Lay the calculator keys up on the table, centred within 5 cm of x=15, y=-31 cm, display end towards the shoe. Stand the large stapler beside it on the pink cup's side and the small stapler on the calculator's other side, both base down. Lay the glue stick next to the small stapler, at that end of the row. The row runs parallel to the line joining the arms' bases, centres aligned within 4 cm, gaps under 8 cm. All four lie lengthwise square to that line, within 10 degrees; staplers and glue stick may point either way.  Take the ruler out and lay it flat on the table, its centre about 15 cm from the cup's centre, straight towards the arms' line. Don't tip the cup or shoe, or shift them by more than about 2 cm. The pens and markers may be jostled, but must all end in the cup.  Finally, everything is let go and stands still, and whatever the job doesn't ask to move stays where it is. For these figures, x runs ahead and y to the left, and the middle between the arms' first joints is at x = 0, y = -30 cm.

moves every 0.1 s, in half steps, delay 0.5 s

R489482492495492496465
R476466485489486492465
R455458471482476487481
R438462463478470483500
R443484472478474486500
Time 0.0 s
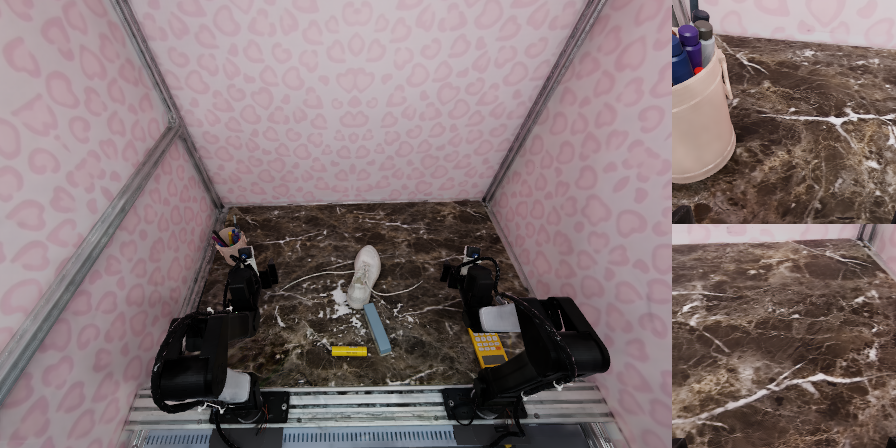C548 R603700382519538591598495481093 L435694380490533594599496512092

R441498465475472484500
R439504459472472481500
R445494466479474484500
R443484467480474483500
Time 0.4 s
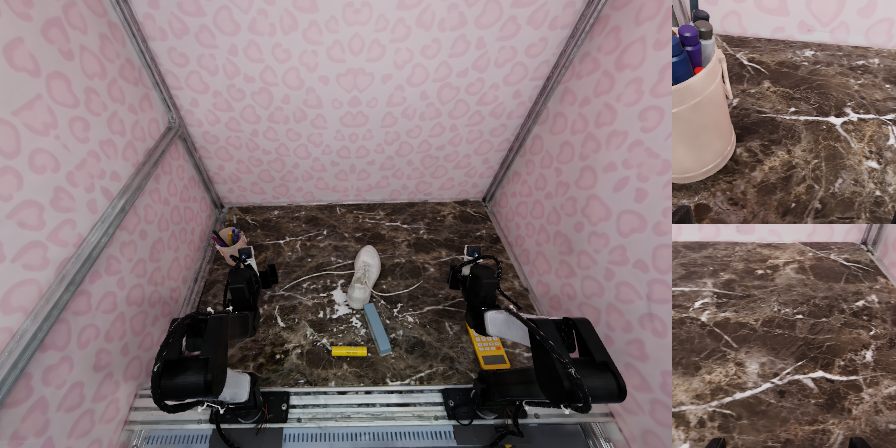C548 R600695378515540590599491487058 L435694380490533594599496512092

R441488463479474482500
R447488467482476484500
R449488464480478483500
R447488460480478480500
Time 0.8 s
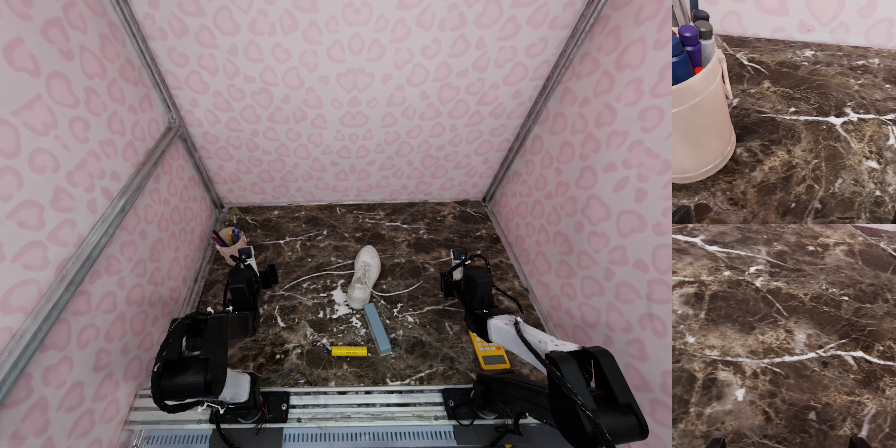C548 R590695372504550586598483505058 L435694380490533594599496512092

R453486467483480482500
R453484462483478482500
R453486459480478480500
R457484465485480484500
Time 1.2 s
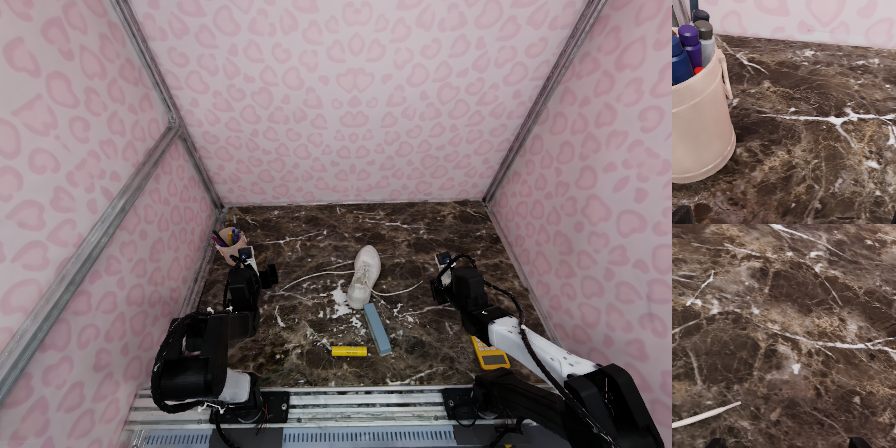C548 R580695366495559581595478522058 L435694380490533594599496512092

R452484464483480482500
R451492458481478478500
R458492463483482480500
R455492461482480481500
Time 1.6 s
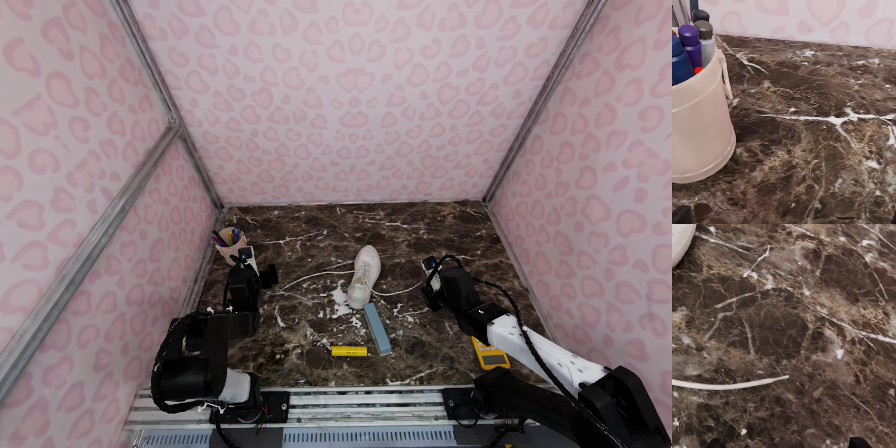C548 R572695361490566574590475535058 L435694380490533594599496512092

R454494458478480479500
R459494464483482482500
R456494462482482481500
R454496455480480480500
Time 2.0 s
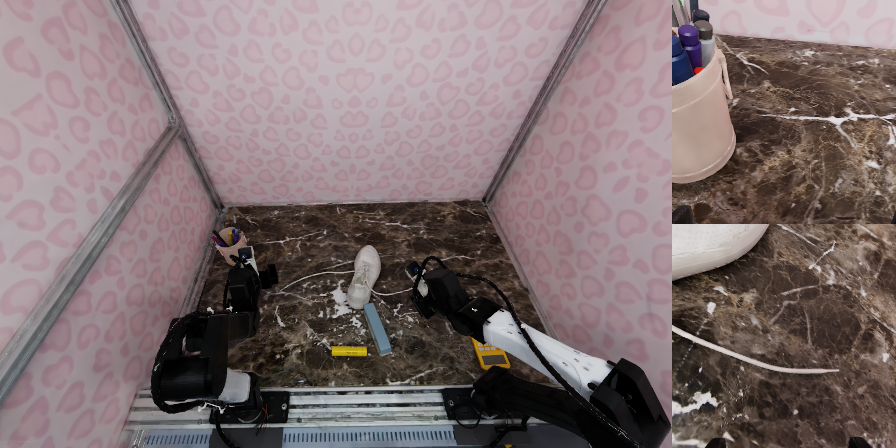C548 R561694354484575565580472553058 L435694380490533594599496512092

R458494463482484484500
R455494461482482484500
R452496454479480482500
R454496458479480484500
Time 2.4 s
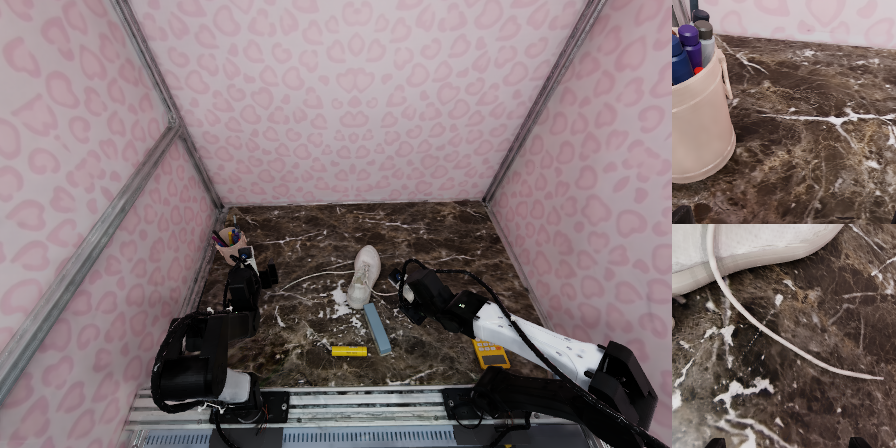C548 R552694348482582555570471566058 L435694380490533594599496512092

R451496453478478483500
R451498448476476482500
R456498452479480484500
R453500449478476483500
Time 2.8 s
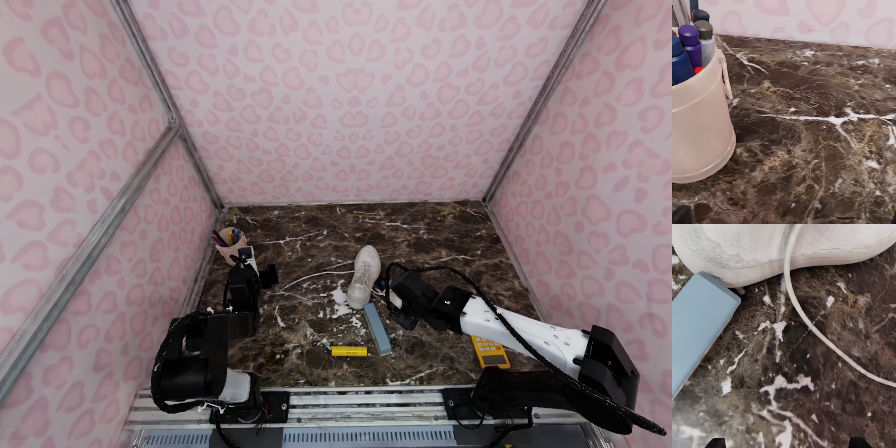C548 R544694342483587545559472576058 L435694380490533594599496512092

R452502444476474479500
R458498453479476482500
R454502448477474480500
R458502443475472476500
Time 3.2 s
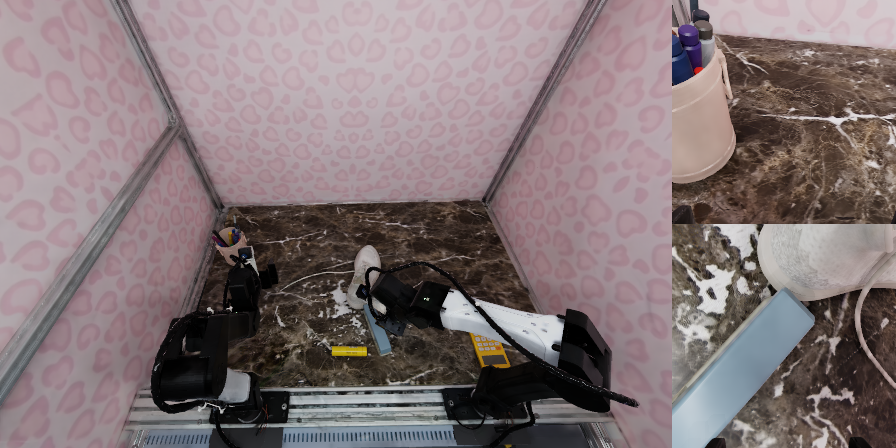C548 R535694337484592536548475584058 L435694380490533594599496512092

R463502449478474479500
R459508444476472479500
R469512444475472476500
R470510450477474478500
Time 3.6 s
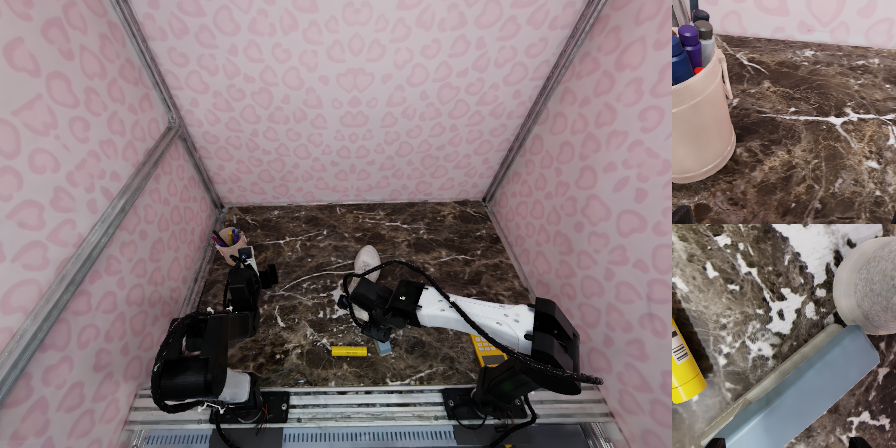C548 R524695330486596524535482592058 L435694380490533594599496512092

R479520454478476479500
R493524460482480481500
R498524466483482482500
R499522469485484484500
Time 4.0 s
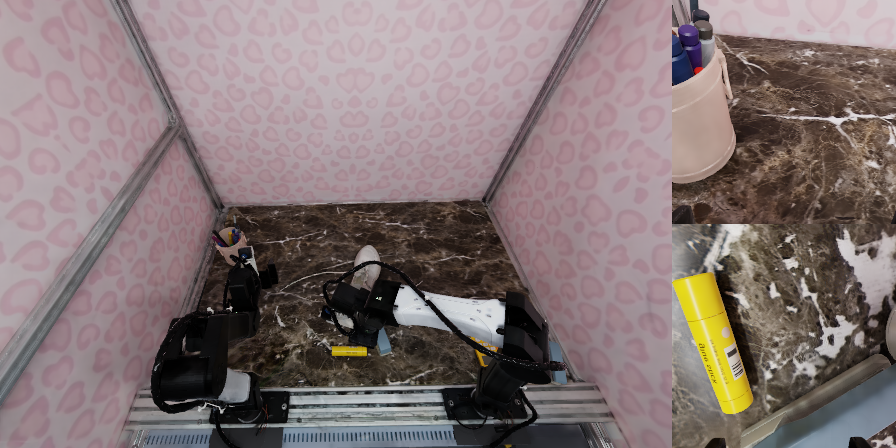C548 R515696324490599514522488597058 L435694380490533594599496512092

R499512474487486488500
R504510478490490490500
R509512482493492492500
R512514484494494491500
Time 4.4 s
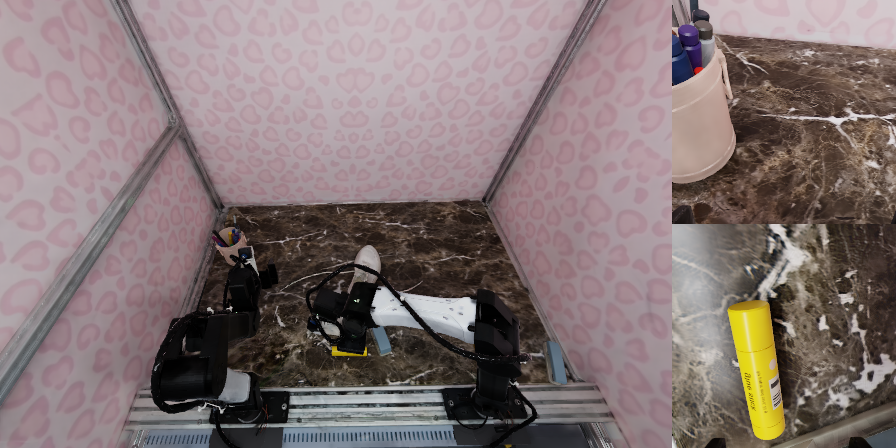C548 R509699320495600506511495599058 L435694380490533594599496512092

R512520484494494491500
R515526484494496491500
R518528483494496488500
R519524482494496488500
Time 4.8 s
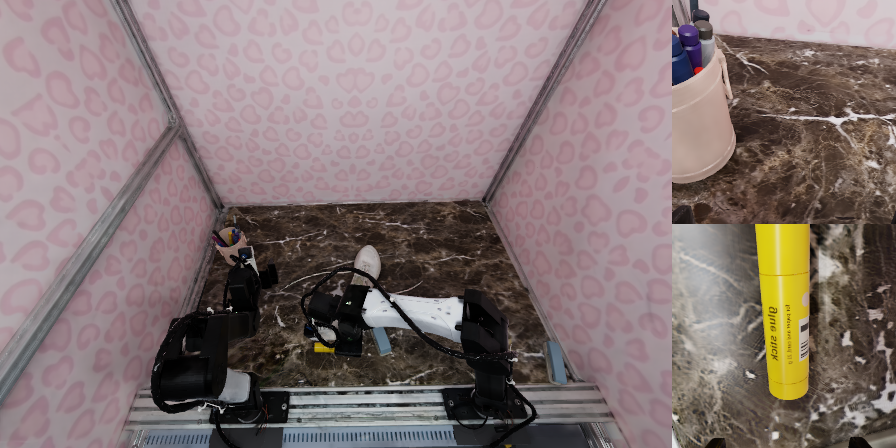C548 R507702318497600502507498600058 L435694380490533594599496512092

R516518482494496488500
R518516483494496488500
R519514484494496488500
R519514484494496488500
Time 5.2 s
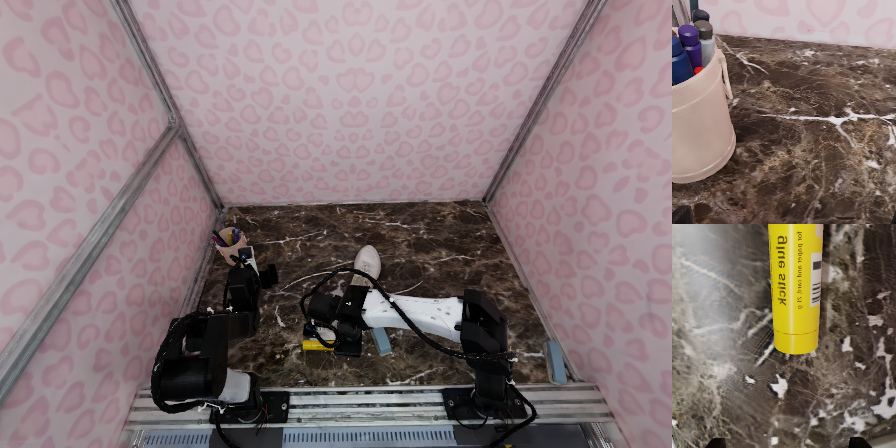C548 R507703318496600502506498600058 L435694380490533594599496512092

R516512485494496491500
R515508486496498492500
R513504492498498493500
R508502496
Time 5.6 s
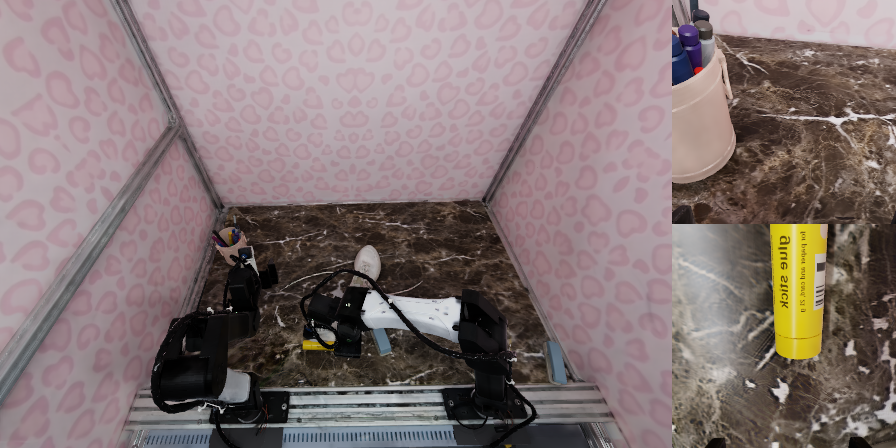C548 R506704318497600502506498600058 L435694380490533594599496512092

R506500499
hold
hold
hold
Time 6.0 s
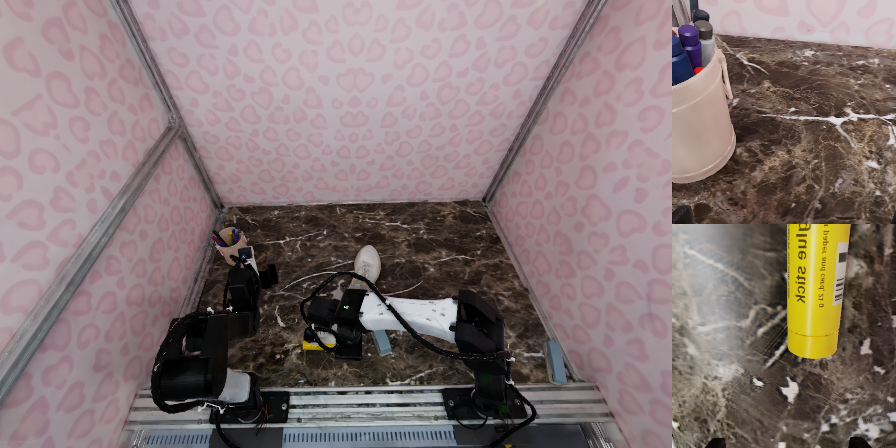C548 R508705317499600501504500600058 L435694380490533594599496512092

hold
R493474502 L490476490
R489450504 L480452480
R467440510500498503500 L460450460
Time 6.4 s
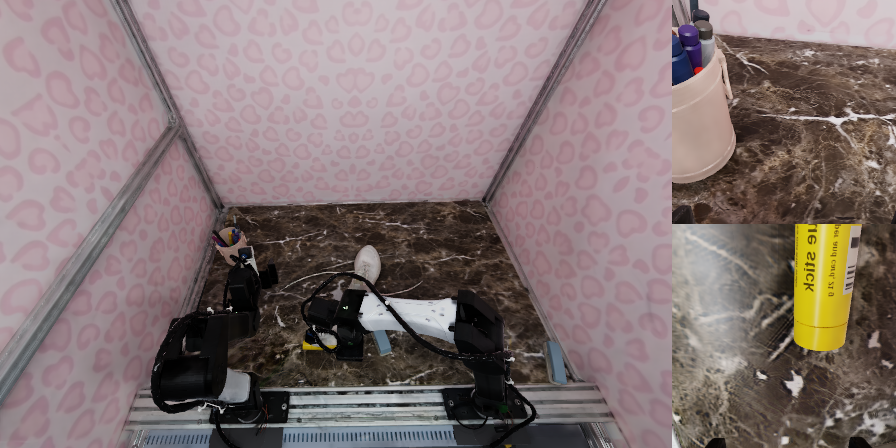C548 R509706316501600500504500600058 L435694380490533594599496512092

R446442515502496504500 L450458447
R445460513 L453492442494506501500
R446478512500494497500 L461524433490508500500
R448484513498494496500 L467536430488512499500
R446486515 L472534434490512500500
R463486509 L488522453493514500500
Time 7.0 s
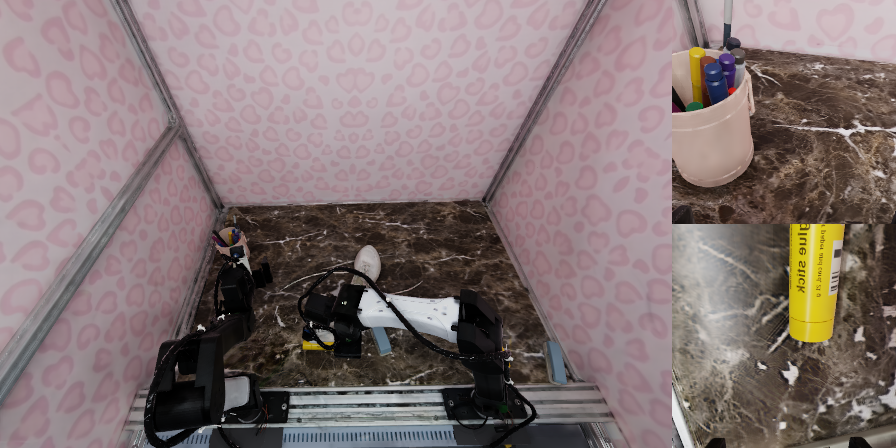C548 R506700317500600500504500600058 L429686377487530594599495515092

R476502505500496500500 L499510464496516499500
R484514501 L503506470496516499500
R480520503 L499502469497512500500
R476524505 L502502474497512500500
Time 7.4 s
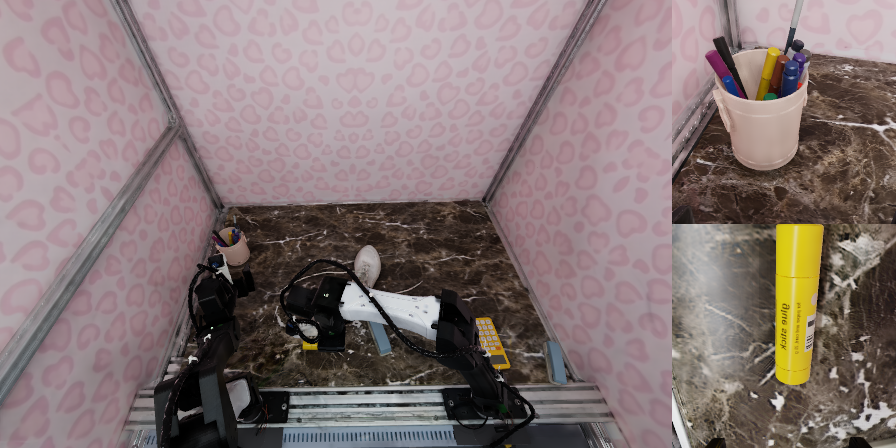C548 R497697319501600500501500600058 L420685369484531594598495518092

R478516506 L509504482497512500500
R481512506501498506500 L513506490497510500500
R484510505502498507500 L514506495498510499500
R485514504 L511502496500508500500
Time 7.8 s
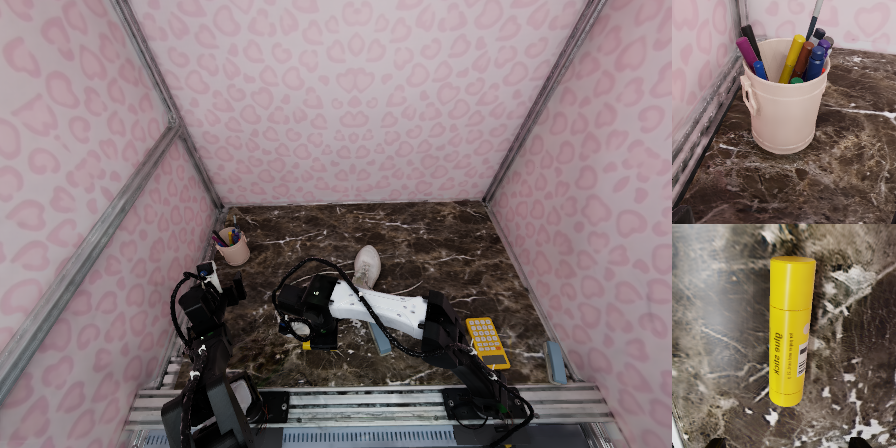C548 R492699321502600499499501600058 L414685362485532594598495517092

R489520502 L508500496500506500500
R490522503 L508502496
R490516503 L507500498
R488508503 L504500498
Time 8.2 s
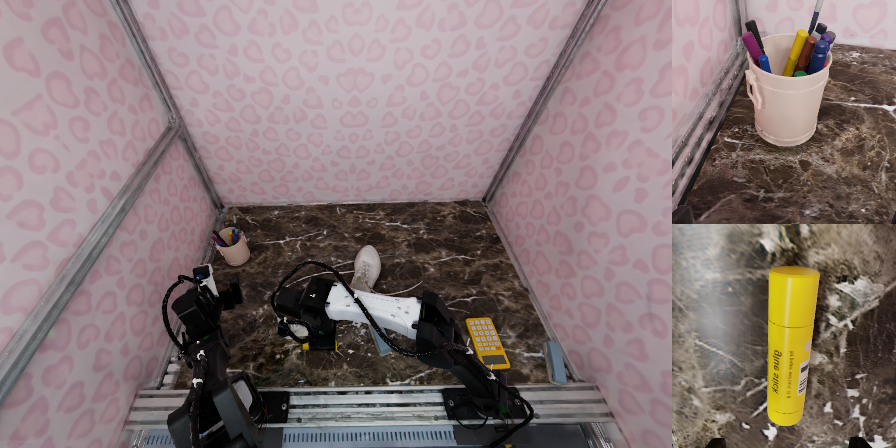C548 R491702321503600499499501600058 L413685360487533594599495515092

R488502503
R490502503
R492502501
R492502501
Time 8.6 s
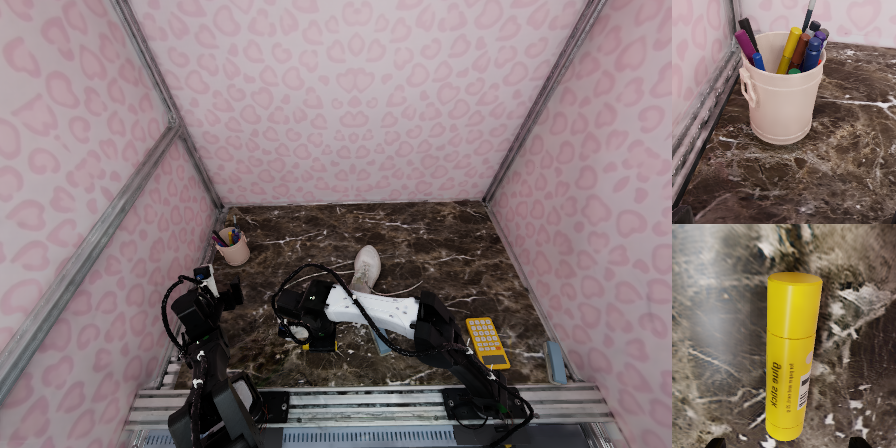C548 R491704321503600499498501600058 L414685359489533594599495513092

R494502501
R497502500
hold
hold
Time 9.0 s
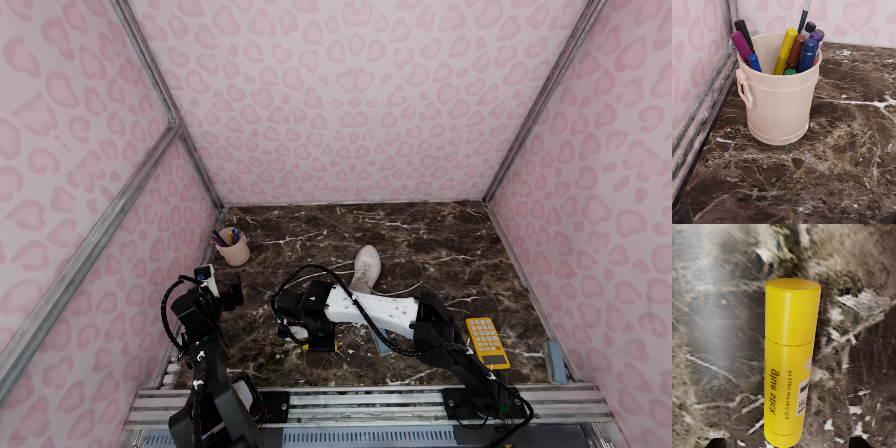C548 R490705321502600499498501600058 L414685359490533594599495512092

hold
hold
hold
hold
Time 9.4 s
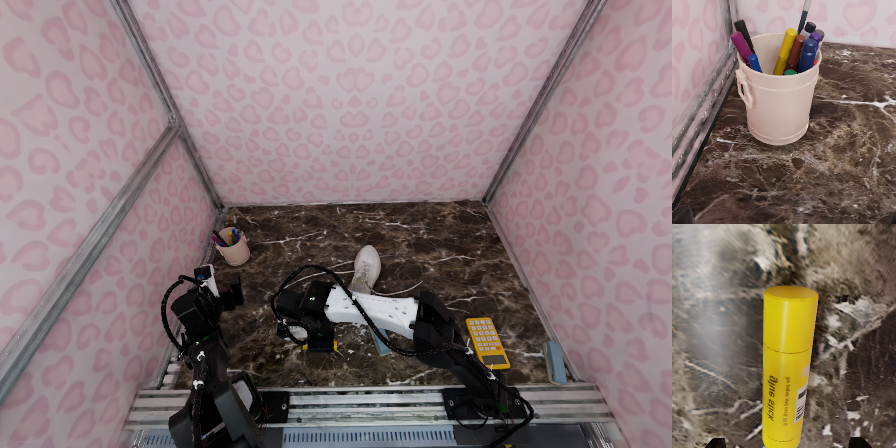C548 R490705321501600500498500600058 L414685359490533594599495512092

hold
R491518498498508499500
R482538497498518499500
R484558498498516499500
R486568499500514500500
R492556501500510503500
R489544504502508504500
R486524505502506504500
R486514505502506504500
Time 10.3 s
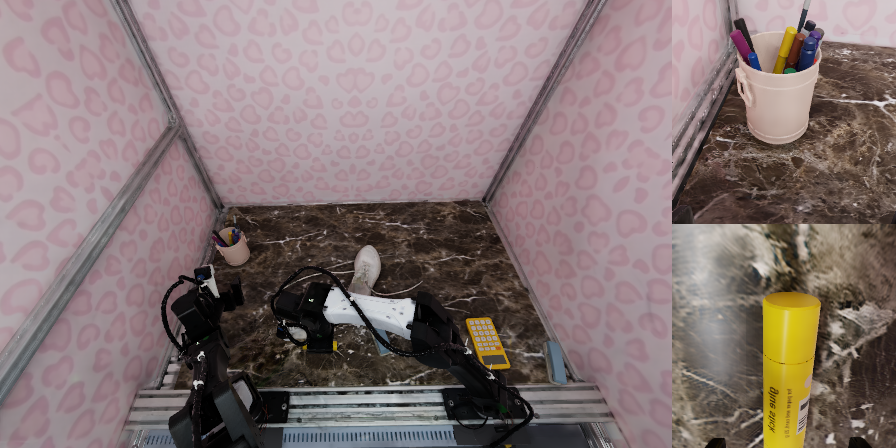C548 R489708321501600499500500600058 L415685359490533594599495512092

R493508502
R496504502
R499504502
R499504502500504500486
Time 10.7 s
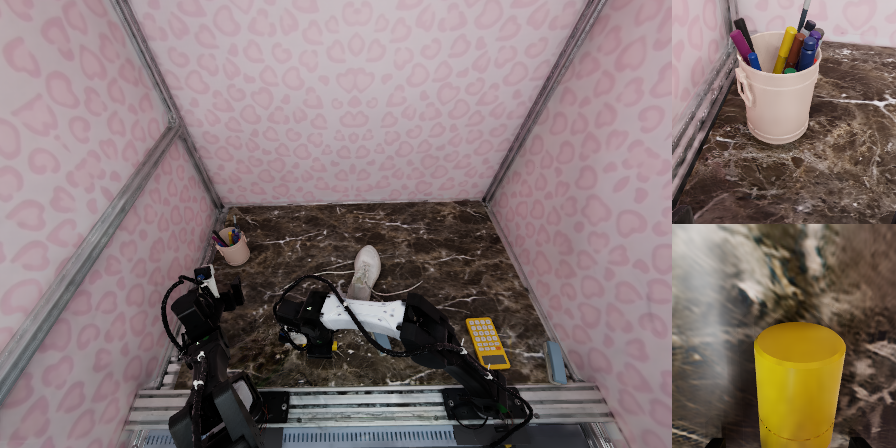C548 R489716320502600499503501600058 L415685359490533594599495512092

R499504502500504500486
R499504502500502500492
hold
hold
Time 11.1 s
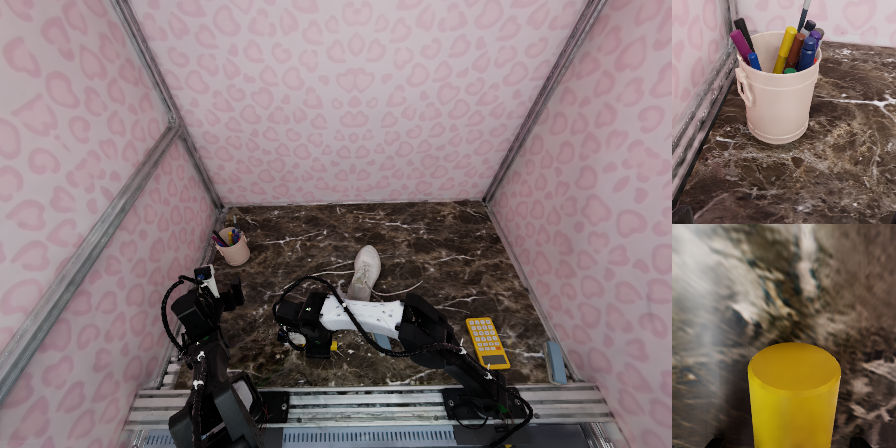C548 R488717321501600500504500600058 L415685359490533594599495512092

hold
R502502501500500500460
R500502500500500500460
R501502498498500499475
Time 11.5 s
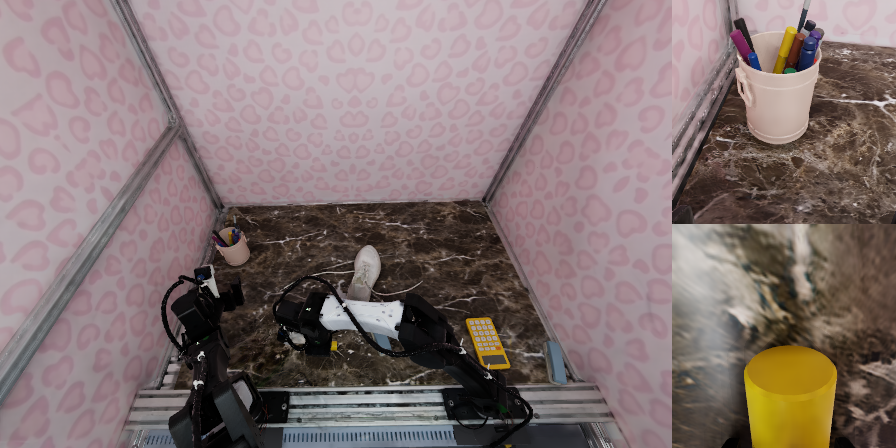C548 R487717321501600500505500600044 L415685359490533594599495512092

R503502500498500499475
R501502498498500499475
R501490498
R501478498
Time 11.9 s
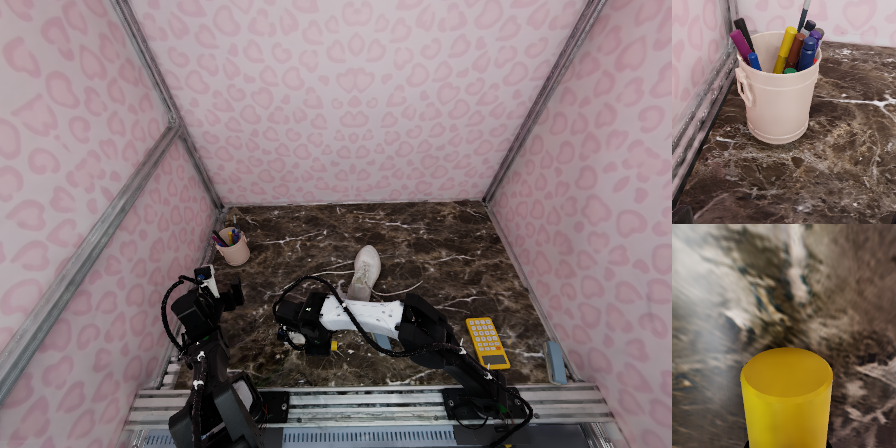C548 R487717321500600500505500600026 L415685359490533594599495512092

R501440498
R501402498
R499408502
R502434501
R512464497
R508472499
R502472501
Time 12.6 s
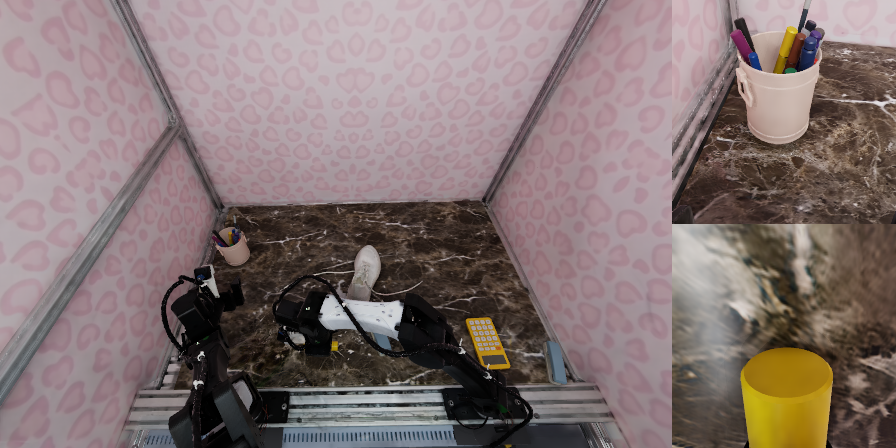C548 R488715321502600499505501600026 L414685359490533594599495512092

R499470502
R496472502
R493474502502500507490
R493476502502500507490
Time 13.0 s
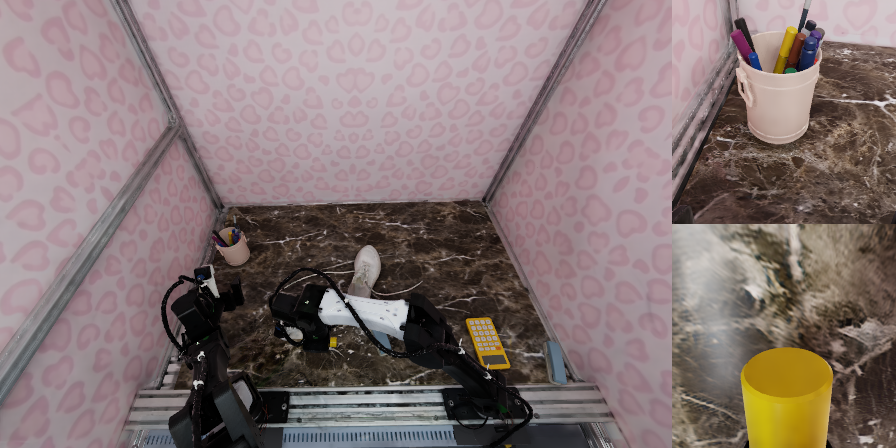C548 R487709321503600499505501600026 L414685359490533594599495512092

R495478504
R496480502
R496482502
R499490502
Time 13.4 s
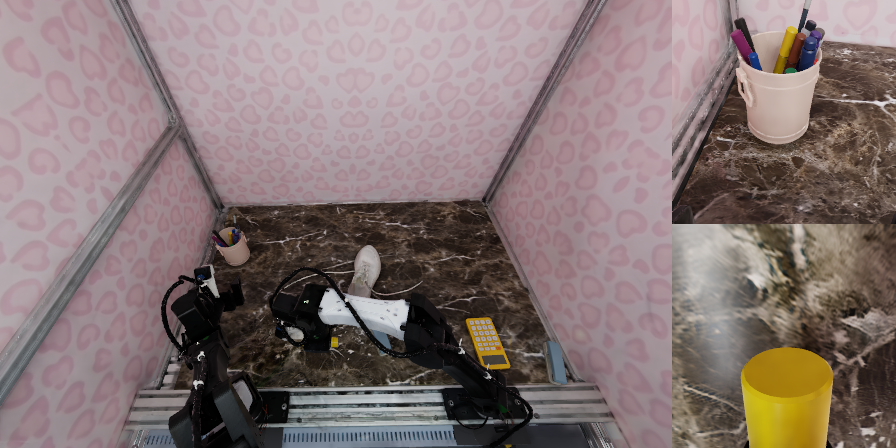C548 R488708320504600498505501600026 L414685359490533594599495512092

hold
R500506500
R500506500
R500506500
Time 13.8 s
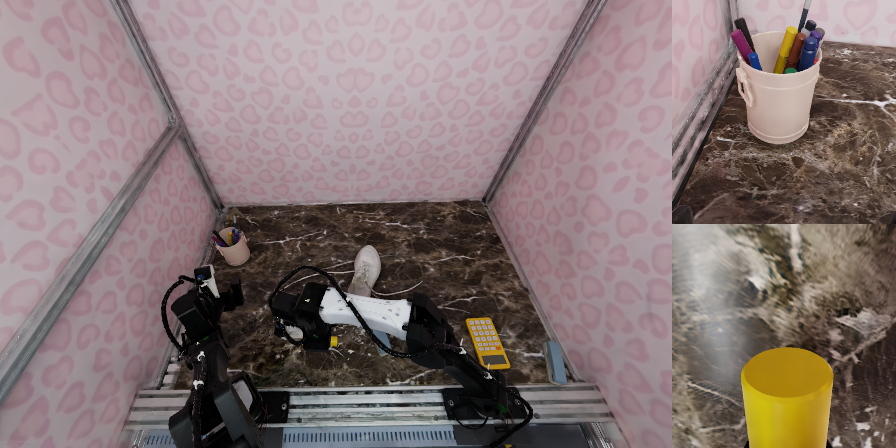C548 R488706321502600499505501600026 L414685359490533594599495512092

R500506500
R500506500
R500506500
R500506500
R500506500
R500506500
R500506500
R500506500
R514490501500510497490
R530476500500522497490
R558468499500536497490
R584462498500548497490
R594460501502554501490
R590466510504560505490
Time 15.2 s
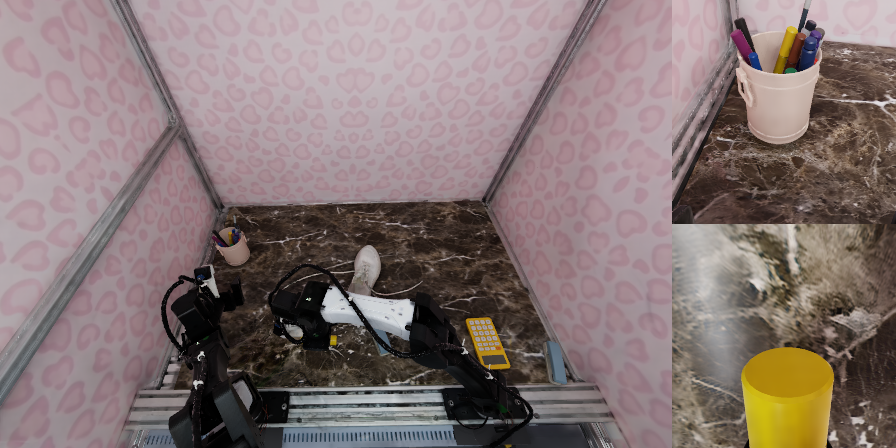C548 R487705321500600500505500600026 L414685359490533594599495512092

R559482512504546505490
R556492509502546504490
R562498507500548503490
R556500502500538500490
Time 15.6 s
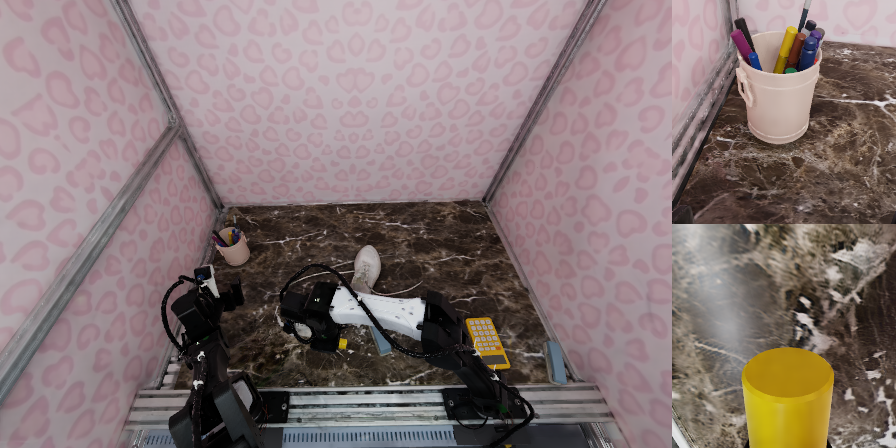C548 R496702319504600499520501598026 L414685359490533594599495512092

R562492507502542501490
R565490507502546504490
R559498502500538500490
R566496505502542501490
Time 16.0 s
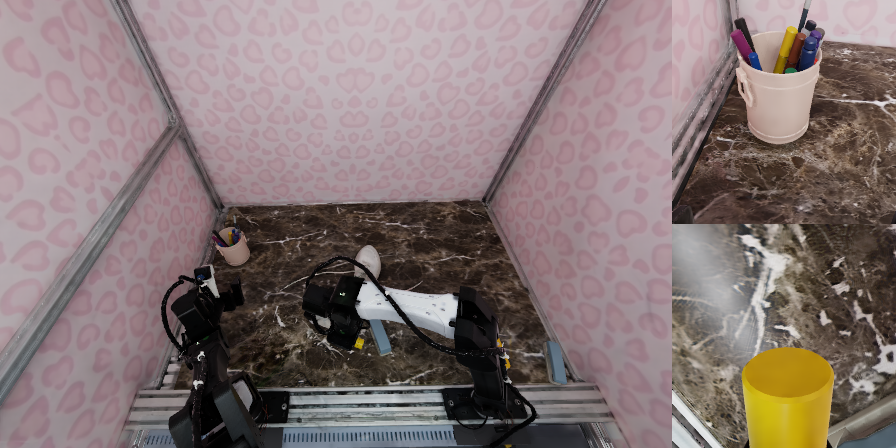C548 R508699320502600499542500591026 L414685359490533594599495512092

R569500505502546501490
R562504501500538497490
R565502504501542498490
R569504505500546500490
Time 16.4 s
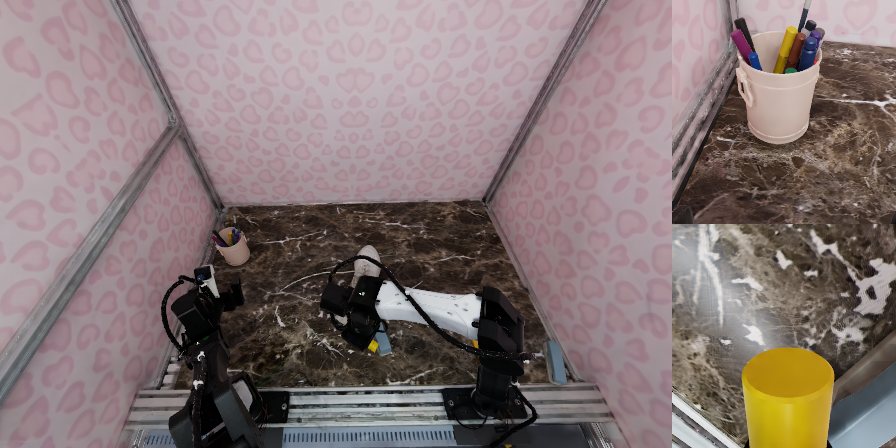C548 R518698320501600499559500581026 L414685359490533594599495512092

R563508500500538497490
R569504502501542498490
R572506501501544498490
R564512498500536497490
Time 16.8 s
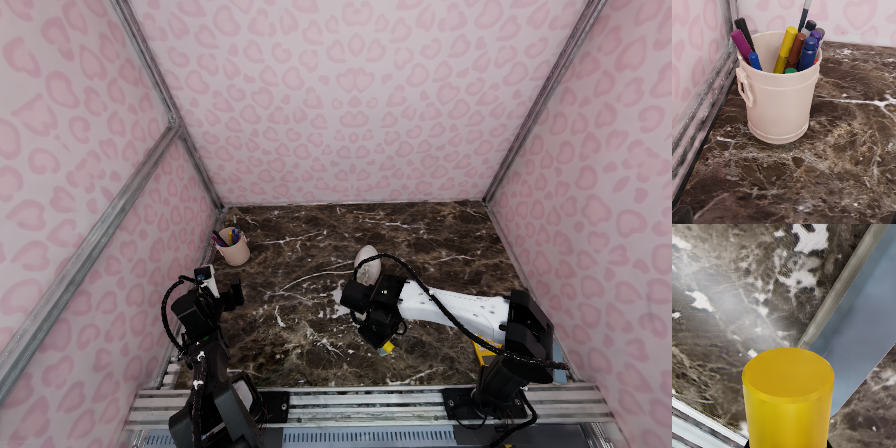C548 R528697320500600499574500567026 L414685359490533594599495512092

R569512502500542497490
R573516503500544497490
R561516499498536496490
R562526501500540497490
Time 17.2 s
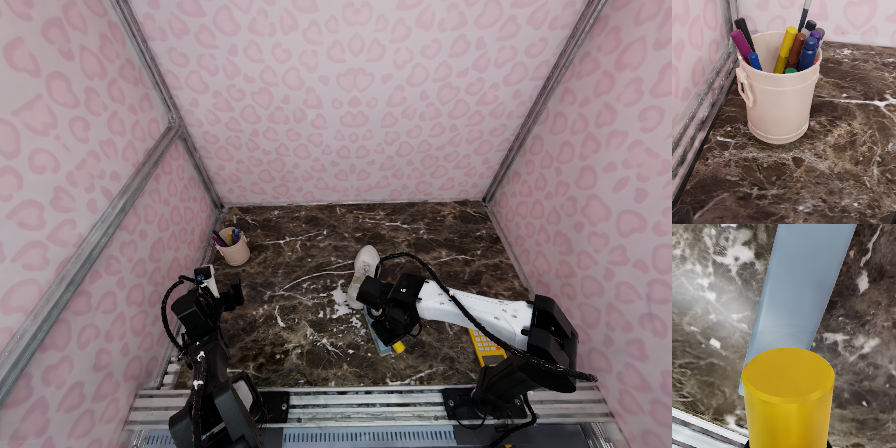C548 R536697321499600500584501554026 L414685359490533594599495512092

R560540500500542497490
R555542497498534496490
R539548502500530497490
R519550504503522500490
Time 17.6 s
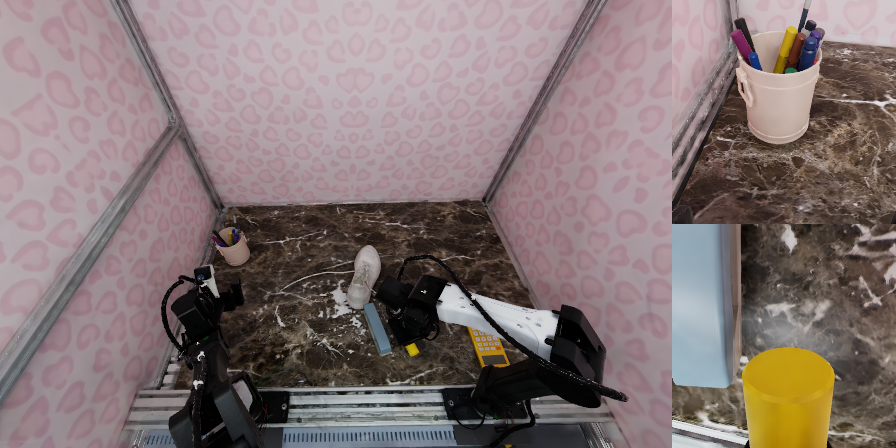C548 R548699320499600499594501533026 L414685359490533594599495512092

R516558505501522498490
R516552505501520498490
R510542507503516500490
R508532506501512498490
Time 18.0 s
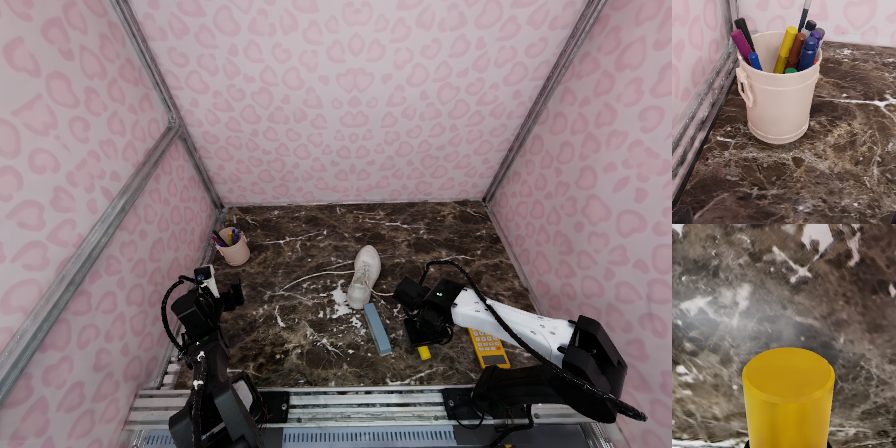C548 R558703319500600498599500515026 L414685359490533594599495512092

R506530505501508498490
R506530505500506497490
R507534500498504496490
R508534499496504495490
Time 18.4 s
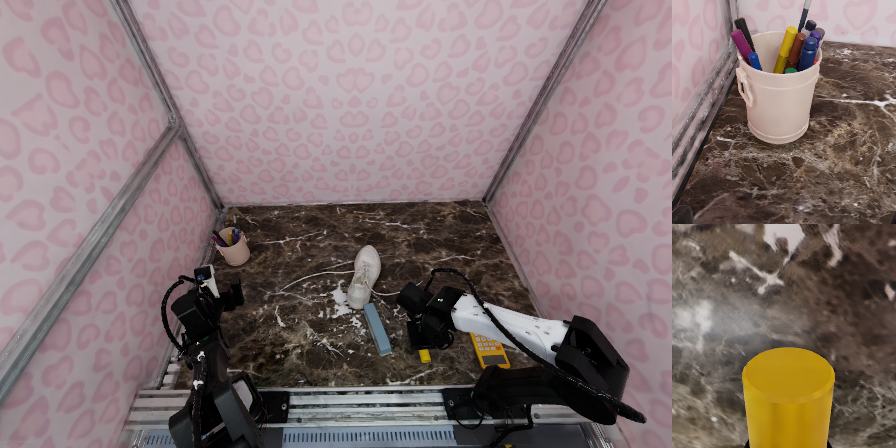C548 R560710319500600498600500507026 L414685359490533594599495512092

R508530499498504496490
R508526499498504496490
R510524497498504496490
R510520497496504495521
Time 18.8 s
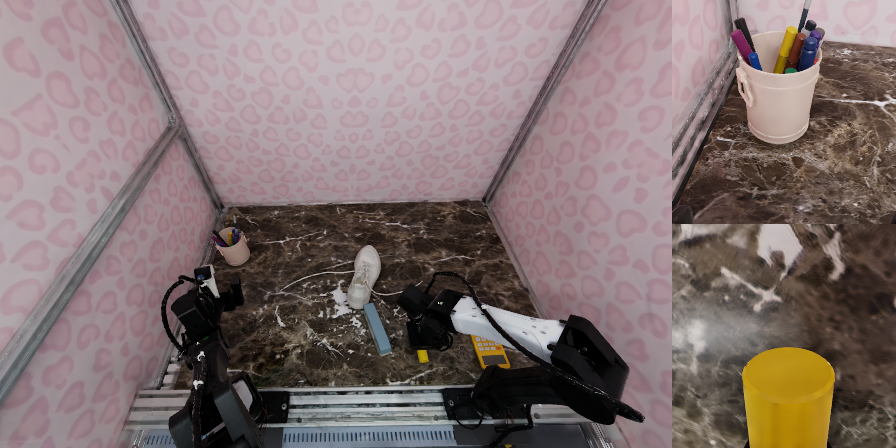C548 R559713320498600500600502504026 L414685359490533594599495512092

R512518497496504495521
R512516497496504495518
R514514495496502495500
R512514494496502495500
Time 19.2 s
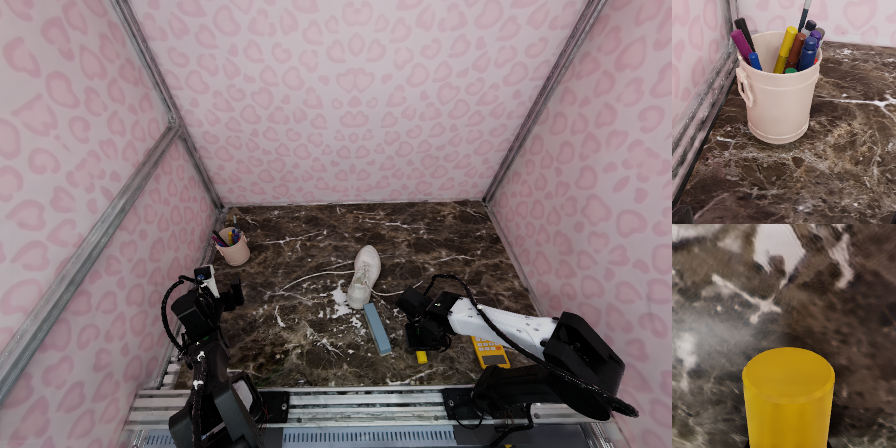C548 R559716320498600500600502504026 L414685359490533594599495512092

R513514492495502494500
R512512494496502495500
R508508496
R504504498
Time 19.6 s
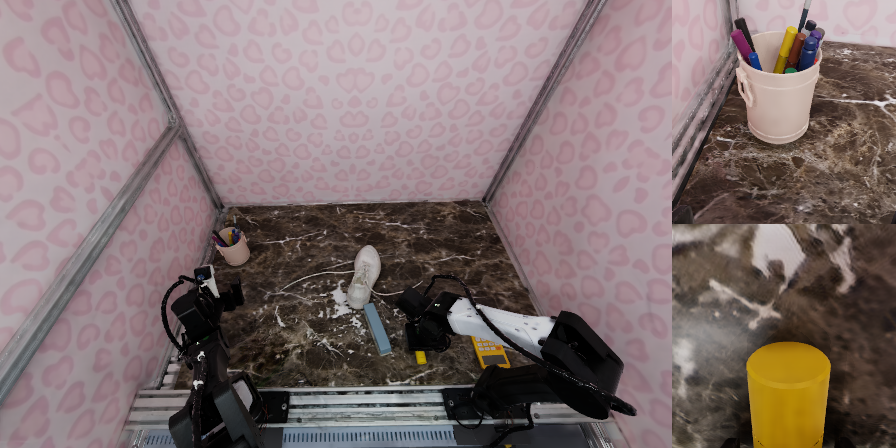C548 R559716320498600501600502503045 L414685359490533594599495512092

R504504498
R504504498
R504504498
R504504498
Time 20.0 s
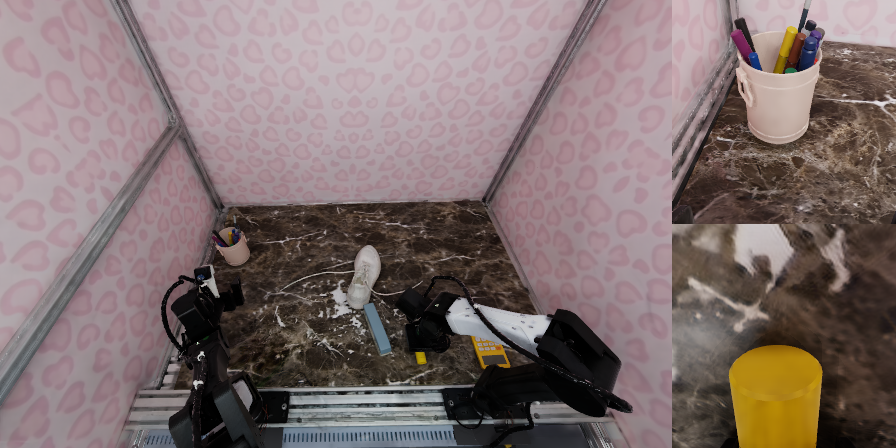C548 R560718320499600499600501503045 L414685359490533594599495512092

R504504498
R504492498
R504480498
R504448498
R503416500
R487394510513496502500
R480390513525492504500
R473412512533490503520
R462426517540488500520
R450442527546488502511
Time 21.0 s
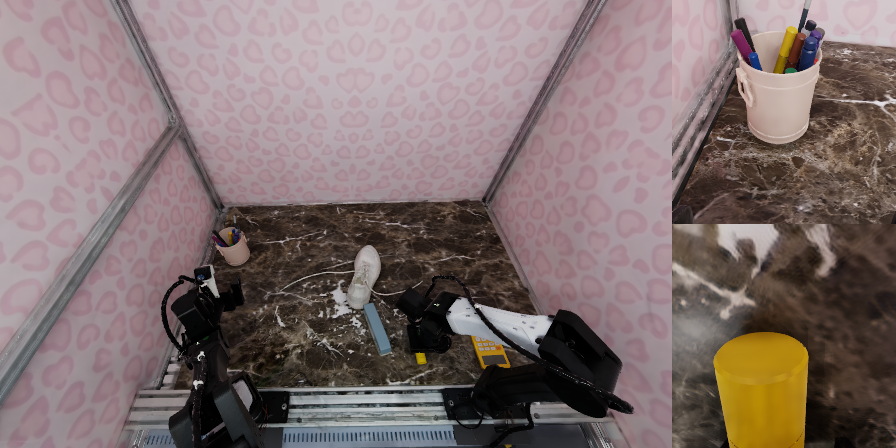C548 R561715319501600498600499502045 L414685359490533594599495512092

R440446540551490506500
R432448547554490508500
R423444555558490513500
R417444557559490515500
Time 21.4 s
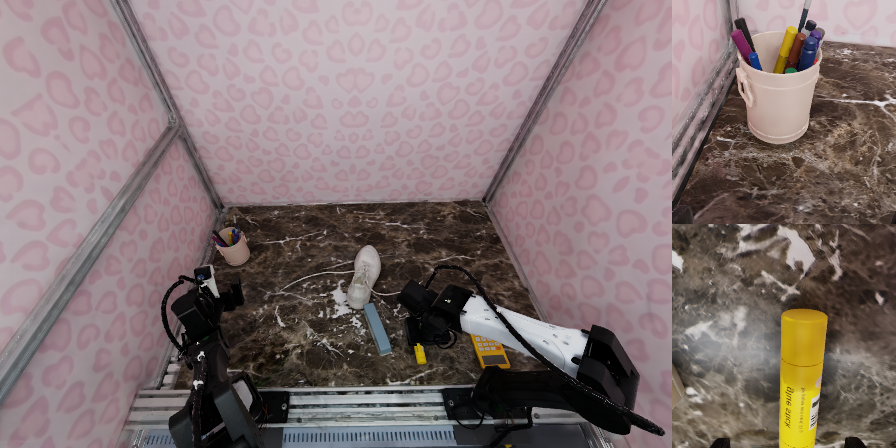C548 R556702321496600509600503507059 L414685359490533594599495512092

R414446558561490516500
R411452558560490517500
R413454555558490519500
R432460547548494516500
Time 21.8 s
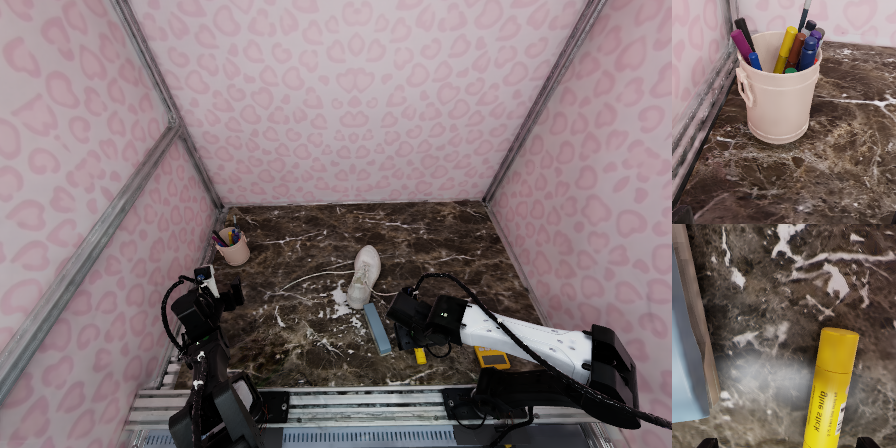C548 R550698322496596526599500517065 L414685359490533594599495512092

R449480537540494513500
R464496531536496509500
R469506524532496507500
R469498521527496508500
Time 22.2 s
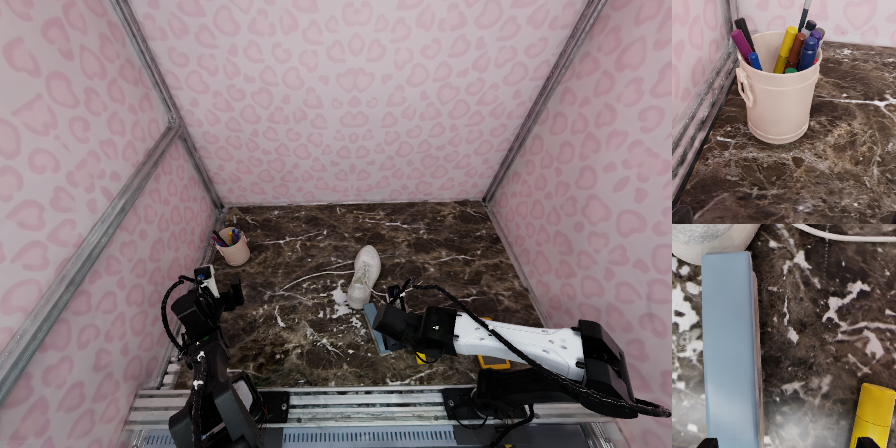C548 R539695327489588547597499524065 L414685359490533594599495512092

R473492520523496510500
R477488518518498509500
R482492514515498506500
R483496512514498505500
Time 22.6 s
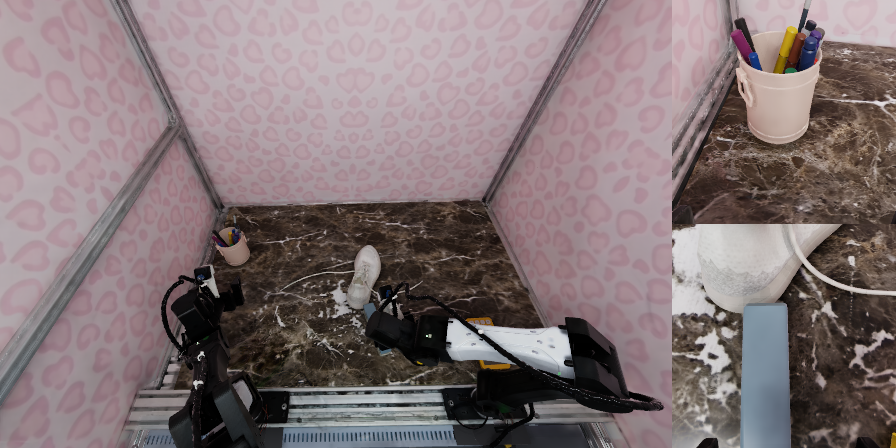C548 R533696330485579559596499527065 L414685359490533594599495512092

R486498509514498505500
R488496509512500504500
R487488510512500504500
R486484509512500504500
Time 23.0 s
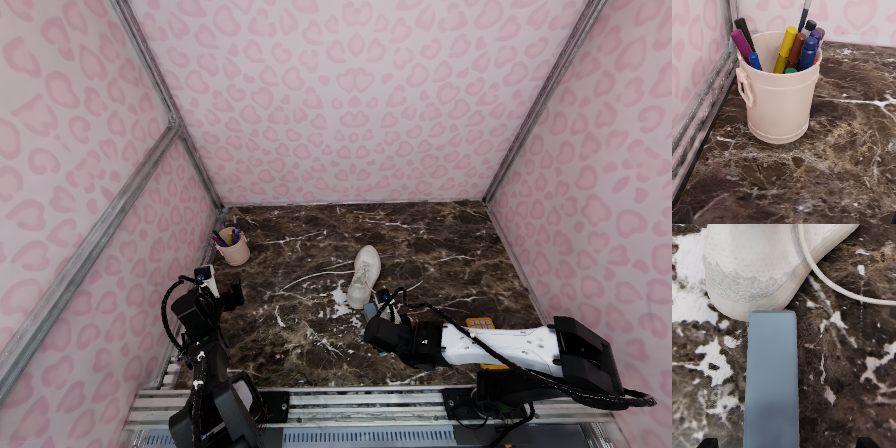C548 R532699332483576563596498529065 L414685359490533594599495512092

R486482509511500506500
R488482509512500504500
R488482509512500504500
R488482509512500504500
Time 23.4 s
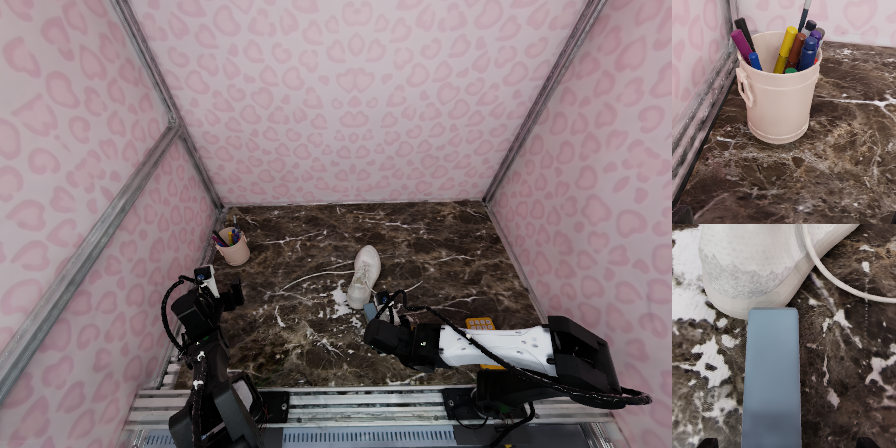C548 R532701332482576563596498529065 L414685359490533594599495512092

R490486507509500504500
R494490505506500502500
R498494503
hold
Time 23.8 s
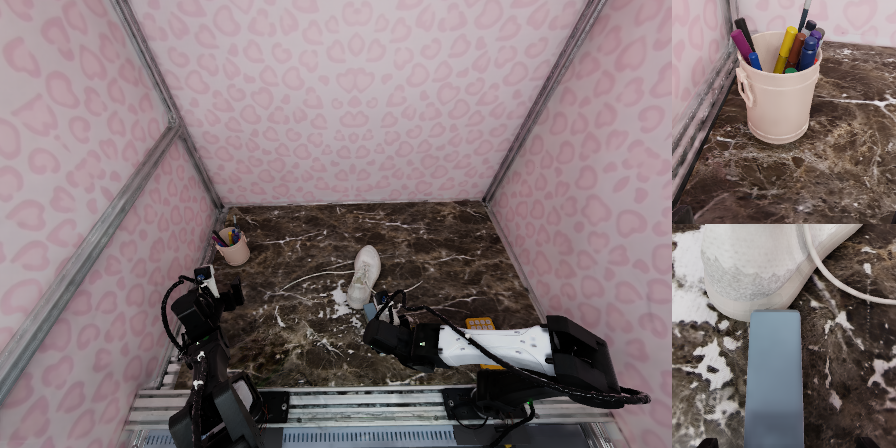C548 R531701332482575564596499529065 L414685359490533594599495512092

hold
hold
hold
R494516501
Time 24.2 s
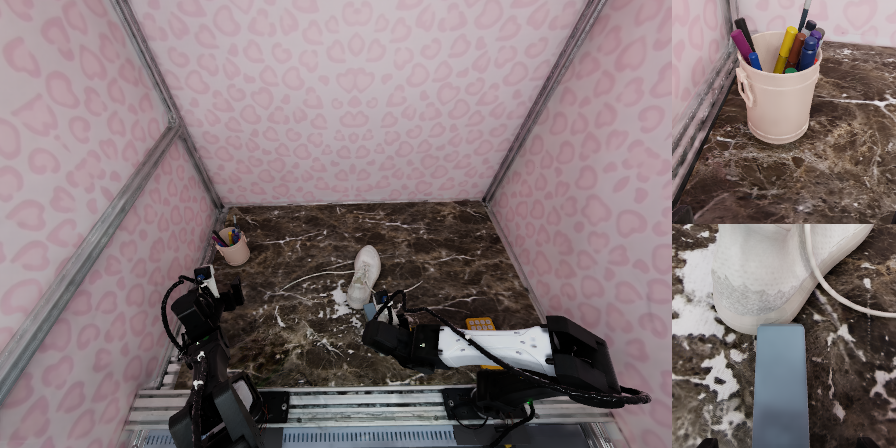C548 R530699333481572567596499529065 L414685359490533594599495512092

R490534503
R492564504
R496584502
R496570502
R492552504501500508500
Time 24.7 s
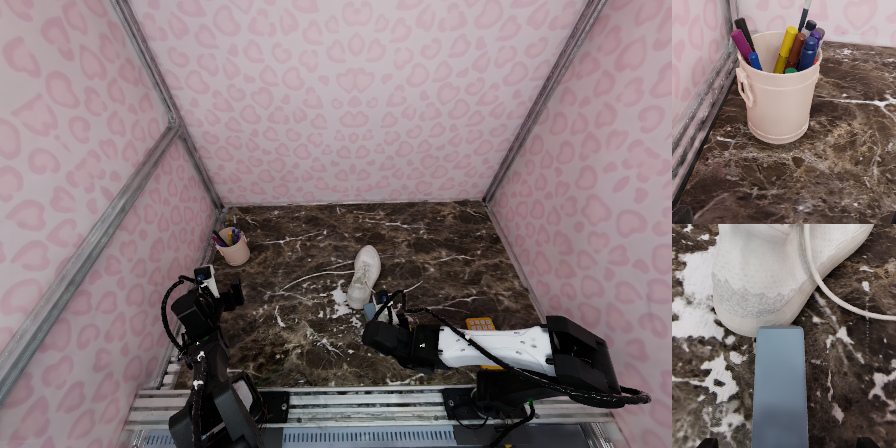C548 R530699333481572567596499529065 L414685359490533594599495512092

R485538506502500511500
R488524506501502508500
R492514504501502506500
R495502504
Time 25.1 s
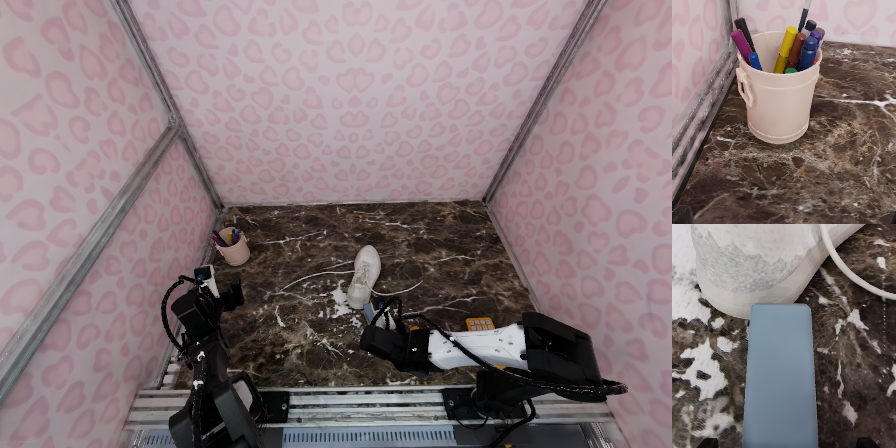C548 R531710333484573566596495529065 L414685359490533594599495512092

hold
R502504501
R504504501497502500489
R504506501497500500489
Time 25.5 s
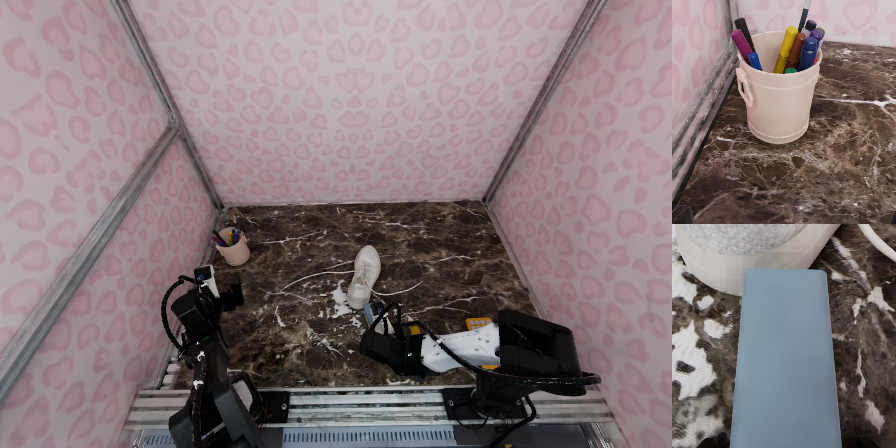C548 R530716333482572567596497529065 L414685359490533594599495512092

R504506501498500499493
R503504500
hold
hold
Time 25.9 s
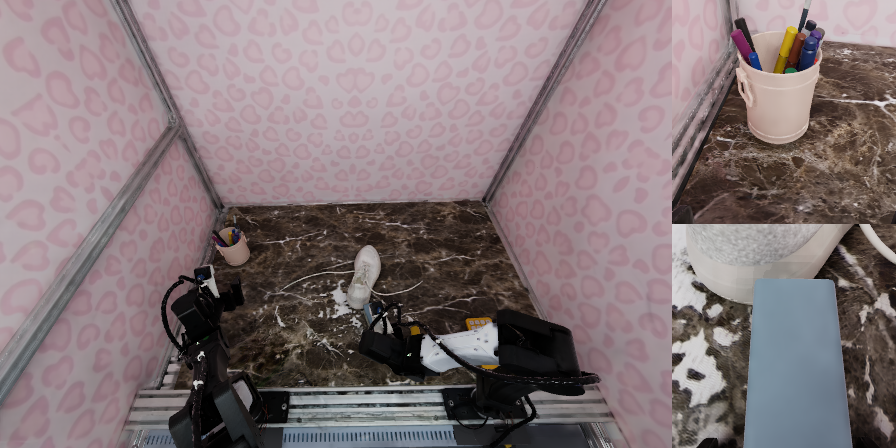C548 R529716334481571567596498529063 L414685359490533594599495512092

R498500499499500502460
R497500498499500502460
R500502497500500500464
R504504498498500499465
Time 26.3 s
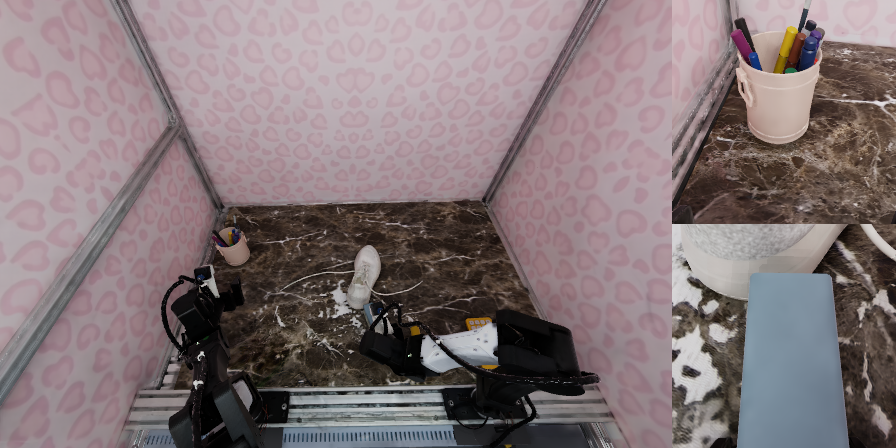C548 R529716333481571567596498529054 L414685359490533594599495512092

R503504500498500499465
R503504500498500499465
R503492500
R503480500
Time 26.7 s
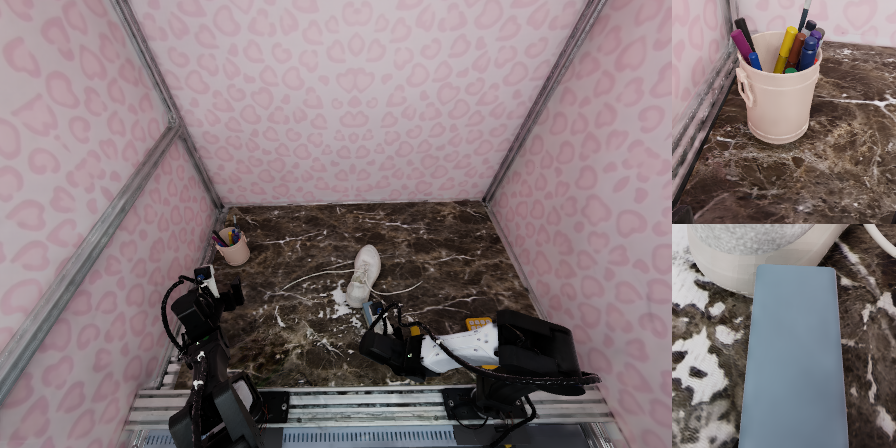C548 R528716333480571567595499530036 L414685359490533594599495512092

R501442498
R501404498
R493408502
R485424506504502508490
R488456506502502507490
R492472504
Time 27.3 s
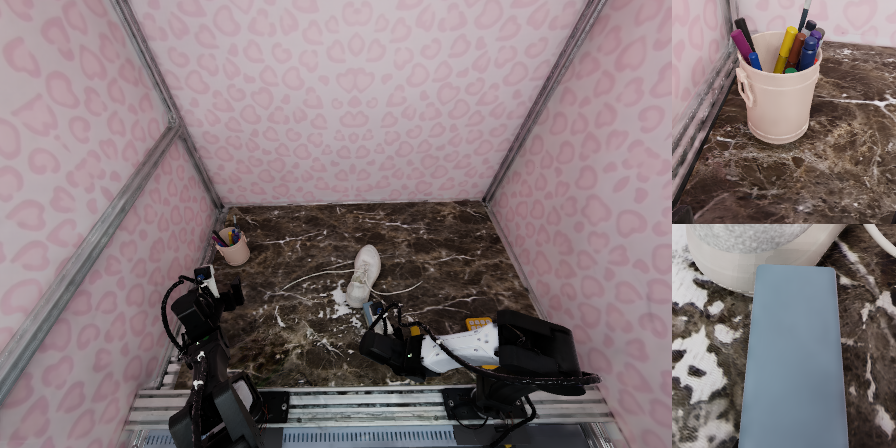C548 R529716333481572567595498530036 L414685359490533594599495512092

R484468508504502508490
R480464510506502512490
R478464509506502512490
R484470508506502512490
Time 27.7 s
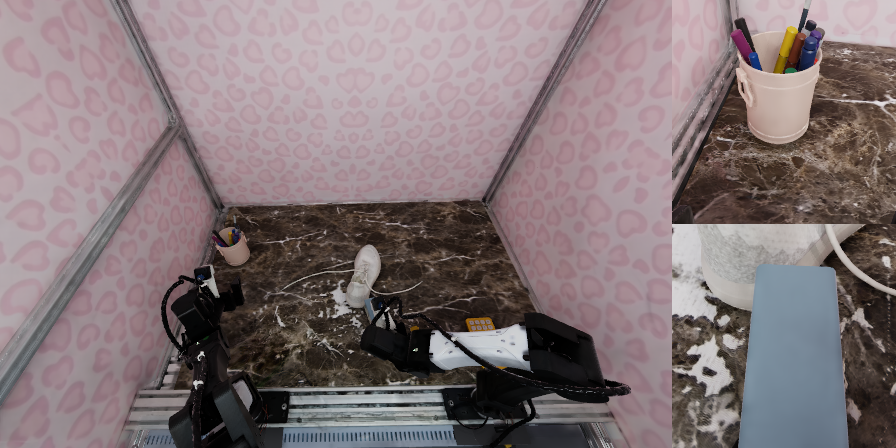C548 R530708332482573566595496530036 L414685359490533594599495512092

R490480507504502508490
R496490505
R498494503
R498496503
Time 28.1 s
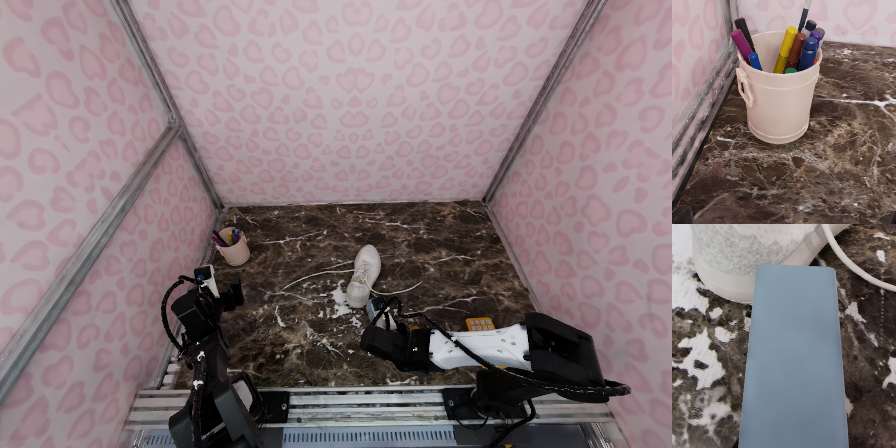C548 R530707332483574565595495530036 L414685359490533594599495512092

R499496504
R499498504
hold
hold
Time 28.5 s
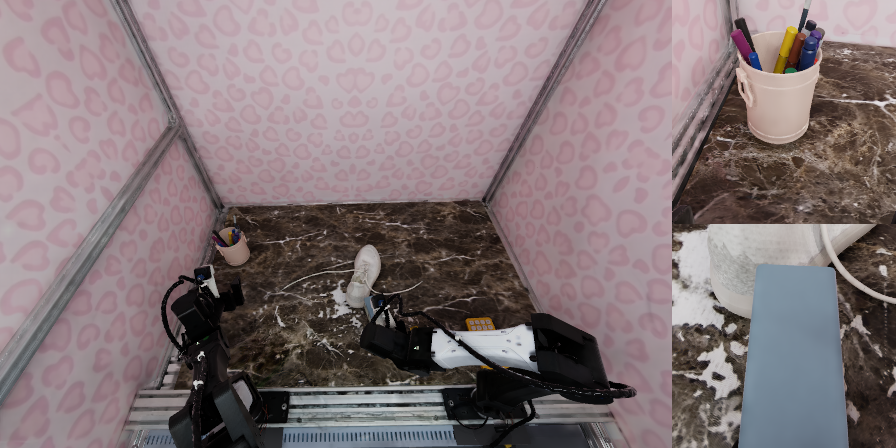C548 R529705333481573566595498530036 L414685359490533594599495512092

R481486496503504500490
R464476488503508500490
R444478478501516498490
R437496465499518494490
R451514463496520489490
R458524463495522486490
R461524465498524486490
R461522465498524486490
R462534464499524484490
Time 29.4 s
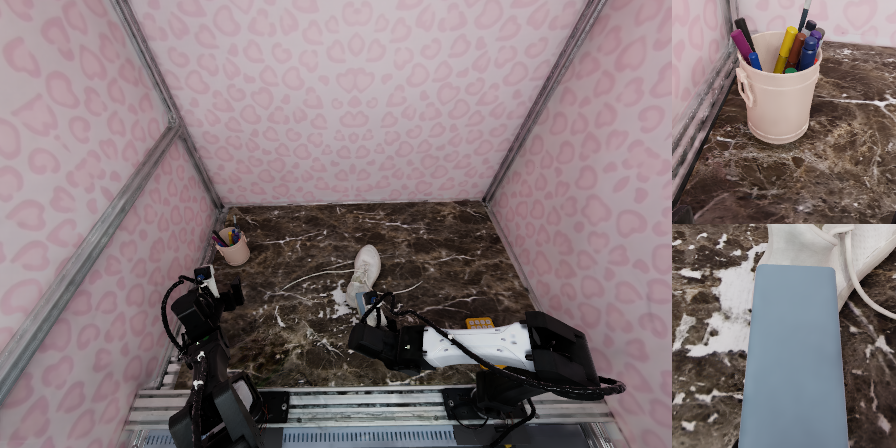C548 R519698332479570569597503526036 L414685359490533594599495512092

R468544466500524483490
R483546472502520481490
R504560481502516481490
R521562488502512481490
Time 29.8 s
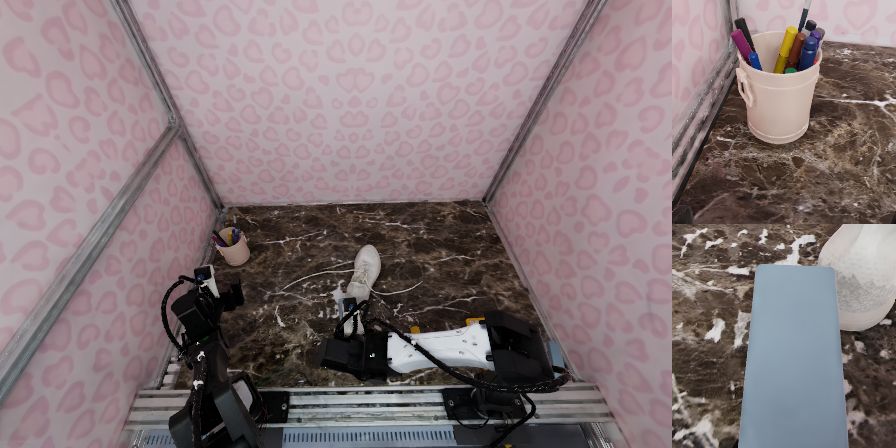C548 R506698327485571569598505517036 L414685359490533594599495512092

R525560494503510482490
R522556494503508482490
R518546493503506482490
R519540494504502485490
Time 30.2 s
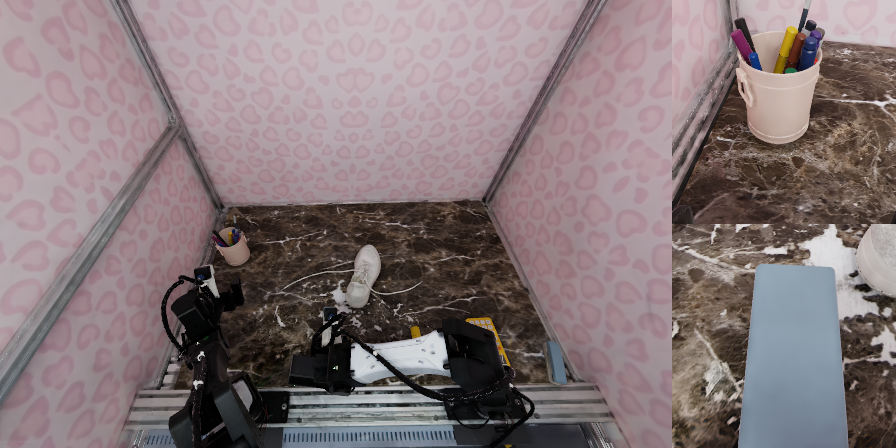C548 R494701322490572569599506508036 L414685359490533594599495512092

R522536494504500485490
R526536495505500484490
R529542495504500481490
R534548495503498480490
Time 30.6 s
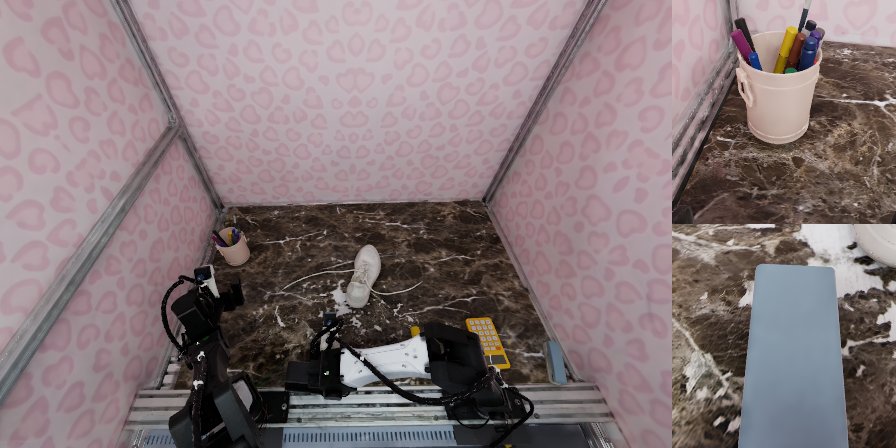C548 R494708321495573569600505502036 L414685359490533594599495512092

R534546495503498480490
R536544495503498480490
R539542495502498477521
R542542494504498475521
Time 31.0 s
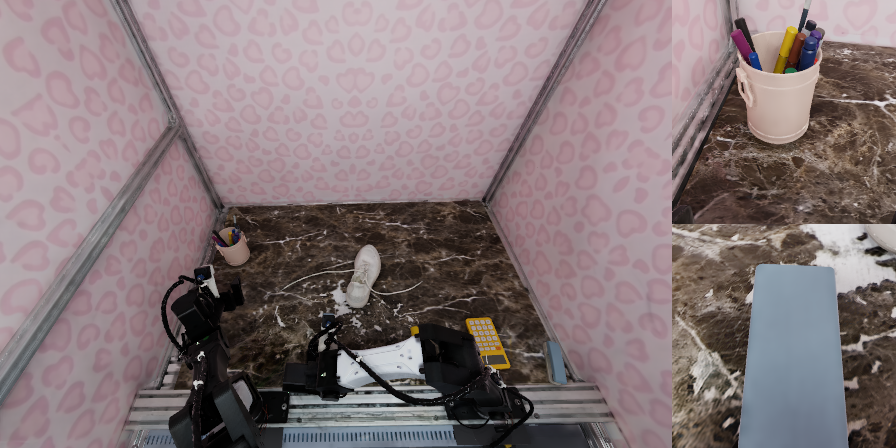C548 R492710321494572569600507500036 L414685359490533594599495512092

R542540494502498474519
R543544493499498474500
R543546490499498474500
R543546490498498473500
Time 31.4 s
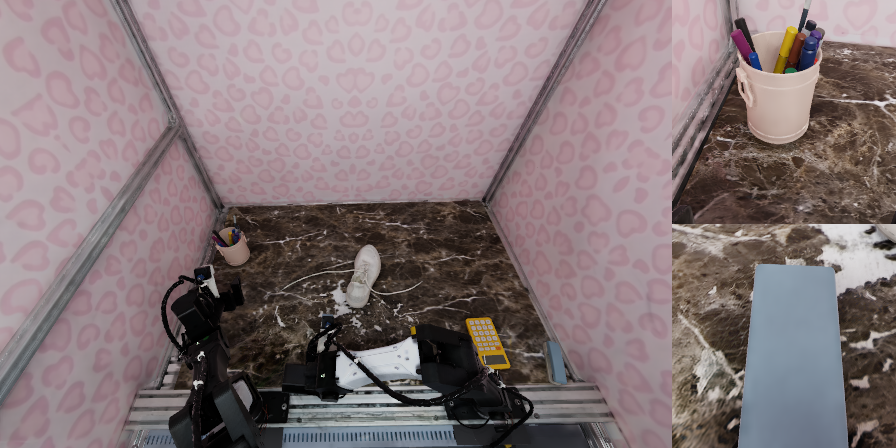C548 R491711321493572569600509500036 L414685359490533594599495512092

R540542490498498476500
R533532493497498480500
R521516496498500489500
R515510496496500492500
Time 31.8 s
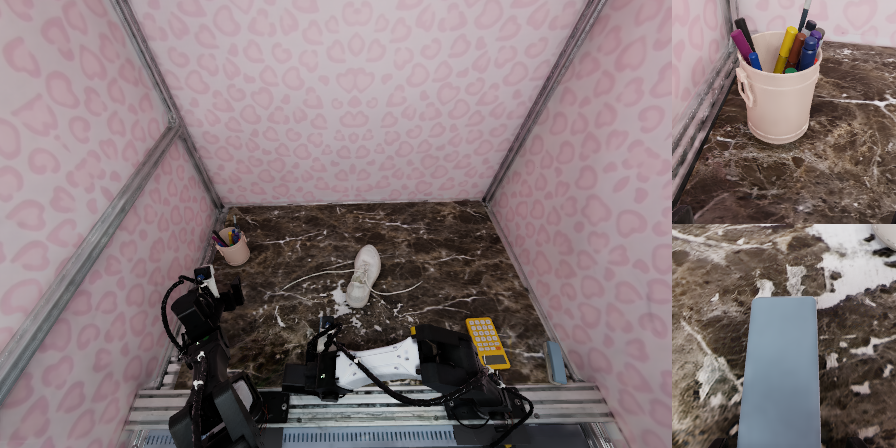C548 R491711322494570571600509500055 L414685359490533594599495512092

R510508497498500493500
R507504498
R504504498
hold
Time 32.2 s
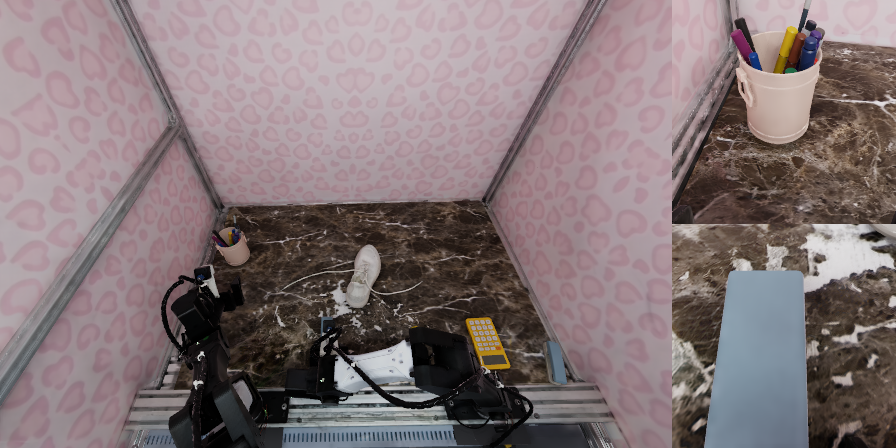C548 R494715321498571571600502501055 L414685359490533594599495512092

hold
hold
R498490499
R498478499
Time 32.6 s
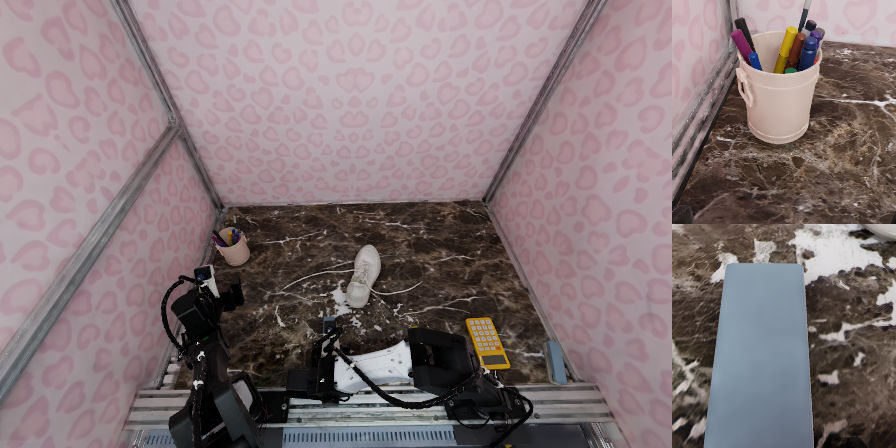C548 R496716321500571571600499501055 L414685359490533594599495512092

R497430498
R494382498
R508360506496502509500
R526354515492502514500
R555386524489504514500
R571424531487504510500
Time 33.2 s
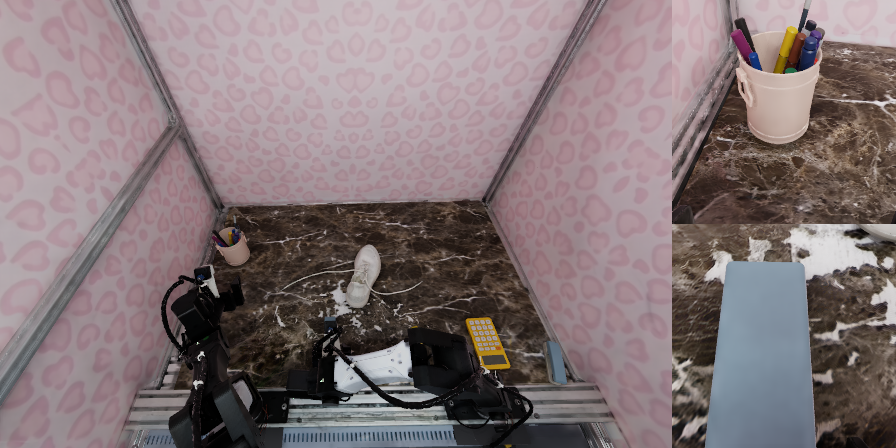C548 R497716321502571570600496501055 L414685359490533594599495512092

R585458537486504505500
R557474528489502504500
R548472523488500509500
R548472526488500513500
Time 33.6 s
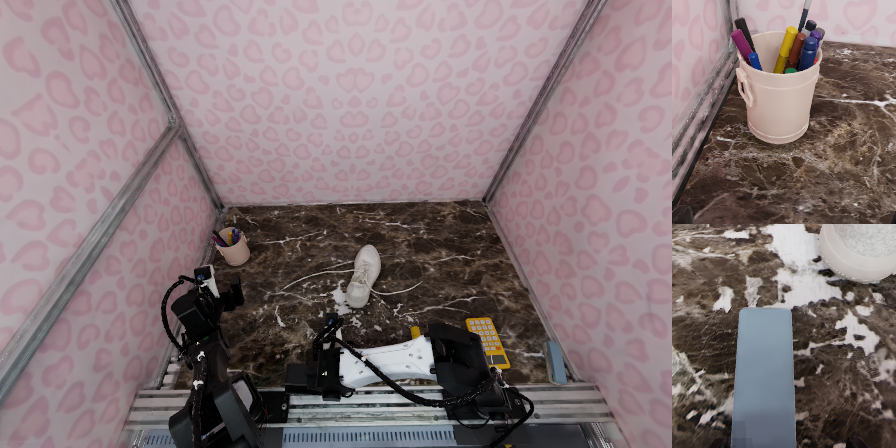C548 R500701321502573569600497501055 L414685359490533594599495512092

R564474531488500513500
R544470528492500517500
R538472526492500517500
R541476529491498516500
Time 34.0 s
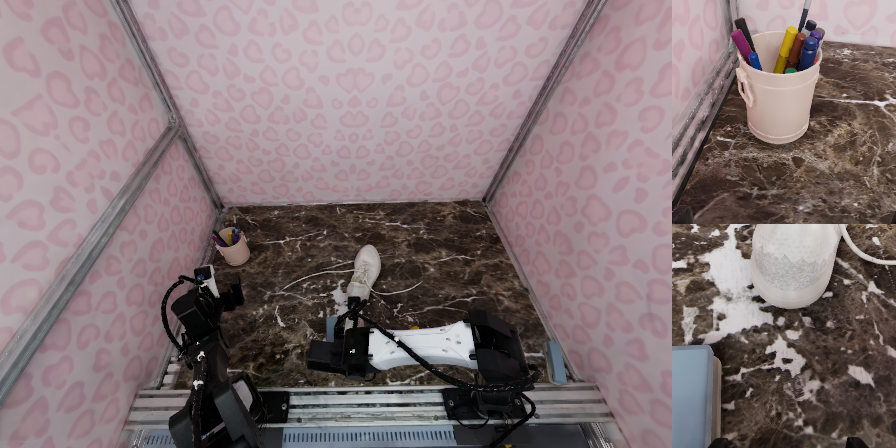C548 R513696326506576564600495497055 L414685359490533594599495512092

R556478532489500514500
R541474529494500515500
R539474525494498515500
R545480524492496514500
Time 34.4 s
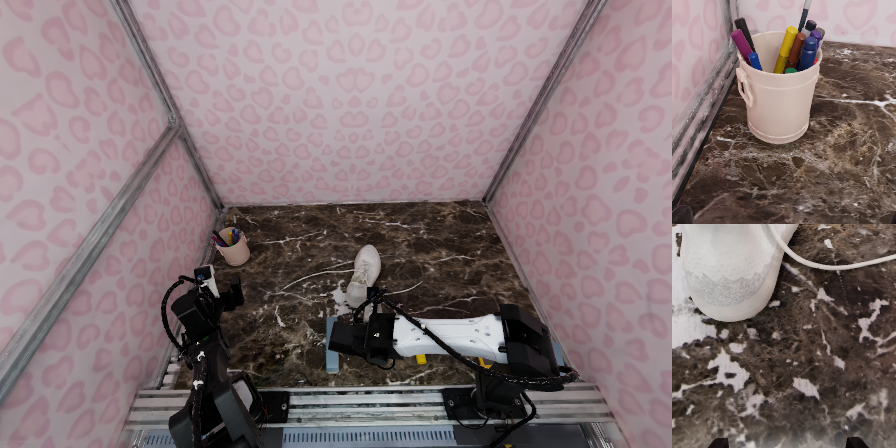C548 R526694329508580559600494494055 L414685359490533594599495512092

R561482526489496514500
R542478524494498515500
R538476519495496516500
R545480517495494514500
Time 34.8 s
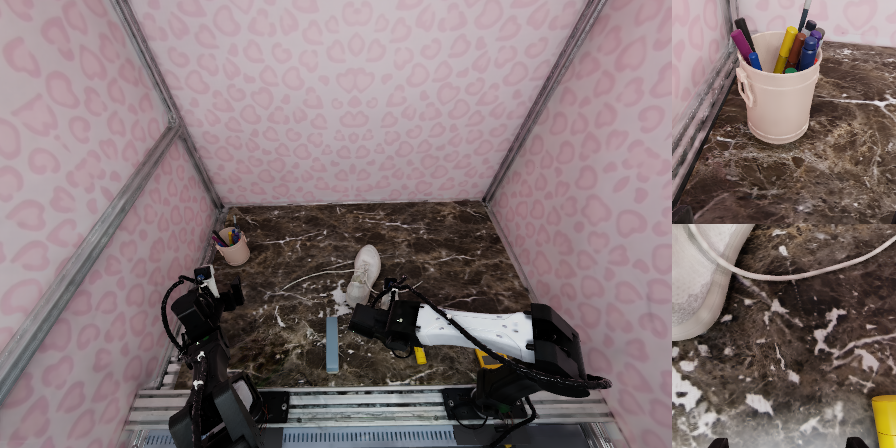C548 R536694333509584554599495491055 L414685359490533594599495512092

R562484517492496514500
R547480518496496512500
R543480513496494512500
R551484509493494510500
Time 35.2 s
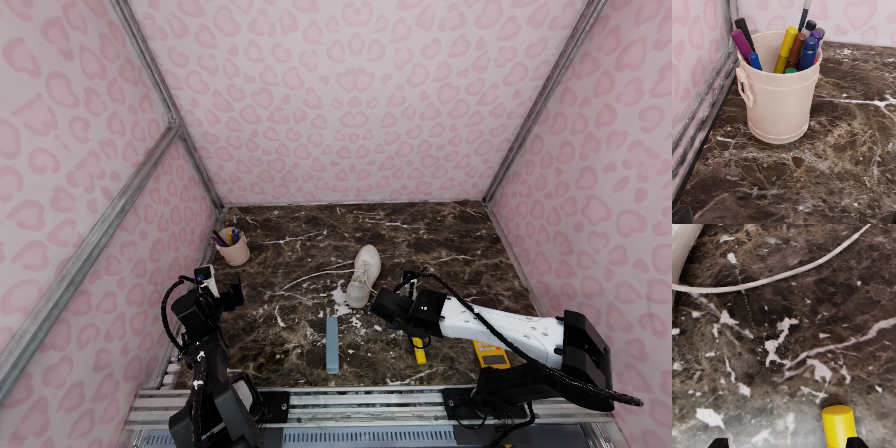C548 R548693336509587548599496488055 L414685359490533594599495512092

R567486508492496511500
R550482507496494512500
R546484502496492512500
R550486500494492511500
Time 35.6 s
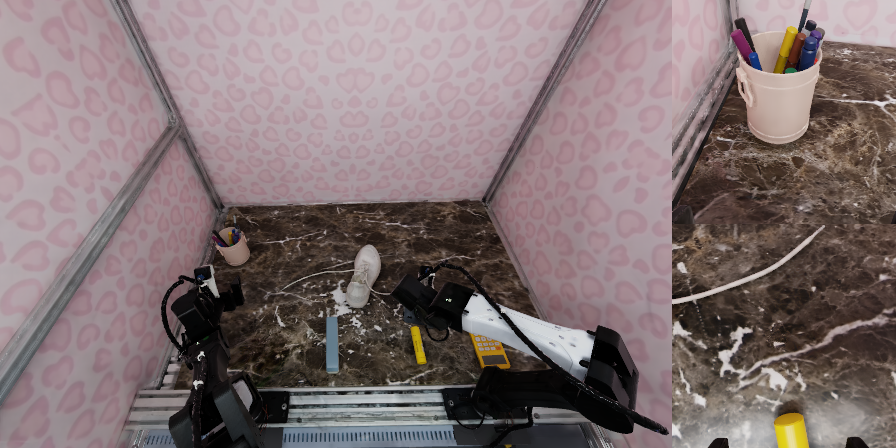C548 R559692338508590544599498485055 L414685359490533594599495512092

R566486499493494510500
R547486501498492509500
R546486495498488509500
R552488491496488509500
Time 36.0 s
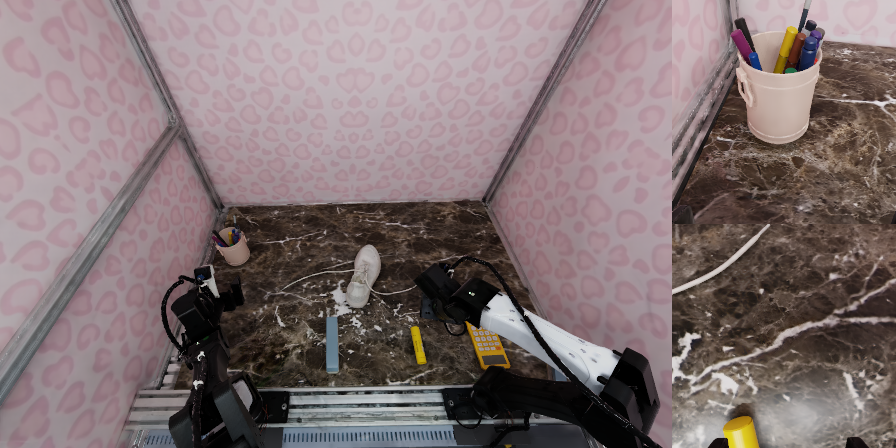C548 R570692338509592538598498481055 L414685359490533594599495512092

R567486491496492509500
R545486497498490509500
R542488491501486508500
R548486489501486508500
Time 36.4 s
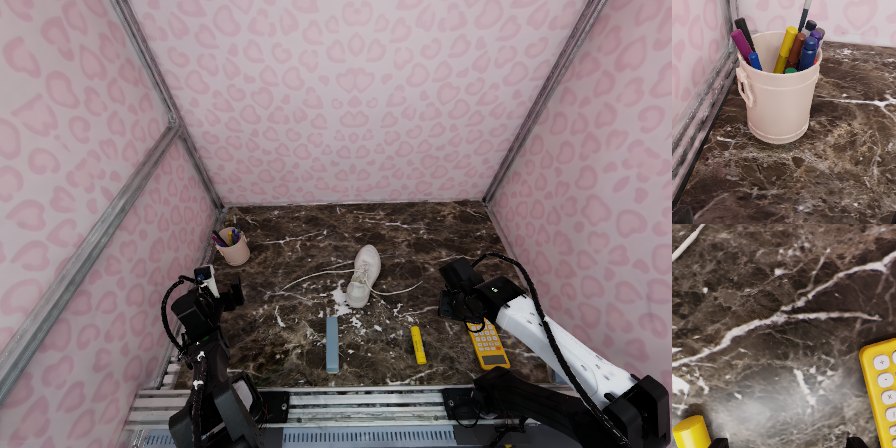C548 R582692337508595531598499479055 L414685359490533594599495512092

R566486485500490507500
R546486492502488507500
R543486493504484505500
R550484490504486505500
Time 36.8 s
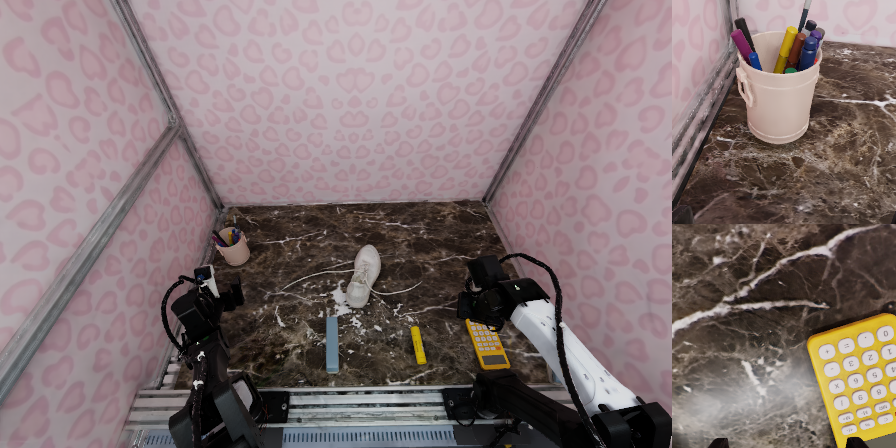C548 R593692334507597525597499475055 L414685359490533594599495512092

R568482483502490504500
R549480495506488502500
R550476497507484500500
R558474496509484502500
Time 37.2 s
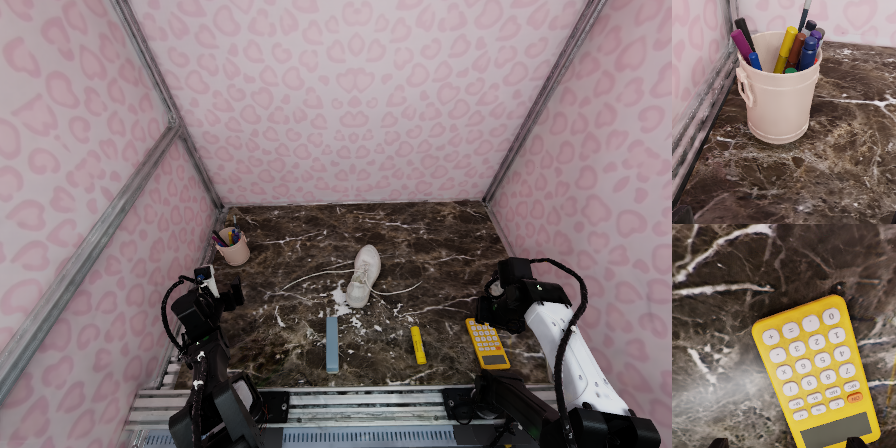C548 R604692329505598518596500473056 L414685359490533594599495512092

R575474487507490500500
R559476495508488499500
R558476493508486496500
R566476489508486496500
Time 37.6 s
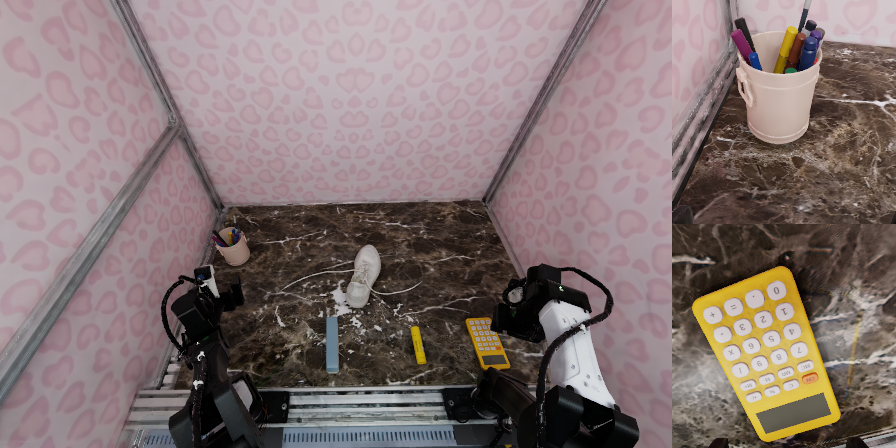C548 R613694323503599511595501470056 L414685359490533594599495512092

R580478480505490496500
R566478489506490495500
R566482489505488494500
R573486483503490492500
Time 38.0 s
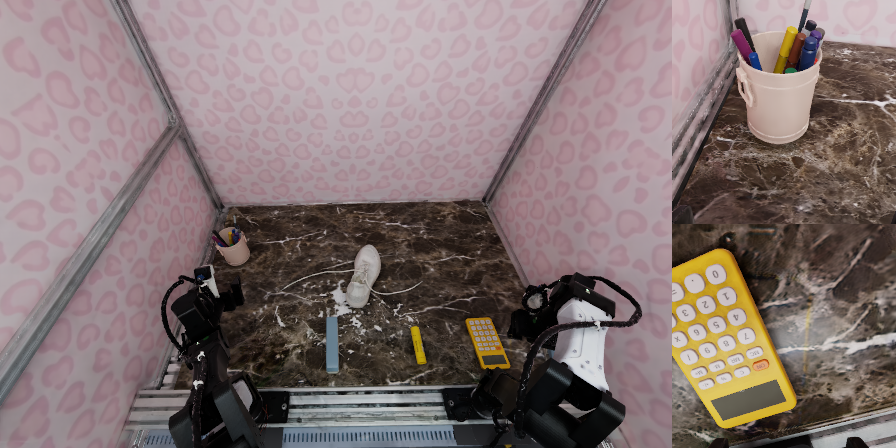C548 R623694317500600506595502470056 L414685359490533594599495512092

R585488477502494491500
R574488481501492488500
R566496489502490487500
R560502493502492487500
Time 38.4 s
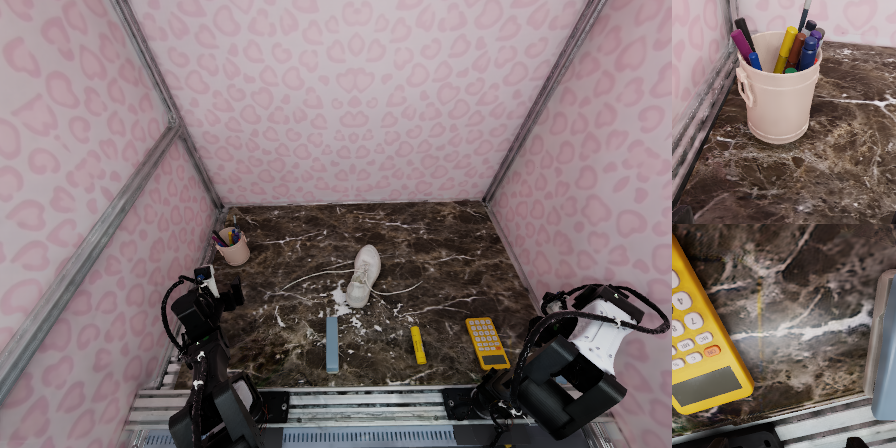C548 R631694312497600504595504468056 L414685359490533594599495512092

R559506495502494487500
R557504498504496485500
R550498500505496484500
R542500504506496485500
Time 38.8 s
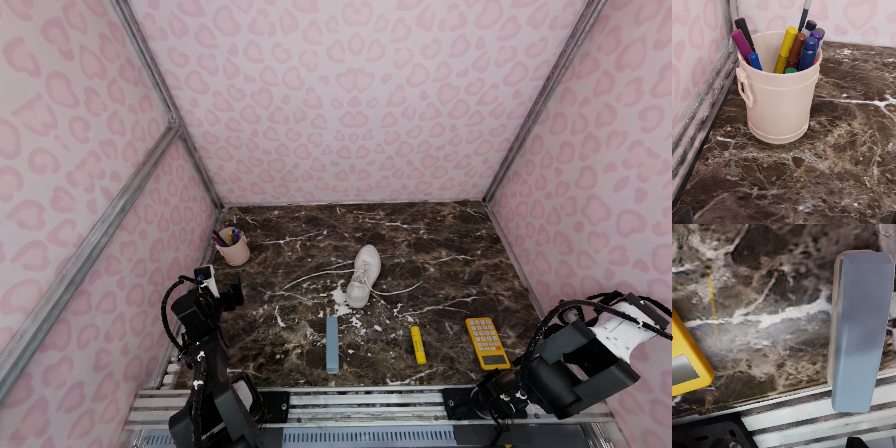C548 R640695307494600500595506469056 L414685359490533594599495512092

R532502507505496486500
R527506508506496489500
R521510506504496491500
R518514506506496492500
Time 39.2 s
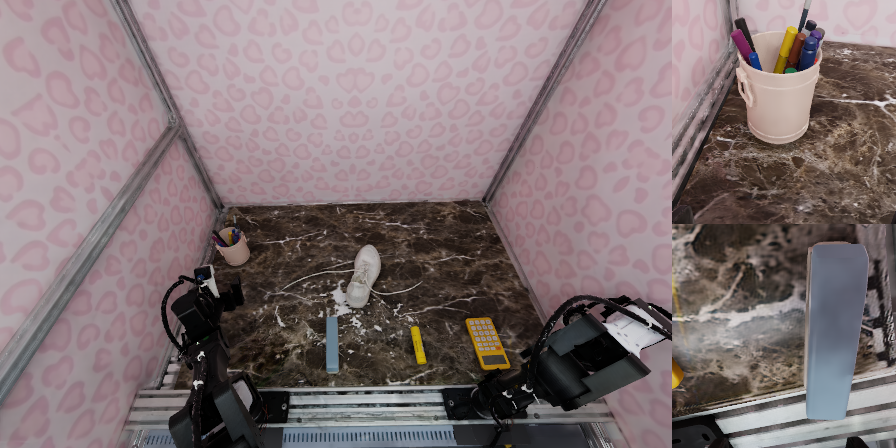C548 R644698304493600497595505469056 L414685359490533594599495512092

R516510505506498492500
R518504506506498492500
R518498506506498492500
R518496506506498492500
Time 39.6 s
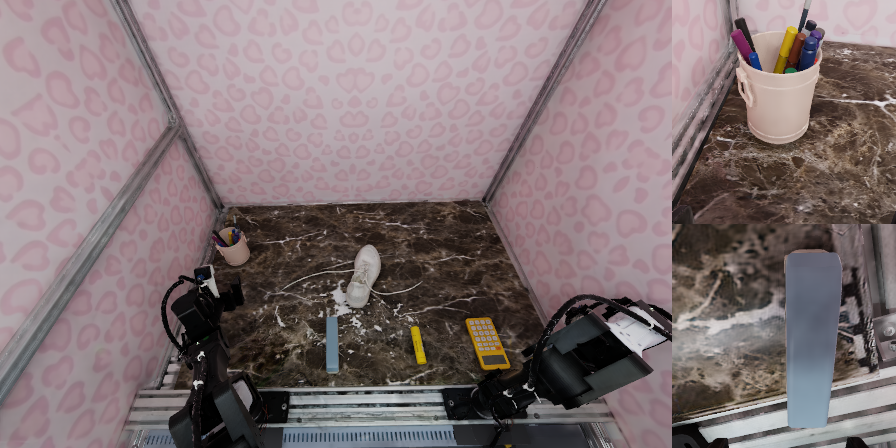C548 R646699304496600498595503470056 L414685359490533594599495512092

R516496505506498492500
R516496505505498494500
R514496505505498494500
R508496506504498495500
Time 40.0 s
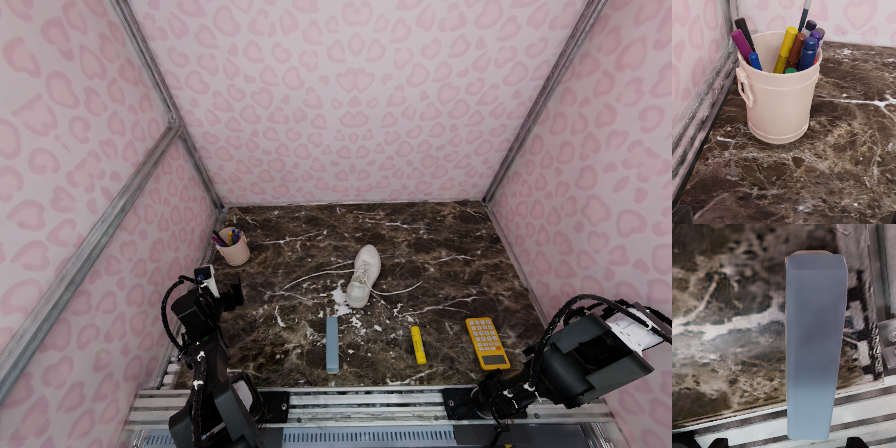C548 R647702304496600497595503470056 L414685359490533594599495512092

R506496505
R502496504
R500496503
R500496503
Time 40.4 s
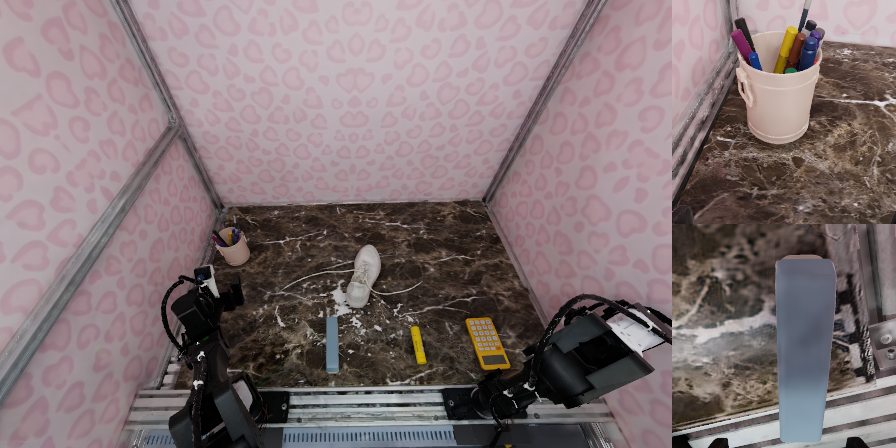C548 R648702304498600498596501470056 L414685359490533594599495512092

R499496502
R500496503
hold
hold
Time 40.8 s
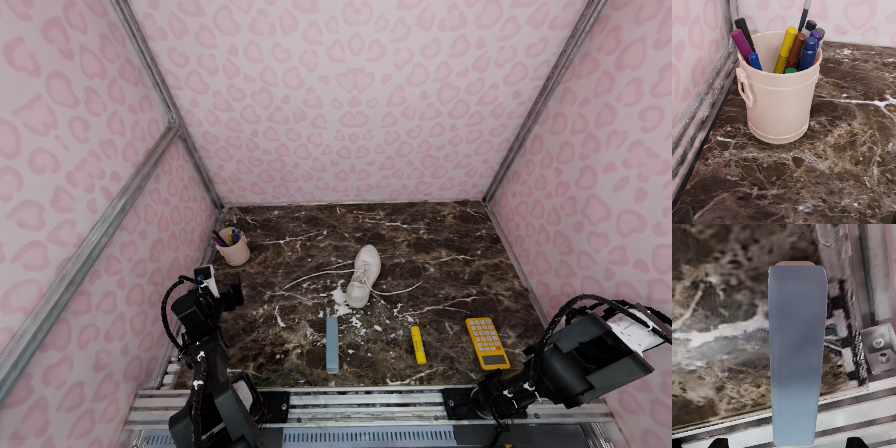C548 R649702305499600499596500471056 L414685359490533594599495512092

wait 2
R502504504507500498500
R506508509515500496500
R509514514526500492500
R511522518532500491500
R513524522536498489500
R517522528537496488500
R515544524527494490500
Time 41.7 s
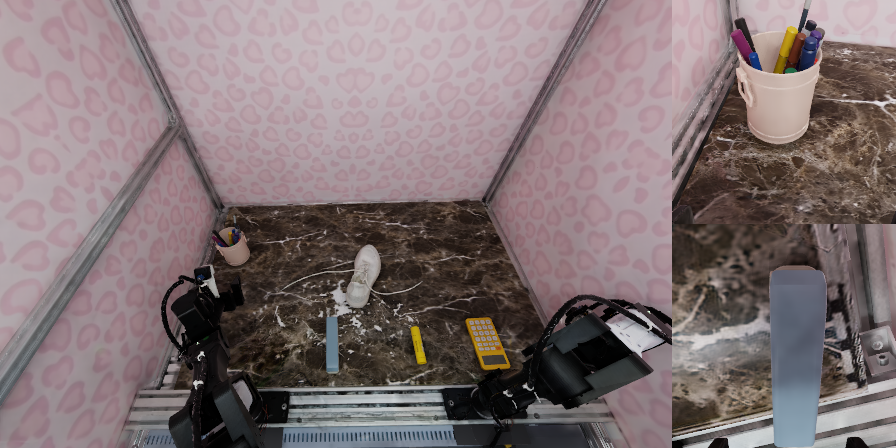C548 R649701305500600501596500471056 L414685359490533594599495512092

R513566520518494493500
R509556514509496494500
R512552511505498496500
R516542509504498495500
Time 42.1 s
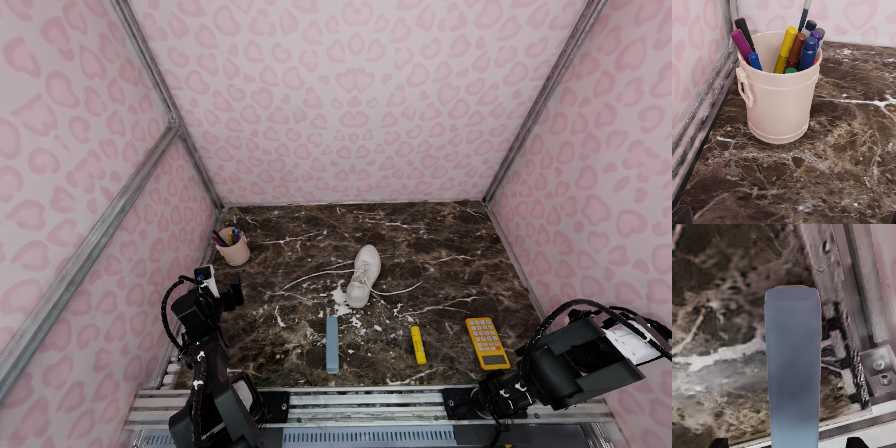C548 R649704306503599515595501469056 L414685359490533594599495512092

R511534508
R504526505
R504514505
R499512504
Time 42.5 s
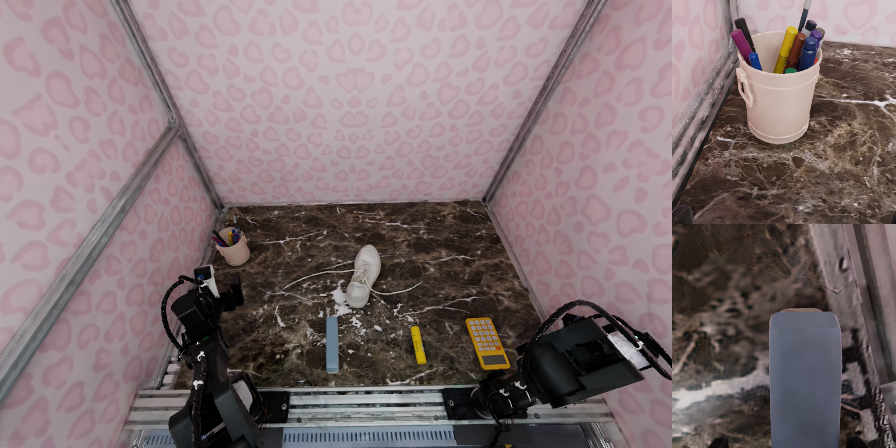C548 R649712308505597522595502470056 L414685359490533594599495512092

R498514503
R495514504502498504491
R494512501502498504491
R496506502502500501495
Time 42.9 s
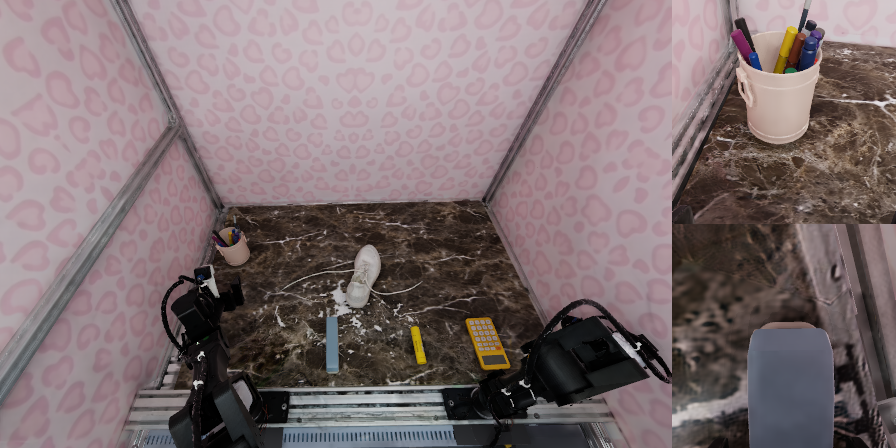C548 R651715308507597523596500470056 L414685359490533594599495512092

hold
hold
hold
R500500500500500500460
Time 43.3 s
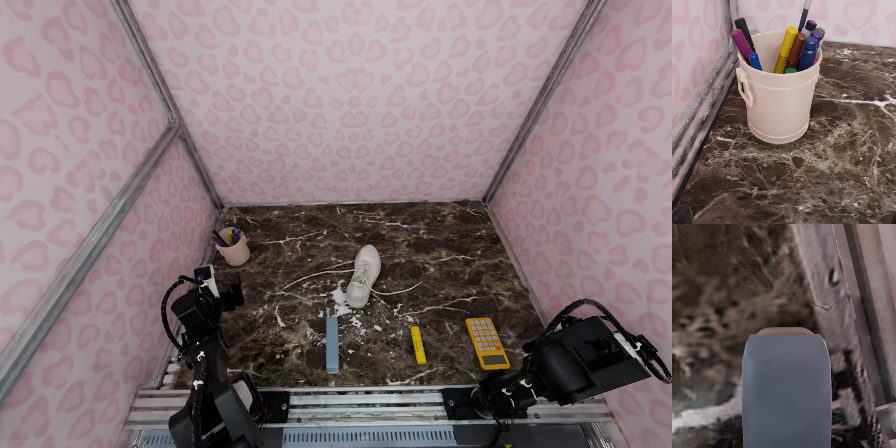C548 R651716309507597524596500471050 L414685359490533594599495512092

R500500500500500500460
R500500500500500500472
R500498500500500500472
R500498500500500500472
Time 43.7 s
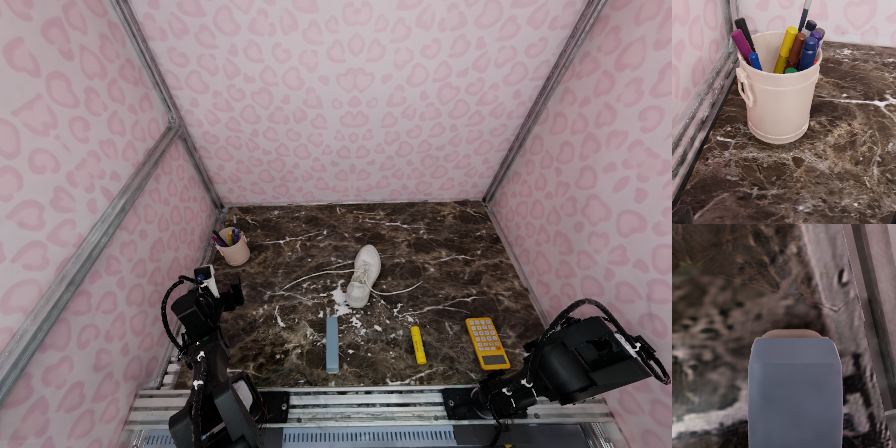C548 R651717309507597524596501471047 L414685359490533594599495512092

R500486500
R500474500
R500438500
R504400501
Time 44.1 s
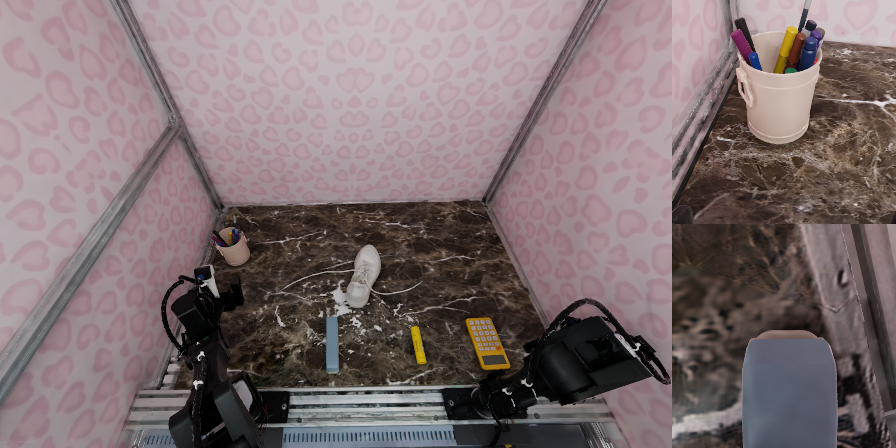C548 R651717309507597524596501471029 L414685359490533594599495512092

R513406502
R510436503
R497474498
R492488497
R501486498
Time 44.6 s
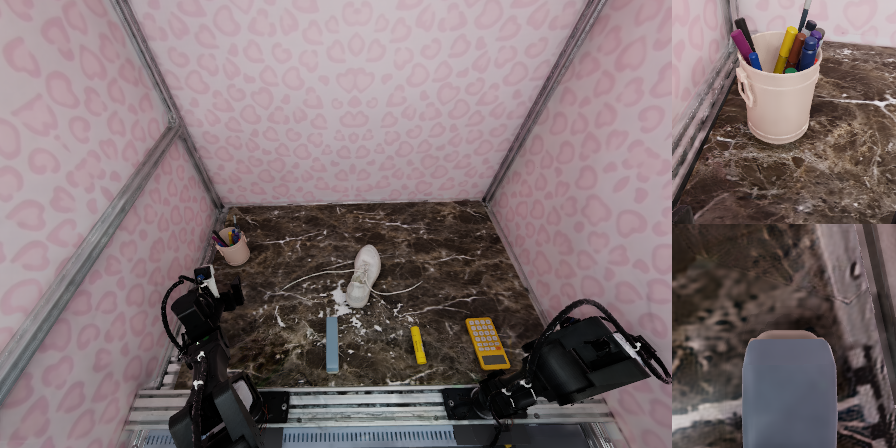C548 R649716308504597524596503471029 L414685359490533594599495512092

R507486500
R510486503
R510486503
R509490502
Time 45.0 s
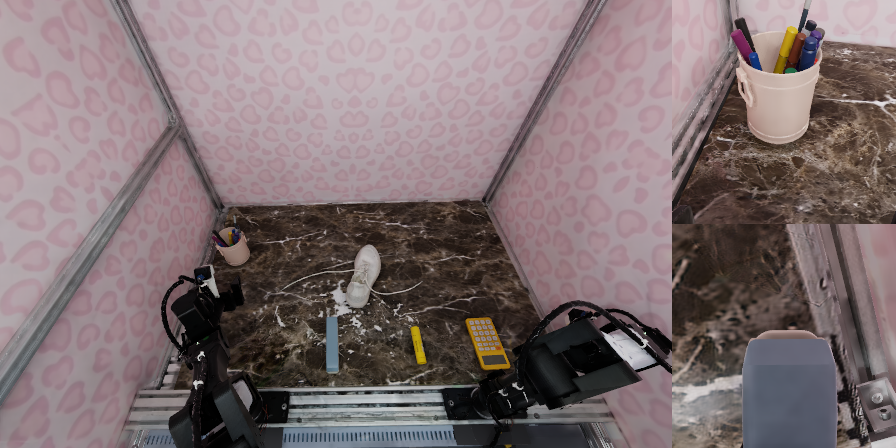C548 R651706309507597524596501471029 L414685359490533594599495512092

R504494501
R503496500
hold
hold
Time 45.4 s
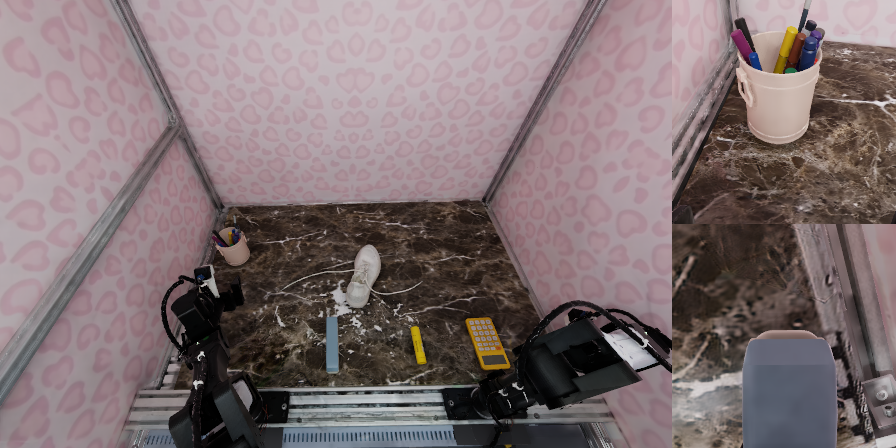C548 R650705309505597524596502471029 L414685359490533594599495512092

hold
R479490512
R455482523500496500490
R430482533
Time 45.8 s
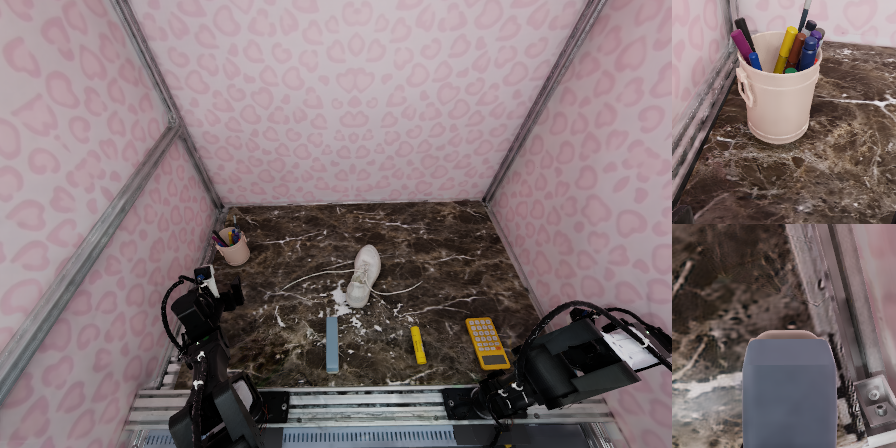C548 R651704309506597524596501471029 L414685359490533594599495512092

R411496535498496506490
R400512530494498511490
R426524512492504514490
R430522510492506511490
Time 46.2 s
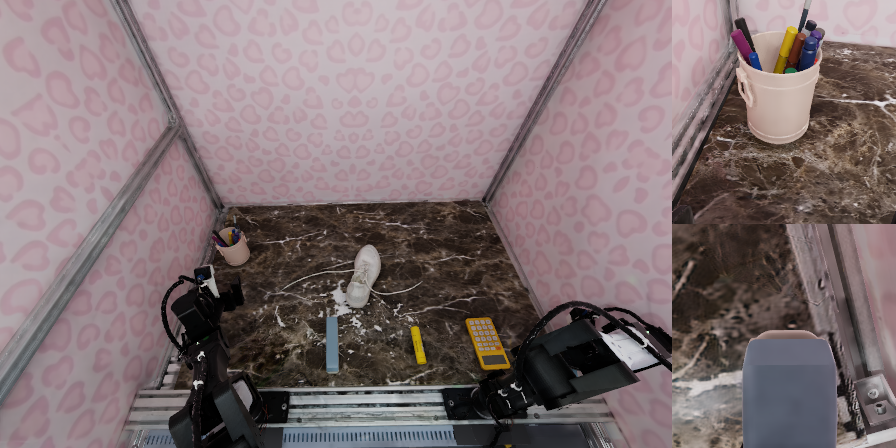C548 R650703309508596525596500472029 L414685359490533594599495512092

R426522512491506508490
R410522520491502506490
R433520509492506507490
R438522503490510507490
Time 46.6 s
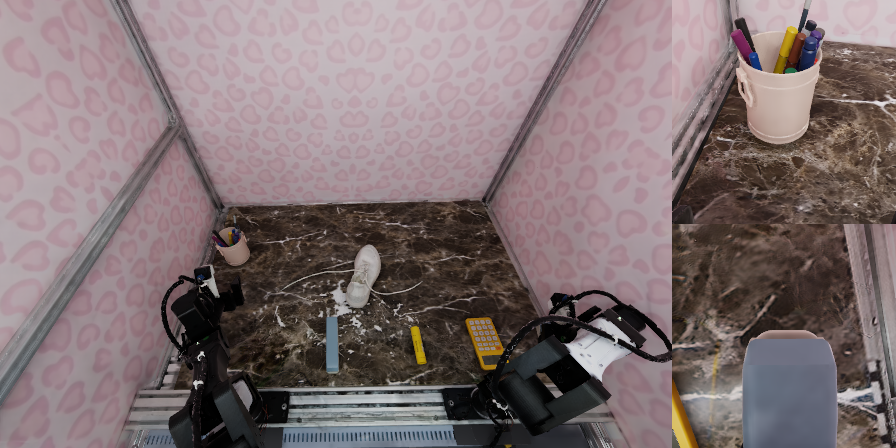C548 R639698317509595529598497480029 L414685359490533594599495512092

R435524503490512507490
R417524510489506504490
R442522501492510504490
R447522497490514503490
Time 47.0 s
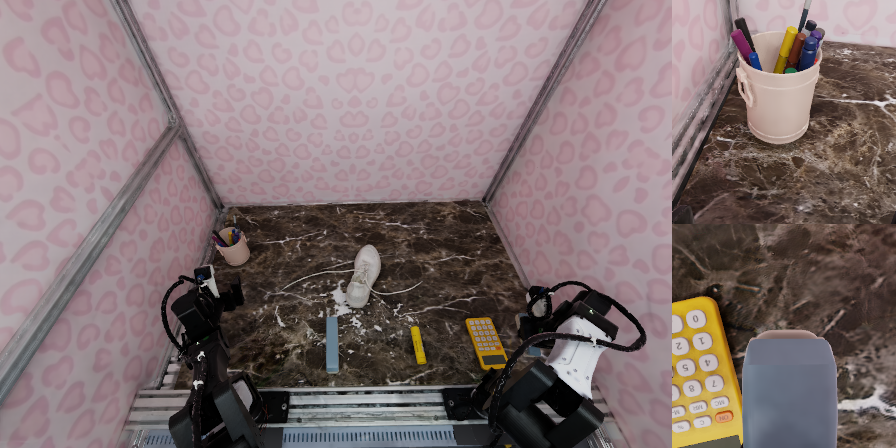C548 R627697322506596529599498485029 L414685359490533594599495512092

R442524497490514500490
R422522504490506500490
R448522499493512500490
R454522495493516500490
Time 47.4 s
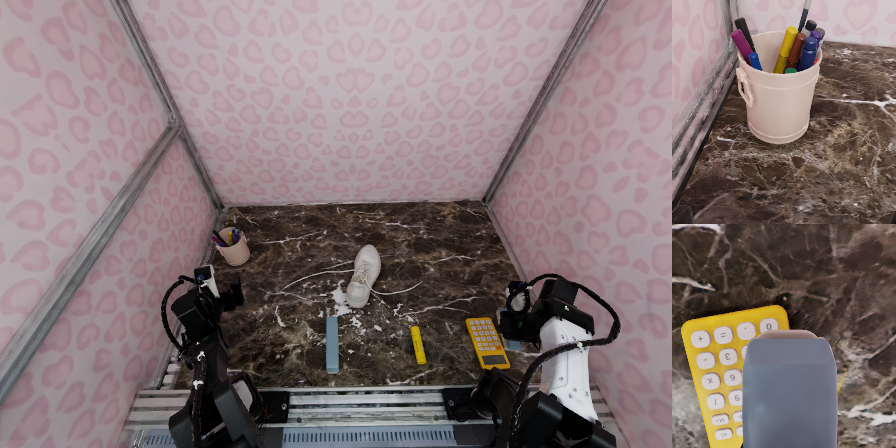C548 R615697326503596529599500489029 L414685359490533594599495512092

R448522496492516497490
R428522499494508495490
R454522498495512496490
R460520497496518495490
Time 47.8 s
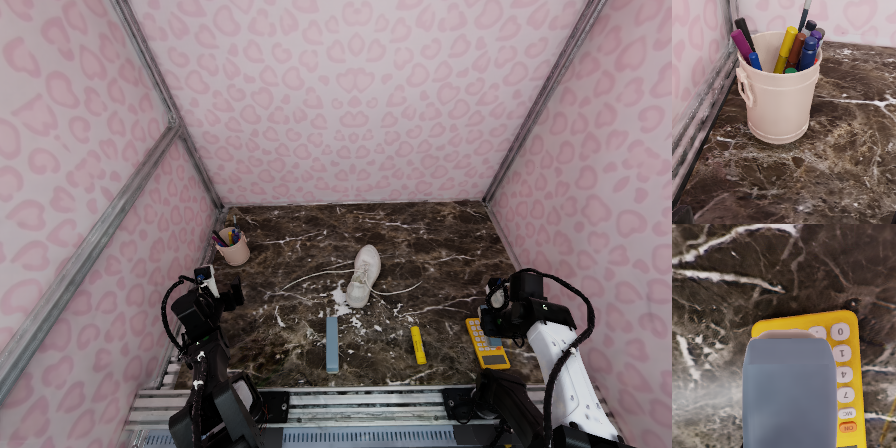C548 R603697328500596528600501494029 L414685359490533594599495512092

R453518499498518493490
R430518500498510493490
R456514505500512493490
R457508510505516494490
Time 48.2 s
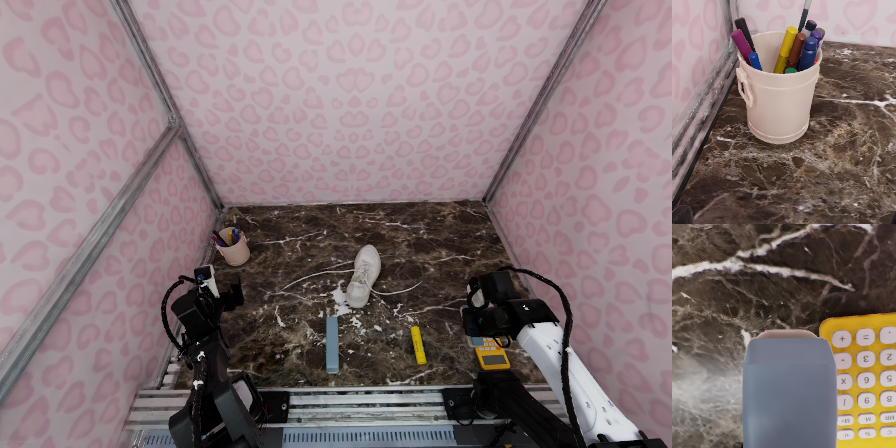C548 R591697328498596527600503497029 L414685359490533594599495512092

R445502513509514494490
R422498514511508496490
R444498518511510498490
R445502516512514497490
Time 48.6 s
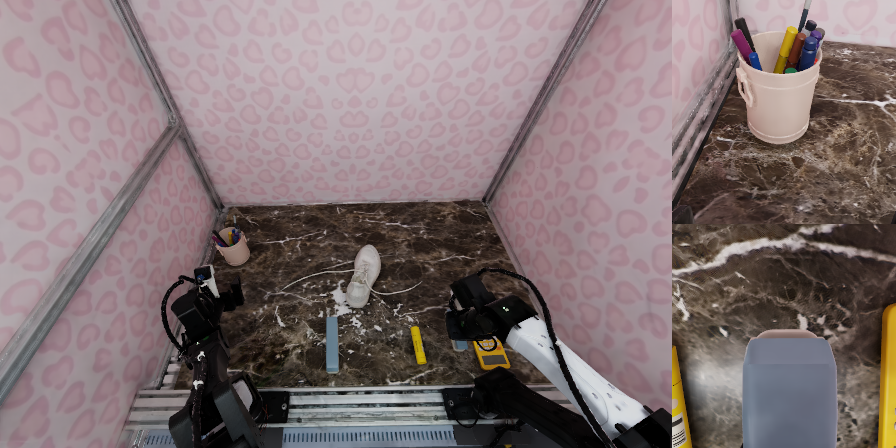C548 R581700325498598522600502499029 L414685359490533594599495512092

R440502510512512497490
R419504504512506497490
R440502510511508498490
R443508509513510500490
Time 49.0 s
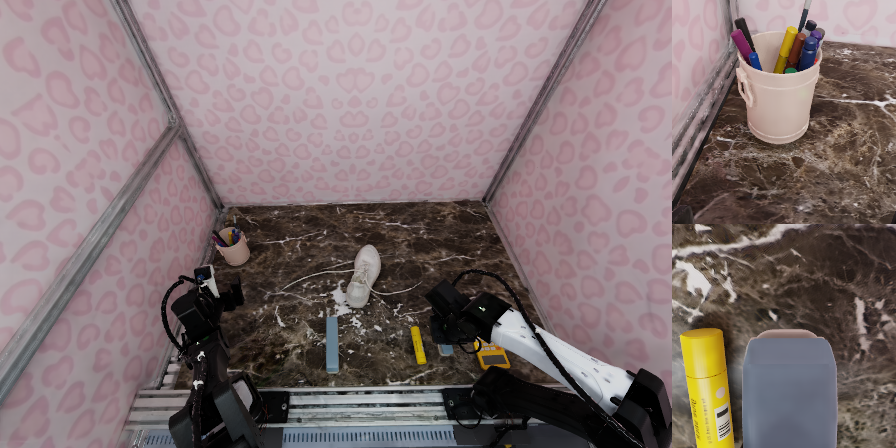C548 R571701323499598519600500501029 L414685359490533594599495512092

R440516507514508498490
R426524499512504497490
R442518507511506498490
R459526514513508500490
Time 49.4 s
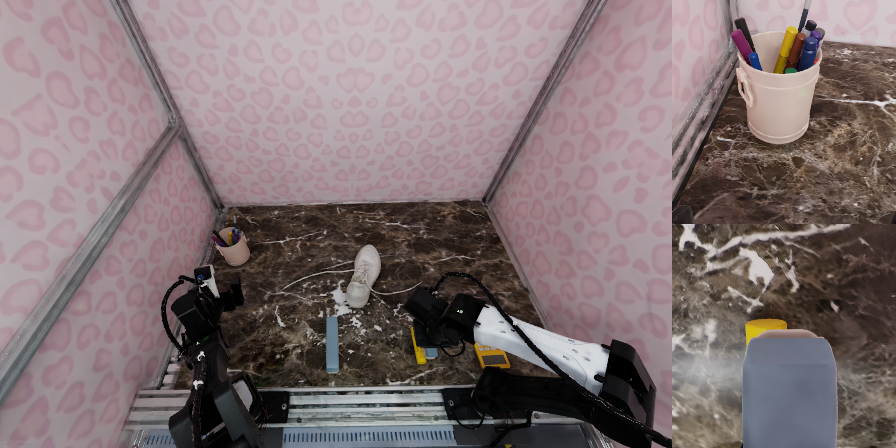C548 R561701321500598519600500502029 L414685359490533594599495512092

R472534517514508501490
R476544512511504498490
R483548510511504496490
R494546508509504494490
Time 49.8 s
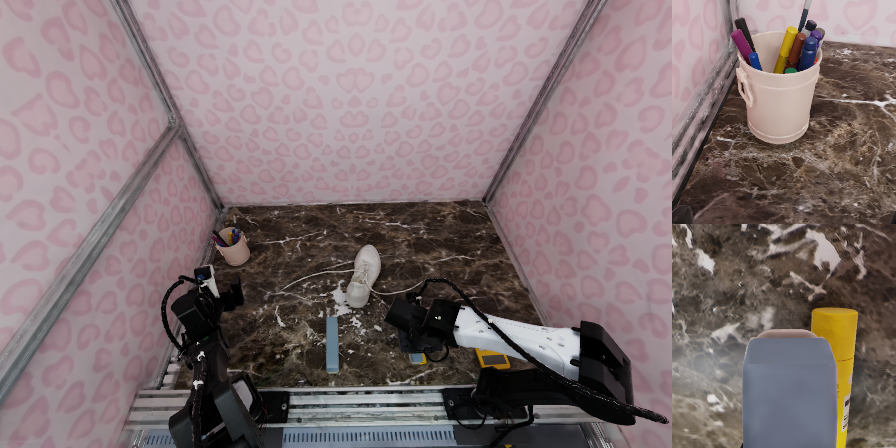C548 R551704319500598519600499504029 L414685359490533594599495512092

R502544507510504493490
R507540508510504493490
R511540508510504493490
R514538508509504492490
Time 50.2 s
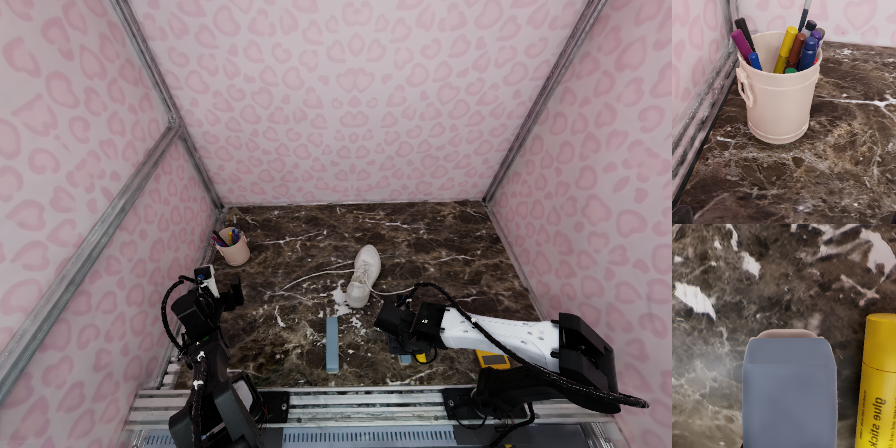C548 R545707319498598520600502503029 L414685359490533594599495512092

R515538506509504492490
R515534506509504492490
R515532506509504492490
R515528506509504492521
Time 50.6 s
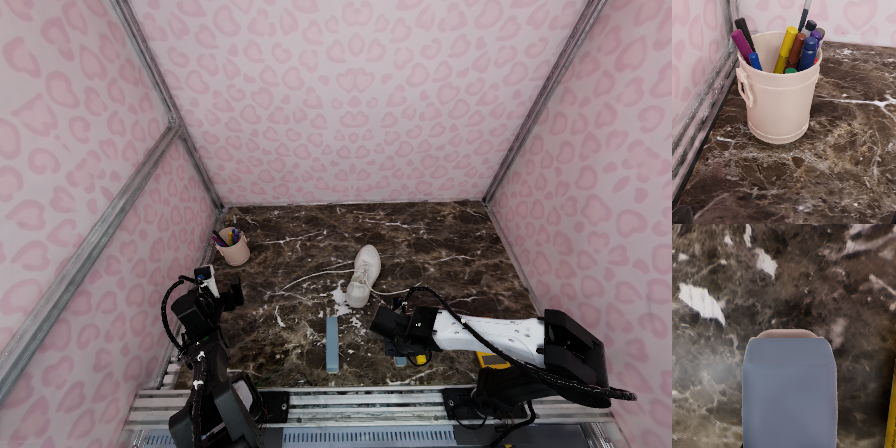C548 R543711319497598521600503503029 L414685359490533594599495512092

R517524508509502492521
R518522506507502490519
R522524504507502488500
R523524502507502488500
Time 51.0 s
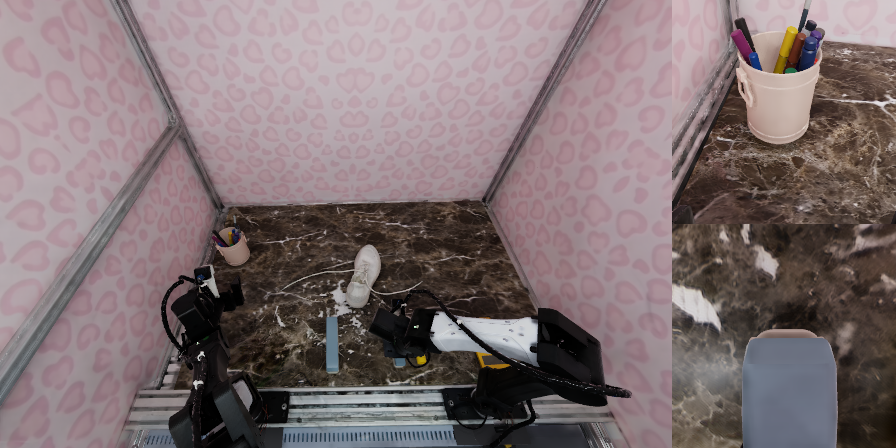C548 R542713319497598521600503503029 L414685359490533594599495512092

R522522501506502489500
R513512500505502494500
R503504502
hold
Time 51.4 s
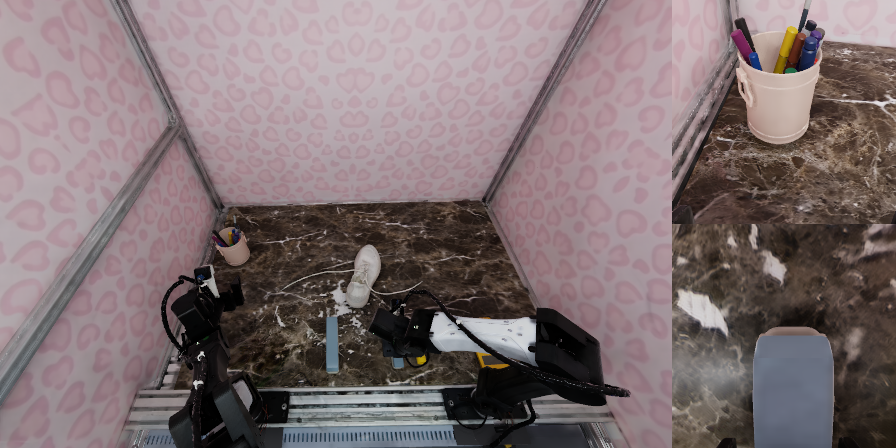C548 R542714320495597522600504503048 L414685359490533594599495512092

hold
hold
hold
hold
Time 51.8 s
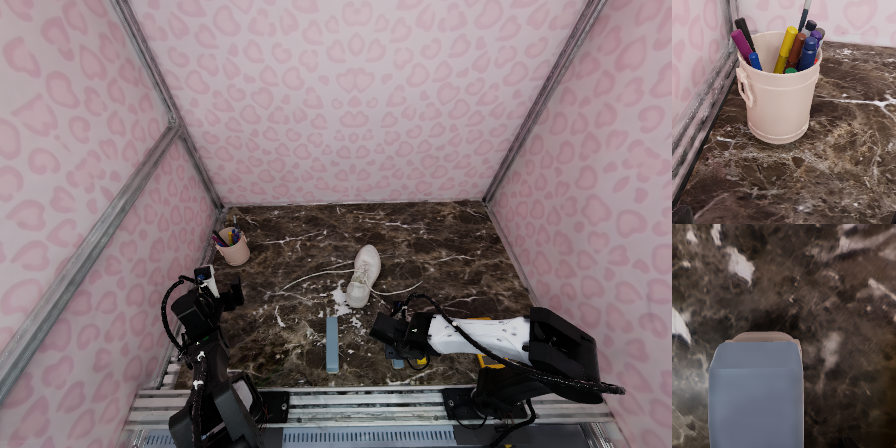C548 R544716320500597524600499502049 L414685359490533594599495512092

R501488498
R501476498
R501430498
R497384500
R515376504496500505500
R544398501493500502500
R585444494486498495540
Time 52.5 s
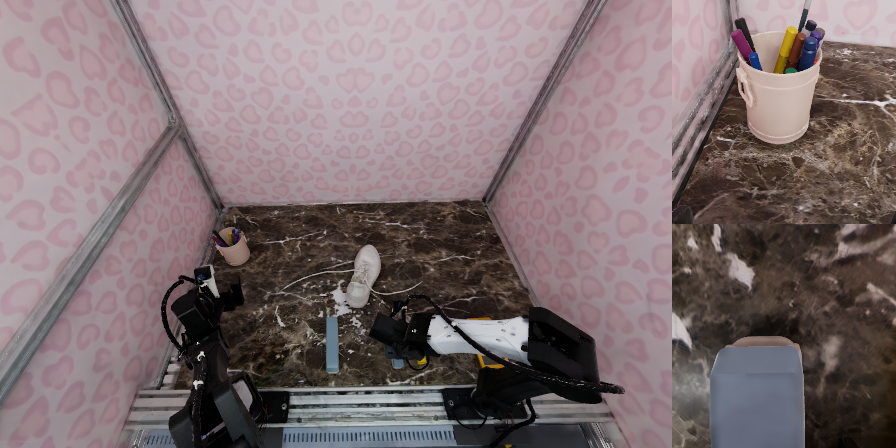C548 R544717320501597525600499501049 L414685359490533594599495512092

R602470492483496492540
R598478489481492496525
R598490486480488497500
R595494484480486497500
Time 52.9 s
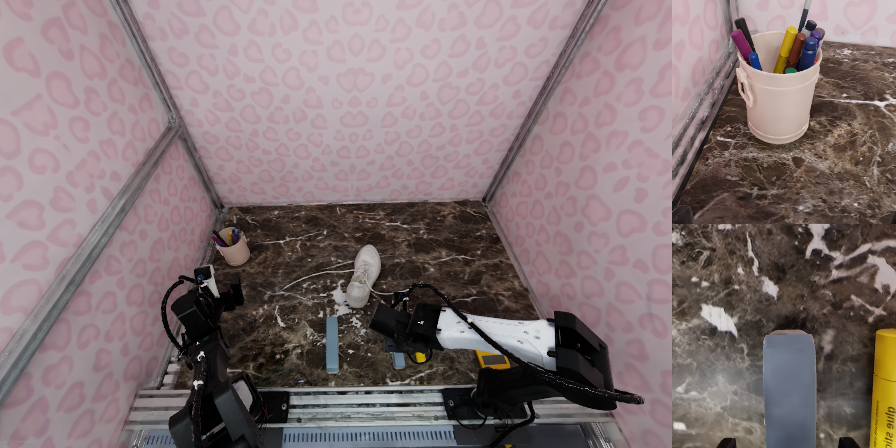C548 R543703321498596527600502501049 L414685359490533594599495512092

R592498484480484500500
R559498482484484501500
R556498482484482501500
R559500485483482502500
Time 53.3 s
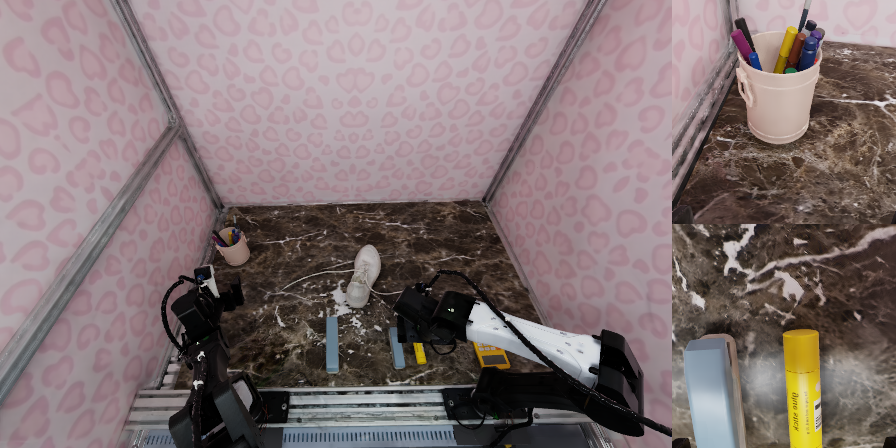C548 R558697323501597523600500497091 L414685359490533594599495512092

R581500489482486504500
R555500487486484505500
R549500485488480506500
R552502487487478508500
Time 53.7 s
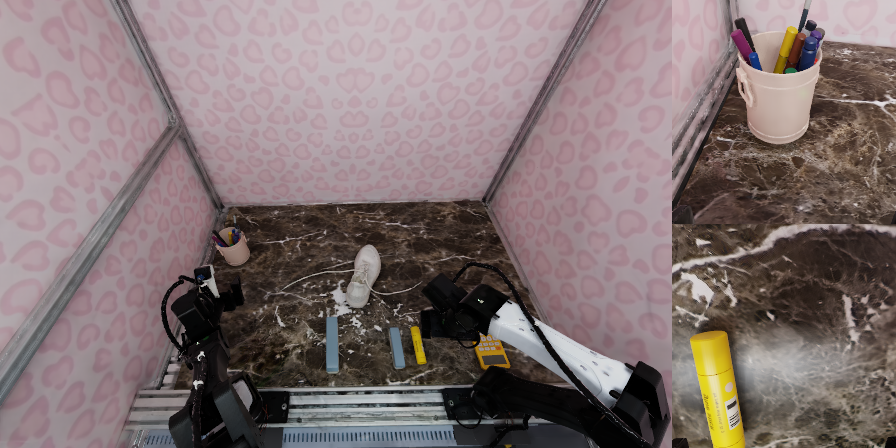C548 R572696324503598517600498496091 L414685359490533594599495512092

R573504490487484508500
R546502489490482507500
R543506490490478507500
R548510493488478509500
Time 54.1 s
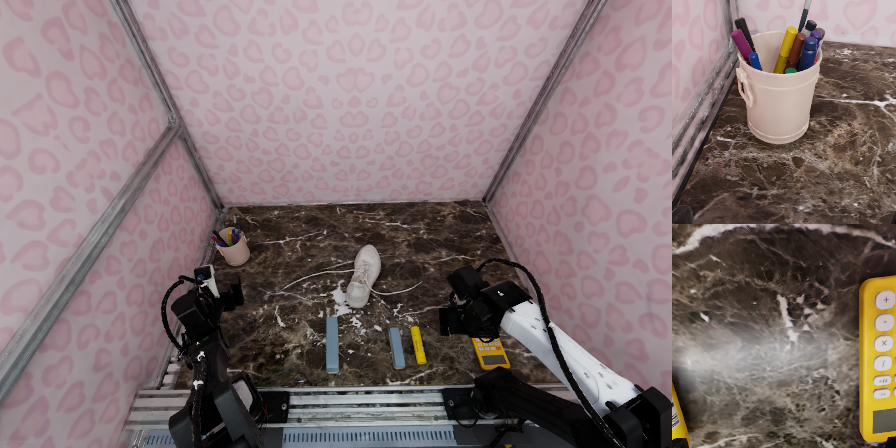C548 R584696324504599512600497495091 L414685359490533594599495512092

R565512497488484509500
R544508498492482507500
R526514505497480508500
R518518509501482508500
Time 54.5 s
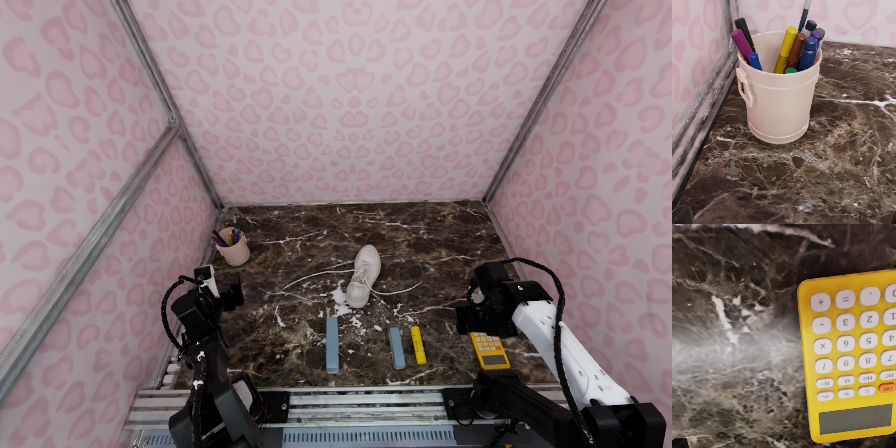C548 R596697324504600508600496496091 L414685359490533594599495512092

R518524509501488508500
R514526505501490508500
R508520506502490507500
R501516506502492507500
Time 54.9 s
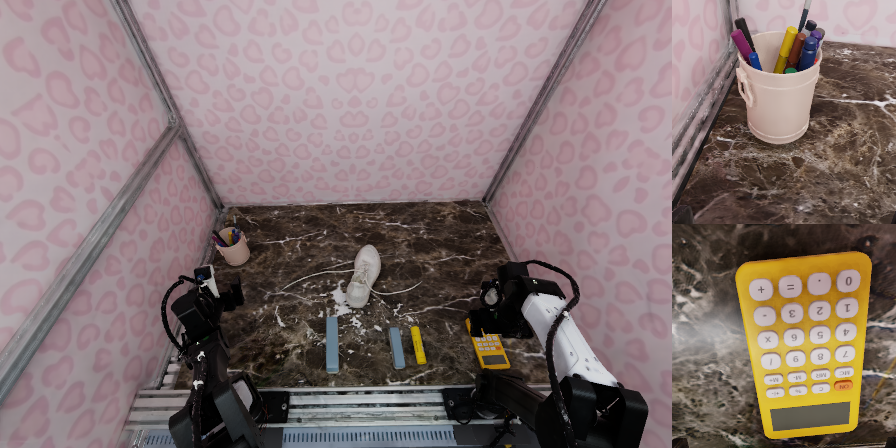C548 R606699322503600499600497496091 L414685359490533594599495512092

R496516505502494507500
R493518502502496507500
R492518501502496507500
R493518502502496507500
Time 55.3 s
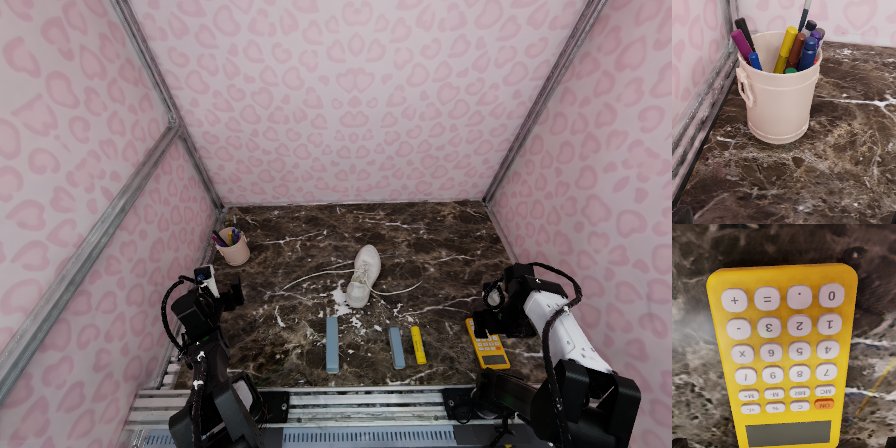C548 R610703323503600498600497502091 L414685359490533594599495512092

R493514502502496507500
R493508502502498507500
R493504502502498507500
R492502501502498507500
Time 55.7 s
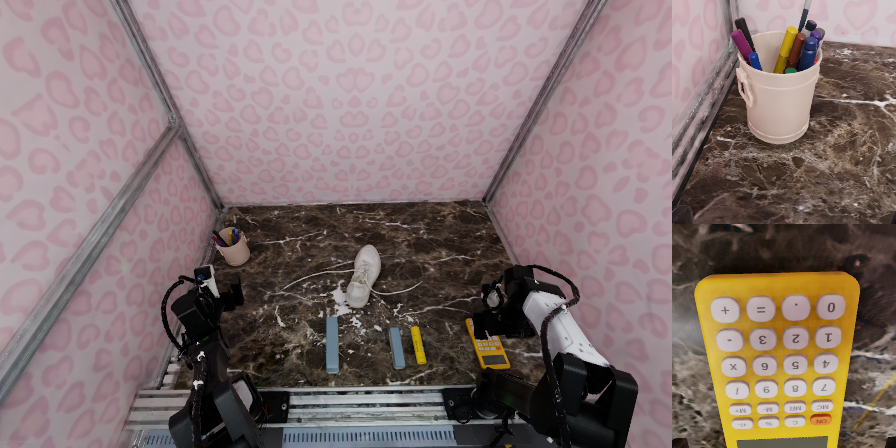C548 R611706324503600498600497503091 L414685359490533594599495512092

R491500498502498507500
R492500497501498508500
R491500498502498507500
R493500500501498506500
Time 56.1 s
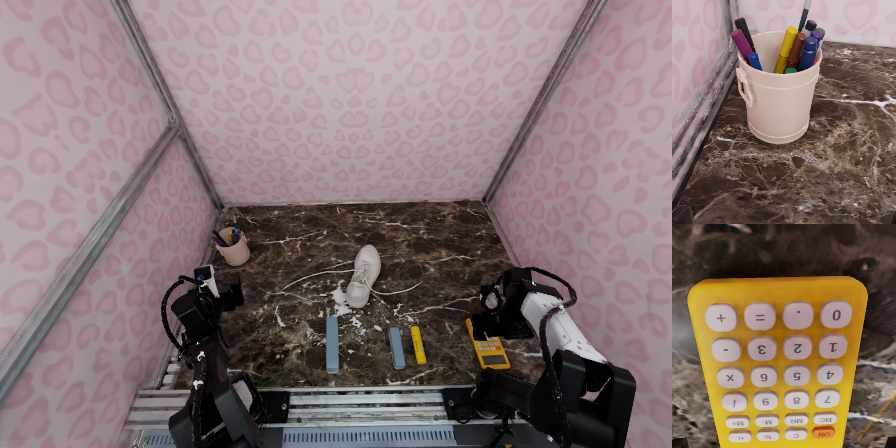C548 R611708324503600498600497504091 L414685359490533594599495512092

R493498500
R496498499
hold
hold
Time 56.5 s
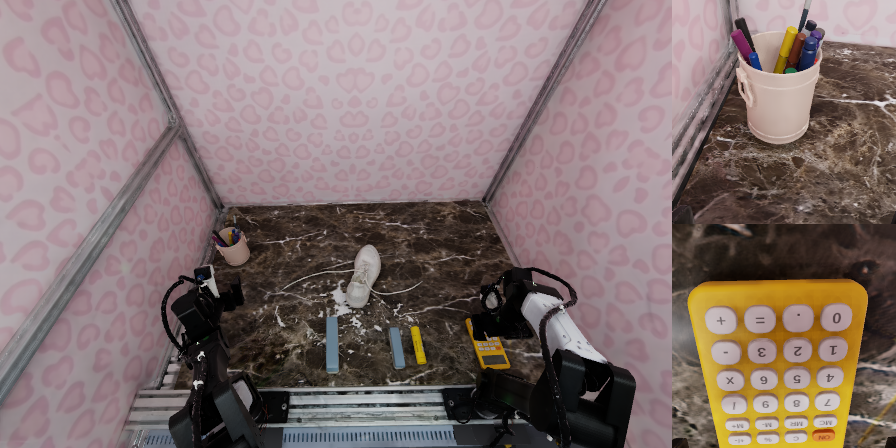C548 R611708324502600499600498504091 L414685359490533594599495512092

hold
hold
hold
hold
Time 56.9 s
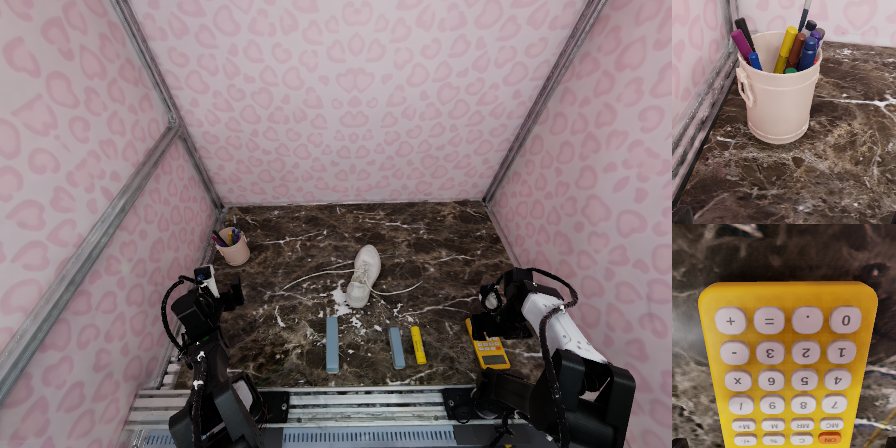C548 R610708324500600499600500505091 L414685359490533594599495512092

hold
R506508499
R508516499
R507532498
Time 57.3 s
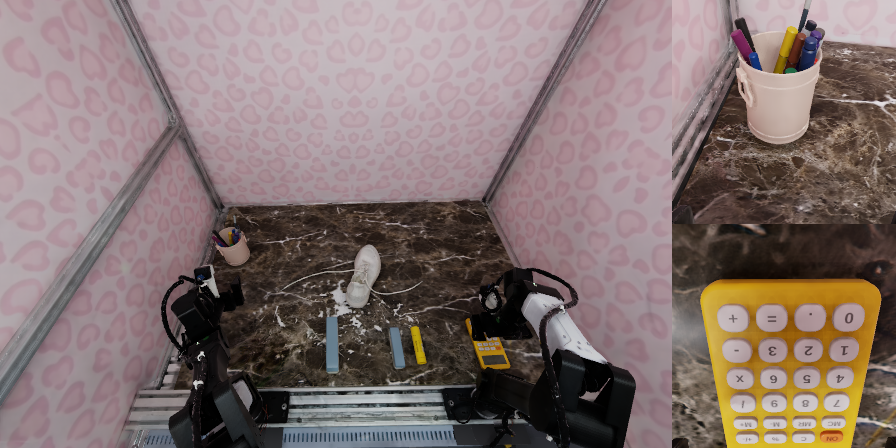C548 R610708324500600499600500505091 L414685359490533594599495512092

R506546499
R505548504
R506544509
R506528512
R506520509
R505512506
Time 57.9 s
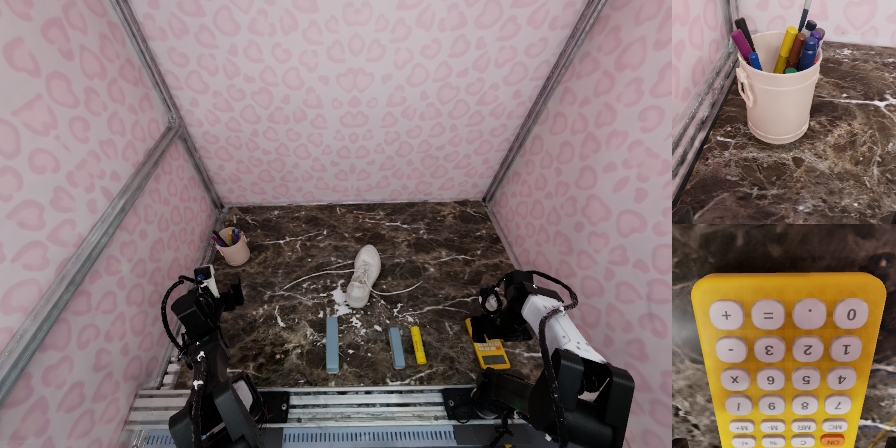C548 R610710323500600498600500505091 L414685359490533594599495512092

R504510505
R505506504503500500460
R503506502503500500460
R503506502500500500460
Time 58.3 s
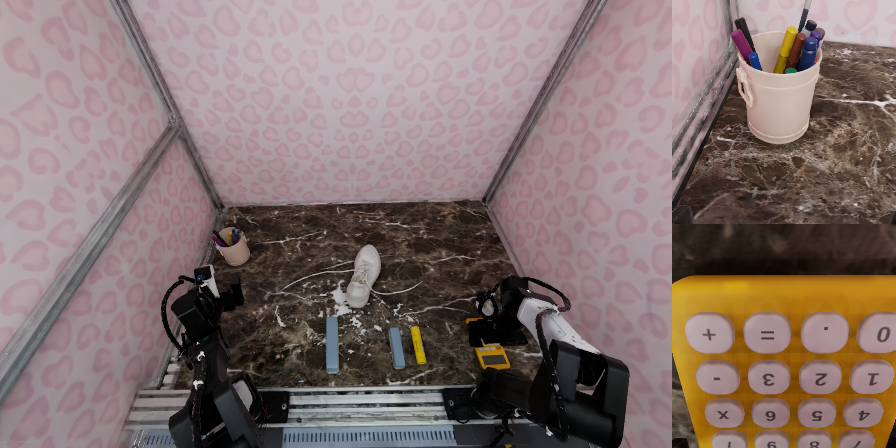C548 R610716322499600498600501505091 L414685359490533594599495512092

R502506501500500500460
R502506501500500500460
R502494501
R500482500
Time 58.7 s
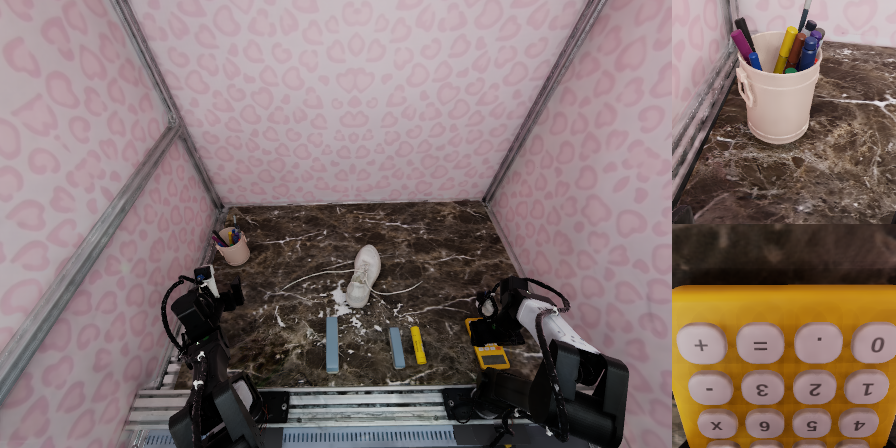C548 R610716323500600499600500505079 L414685359490533594599495512092

R500444500
R502406501
R504412505
R502440501
R496476489
R496486489
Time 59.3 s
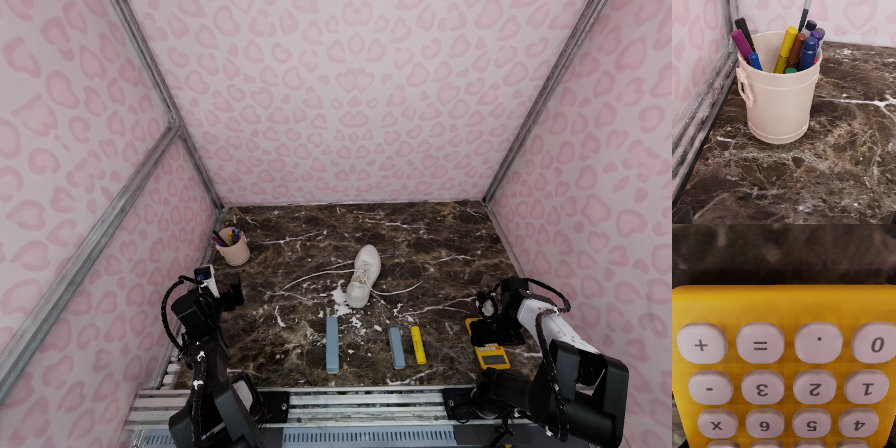C548 R610716323500600499600500505080 L414685359490533594599495512092

R500484497
R502486504
R502488507
R501494506
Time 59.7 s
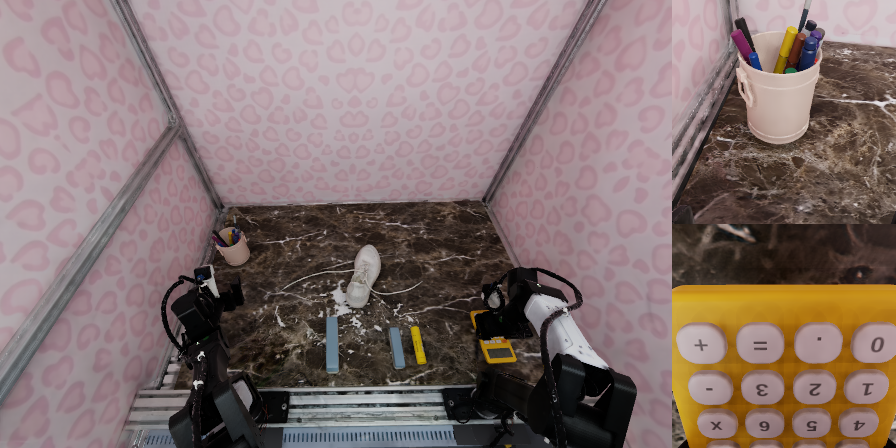C548 R611707324500600501600499505080 L414685359490533594599495512092

R500496503
hold
R502498504
hold
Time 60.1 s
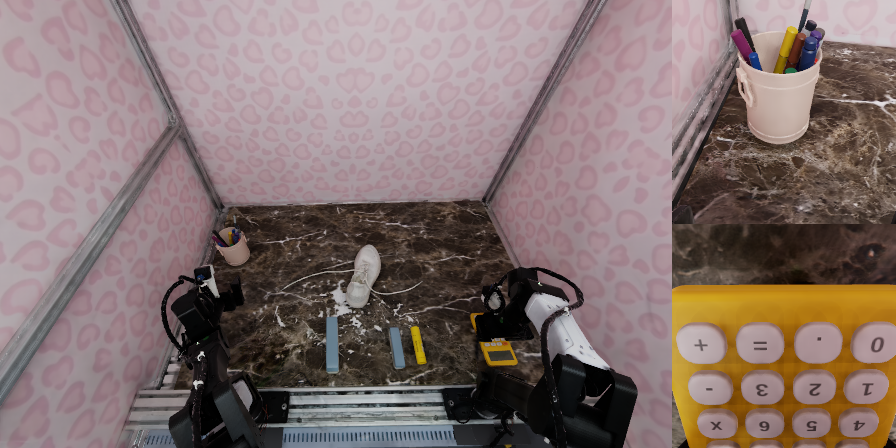C548 R610706322499600498600501505080 L414685359490533594599495512092

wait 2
R492492504501490498490
R484484505503480500490
R470480507501464498490
R456484505500452500490
R449490501497446500490
R449494501496446499490
R448494503496446499490
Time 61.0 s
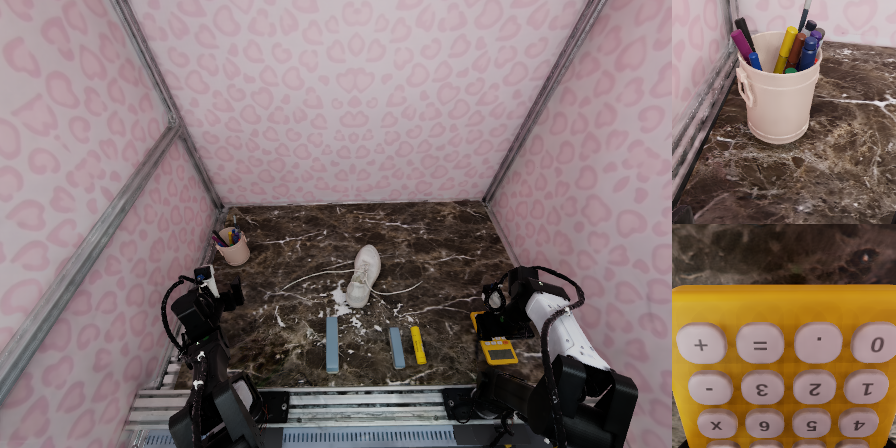C548 R610704323500600499600500506080 L414685359490533594599495512092

R449494504497446500490
R449498504497446500490
R450500503496446499490
R448502503496444499490
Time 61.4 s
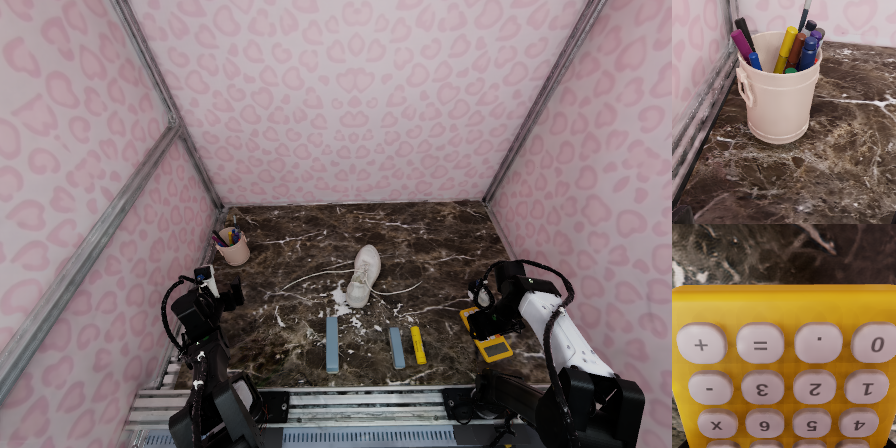C548 R603702325500600501596500529080 L414685359490533594599495512092

R448502503496444499490
R448502503497444498490
R449502504497444498490
R449502504498444499490
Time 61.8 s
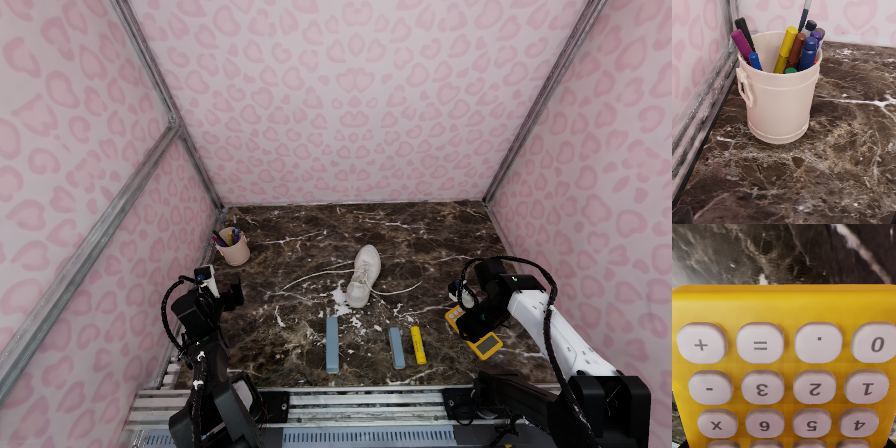C548 R594700326500600501584499555080 L414685359490533594599495512092

R450504507498446499490
R448504506498444499490
R447504507498444499490
R445504506500444500490
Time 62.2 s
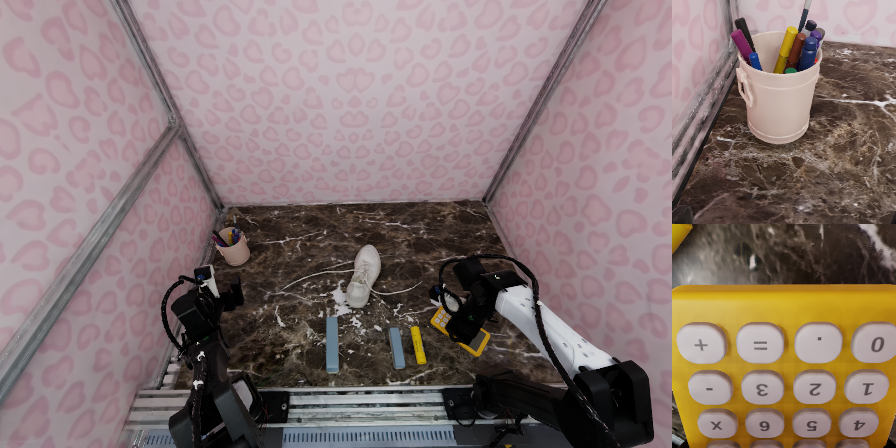C548 R585700327500600500564500576080 L414685359490533594599495512092

R446504505500444500490
R445504503500442500490
R446506502500442500490
R444506501500442500490
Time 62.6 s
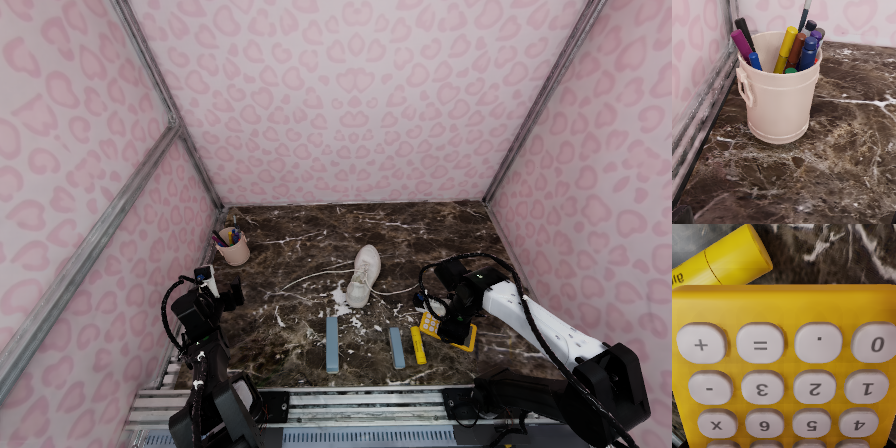C548 R578700327500600499544500590080 L414685359490533594599495512092

R446506499500442500490
R444506501500442500490
R446508499500442500490
R444508498498442499490
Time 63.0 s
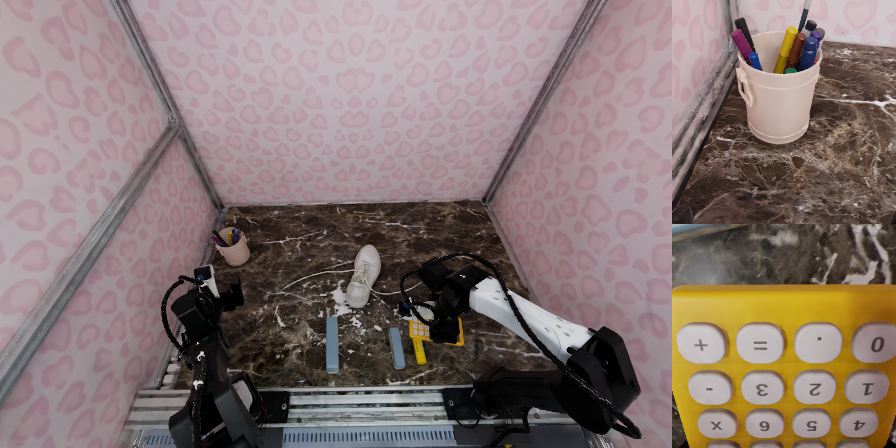C548 R569699328500600499517500599080 L414685359490533594599495512092

R444508495498440499490
R445508493498440499490
R446510492498440499490
R446510492498440499490
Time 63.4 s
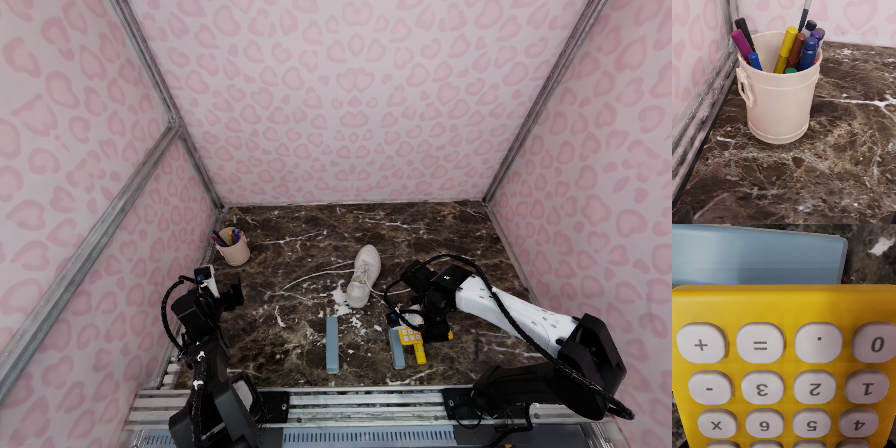C548 R560699328500600500485500599080 L414685359490533594599495512092

R444510491498440499490
R446510489498440499490
R445512486500440497490
R446512485500440497490
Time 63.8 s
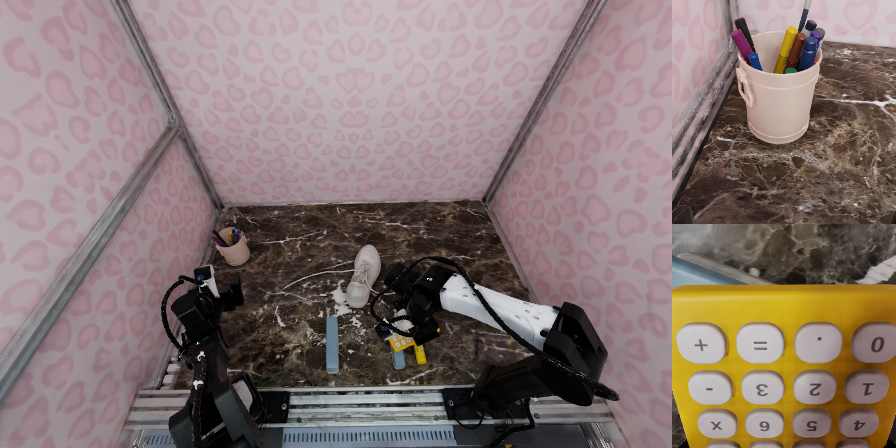C548 R552699327500600500461500592080 L414685359490533594599495512092

R446514485500440497490
R450514487500440497490
R450516487500440497490
R451520485500440497490
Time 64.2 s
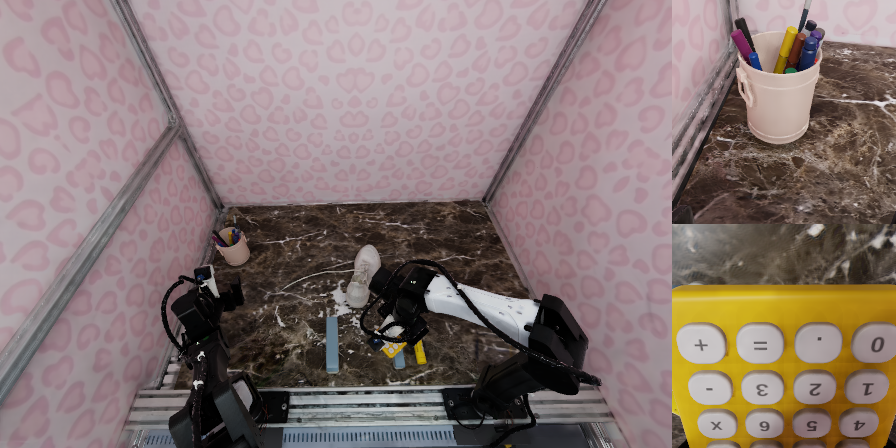C548 R543699326500600500437500577080 L414685359490533594599495512092

R451524485500438497490
R454532485500438497490
R455538486500438497490
R464550488500446497490
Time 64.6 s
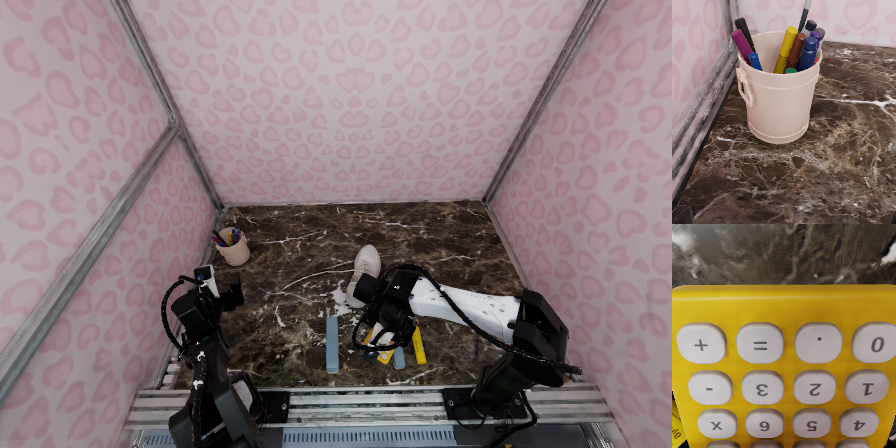C548 R533700324500600500415499553080 L414685359490533594599495512092

R474554491500454497490
R482552494500462497490
R490550493498468496490
R499542492498478496490
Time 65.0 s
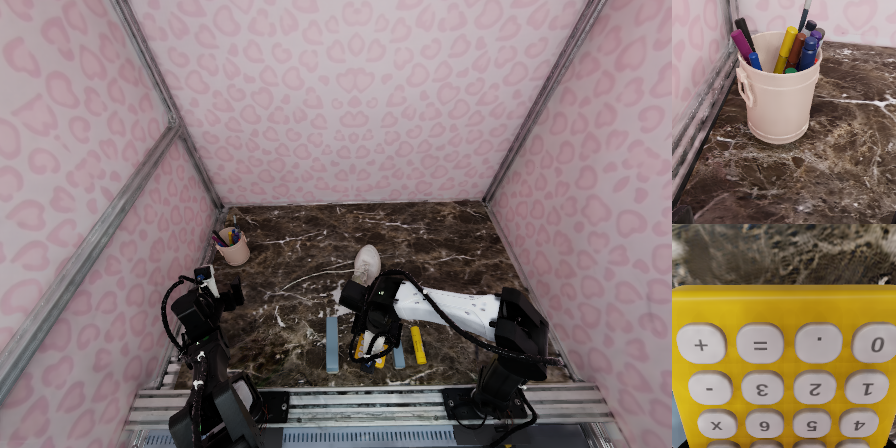C548 R525703322499600500404499527080 L414685359490533594599495512092

R506542489498484493490
R512542487496490492490
R515546486496492492490
R516548485496494489490
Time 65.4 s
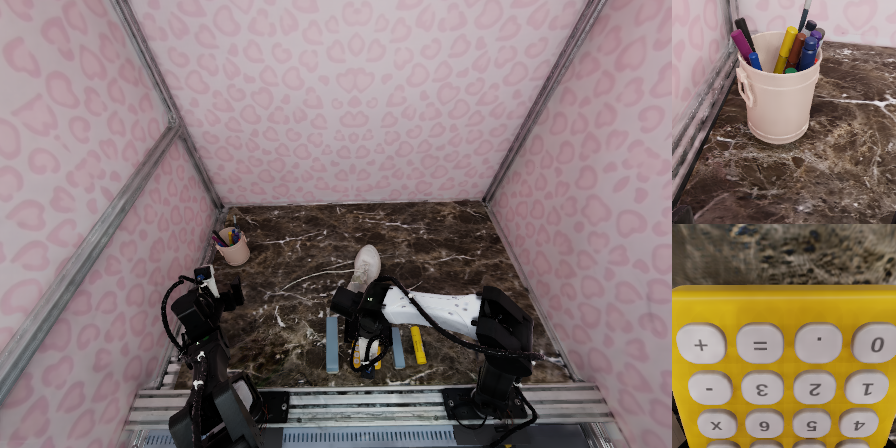C548 R520708321498600501400498507080 L414685359490533594599495512092

R516546485496494492490
R516542485496496492490
R518540486496496492490
R516534485496496492514
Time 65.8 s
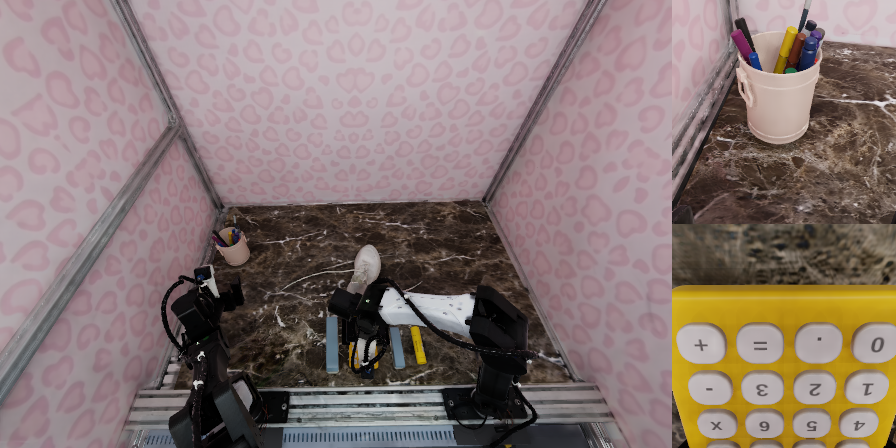C548 R518710322497600502400497501080 L414685359490533594599495512092

R516532485496496492513
R519530484496496489512
R520530483496496489500
R522530484496496489500
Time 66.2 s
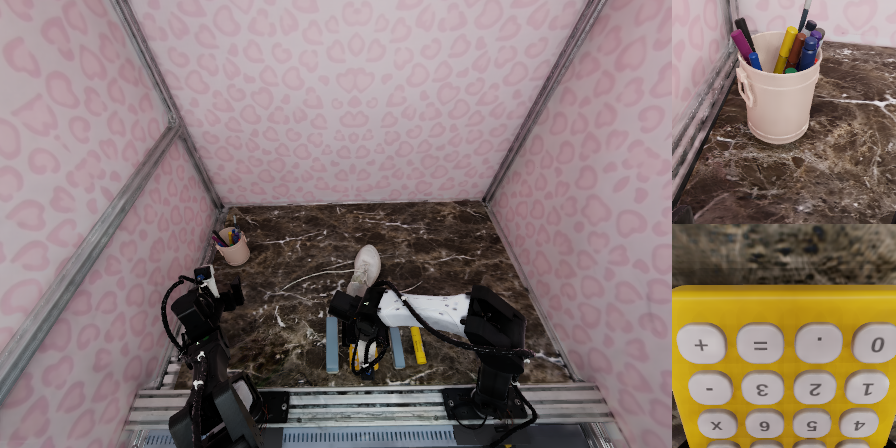C548 R518713322497600502400497501080 L414685359490533594599495512092

R522530484496496489500
R520526487496496489500
R510516493498496493500
R508508496
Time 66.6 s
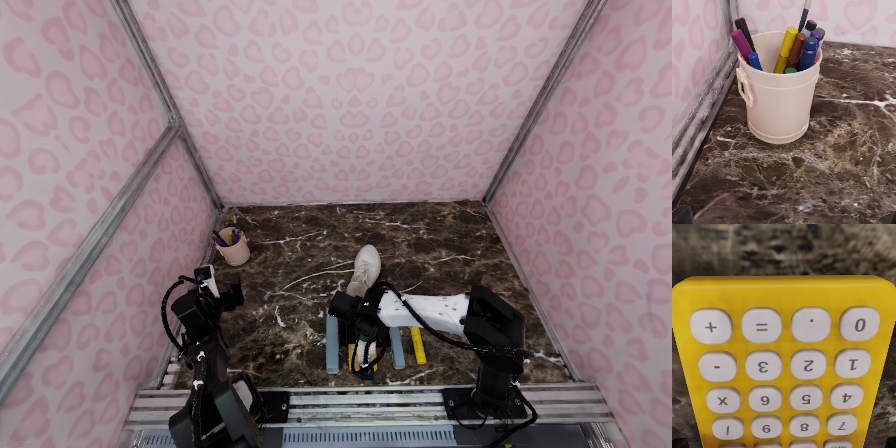C548 R517713322496600502400496501091 L414685359490533594599495512092

R507504498
R506500499
hold
hold
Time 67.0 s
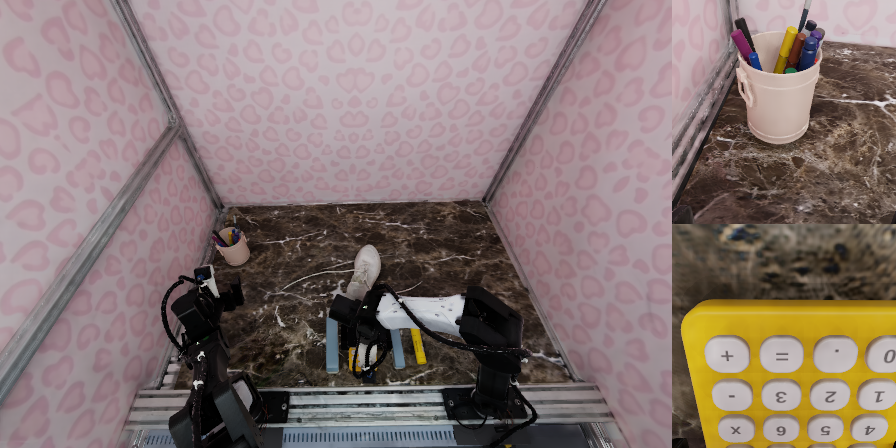C548 R519716320499600501400499500091 L414685359490533594599495512092

hold
R502486501 L501474508499500502460
R502474501 L501448516496498505460
R502460501 L501432538495494506466
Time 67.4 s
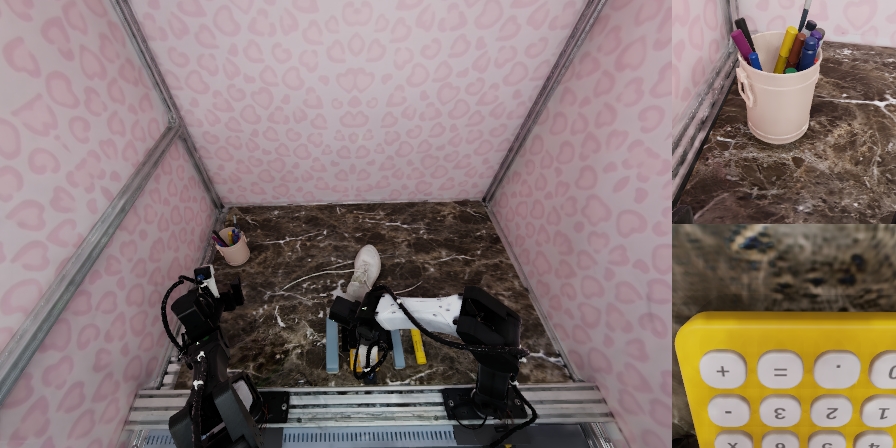C548 R520717320500600500400500499091 L414685359490533594599495512092

R496448502 L504432558491492508487
R491436506 L503454562485490506493
R498426509502510507500 L495478566482486504500
R509420512504520508500 L491484568481484506500
R519418512504528508500 L492482574484484508500
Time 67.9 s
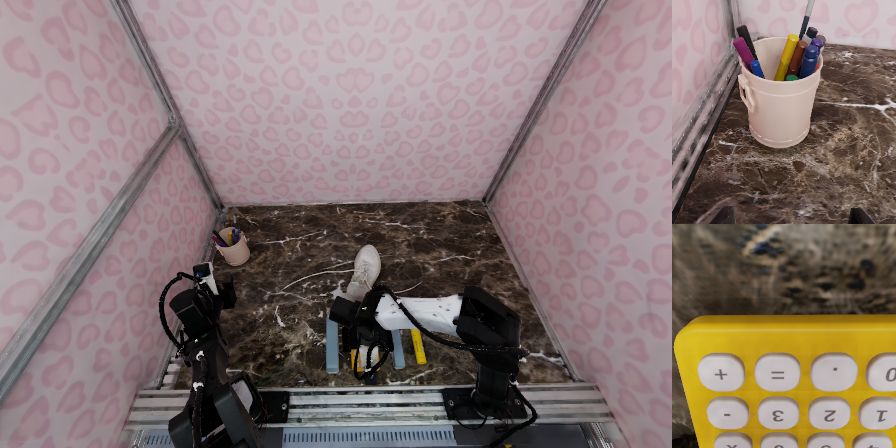C548 R521717319502600499400502498091 L414681361489533594599496513050

R531428516504534505500 L492478577486484509500
R540436520504540505500 L491478578487482510500
R548446523504544505500 L492480577487484510500
R556452522504546505500 L490496580487484508500
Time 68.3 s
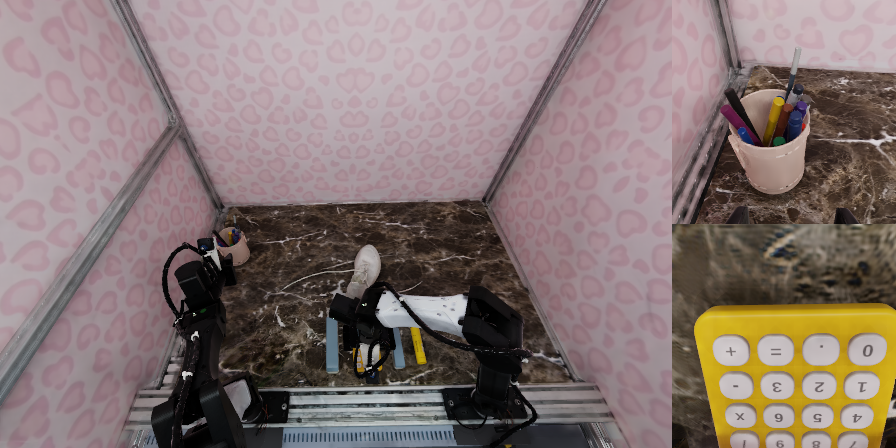C548 R522713319504600498400504498091 L416671371488534593599501512041

R568460519503548502500 L485508579487486508500
R562470514502544501500 L485518566488488506500
R568470516502548501500 L485524546492490504500
R575470517502552501500 L487524533495492504500
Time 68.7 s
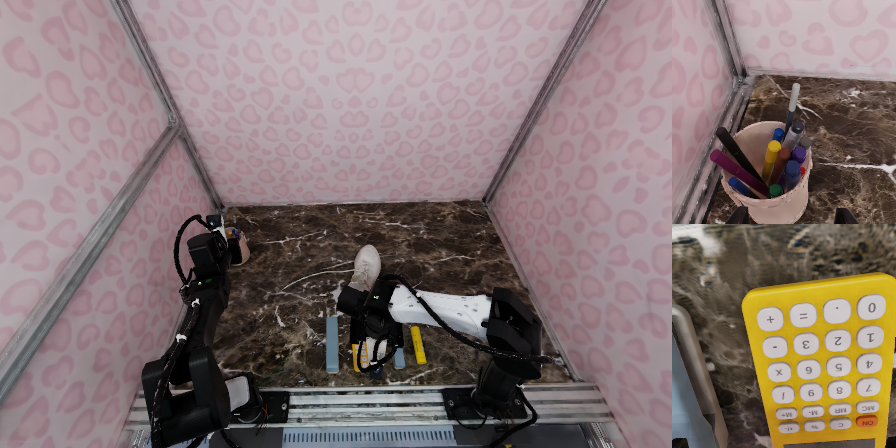C548 R527704320503600499401503512091 L417666386482540590598507517041

R559474515503542502500 L492514521
R562474514503542502500 L495500516
R568476516503546502500 L498488513
R556480512502538501500 L500484513506498502500
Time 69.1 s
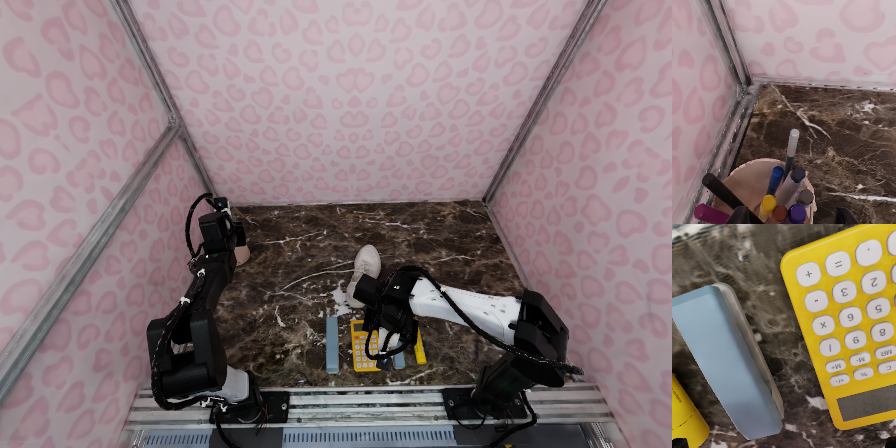C548 R535699323502600499404502529091 L416667398478543587598510520041

R564478515502542501500 L500484513506498502500
R566478515502546501500 L500484513506500502500
R554482511502538501500 L500488510
R562480511503542502500 L498494506
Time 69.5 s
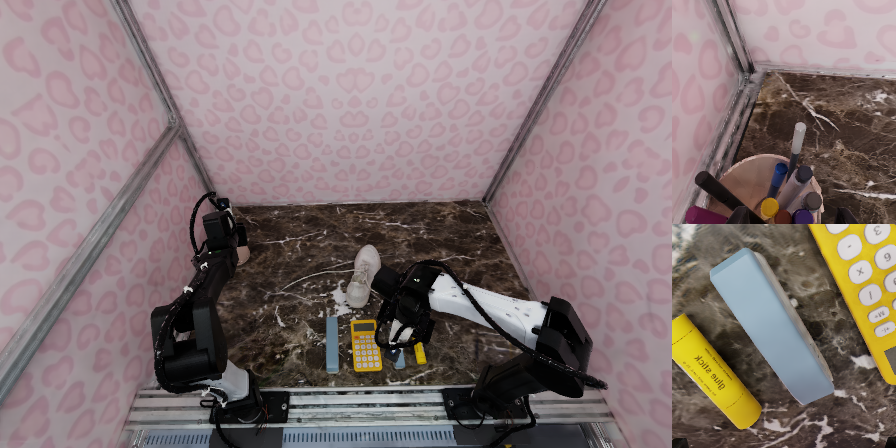C548 R546696325501600499413502550091 L415672401475547584597512522041

R569480512503546502500
R556484509502538501500
R562482511502540501500
R565484514502542501500
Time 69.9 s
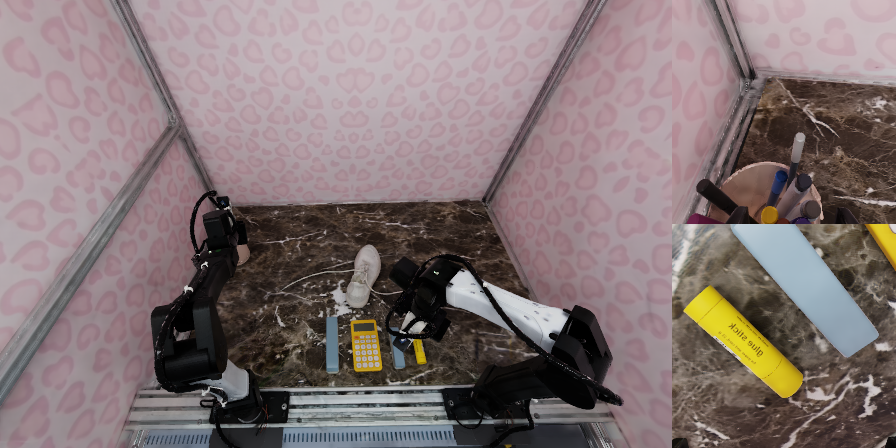C548 R556694328502600499425502567091 L415670402475546585597512522041

R556486509503536502500
R554486508503536502500
R548486506503532502500
R548486509502532501500
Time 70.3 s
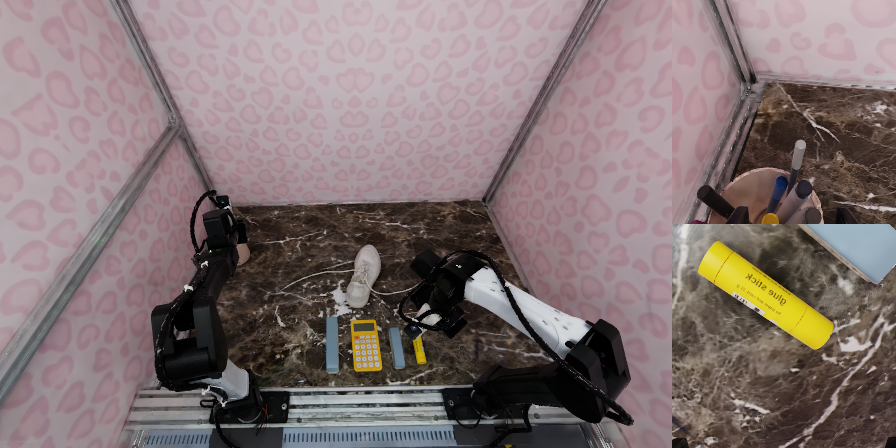C548 R566692330501600499440502580091 L415670402475545586597512522041

R540488507502528501500
R529484505503522502500
R524480505503520502500
R520476507506520502500
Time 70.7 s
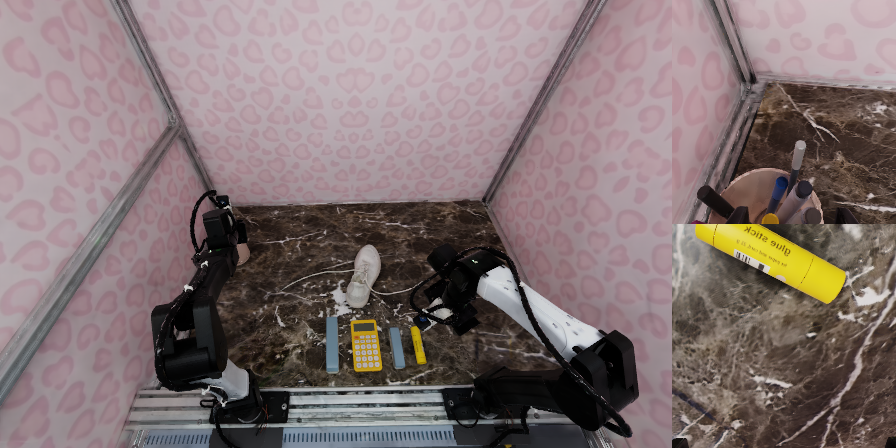C548 R575691332501600499454501589091 L415670402475545586597512522041

R517474508506518502500
R516472512508518503500
R516468515508518503500
R515468516510516503500
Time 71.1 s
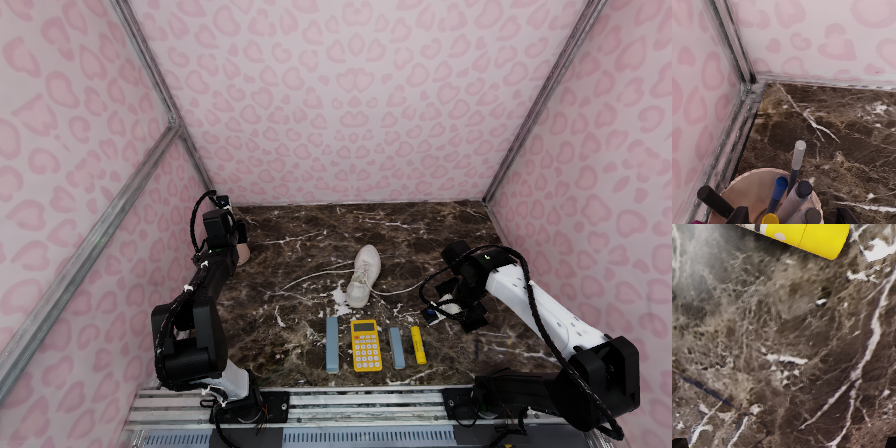C548 R581691332501600497465503594091 L415670402475545586597512522041

R509472514509514502500
R506476512509510502500
R503478512509508502500
R503478512509508502500
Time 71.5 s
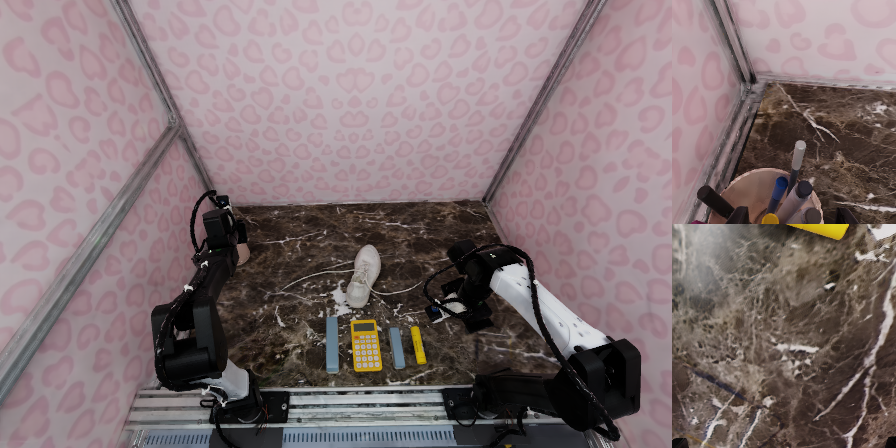C548 R584690332502600496471505596091 L415670402475545586597512522041

R502478514510508503500
R502478514510508503500
R502482511509506502500
R501488506504504501500
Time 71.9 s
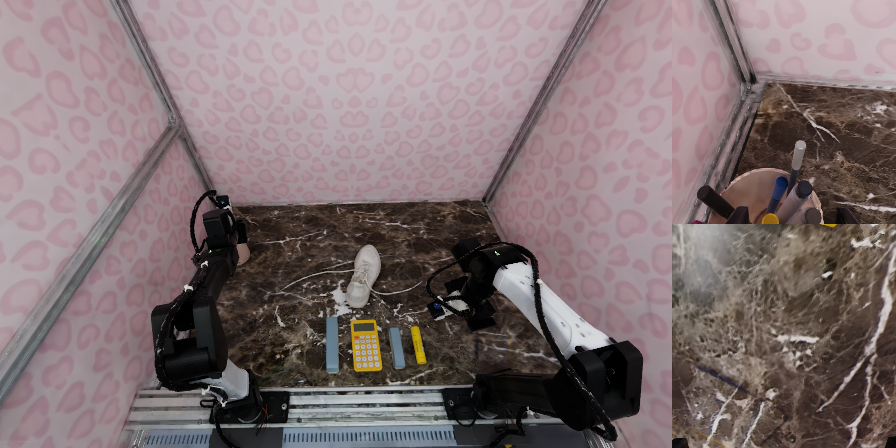C548 R585689332501600496474505597091 L415670402475545586597512522041

R500496503
hold
hold
hold
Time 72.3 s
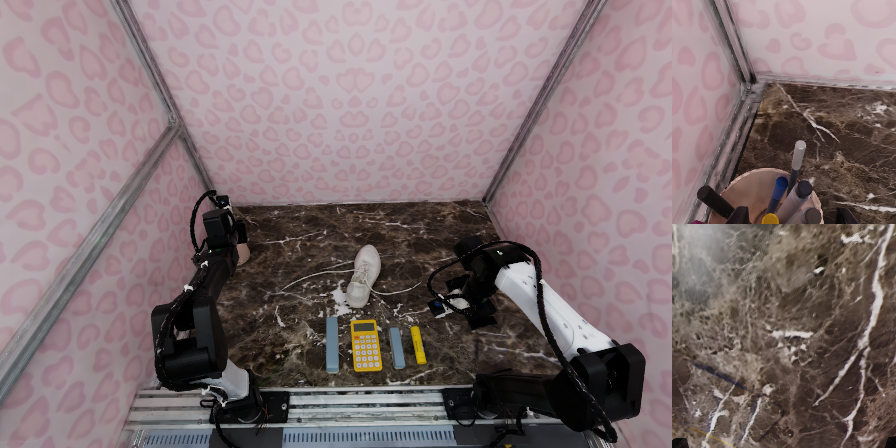C548 R586687333501600498476502597091 L415670402475545586597512522041

hold
L499514512505500504500
L498526526510500507500
L493544545513502510500
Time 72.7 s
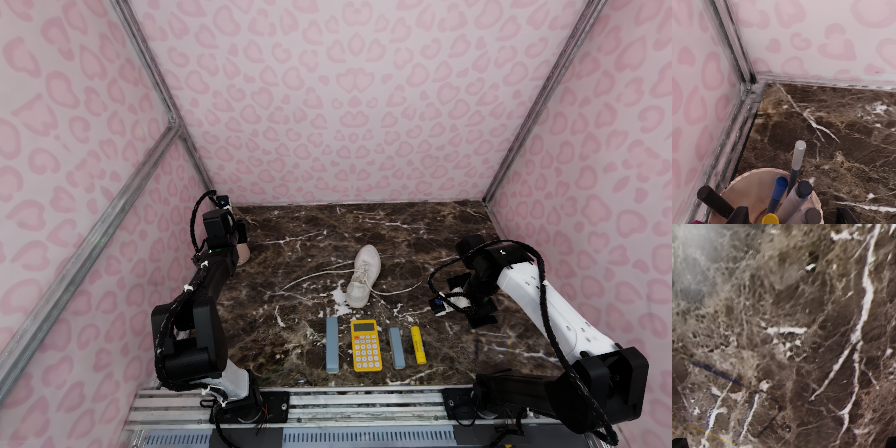C548 R586686334501600500478501597091 L415670402475545586597512522041

L492562554513502512500
L491554551510502510500
L491534546508502506500
L493508535506502505500
L494490531509500504500
L496486519508500503482
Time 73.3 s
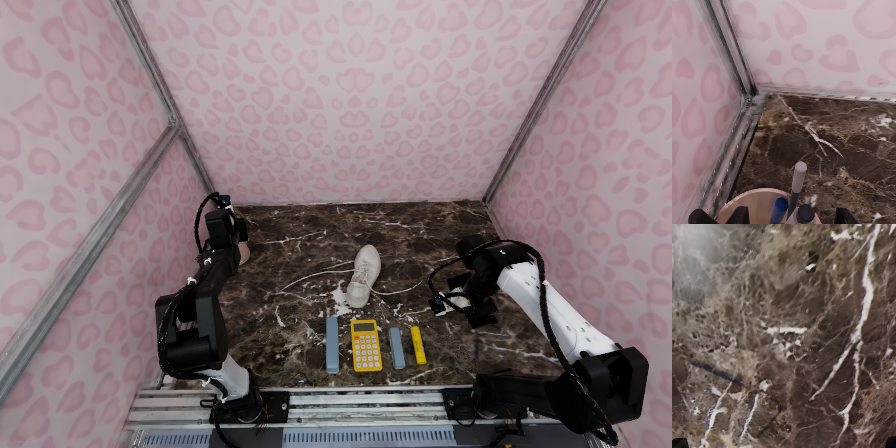C548 R586686334501600500478501597091 L414672407474540588596514523041

L498494509506500502482
L500502503502500501490
L500504503
L500508500
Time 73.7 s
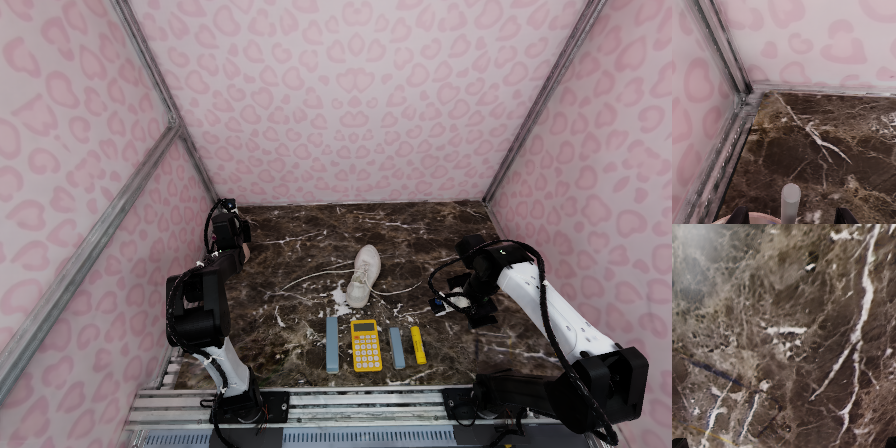C548 R586686334501600500478501597091 L412680414473539588596516522041

L500506500
L500506500499500502490
L500506500499500502490
L500506500499500502495
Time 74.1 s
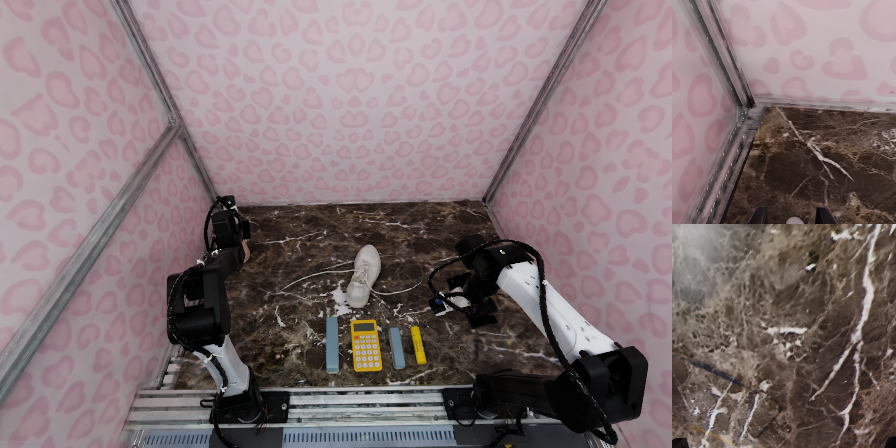C548 R586686334501600499478501597091 L412678416473536589596516523024

L500504500
hold
hold
L501502498500500500487
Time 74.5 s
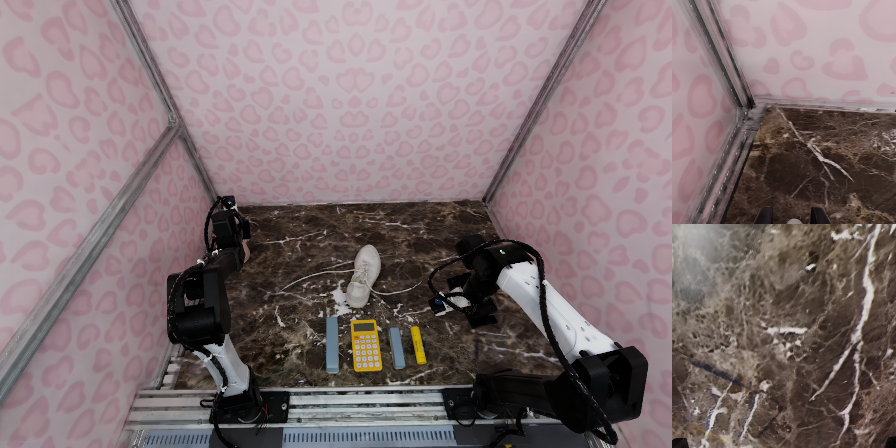C548 R586686334501600499478501597092 L412679416473536589596516523017

L501502498500500500487
L501502498498500499495
L501504498500500497495
L501504498500500497495
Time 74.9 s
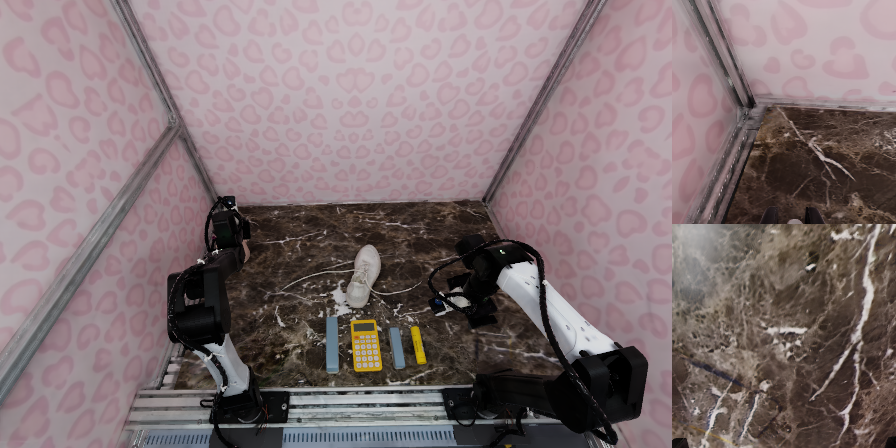C548 R586686334501600499478501597092 L412679416473536589596517523014

L504486498
L504468498
L506436499
L506404499
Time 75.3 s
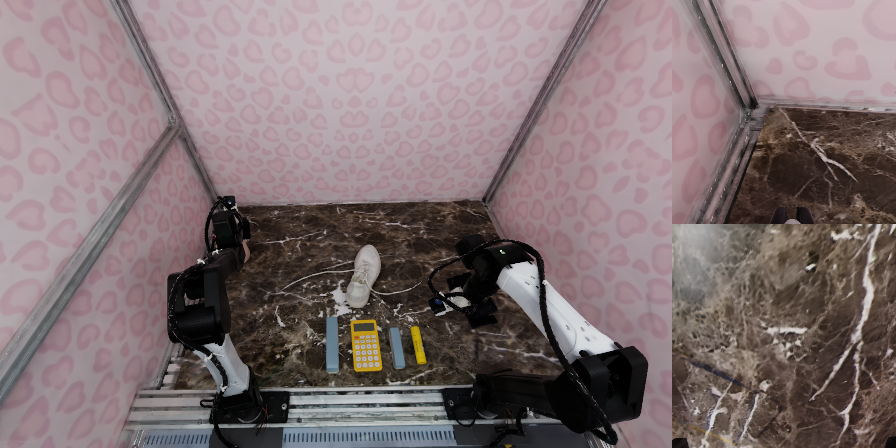C548 R586686334501600499478501597092 L411679416472535589596517523006

L507374500
L510352497506500499495
L510352493
L510364487
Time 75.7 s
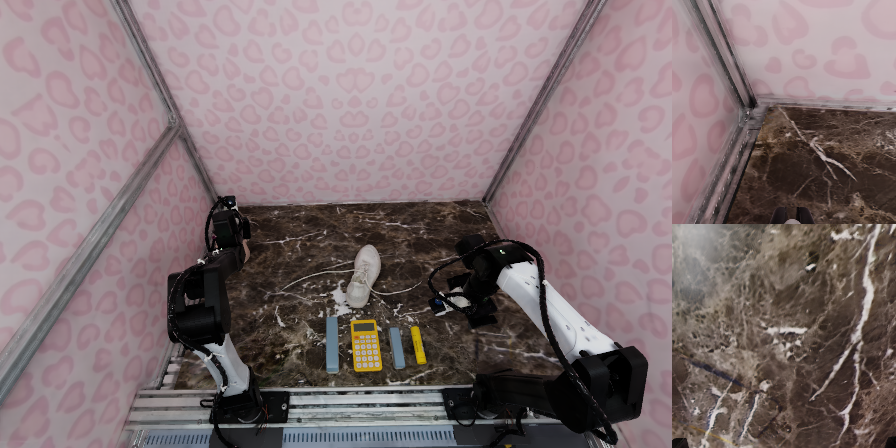C548 R586686334501600499478501597092 L412679416472537589596517523006

L509378484
L510386483
L508418479
L507450478
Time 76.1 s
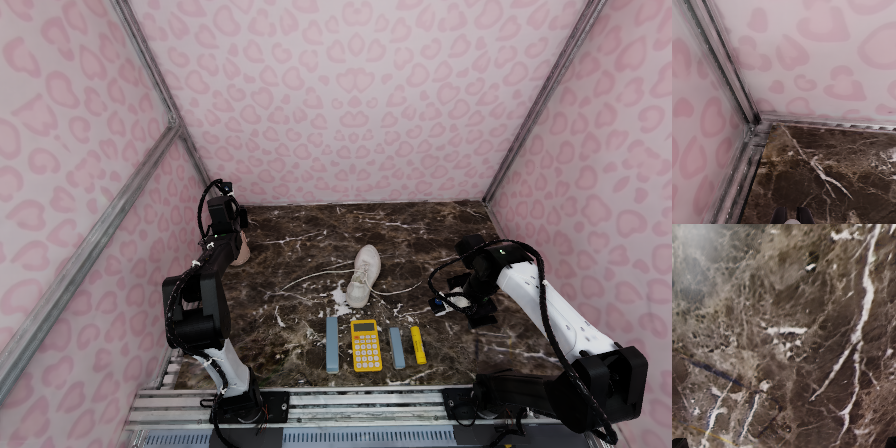C548 R586686334501600499478501597092 L412665418472536589596517523006

L502480477
L501484478
L500474483
L502470484
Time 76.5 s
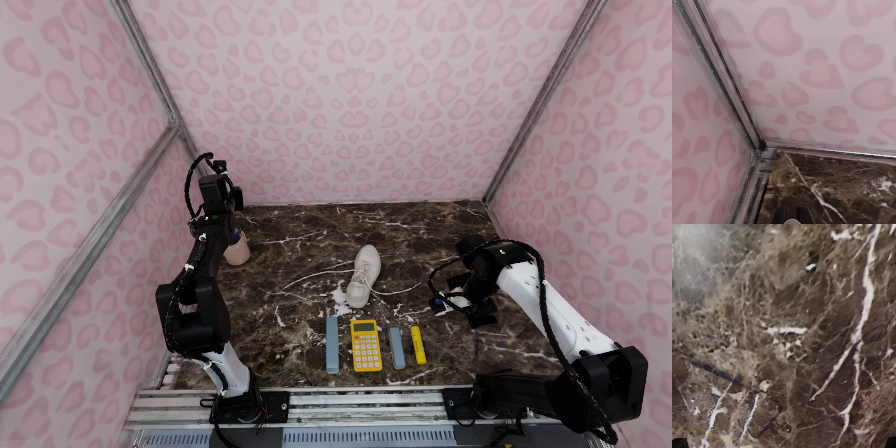C548 R586686334501600499478501597092 L413647420473534590596517523006

L501466486
L500466490507500500495
L499472494507500500495
L498486499
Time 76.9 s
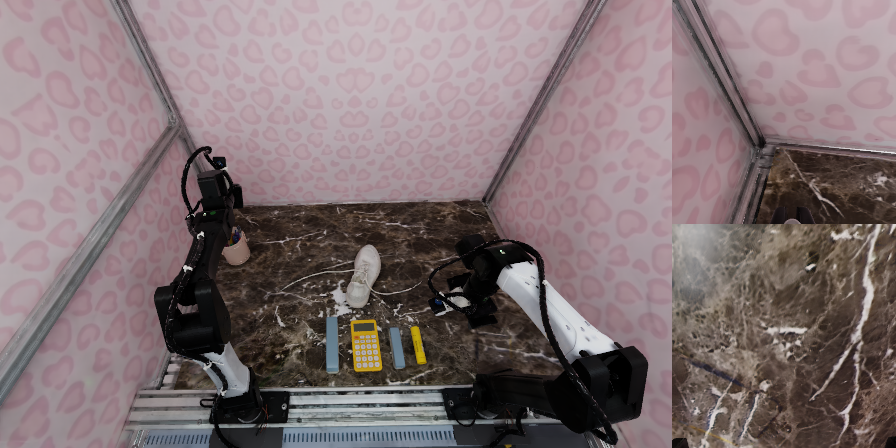C548 R586686334501600499478501597092 L414647419473538589596517522006

hold
L499504504
L499504504
L499504504
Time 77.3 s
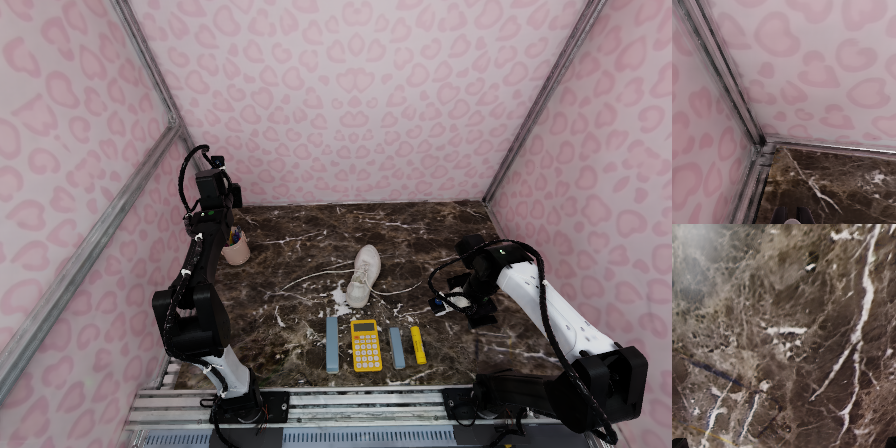C548 R586686334501600499478501597092 L414643417473537589596516522006

L499504504
L499502504
L499504504
L498504503
L500504503
L500506503
L500508503
L499508502
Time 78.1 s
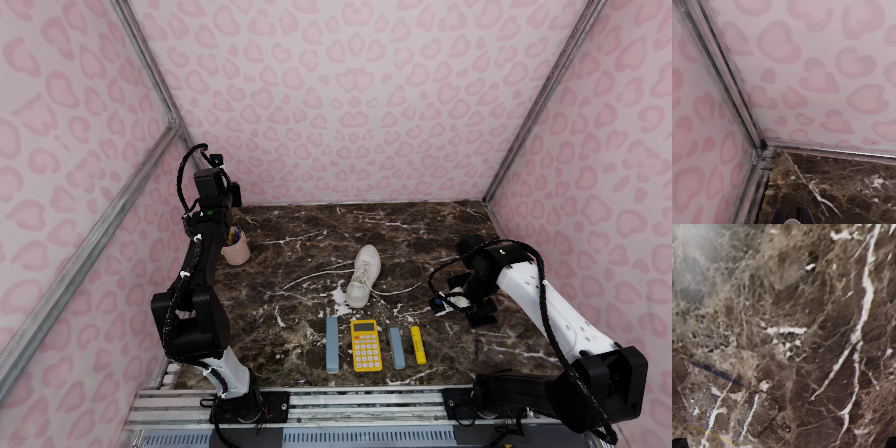C548 R586686334501600499478501597092 L414642417473536589596516522006

L499508502
L499508502
L499508502
L504506485488504503495
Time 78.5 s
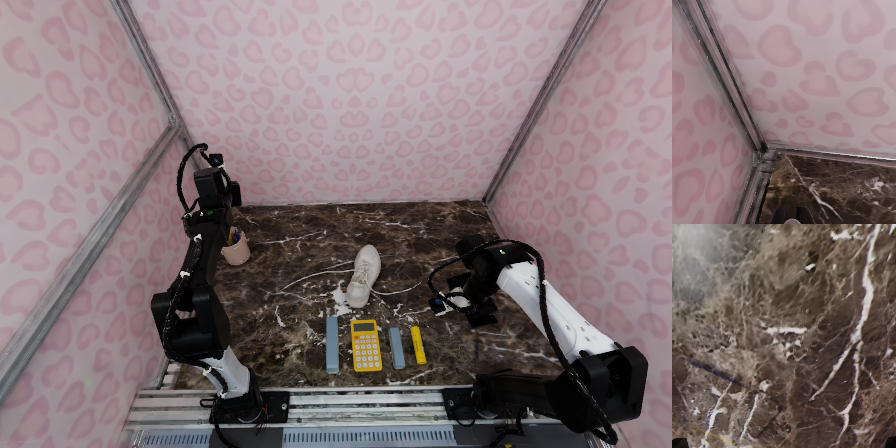C548 R586686334501600499478501597092 L414641417473535590596516522006

L507506468478510506495
L514508445466516509495
L520506427456522512495
L520510414452526514495
L518510406449528514495
L517526408448530513495
L519542412445530513495
L518566416442530514495
L518578423440530513495
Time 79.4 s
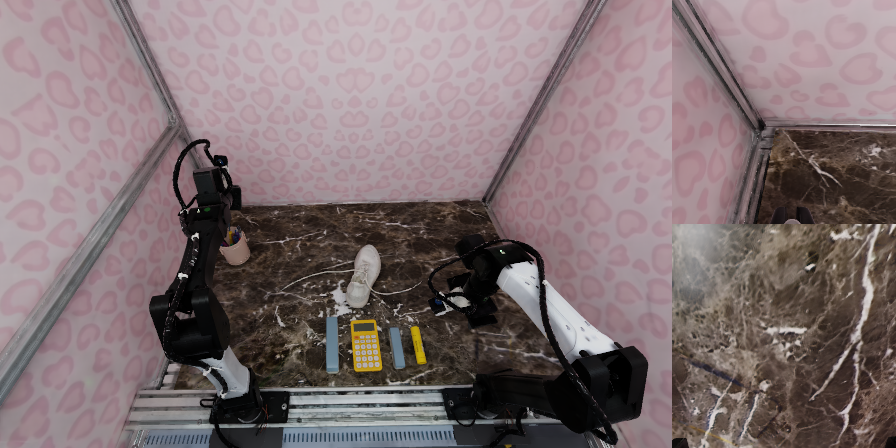C548 R586686334501600499478501597092 L416644413477547585596523514006

L516588429440530513495
L514596435440530513495
L513606437439530511495
L511606436437530510495
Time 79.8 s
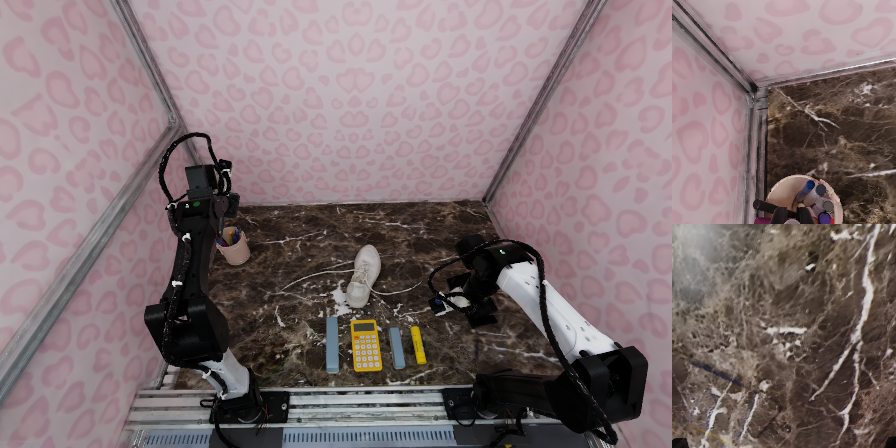C548 R586686334501600499478501597092 L417646404482561577595530499006

L511602436438528513495
L511596436439528514495
L509594434439528514495
L512592434439528514495
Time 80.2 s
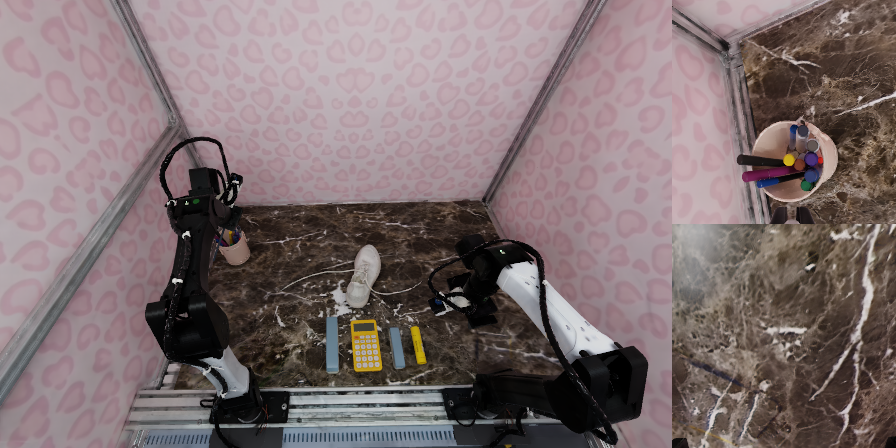C548 R586686334501600499478501597092 L419656396486578561591534476006

L511592433438528513495
L509590432436528515495
L507590430436528515495
L507588428436528515495
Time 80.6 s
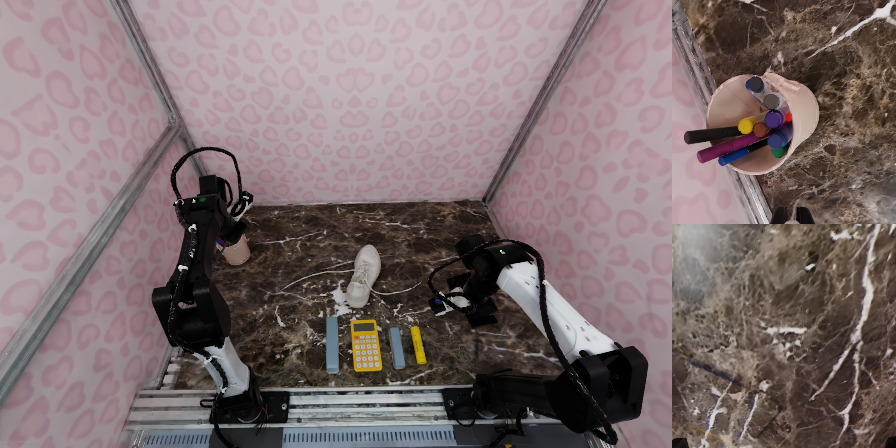C548 R586686334501600499478501597092 L419669391488589544586532460006

L505588426436528515495
L504592425436526515495
L503574430444520511495
L503574432451518508495
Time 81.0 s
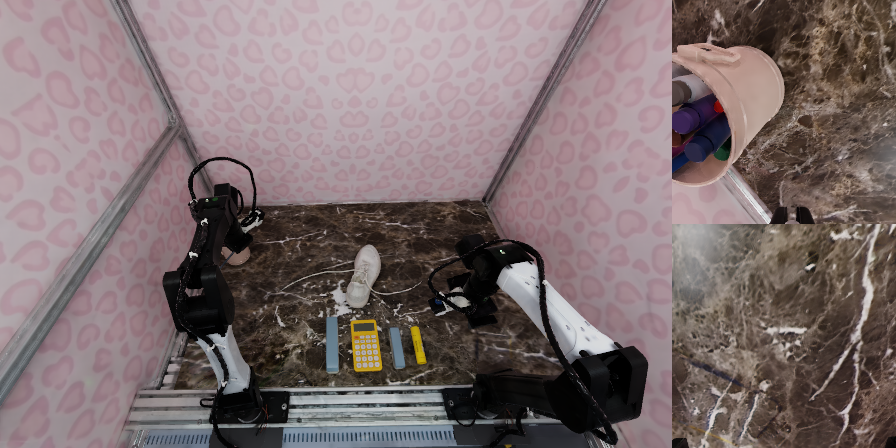C548 R586686334501600499478501597092 L421684386486597521576524440006

L501568436455514506495
L500566440458512506495
L501562446461510505495
L501552446464510505495
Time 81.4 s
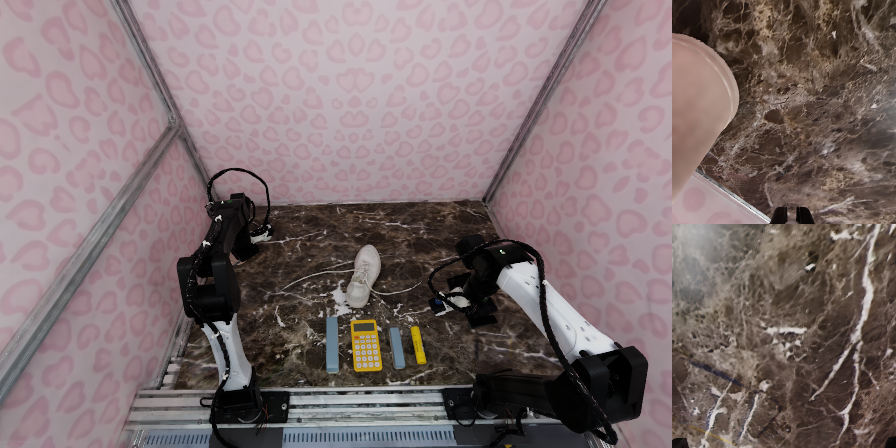C548 R586686334501600499478501597092 L422694383481598504568517428006

L501542446469508504495
L501534448473506502495
L501532448474504501495
L502532451474504501495
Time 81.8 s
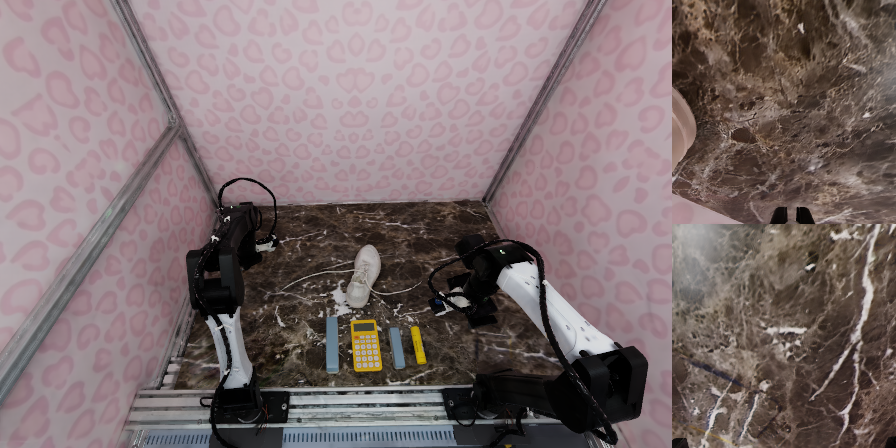C548 R586686334501600499478501597092 L422704380477597493563509423006

L503534450474504501495
L503530450474502501495
L503526447474502501495
L503522450474502501495
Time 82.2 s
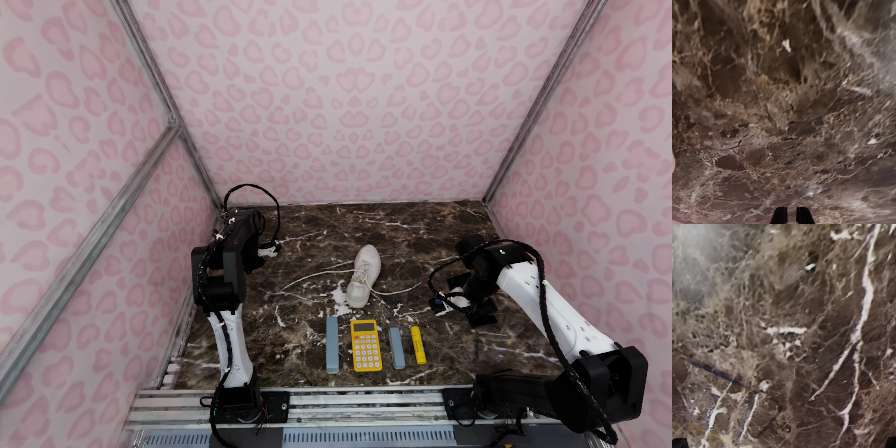C548 R586686334501600499478501597092 L422710380475596490560507420006

L503520447474502501525
L503518447474502501525
L504516445473502500519
L504514445473502500500
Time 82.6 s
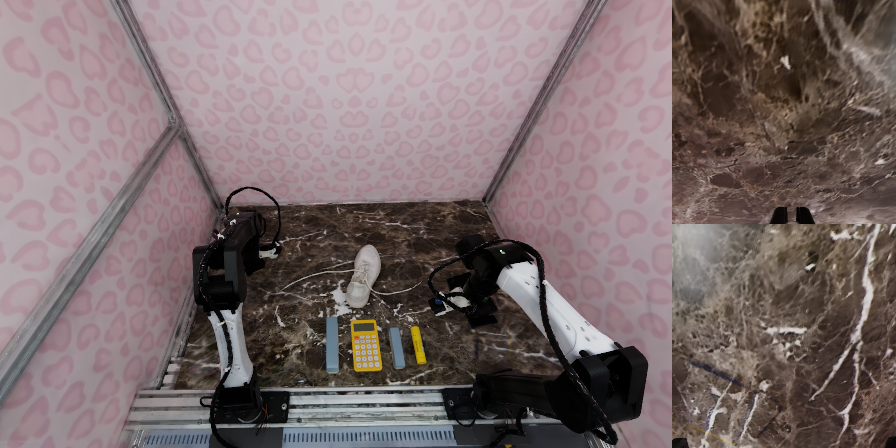C548 R586686334501600499478501597092 L422713380475596490560508420006

L504514445473502500500
L504514445473502500500
L504512448474502501500
L504506455478502499500
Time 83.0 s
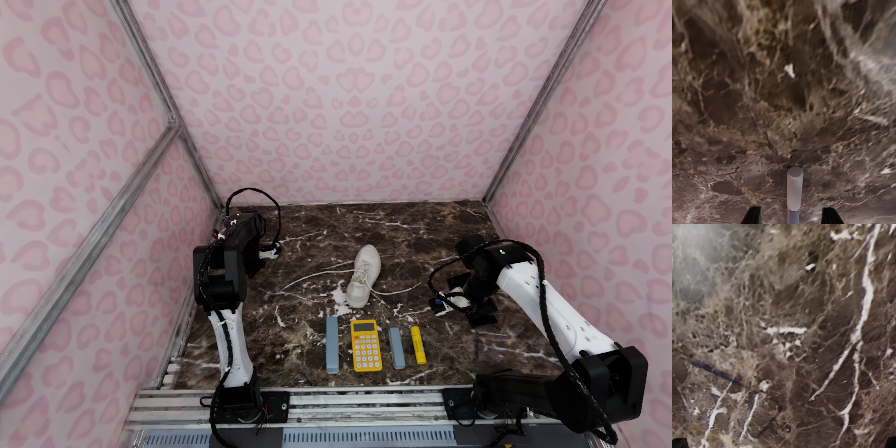C548 R586686334501600499478501597092 L422714380475596491560508420029

L503500470486502499500
L500496480490502500500
L501498486
L500500493
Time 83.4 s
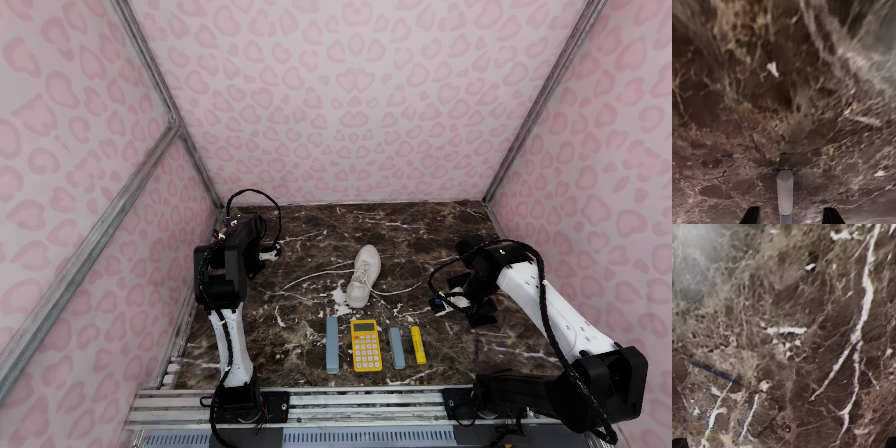C548 R586686334501600499478501597092 L422715378474596487560505420030

hold
hold
hold
hold
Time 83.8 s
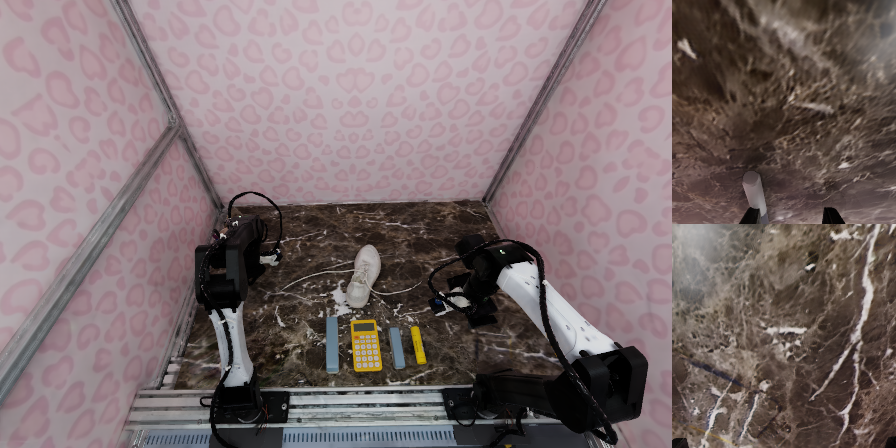C548 R586686334501600499478501597092 L422716374474595481559499419030

hold
hold
hold
hold
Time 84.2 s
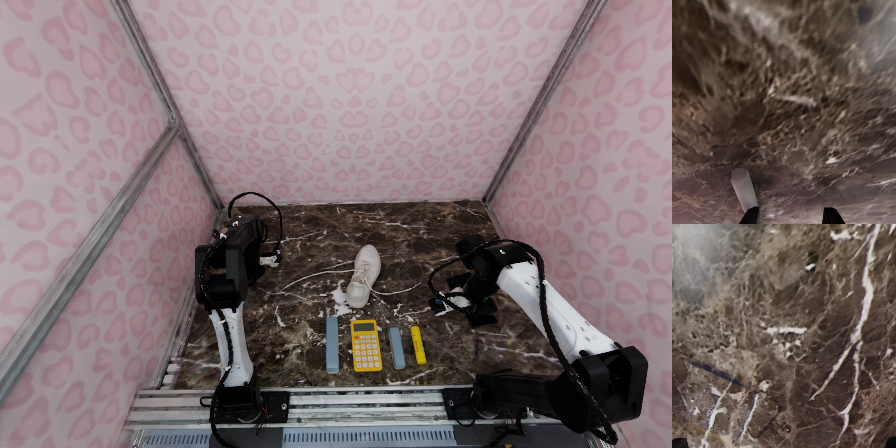C548 R586686334501600499478501597092 L422716373474594479559498419030

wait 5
L500488503
L500476503
L500448503
L499422502
L500394497
L500376490
L501366486
L502362481
L501396476
L502434471
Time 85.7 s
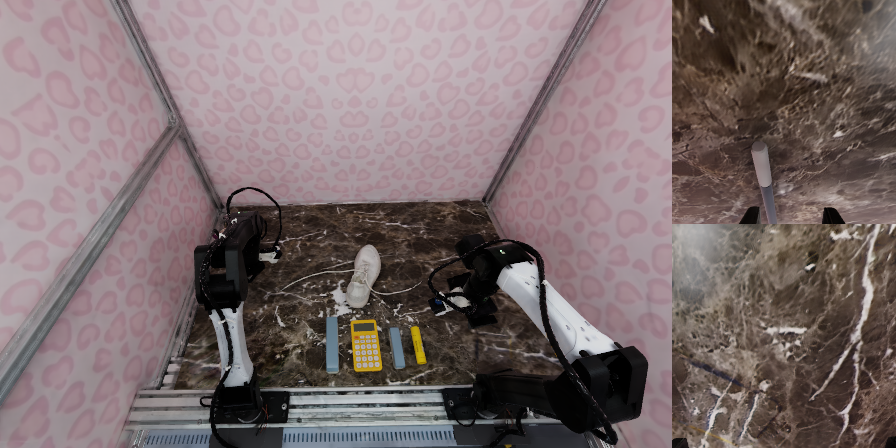C548 R586686334501600499478501597092 L422711375474595480559499419030

L503466470494498498500
L502472477
L502474484
L501474488
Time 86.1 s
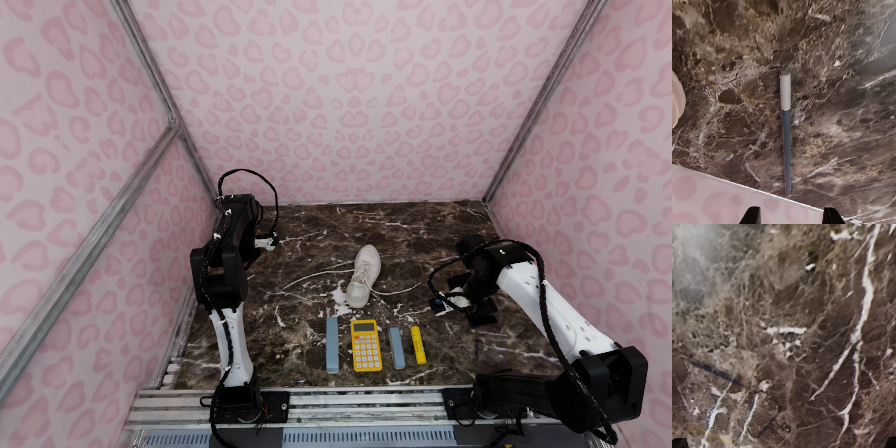C548 R586686334501600499478501597092 L422694378474595482559501419030

L502476491
L500478493
L501486496
L501494498
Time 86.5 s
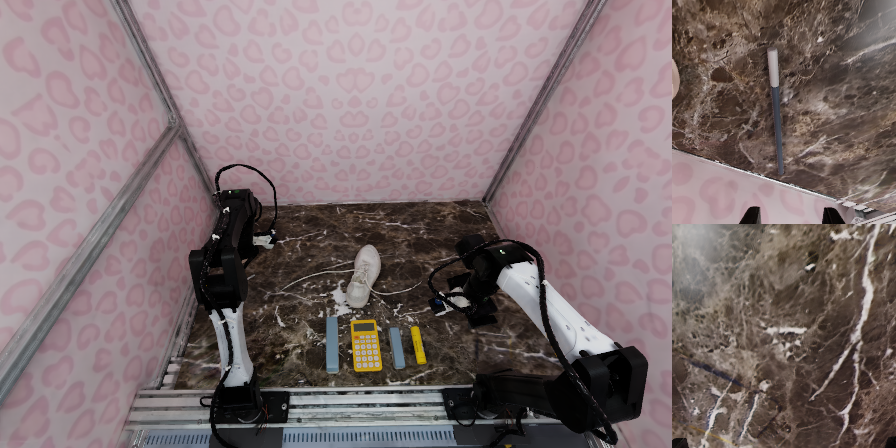C548 R586686334501600499478501597092 L422691375474594479559498419030

hold
L502506501
L500506503
L500506503
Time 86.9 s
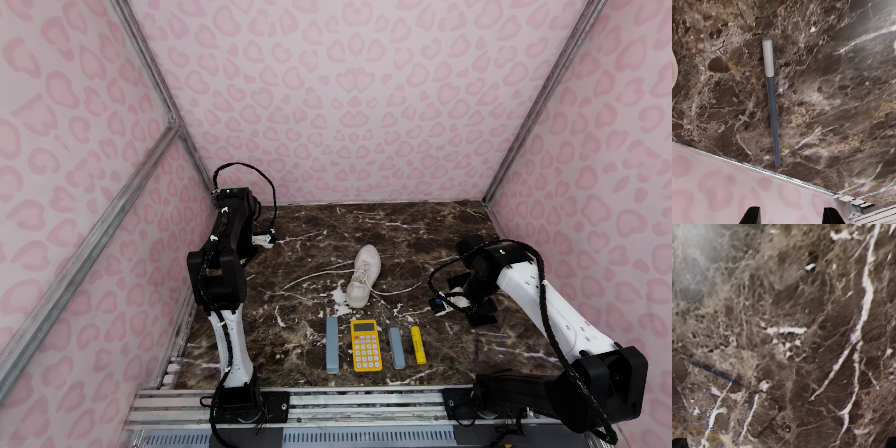C548 R586686334501600499478501597092 L422688374474594480559499419030

L499506502
L499506502
L499506502
L502506501
L502504501
L500504503
L499504502
L499504502
L502504501
L502504501
L500504503
L499504502
L499504502
L499504502
L499504502
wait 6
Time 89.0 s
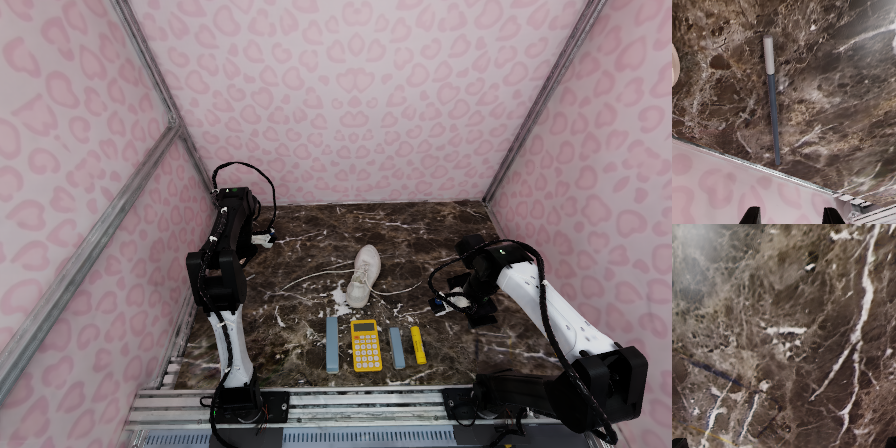C548 R586686334501600499478501597092 L422688374474594480559499419030

done
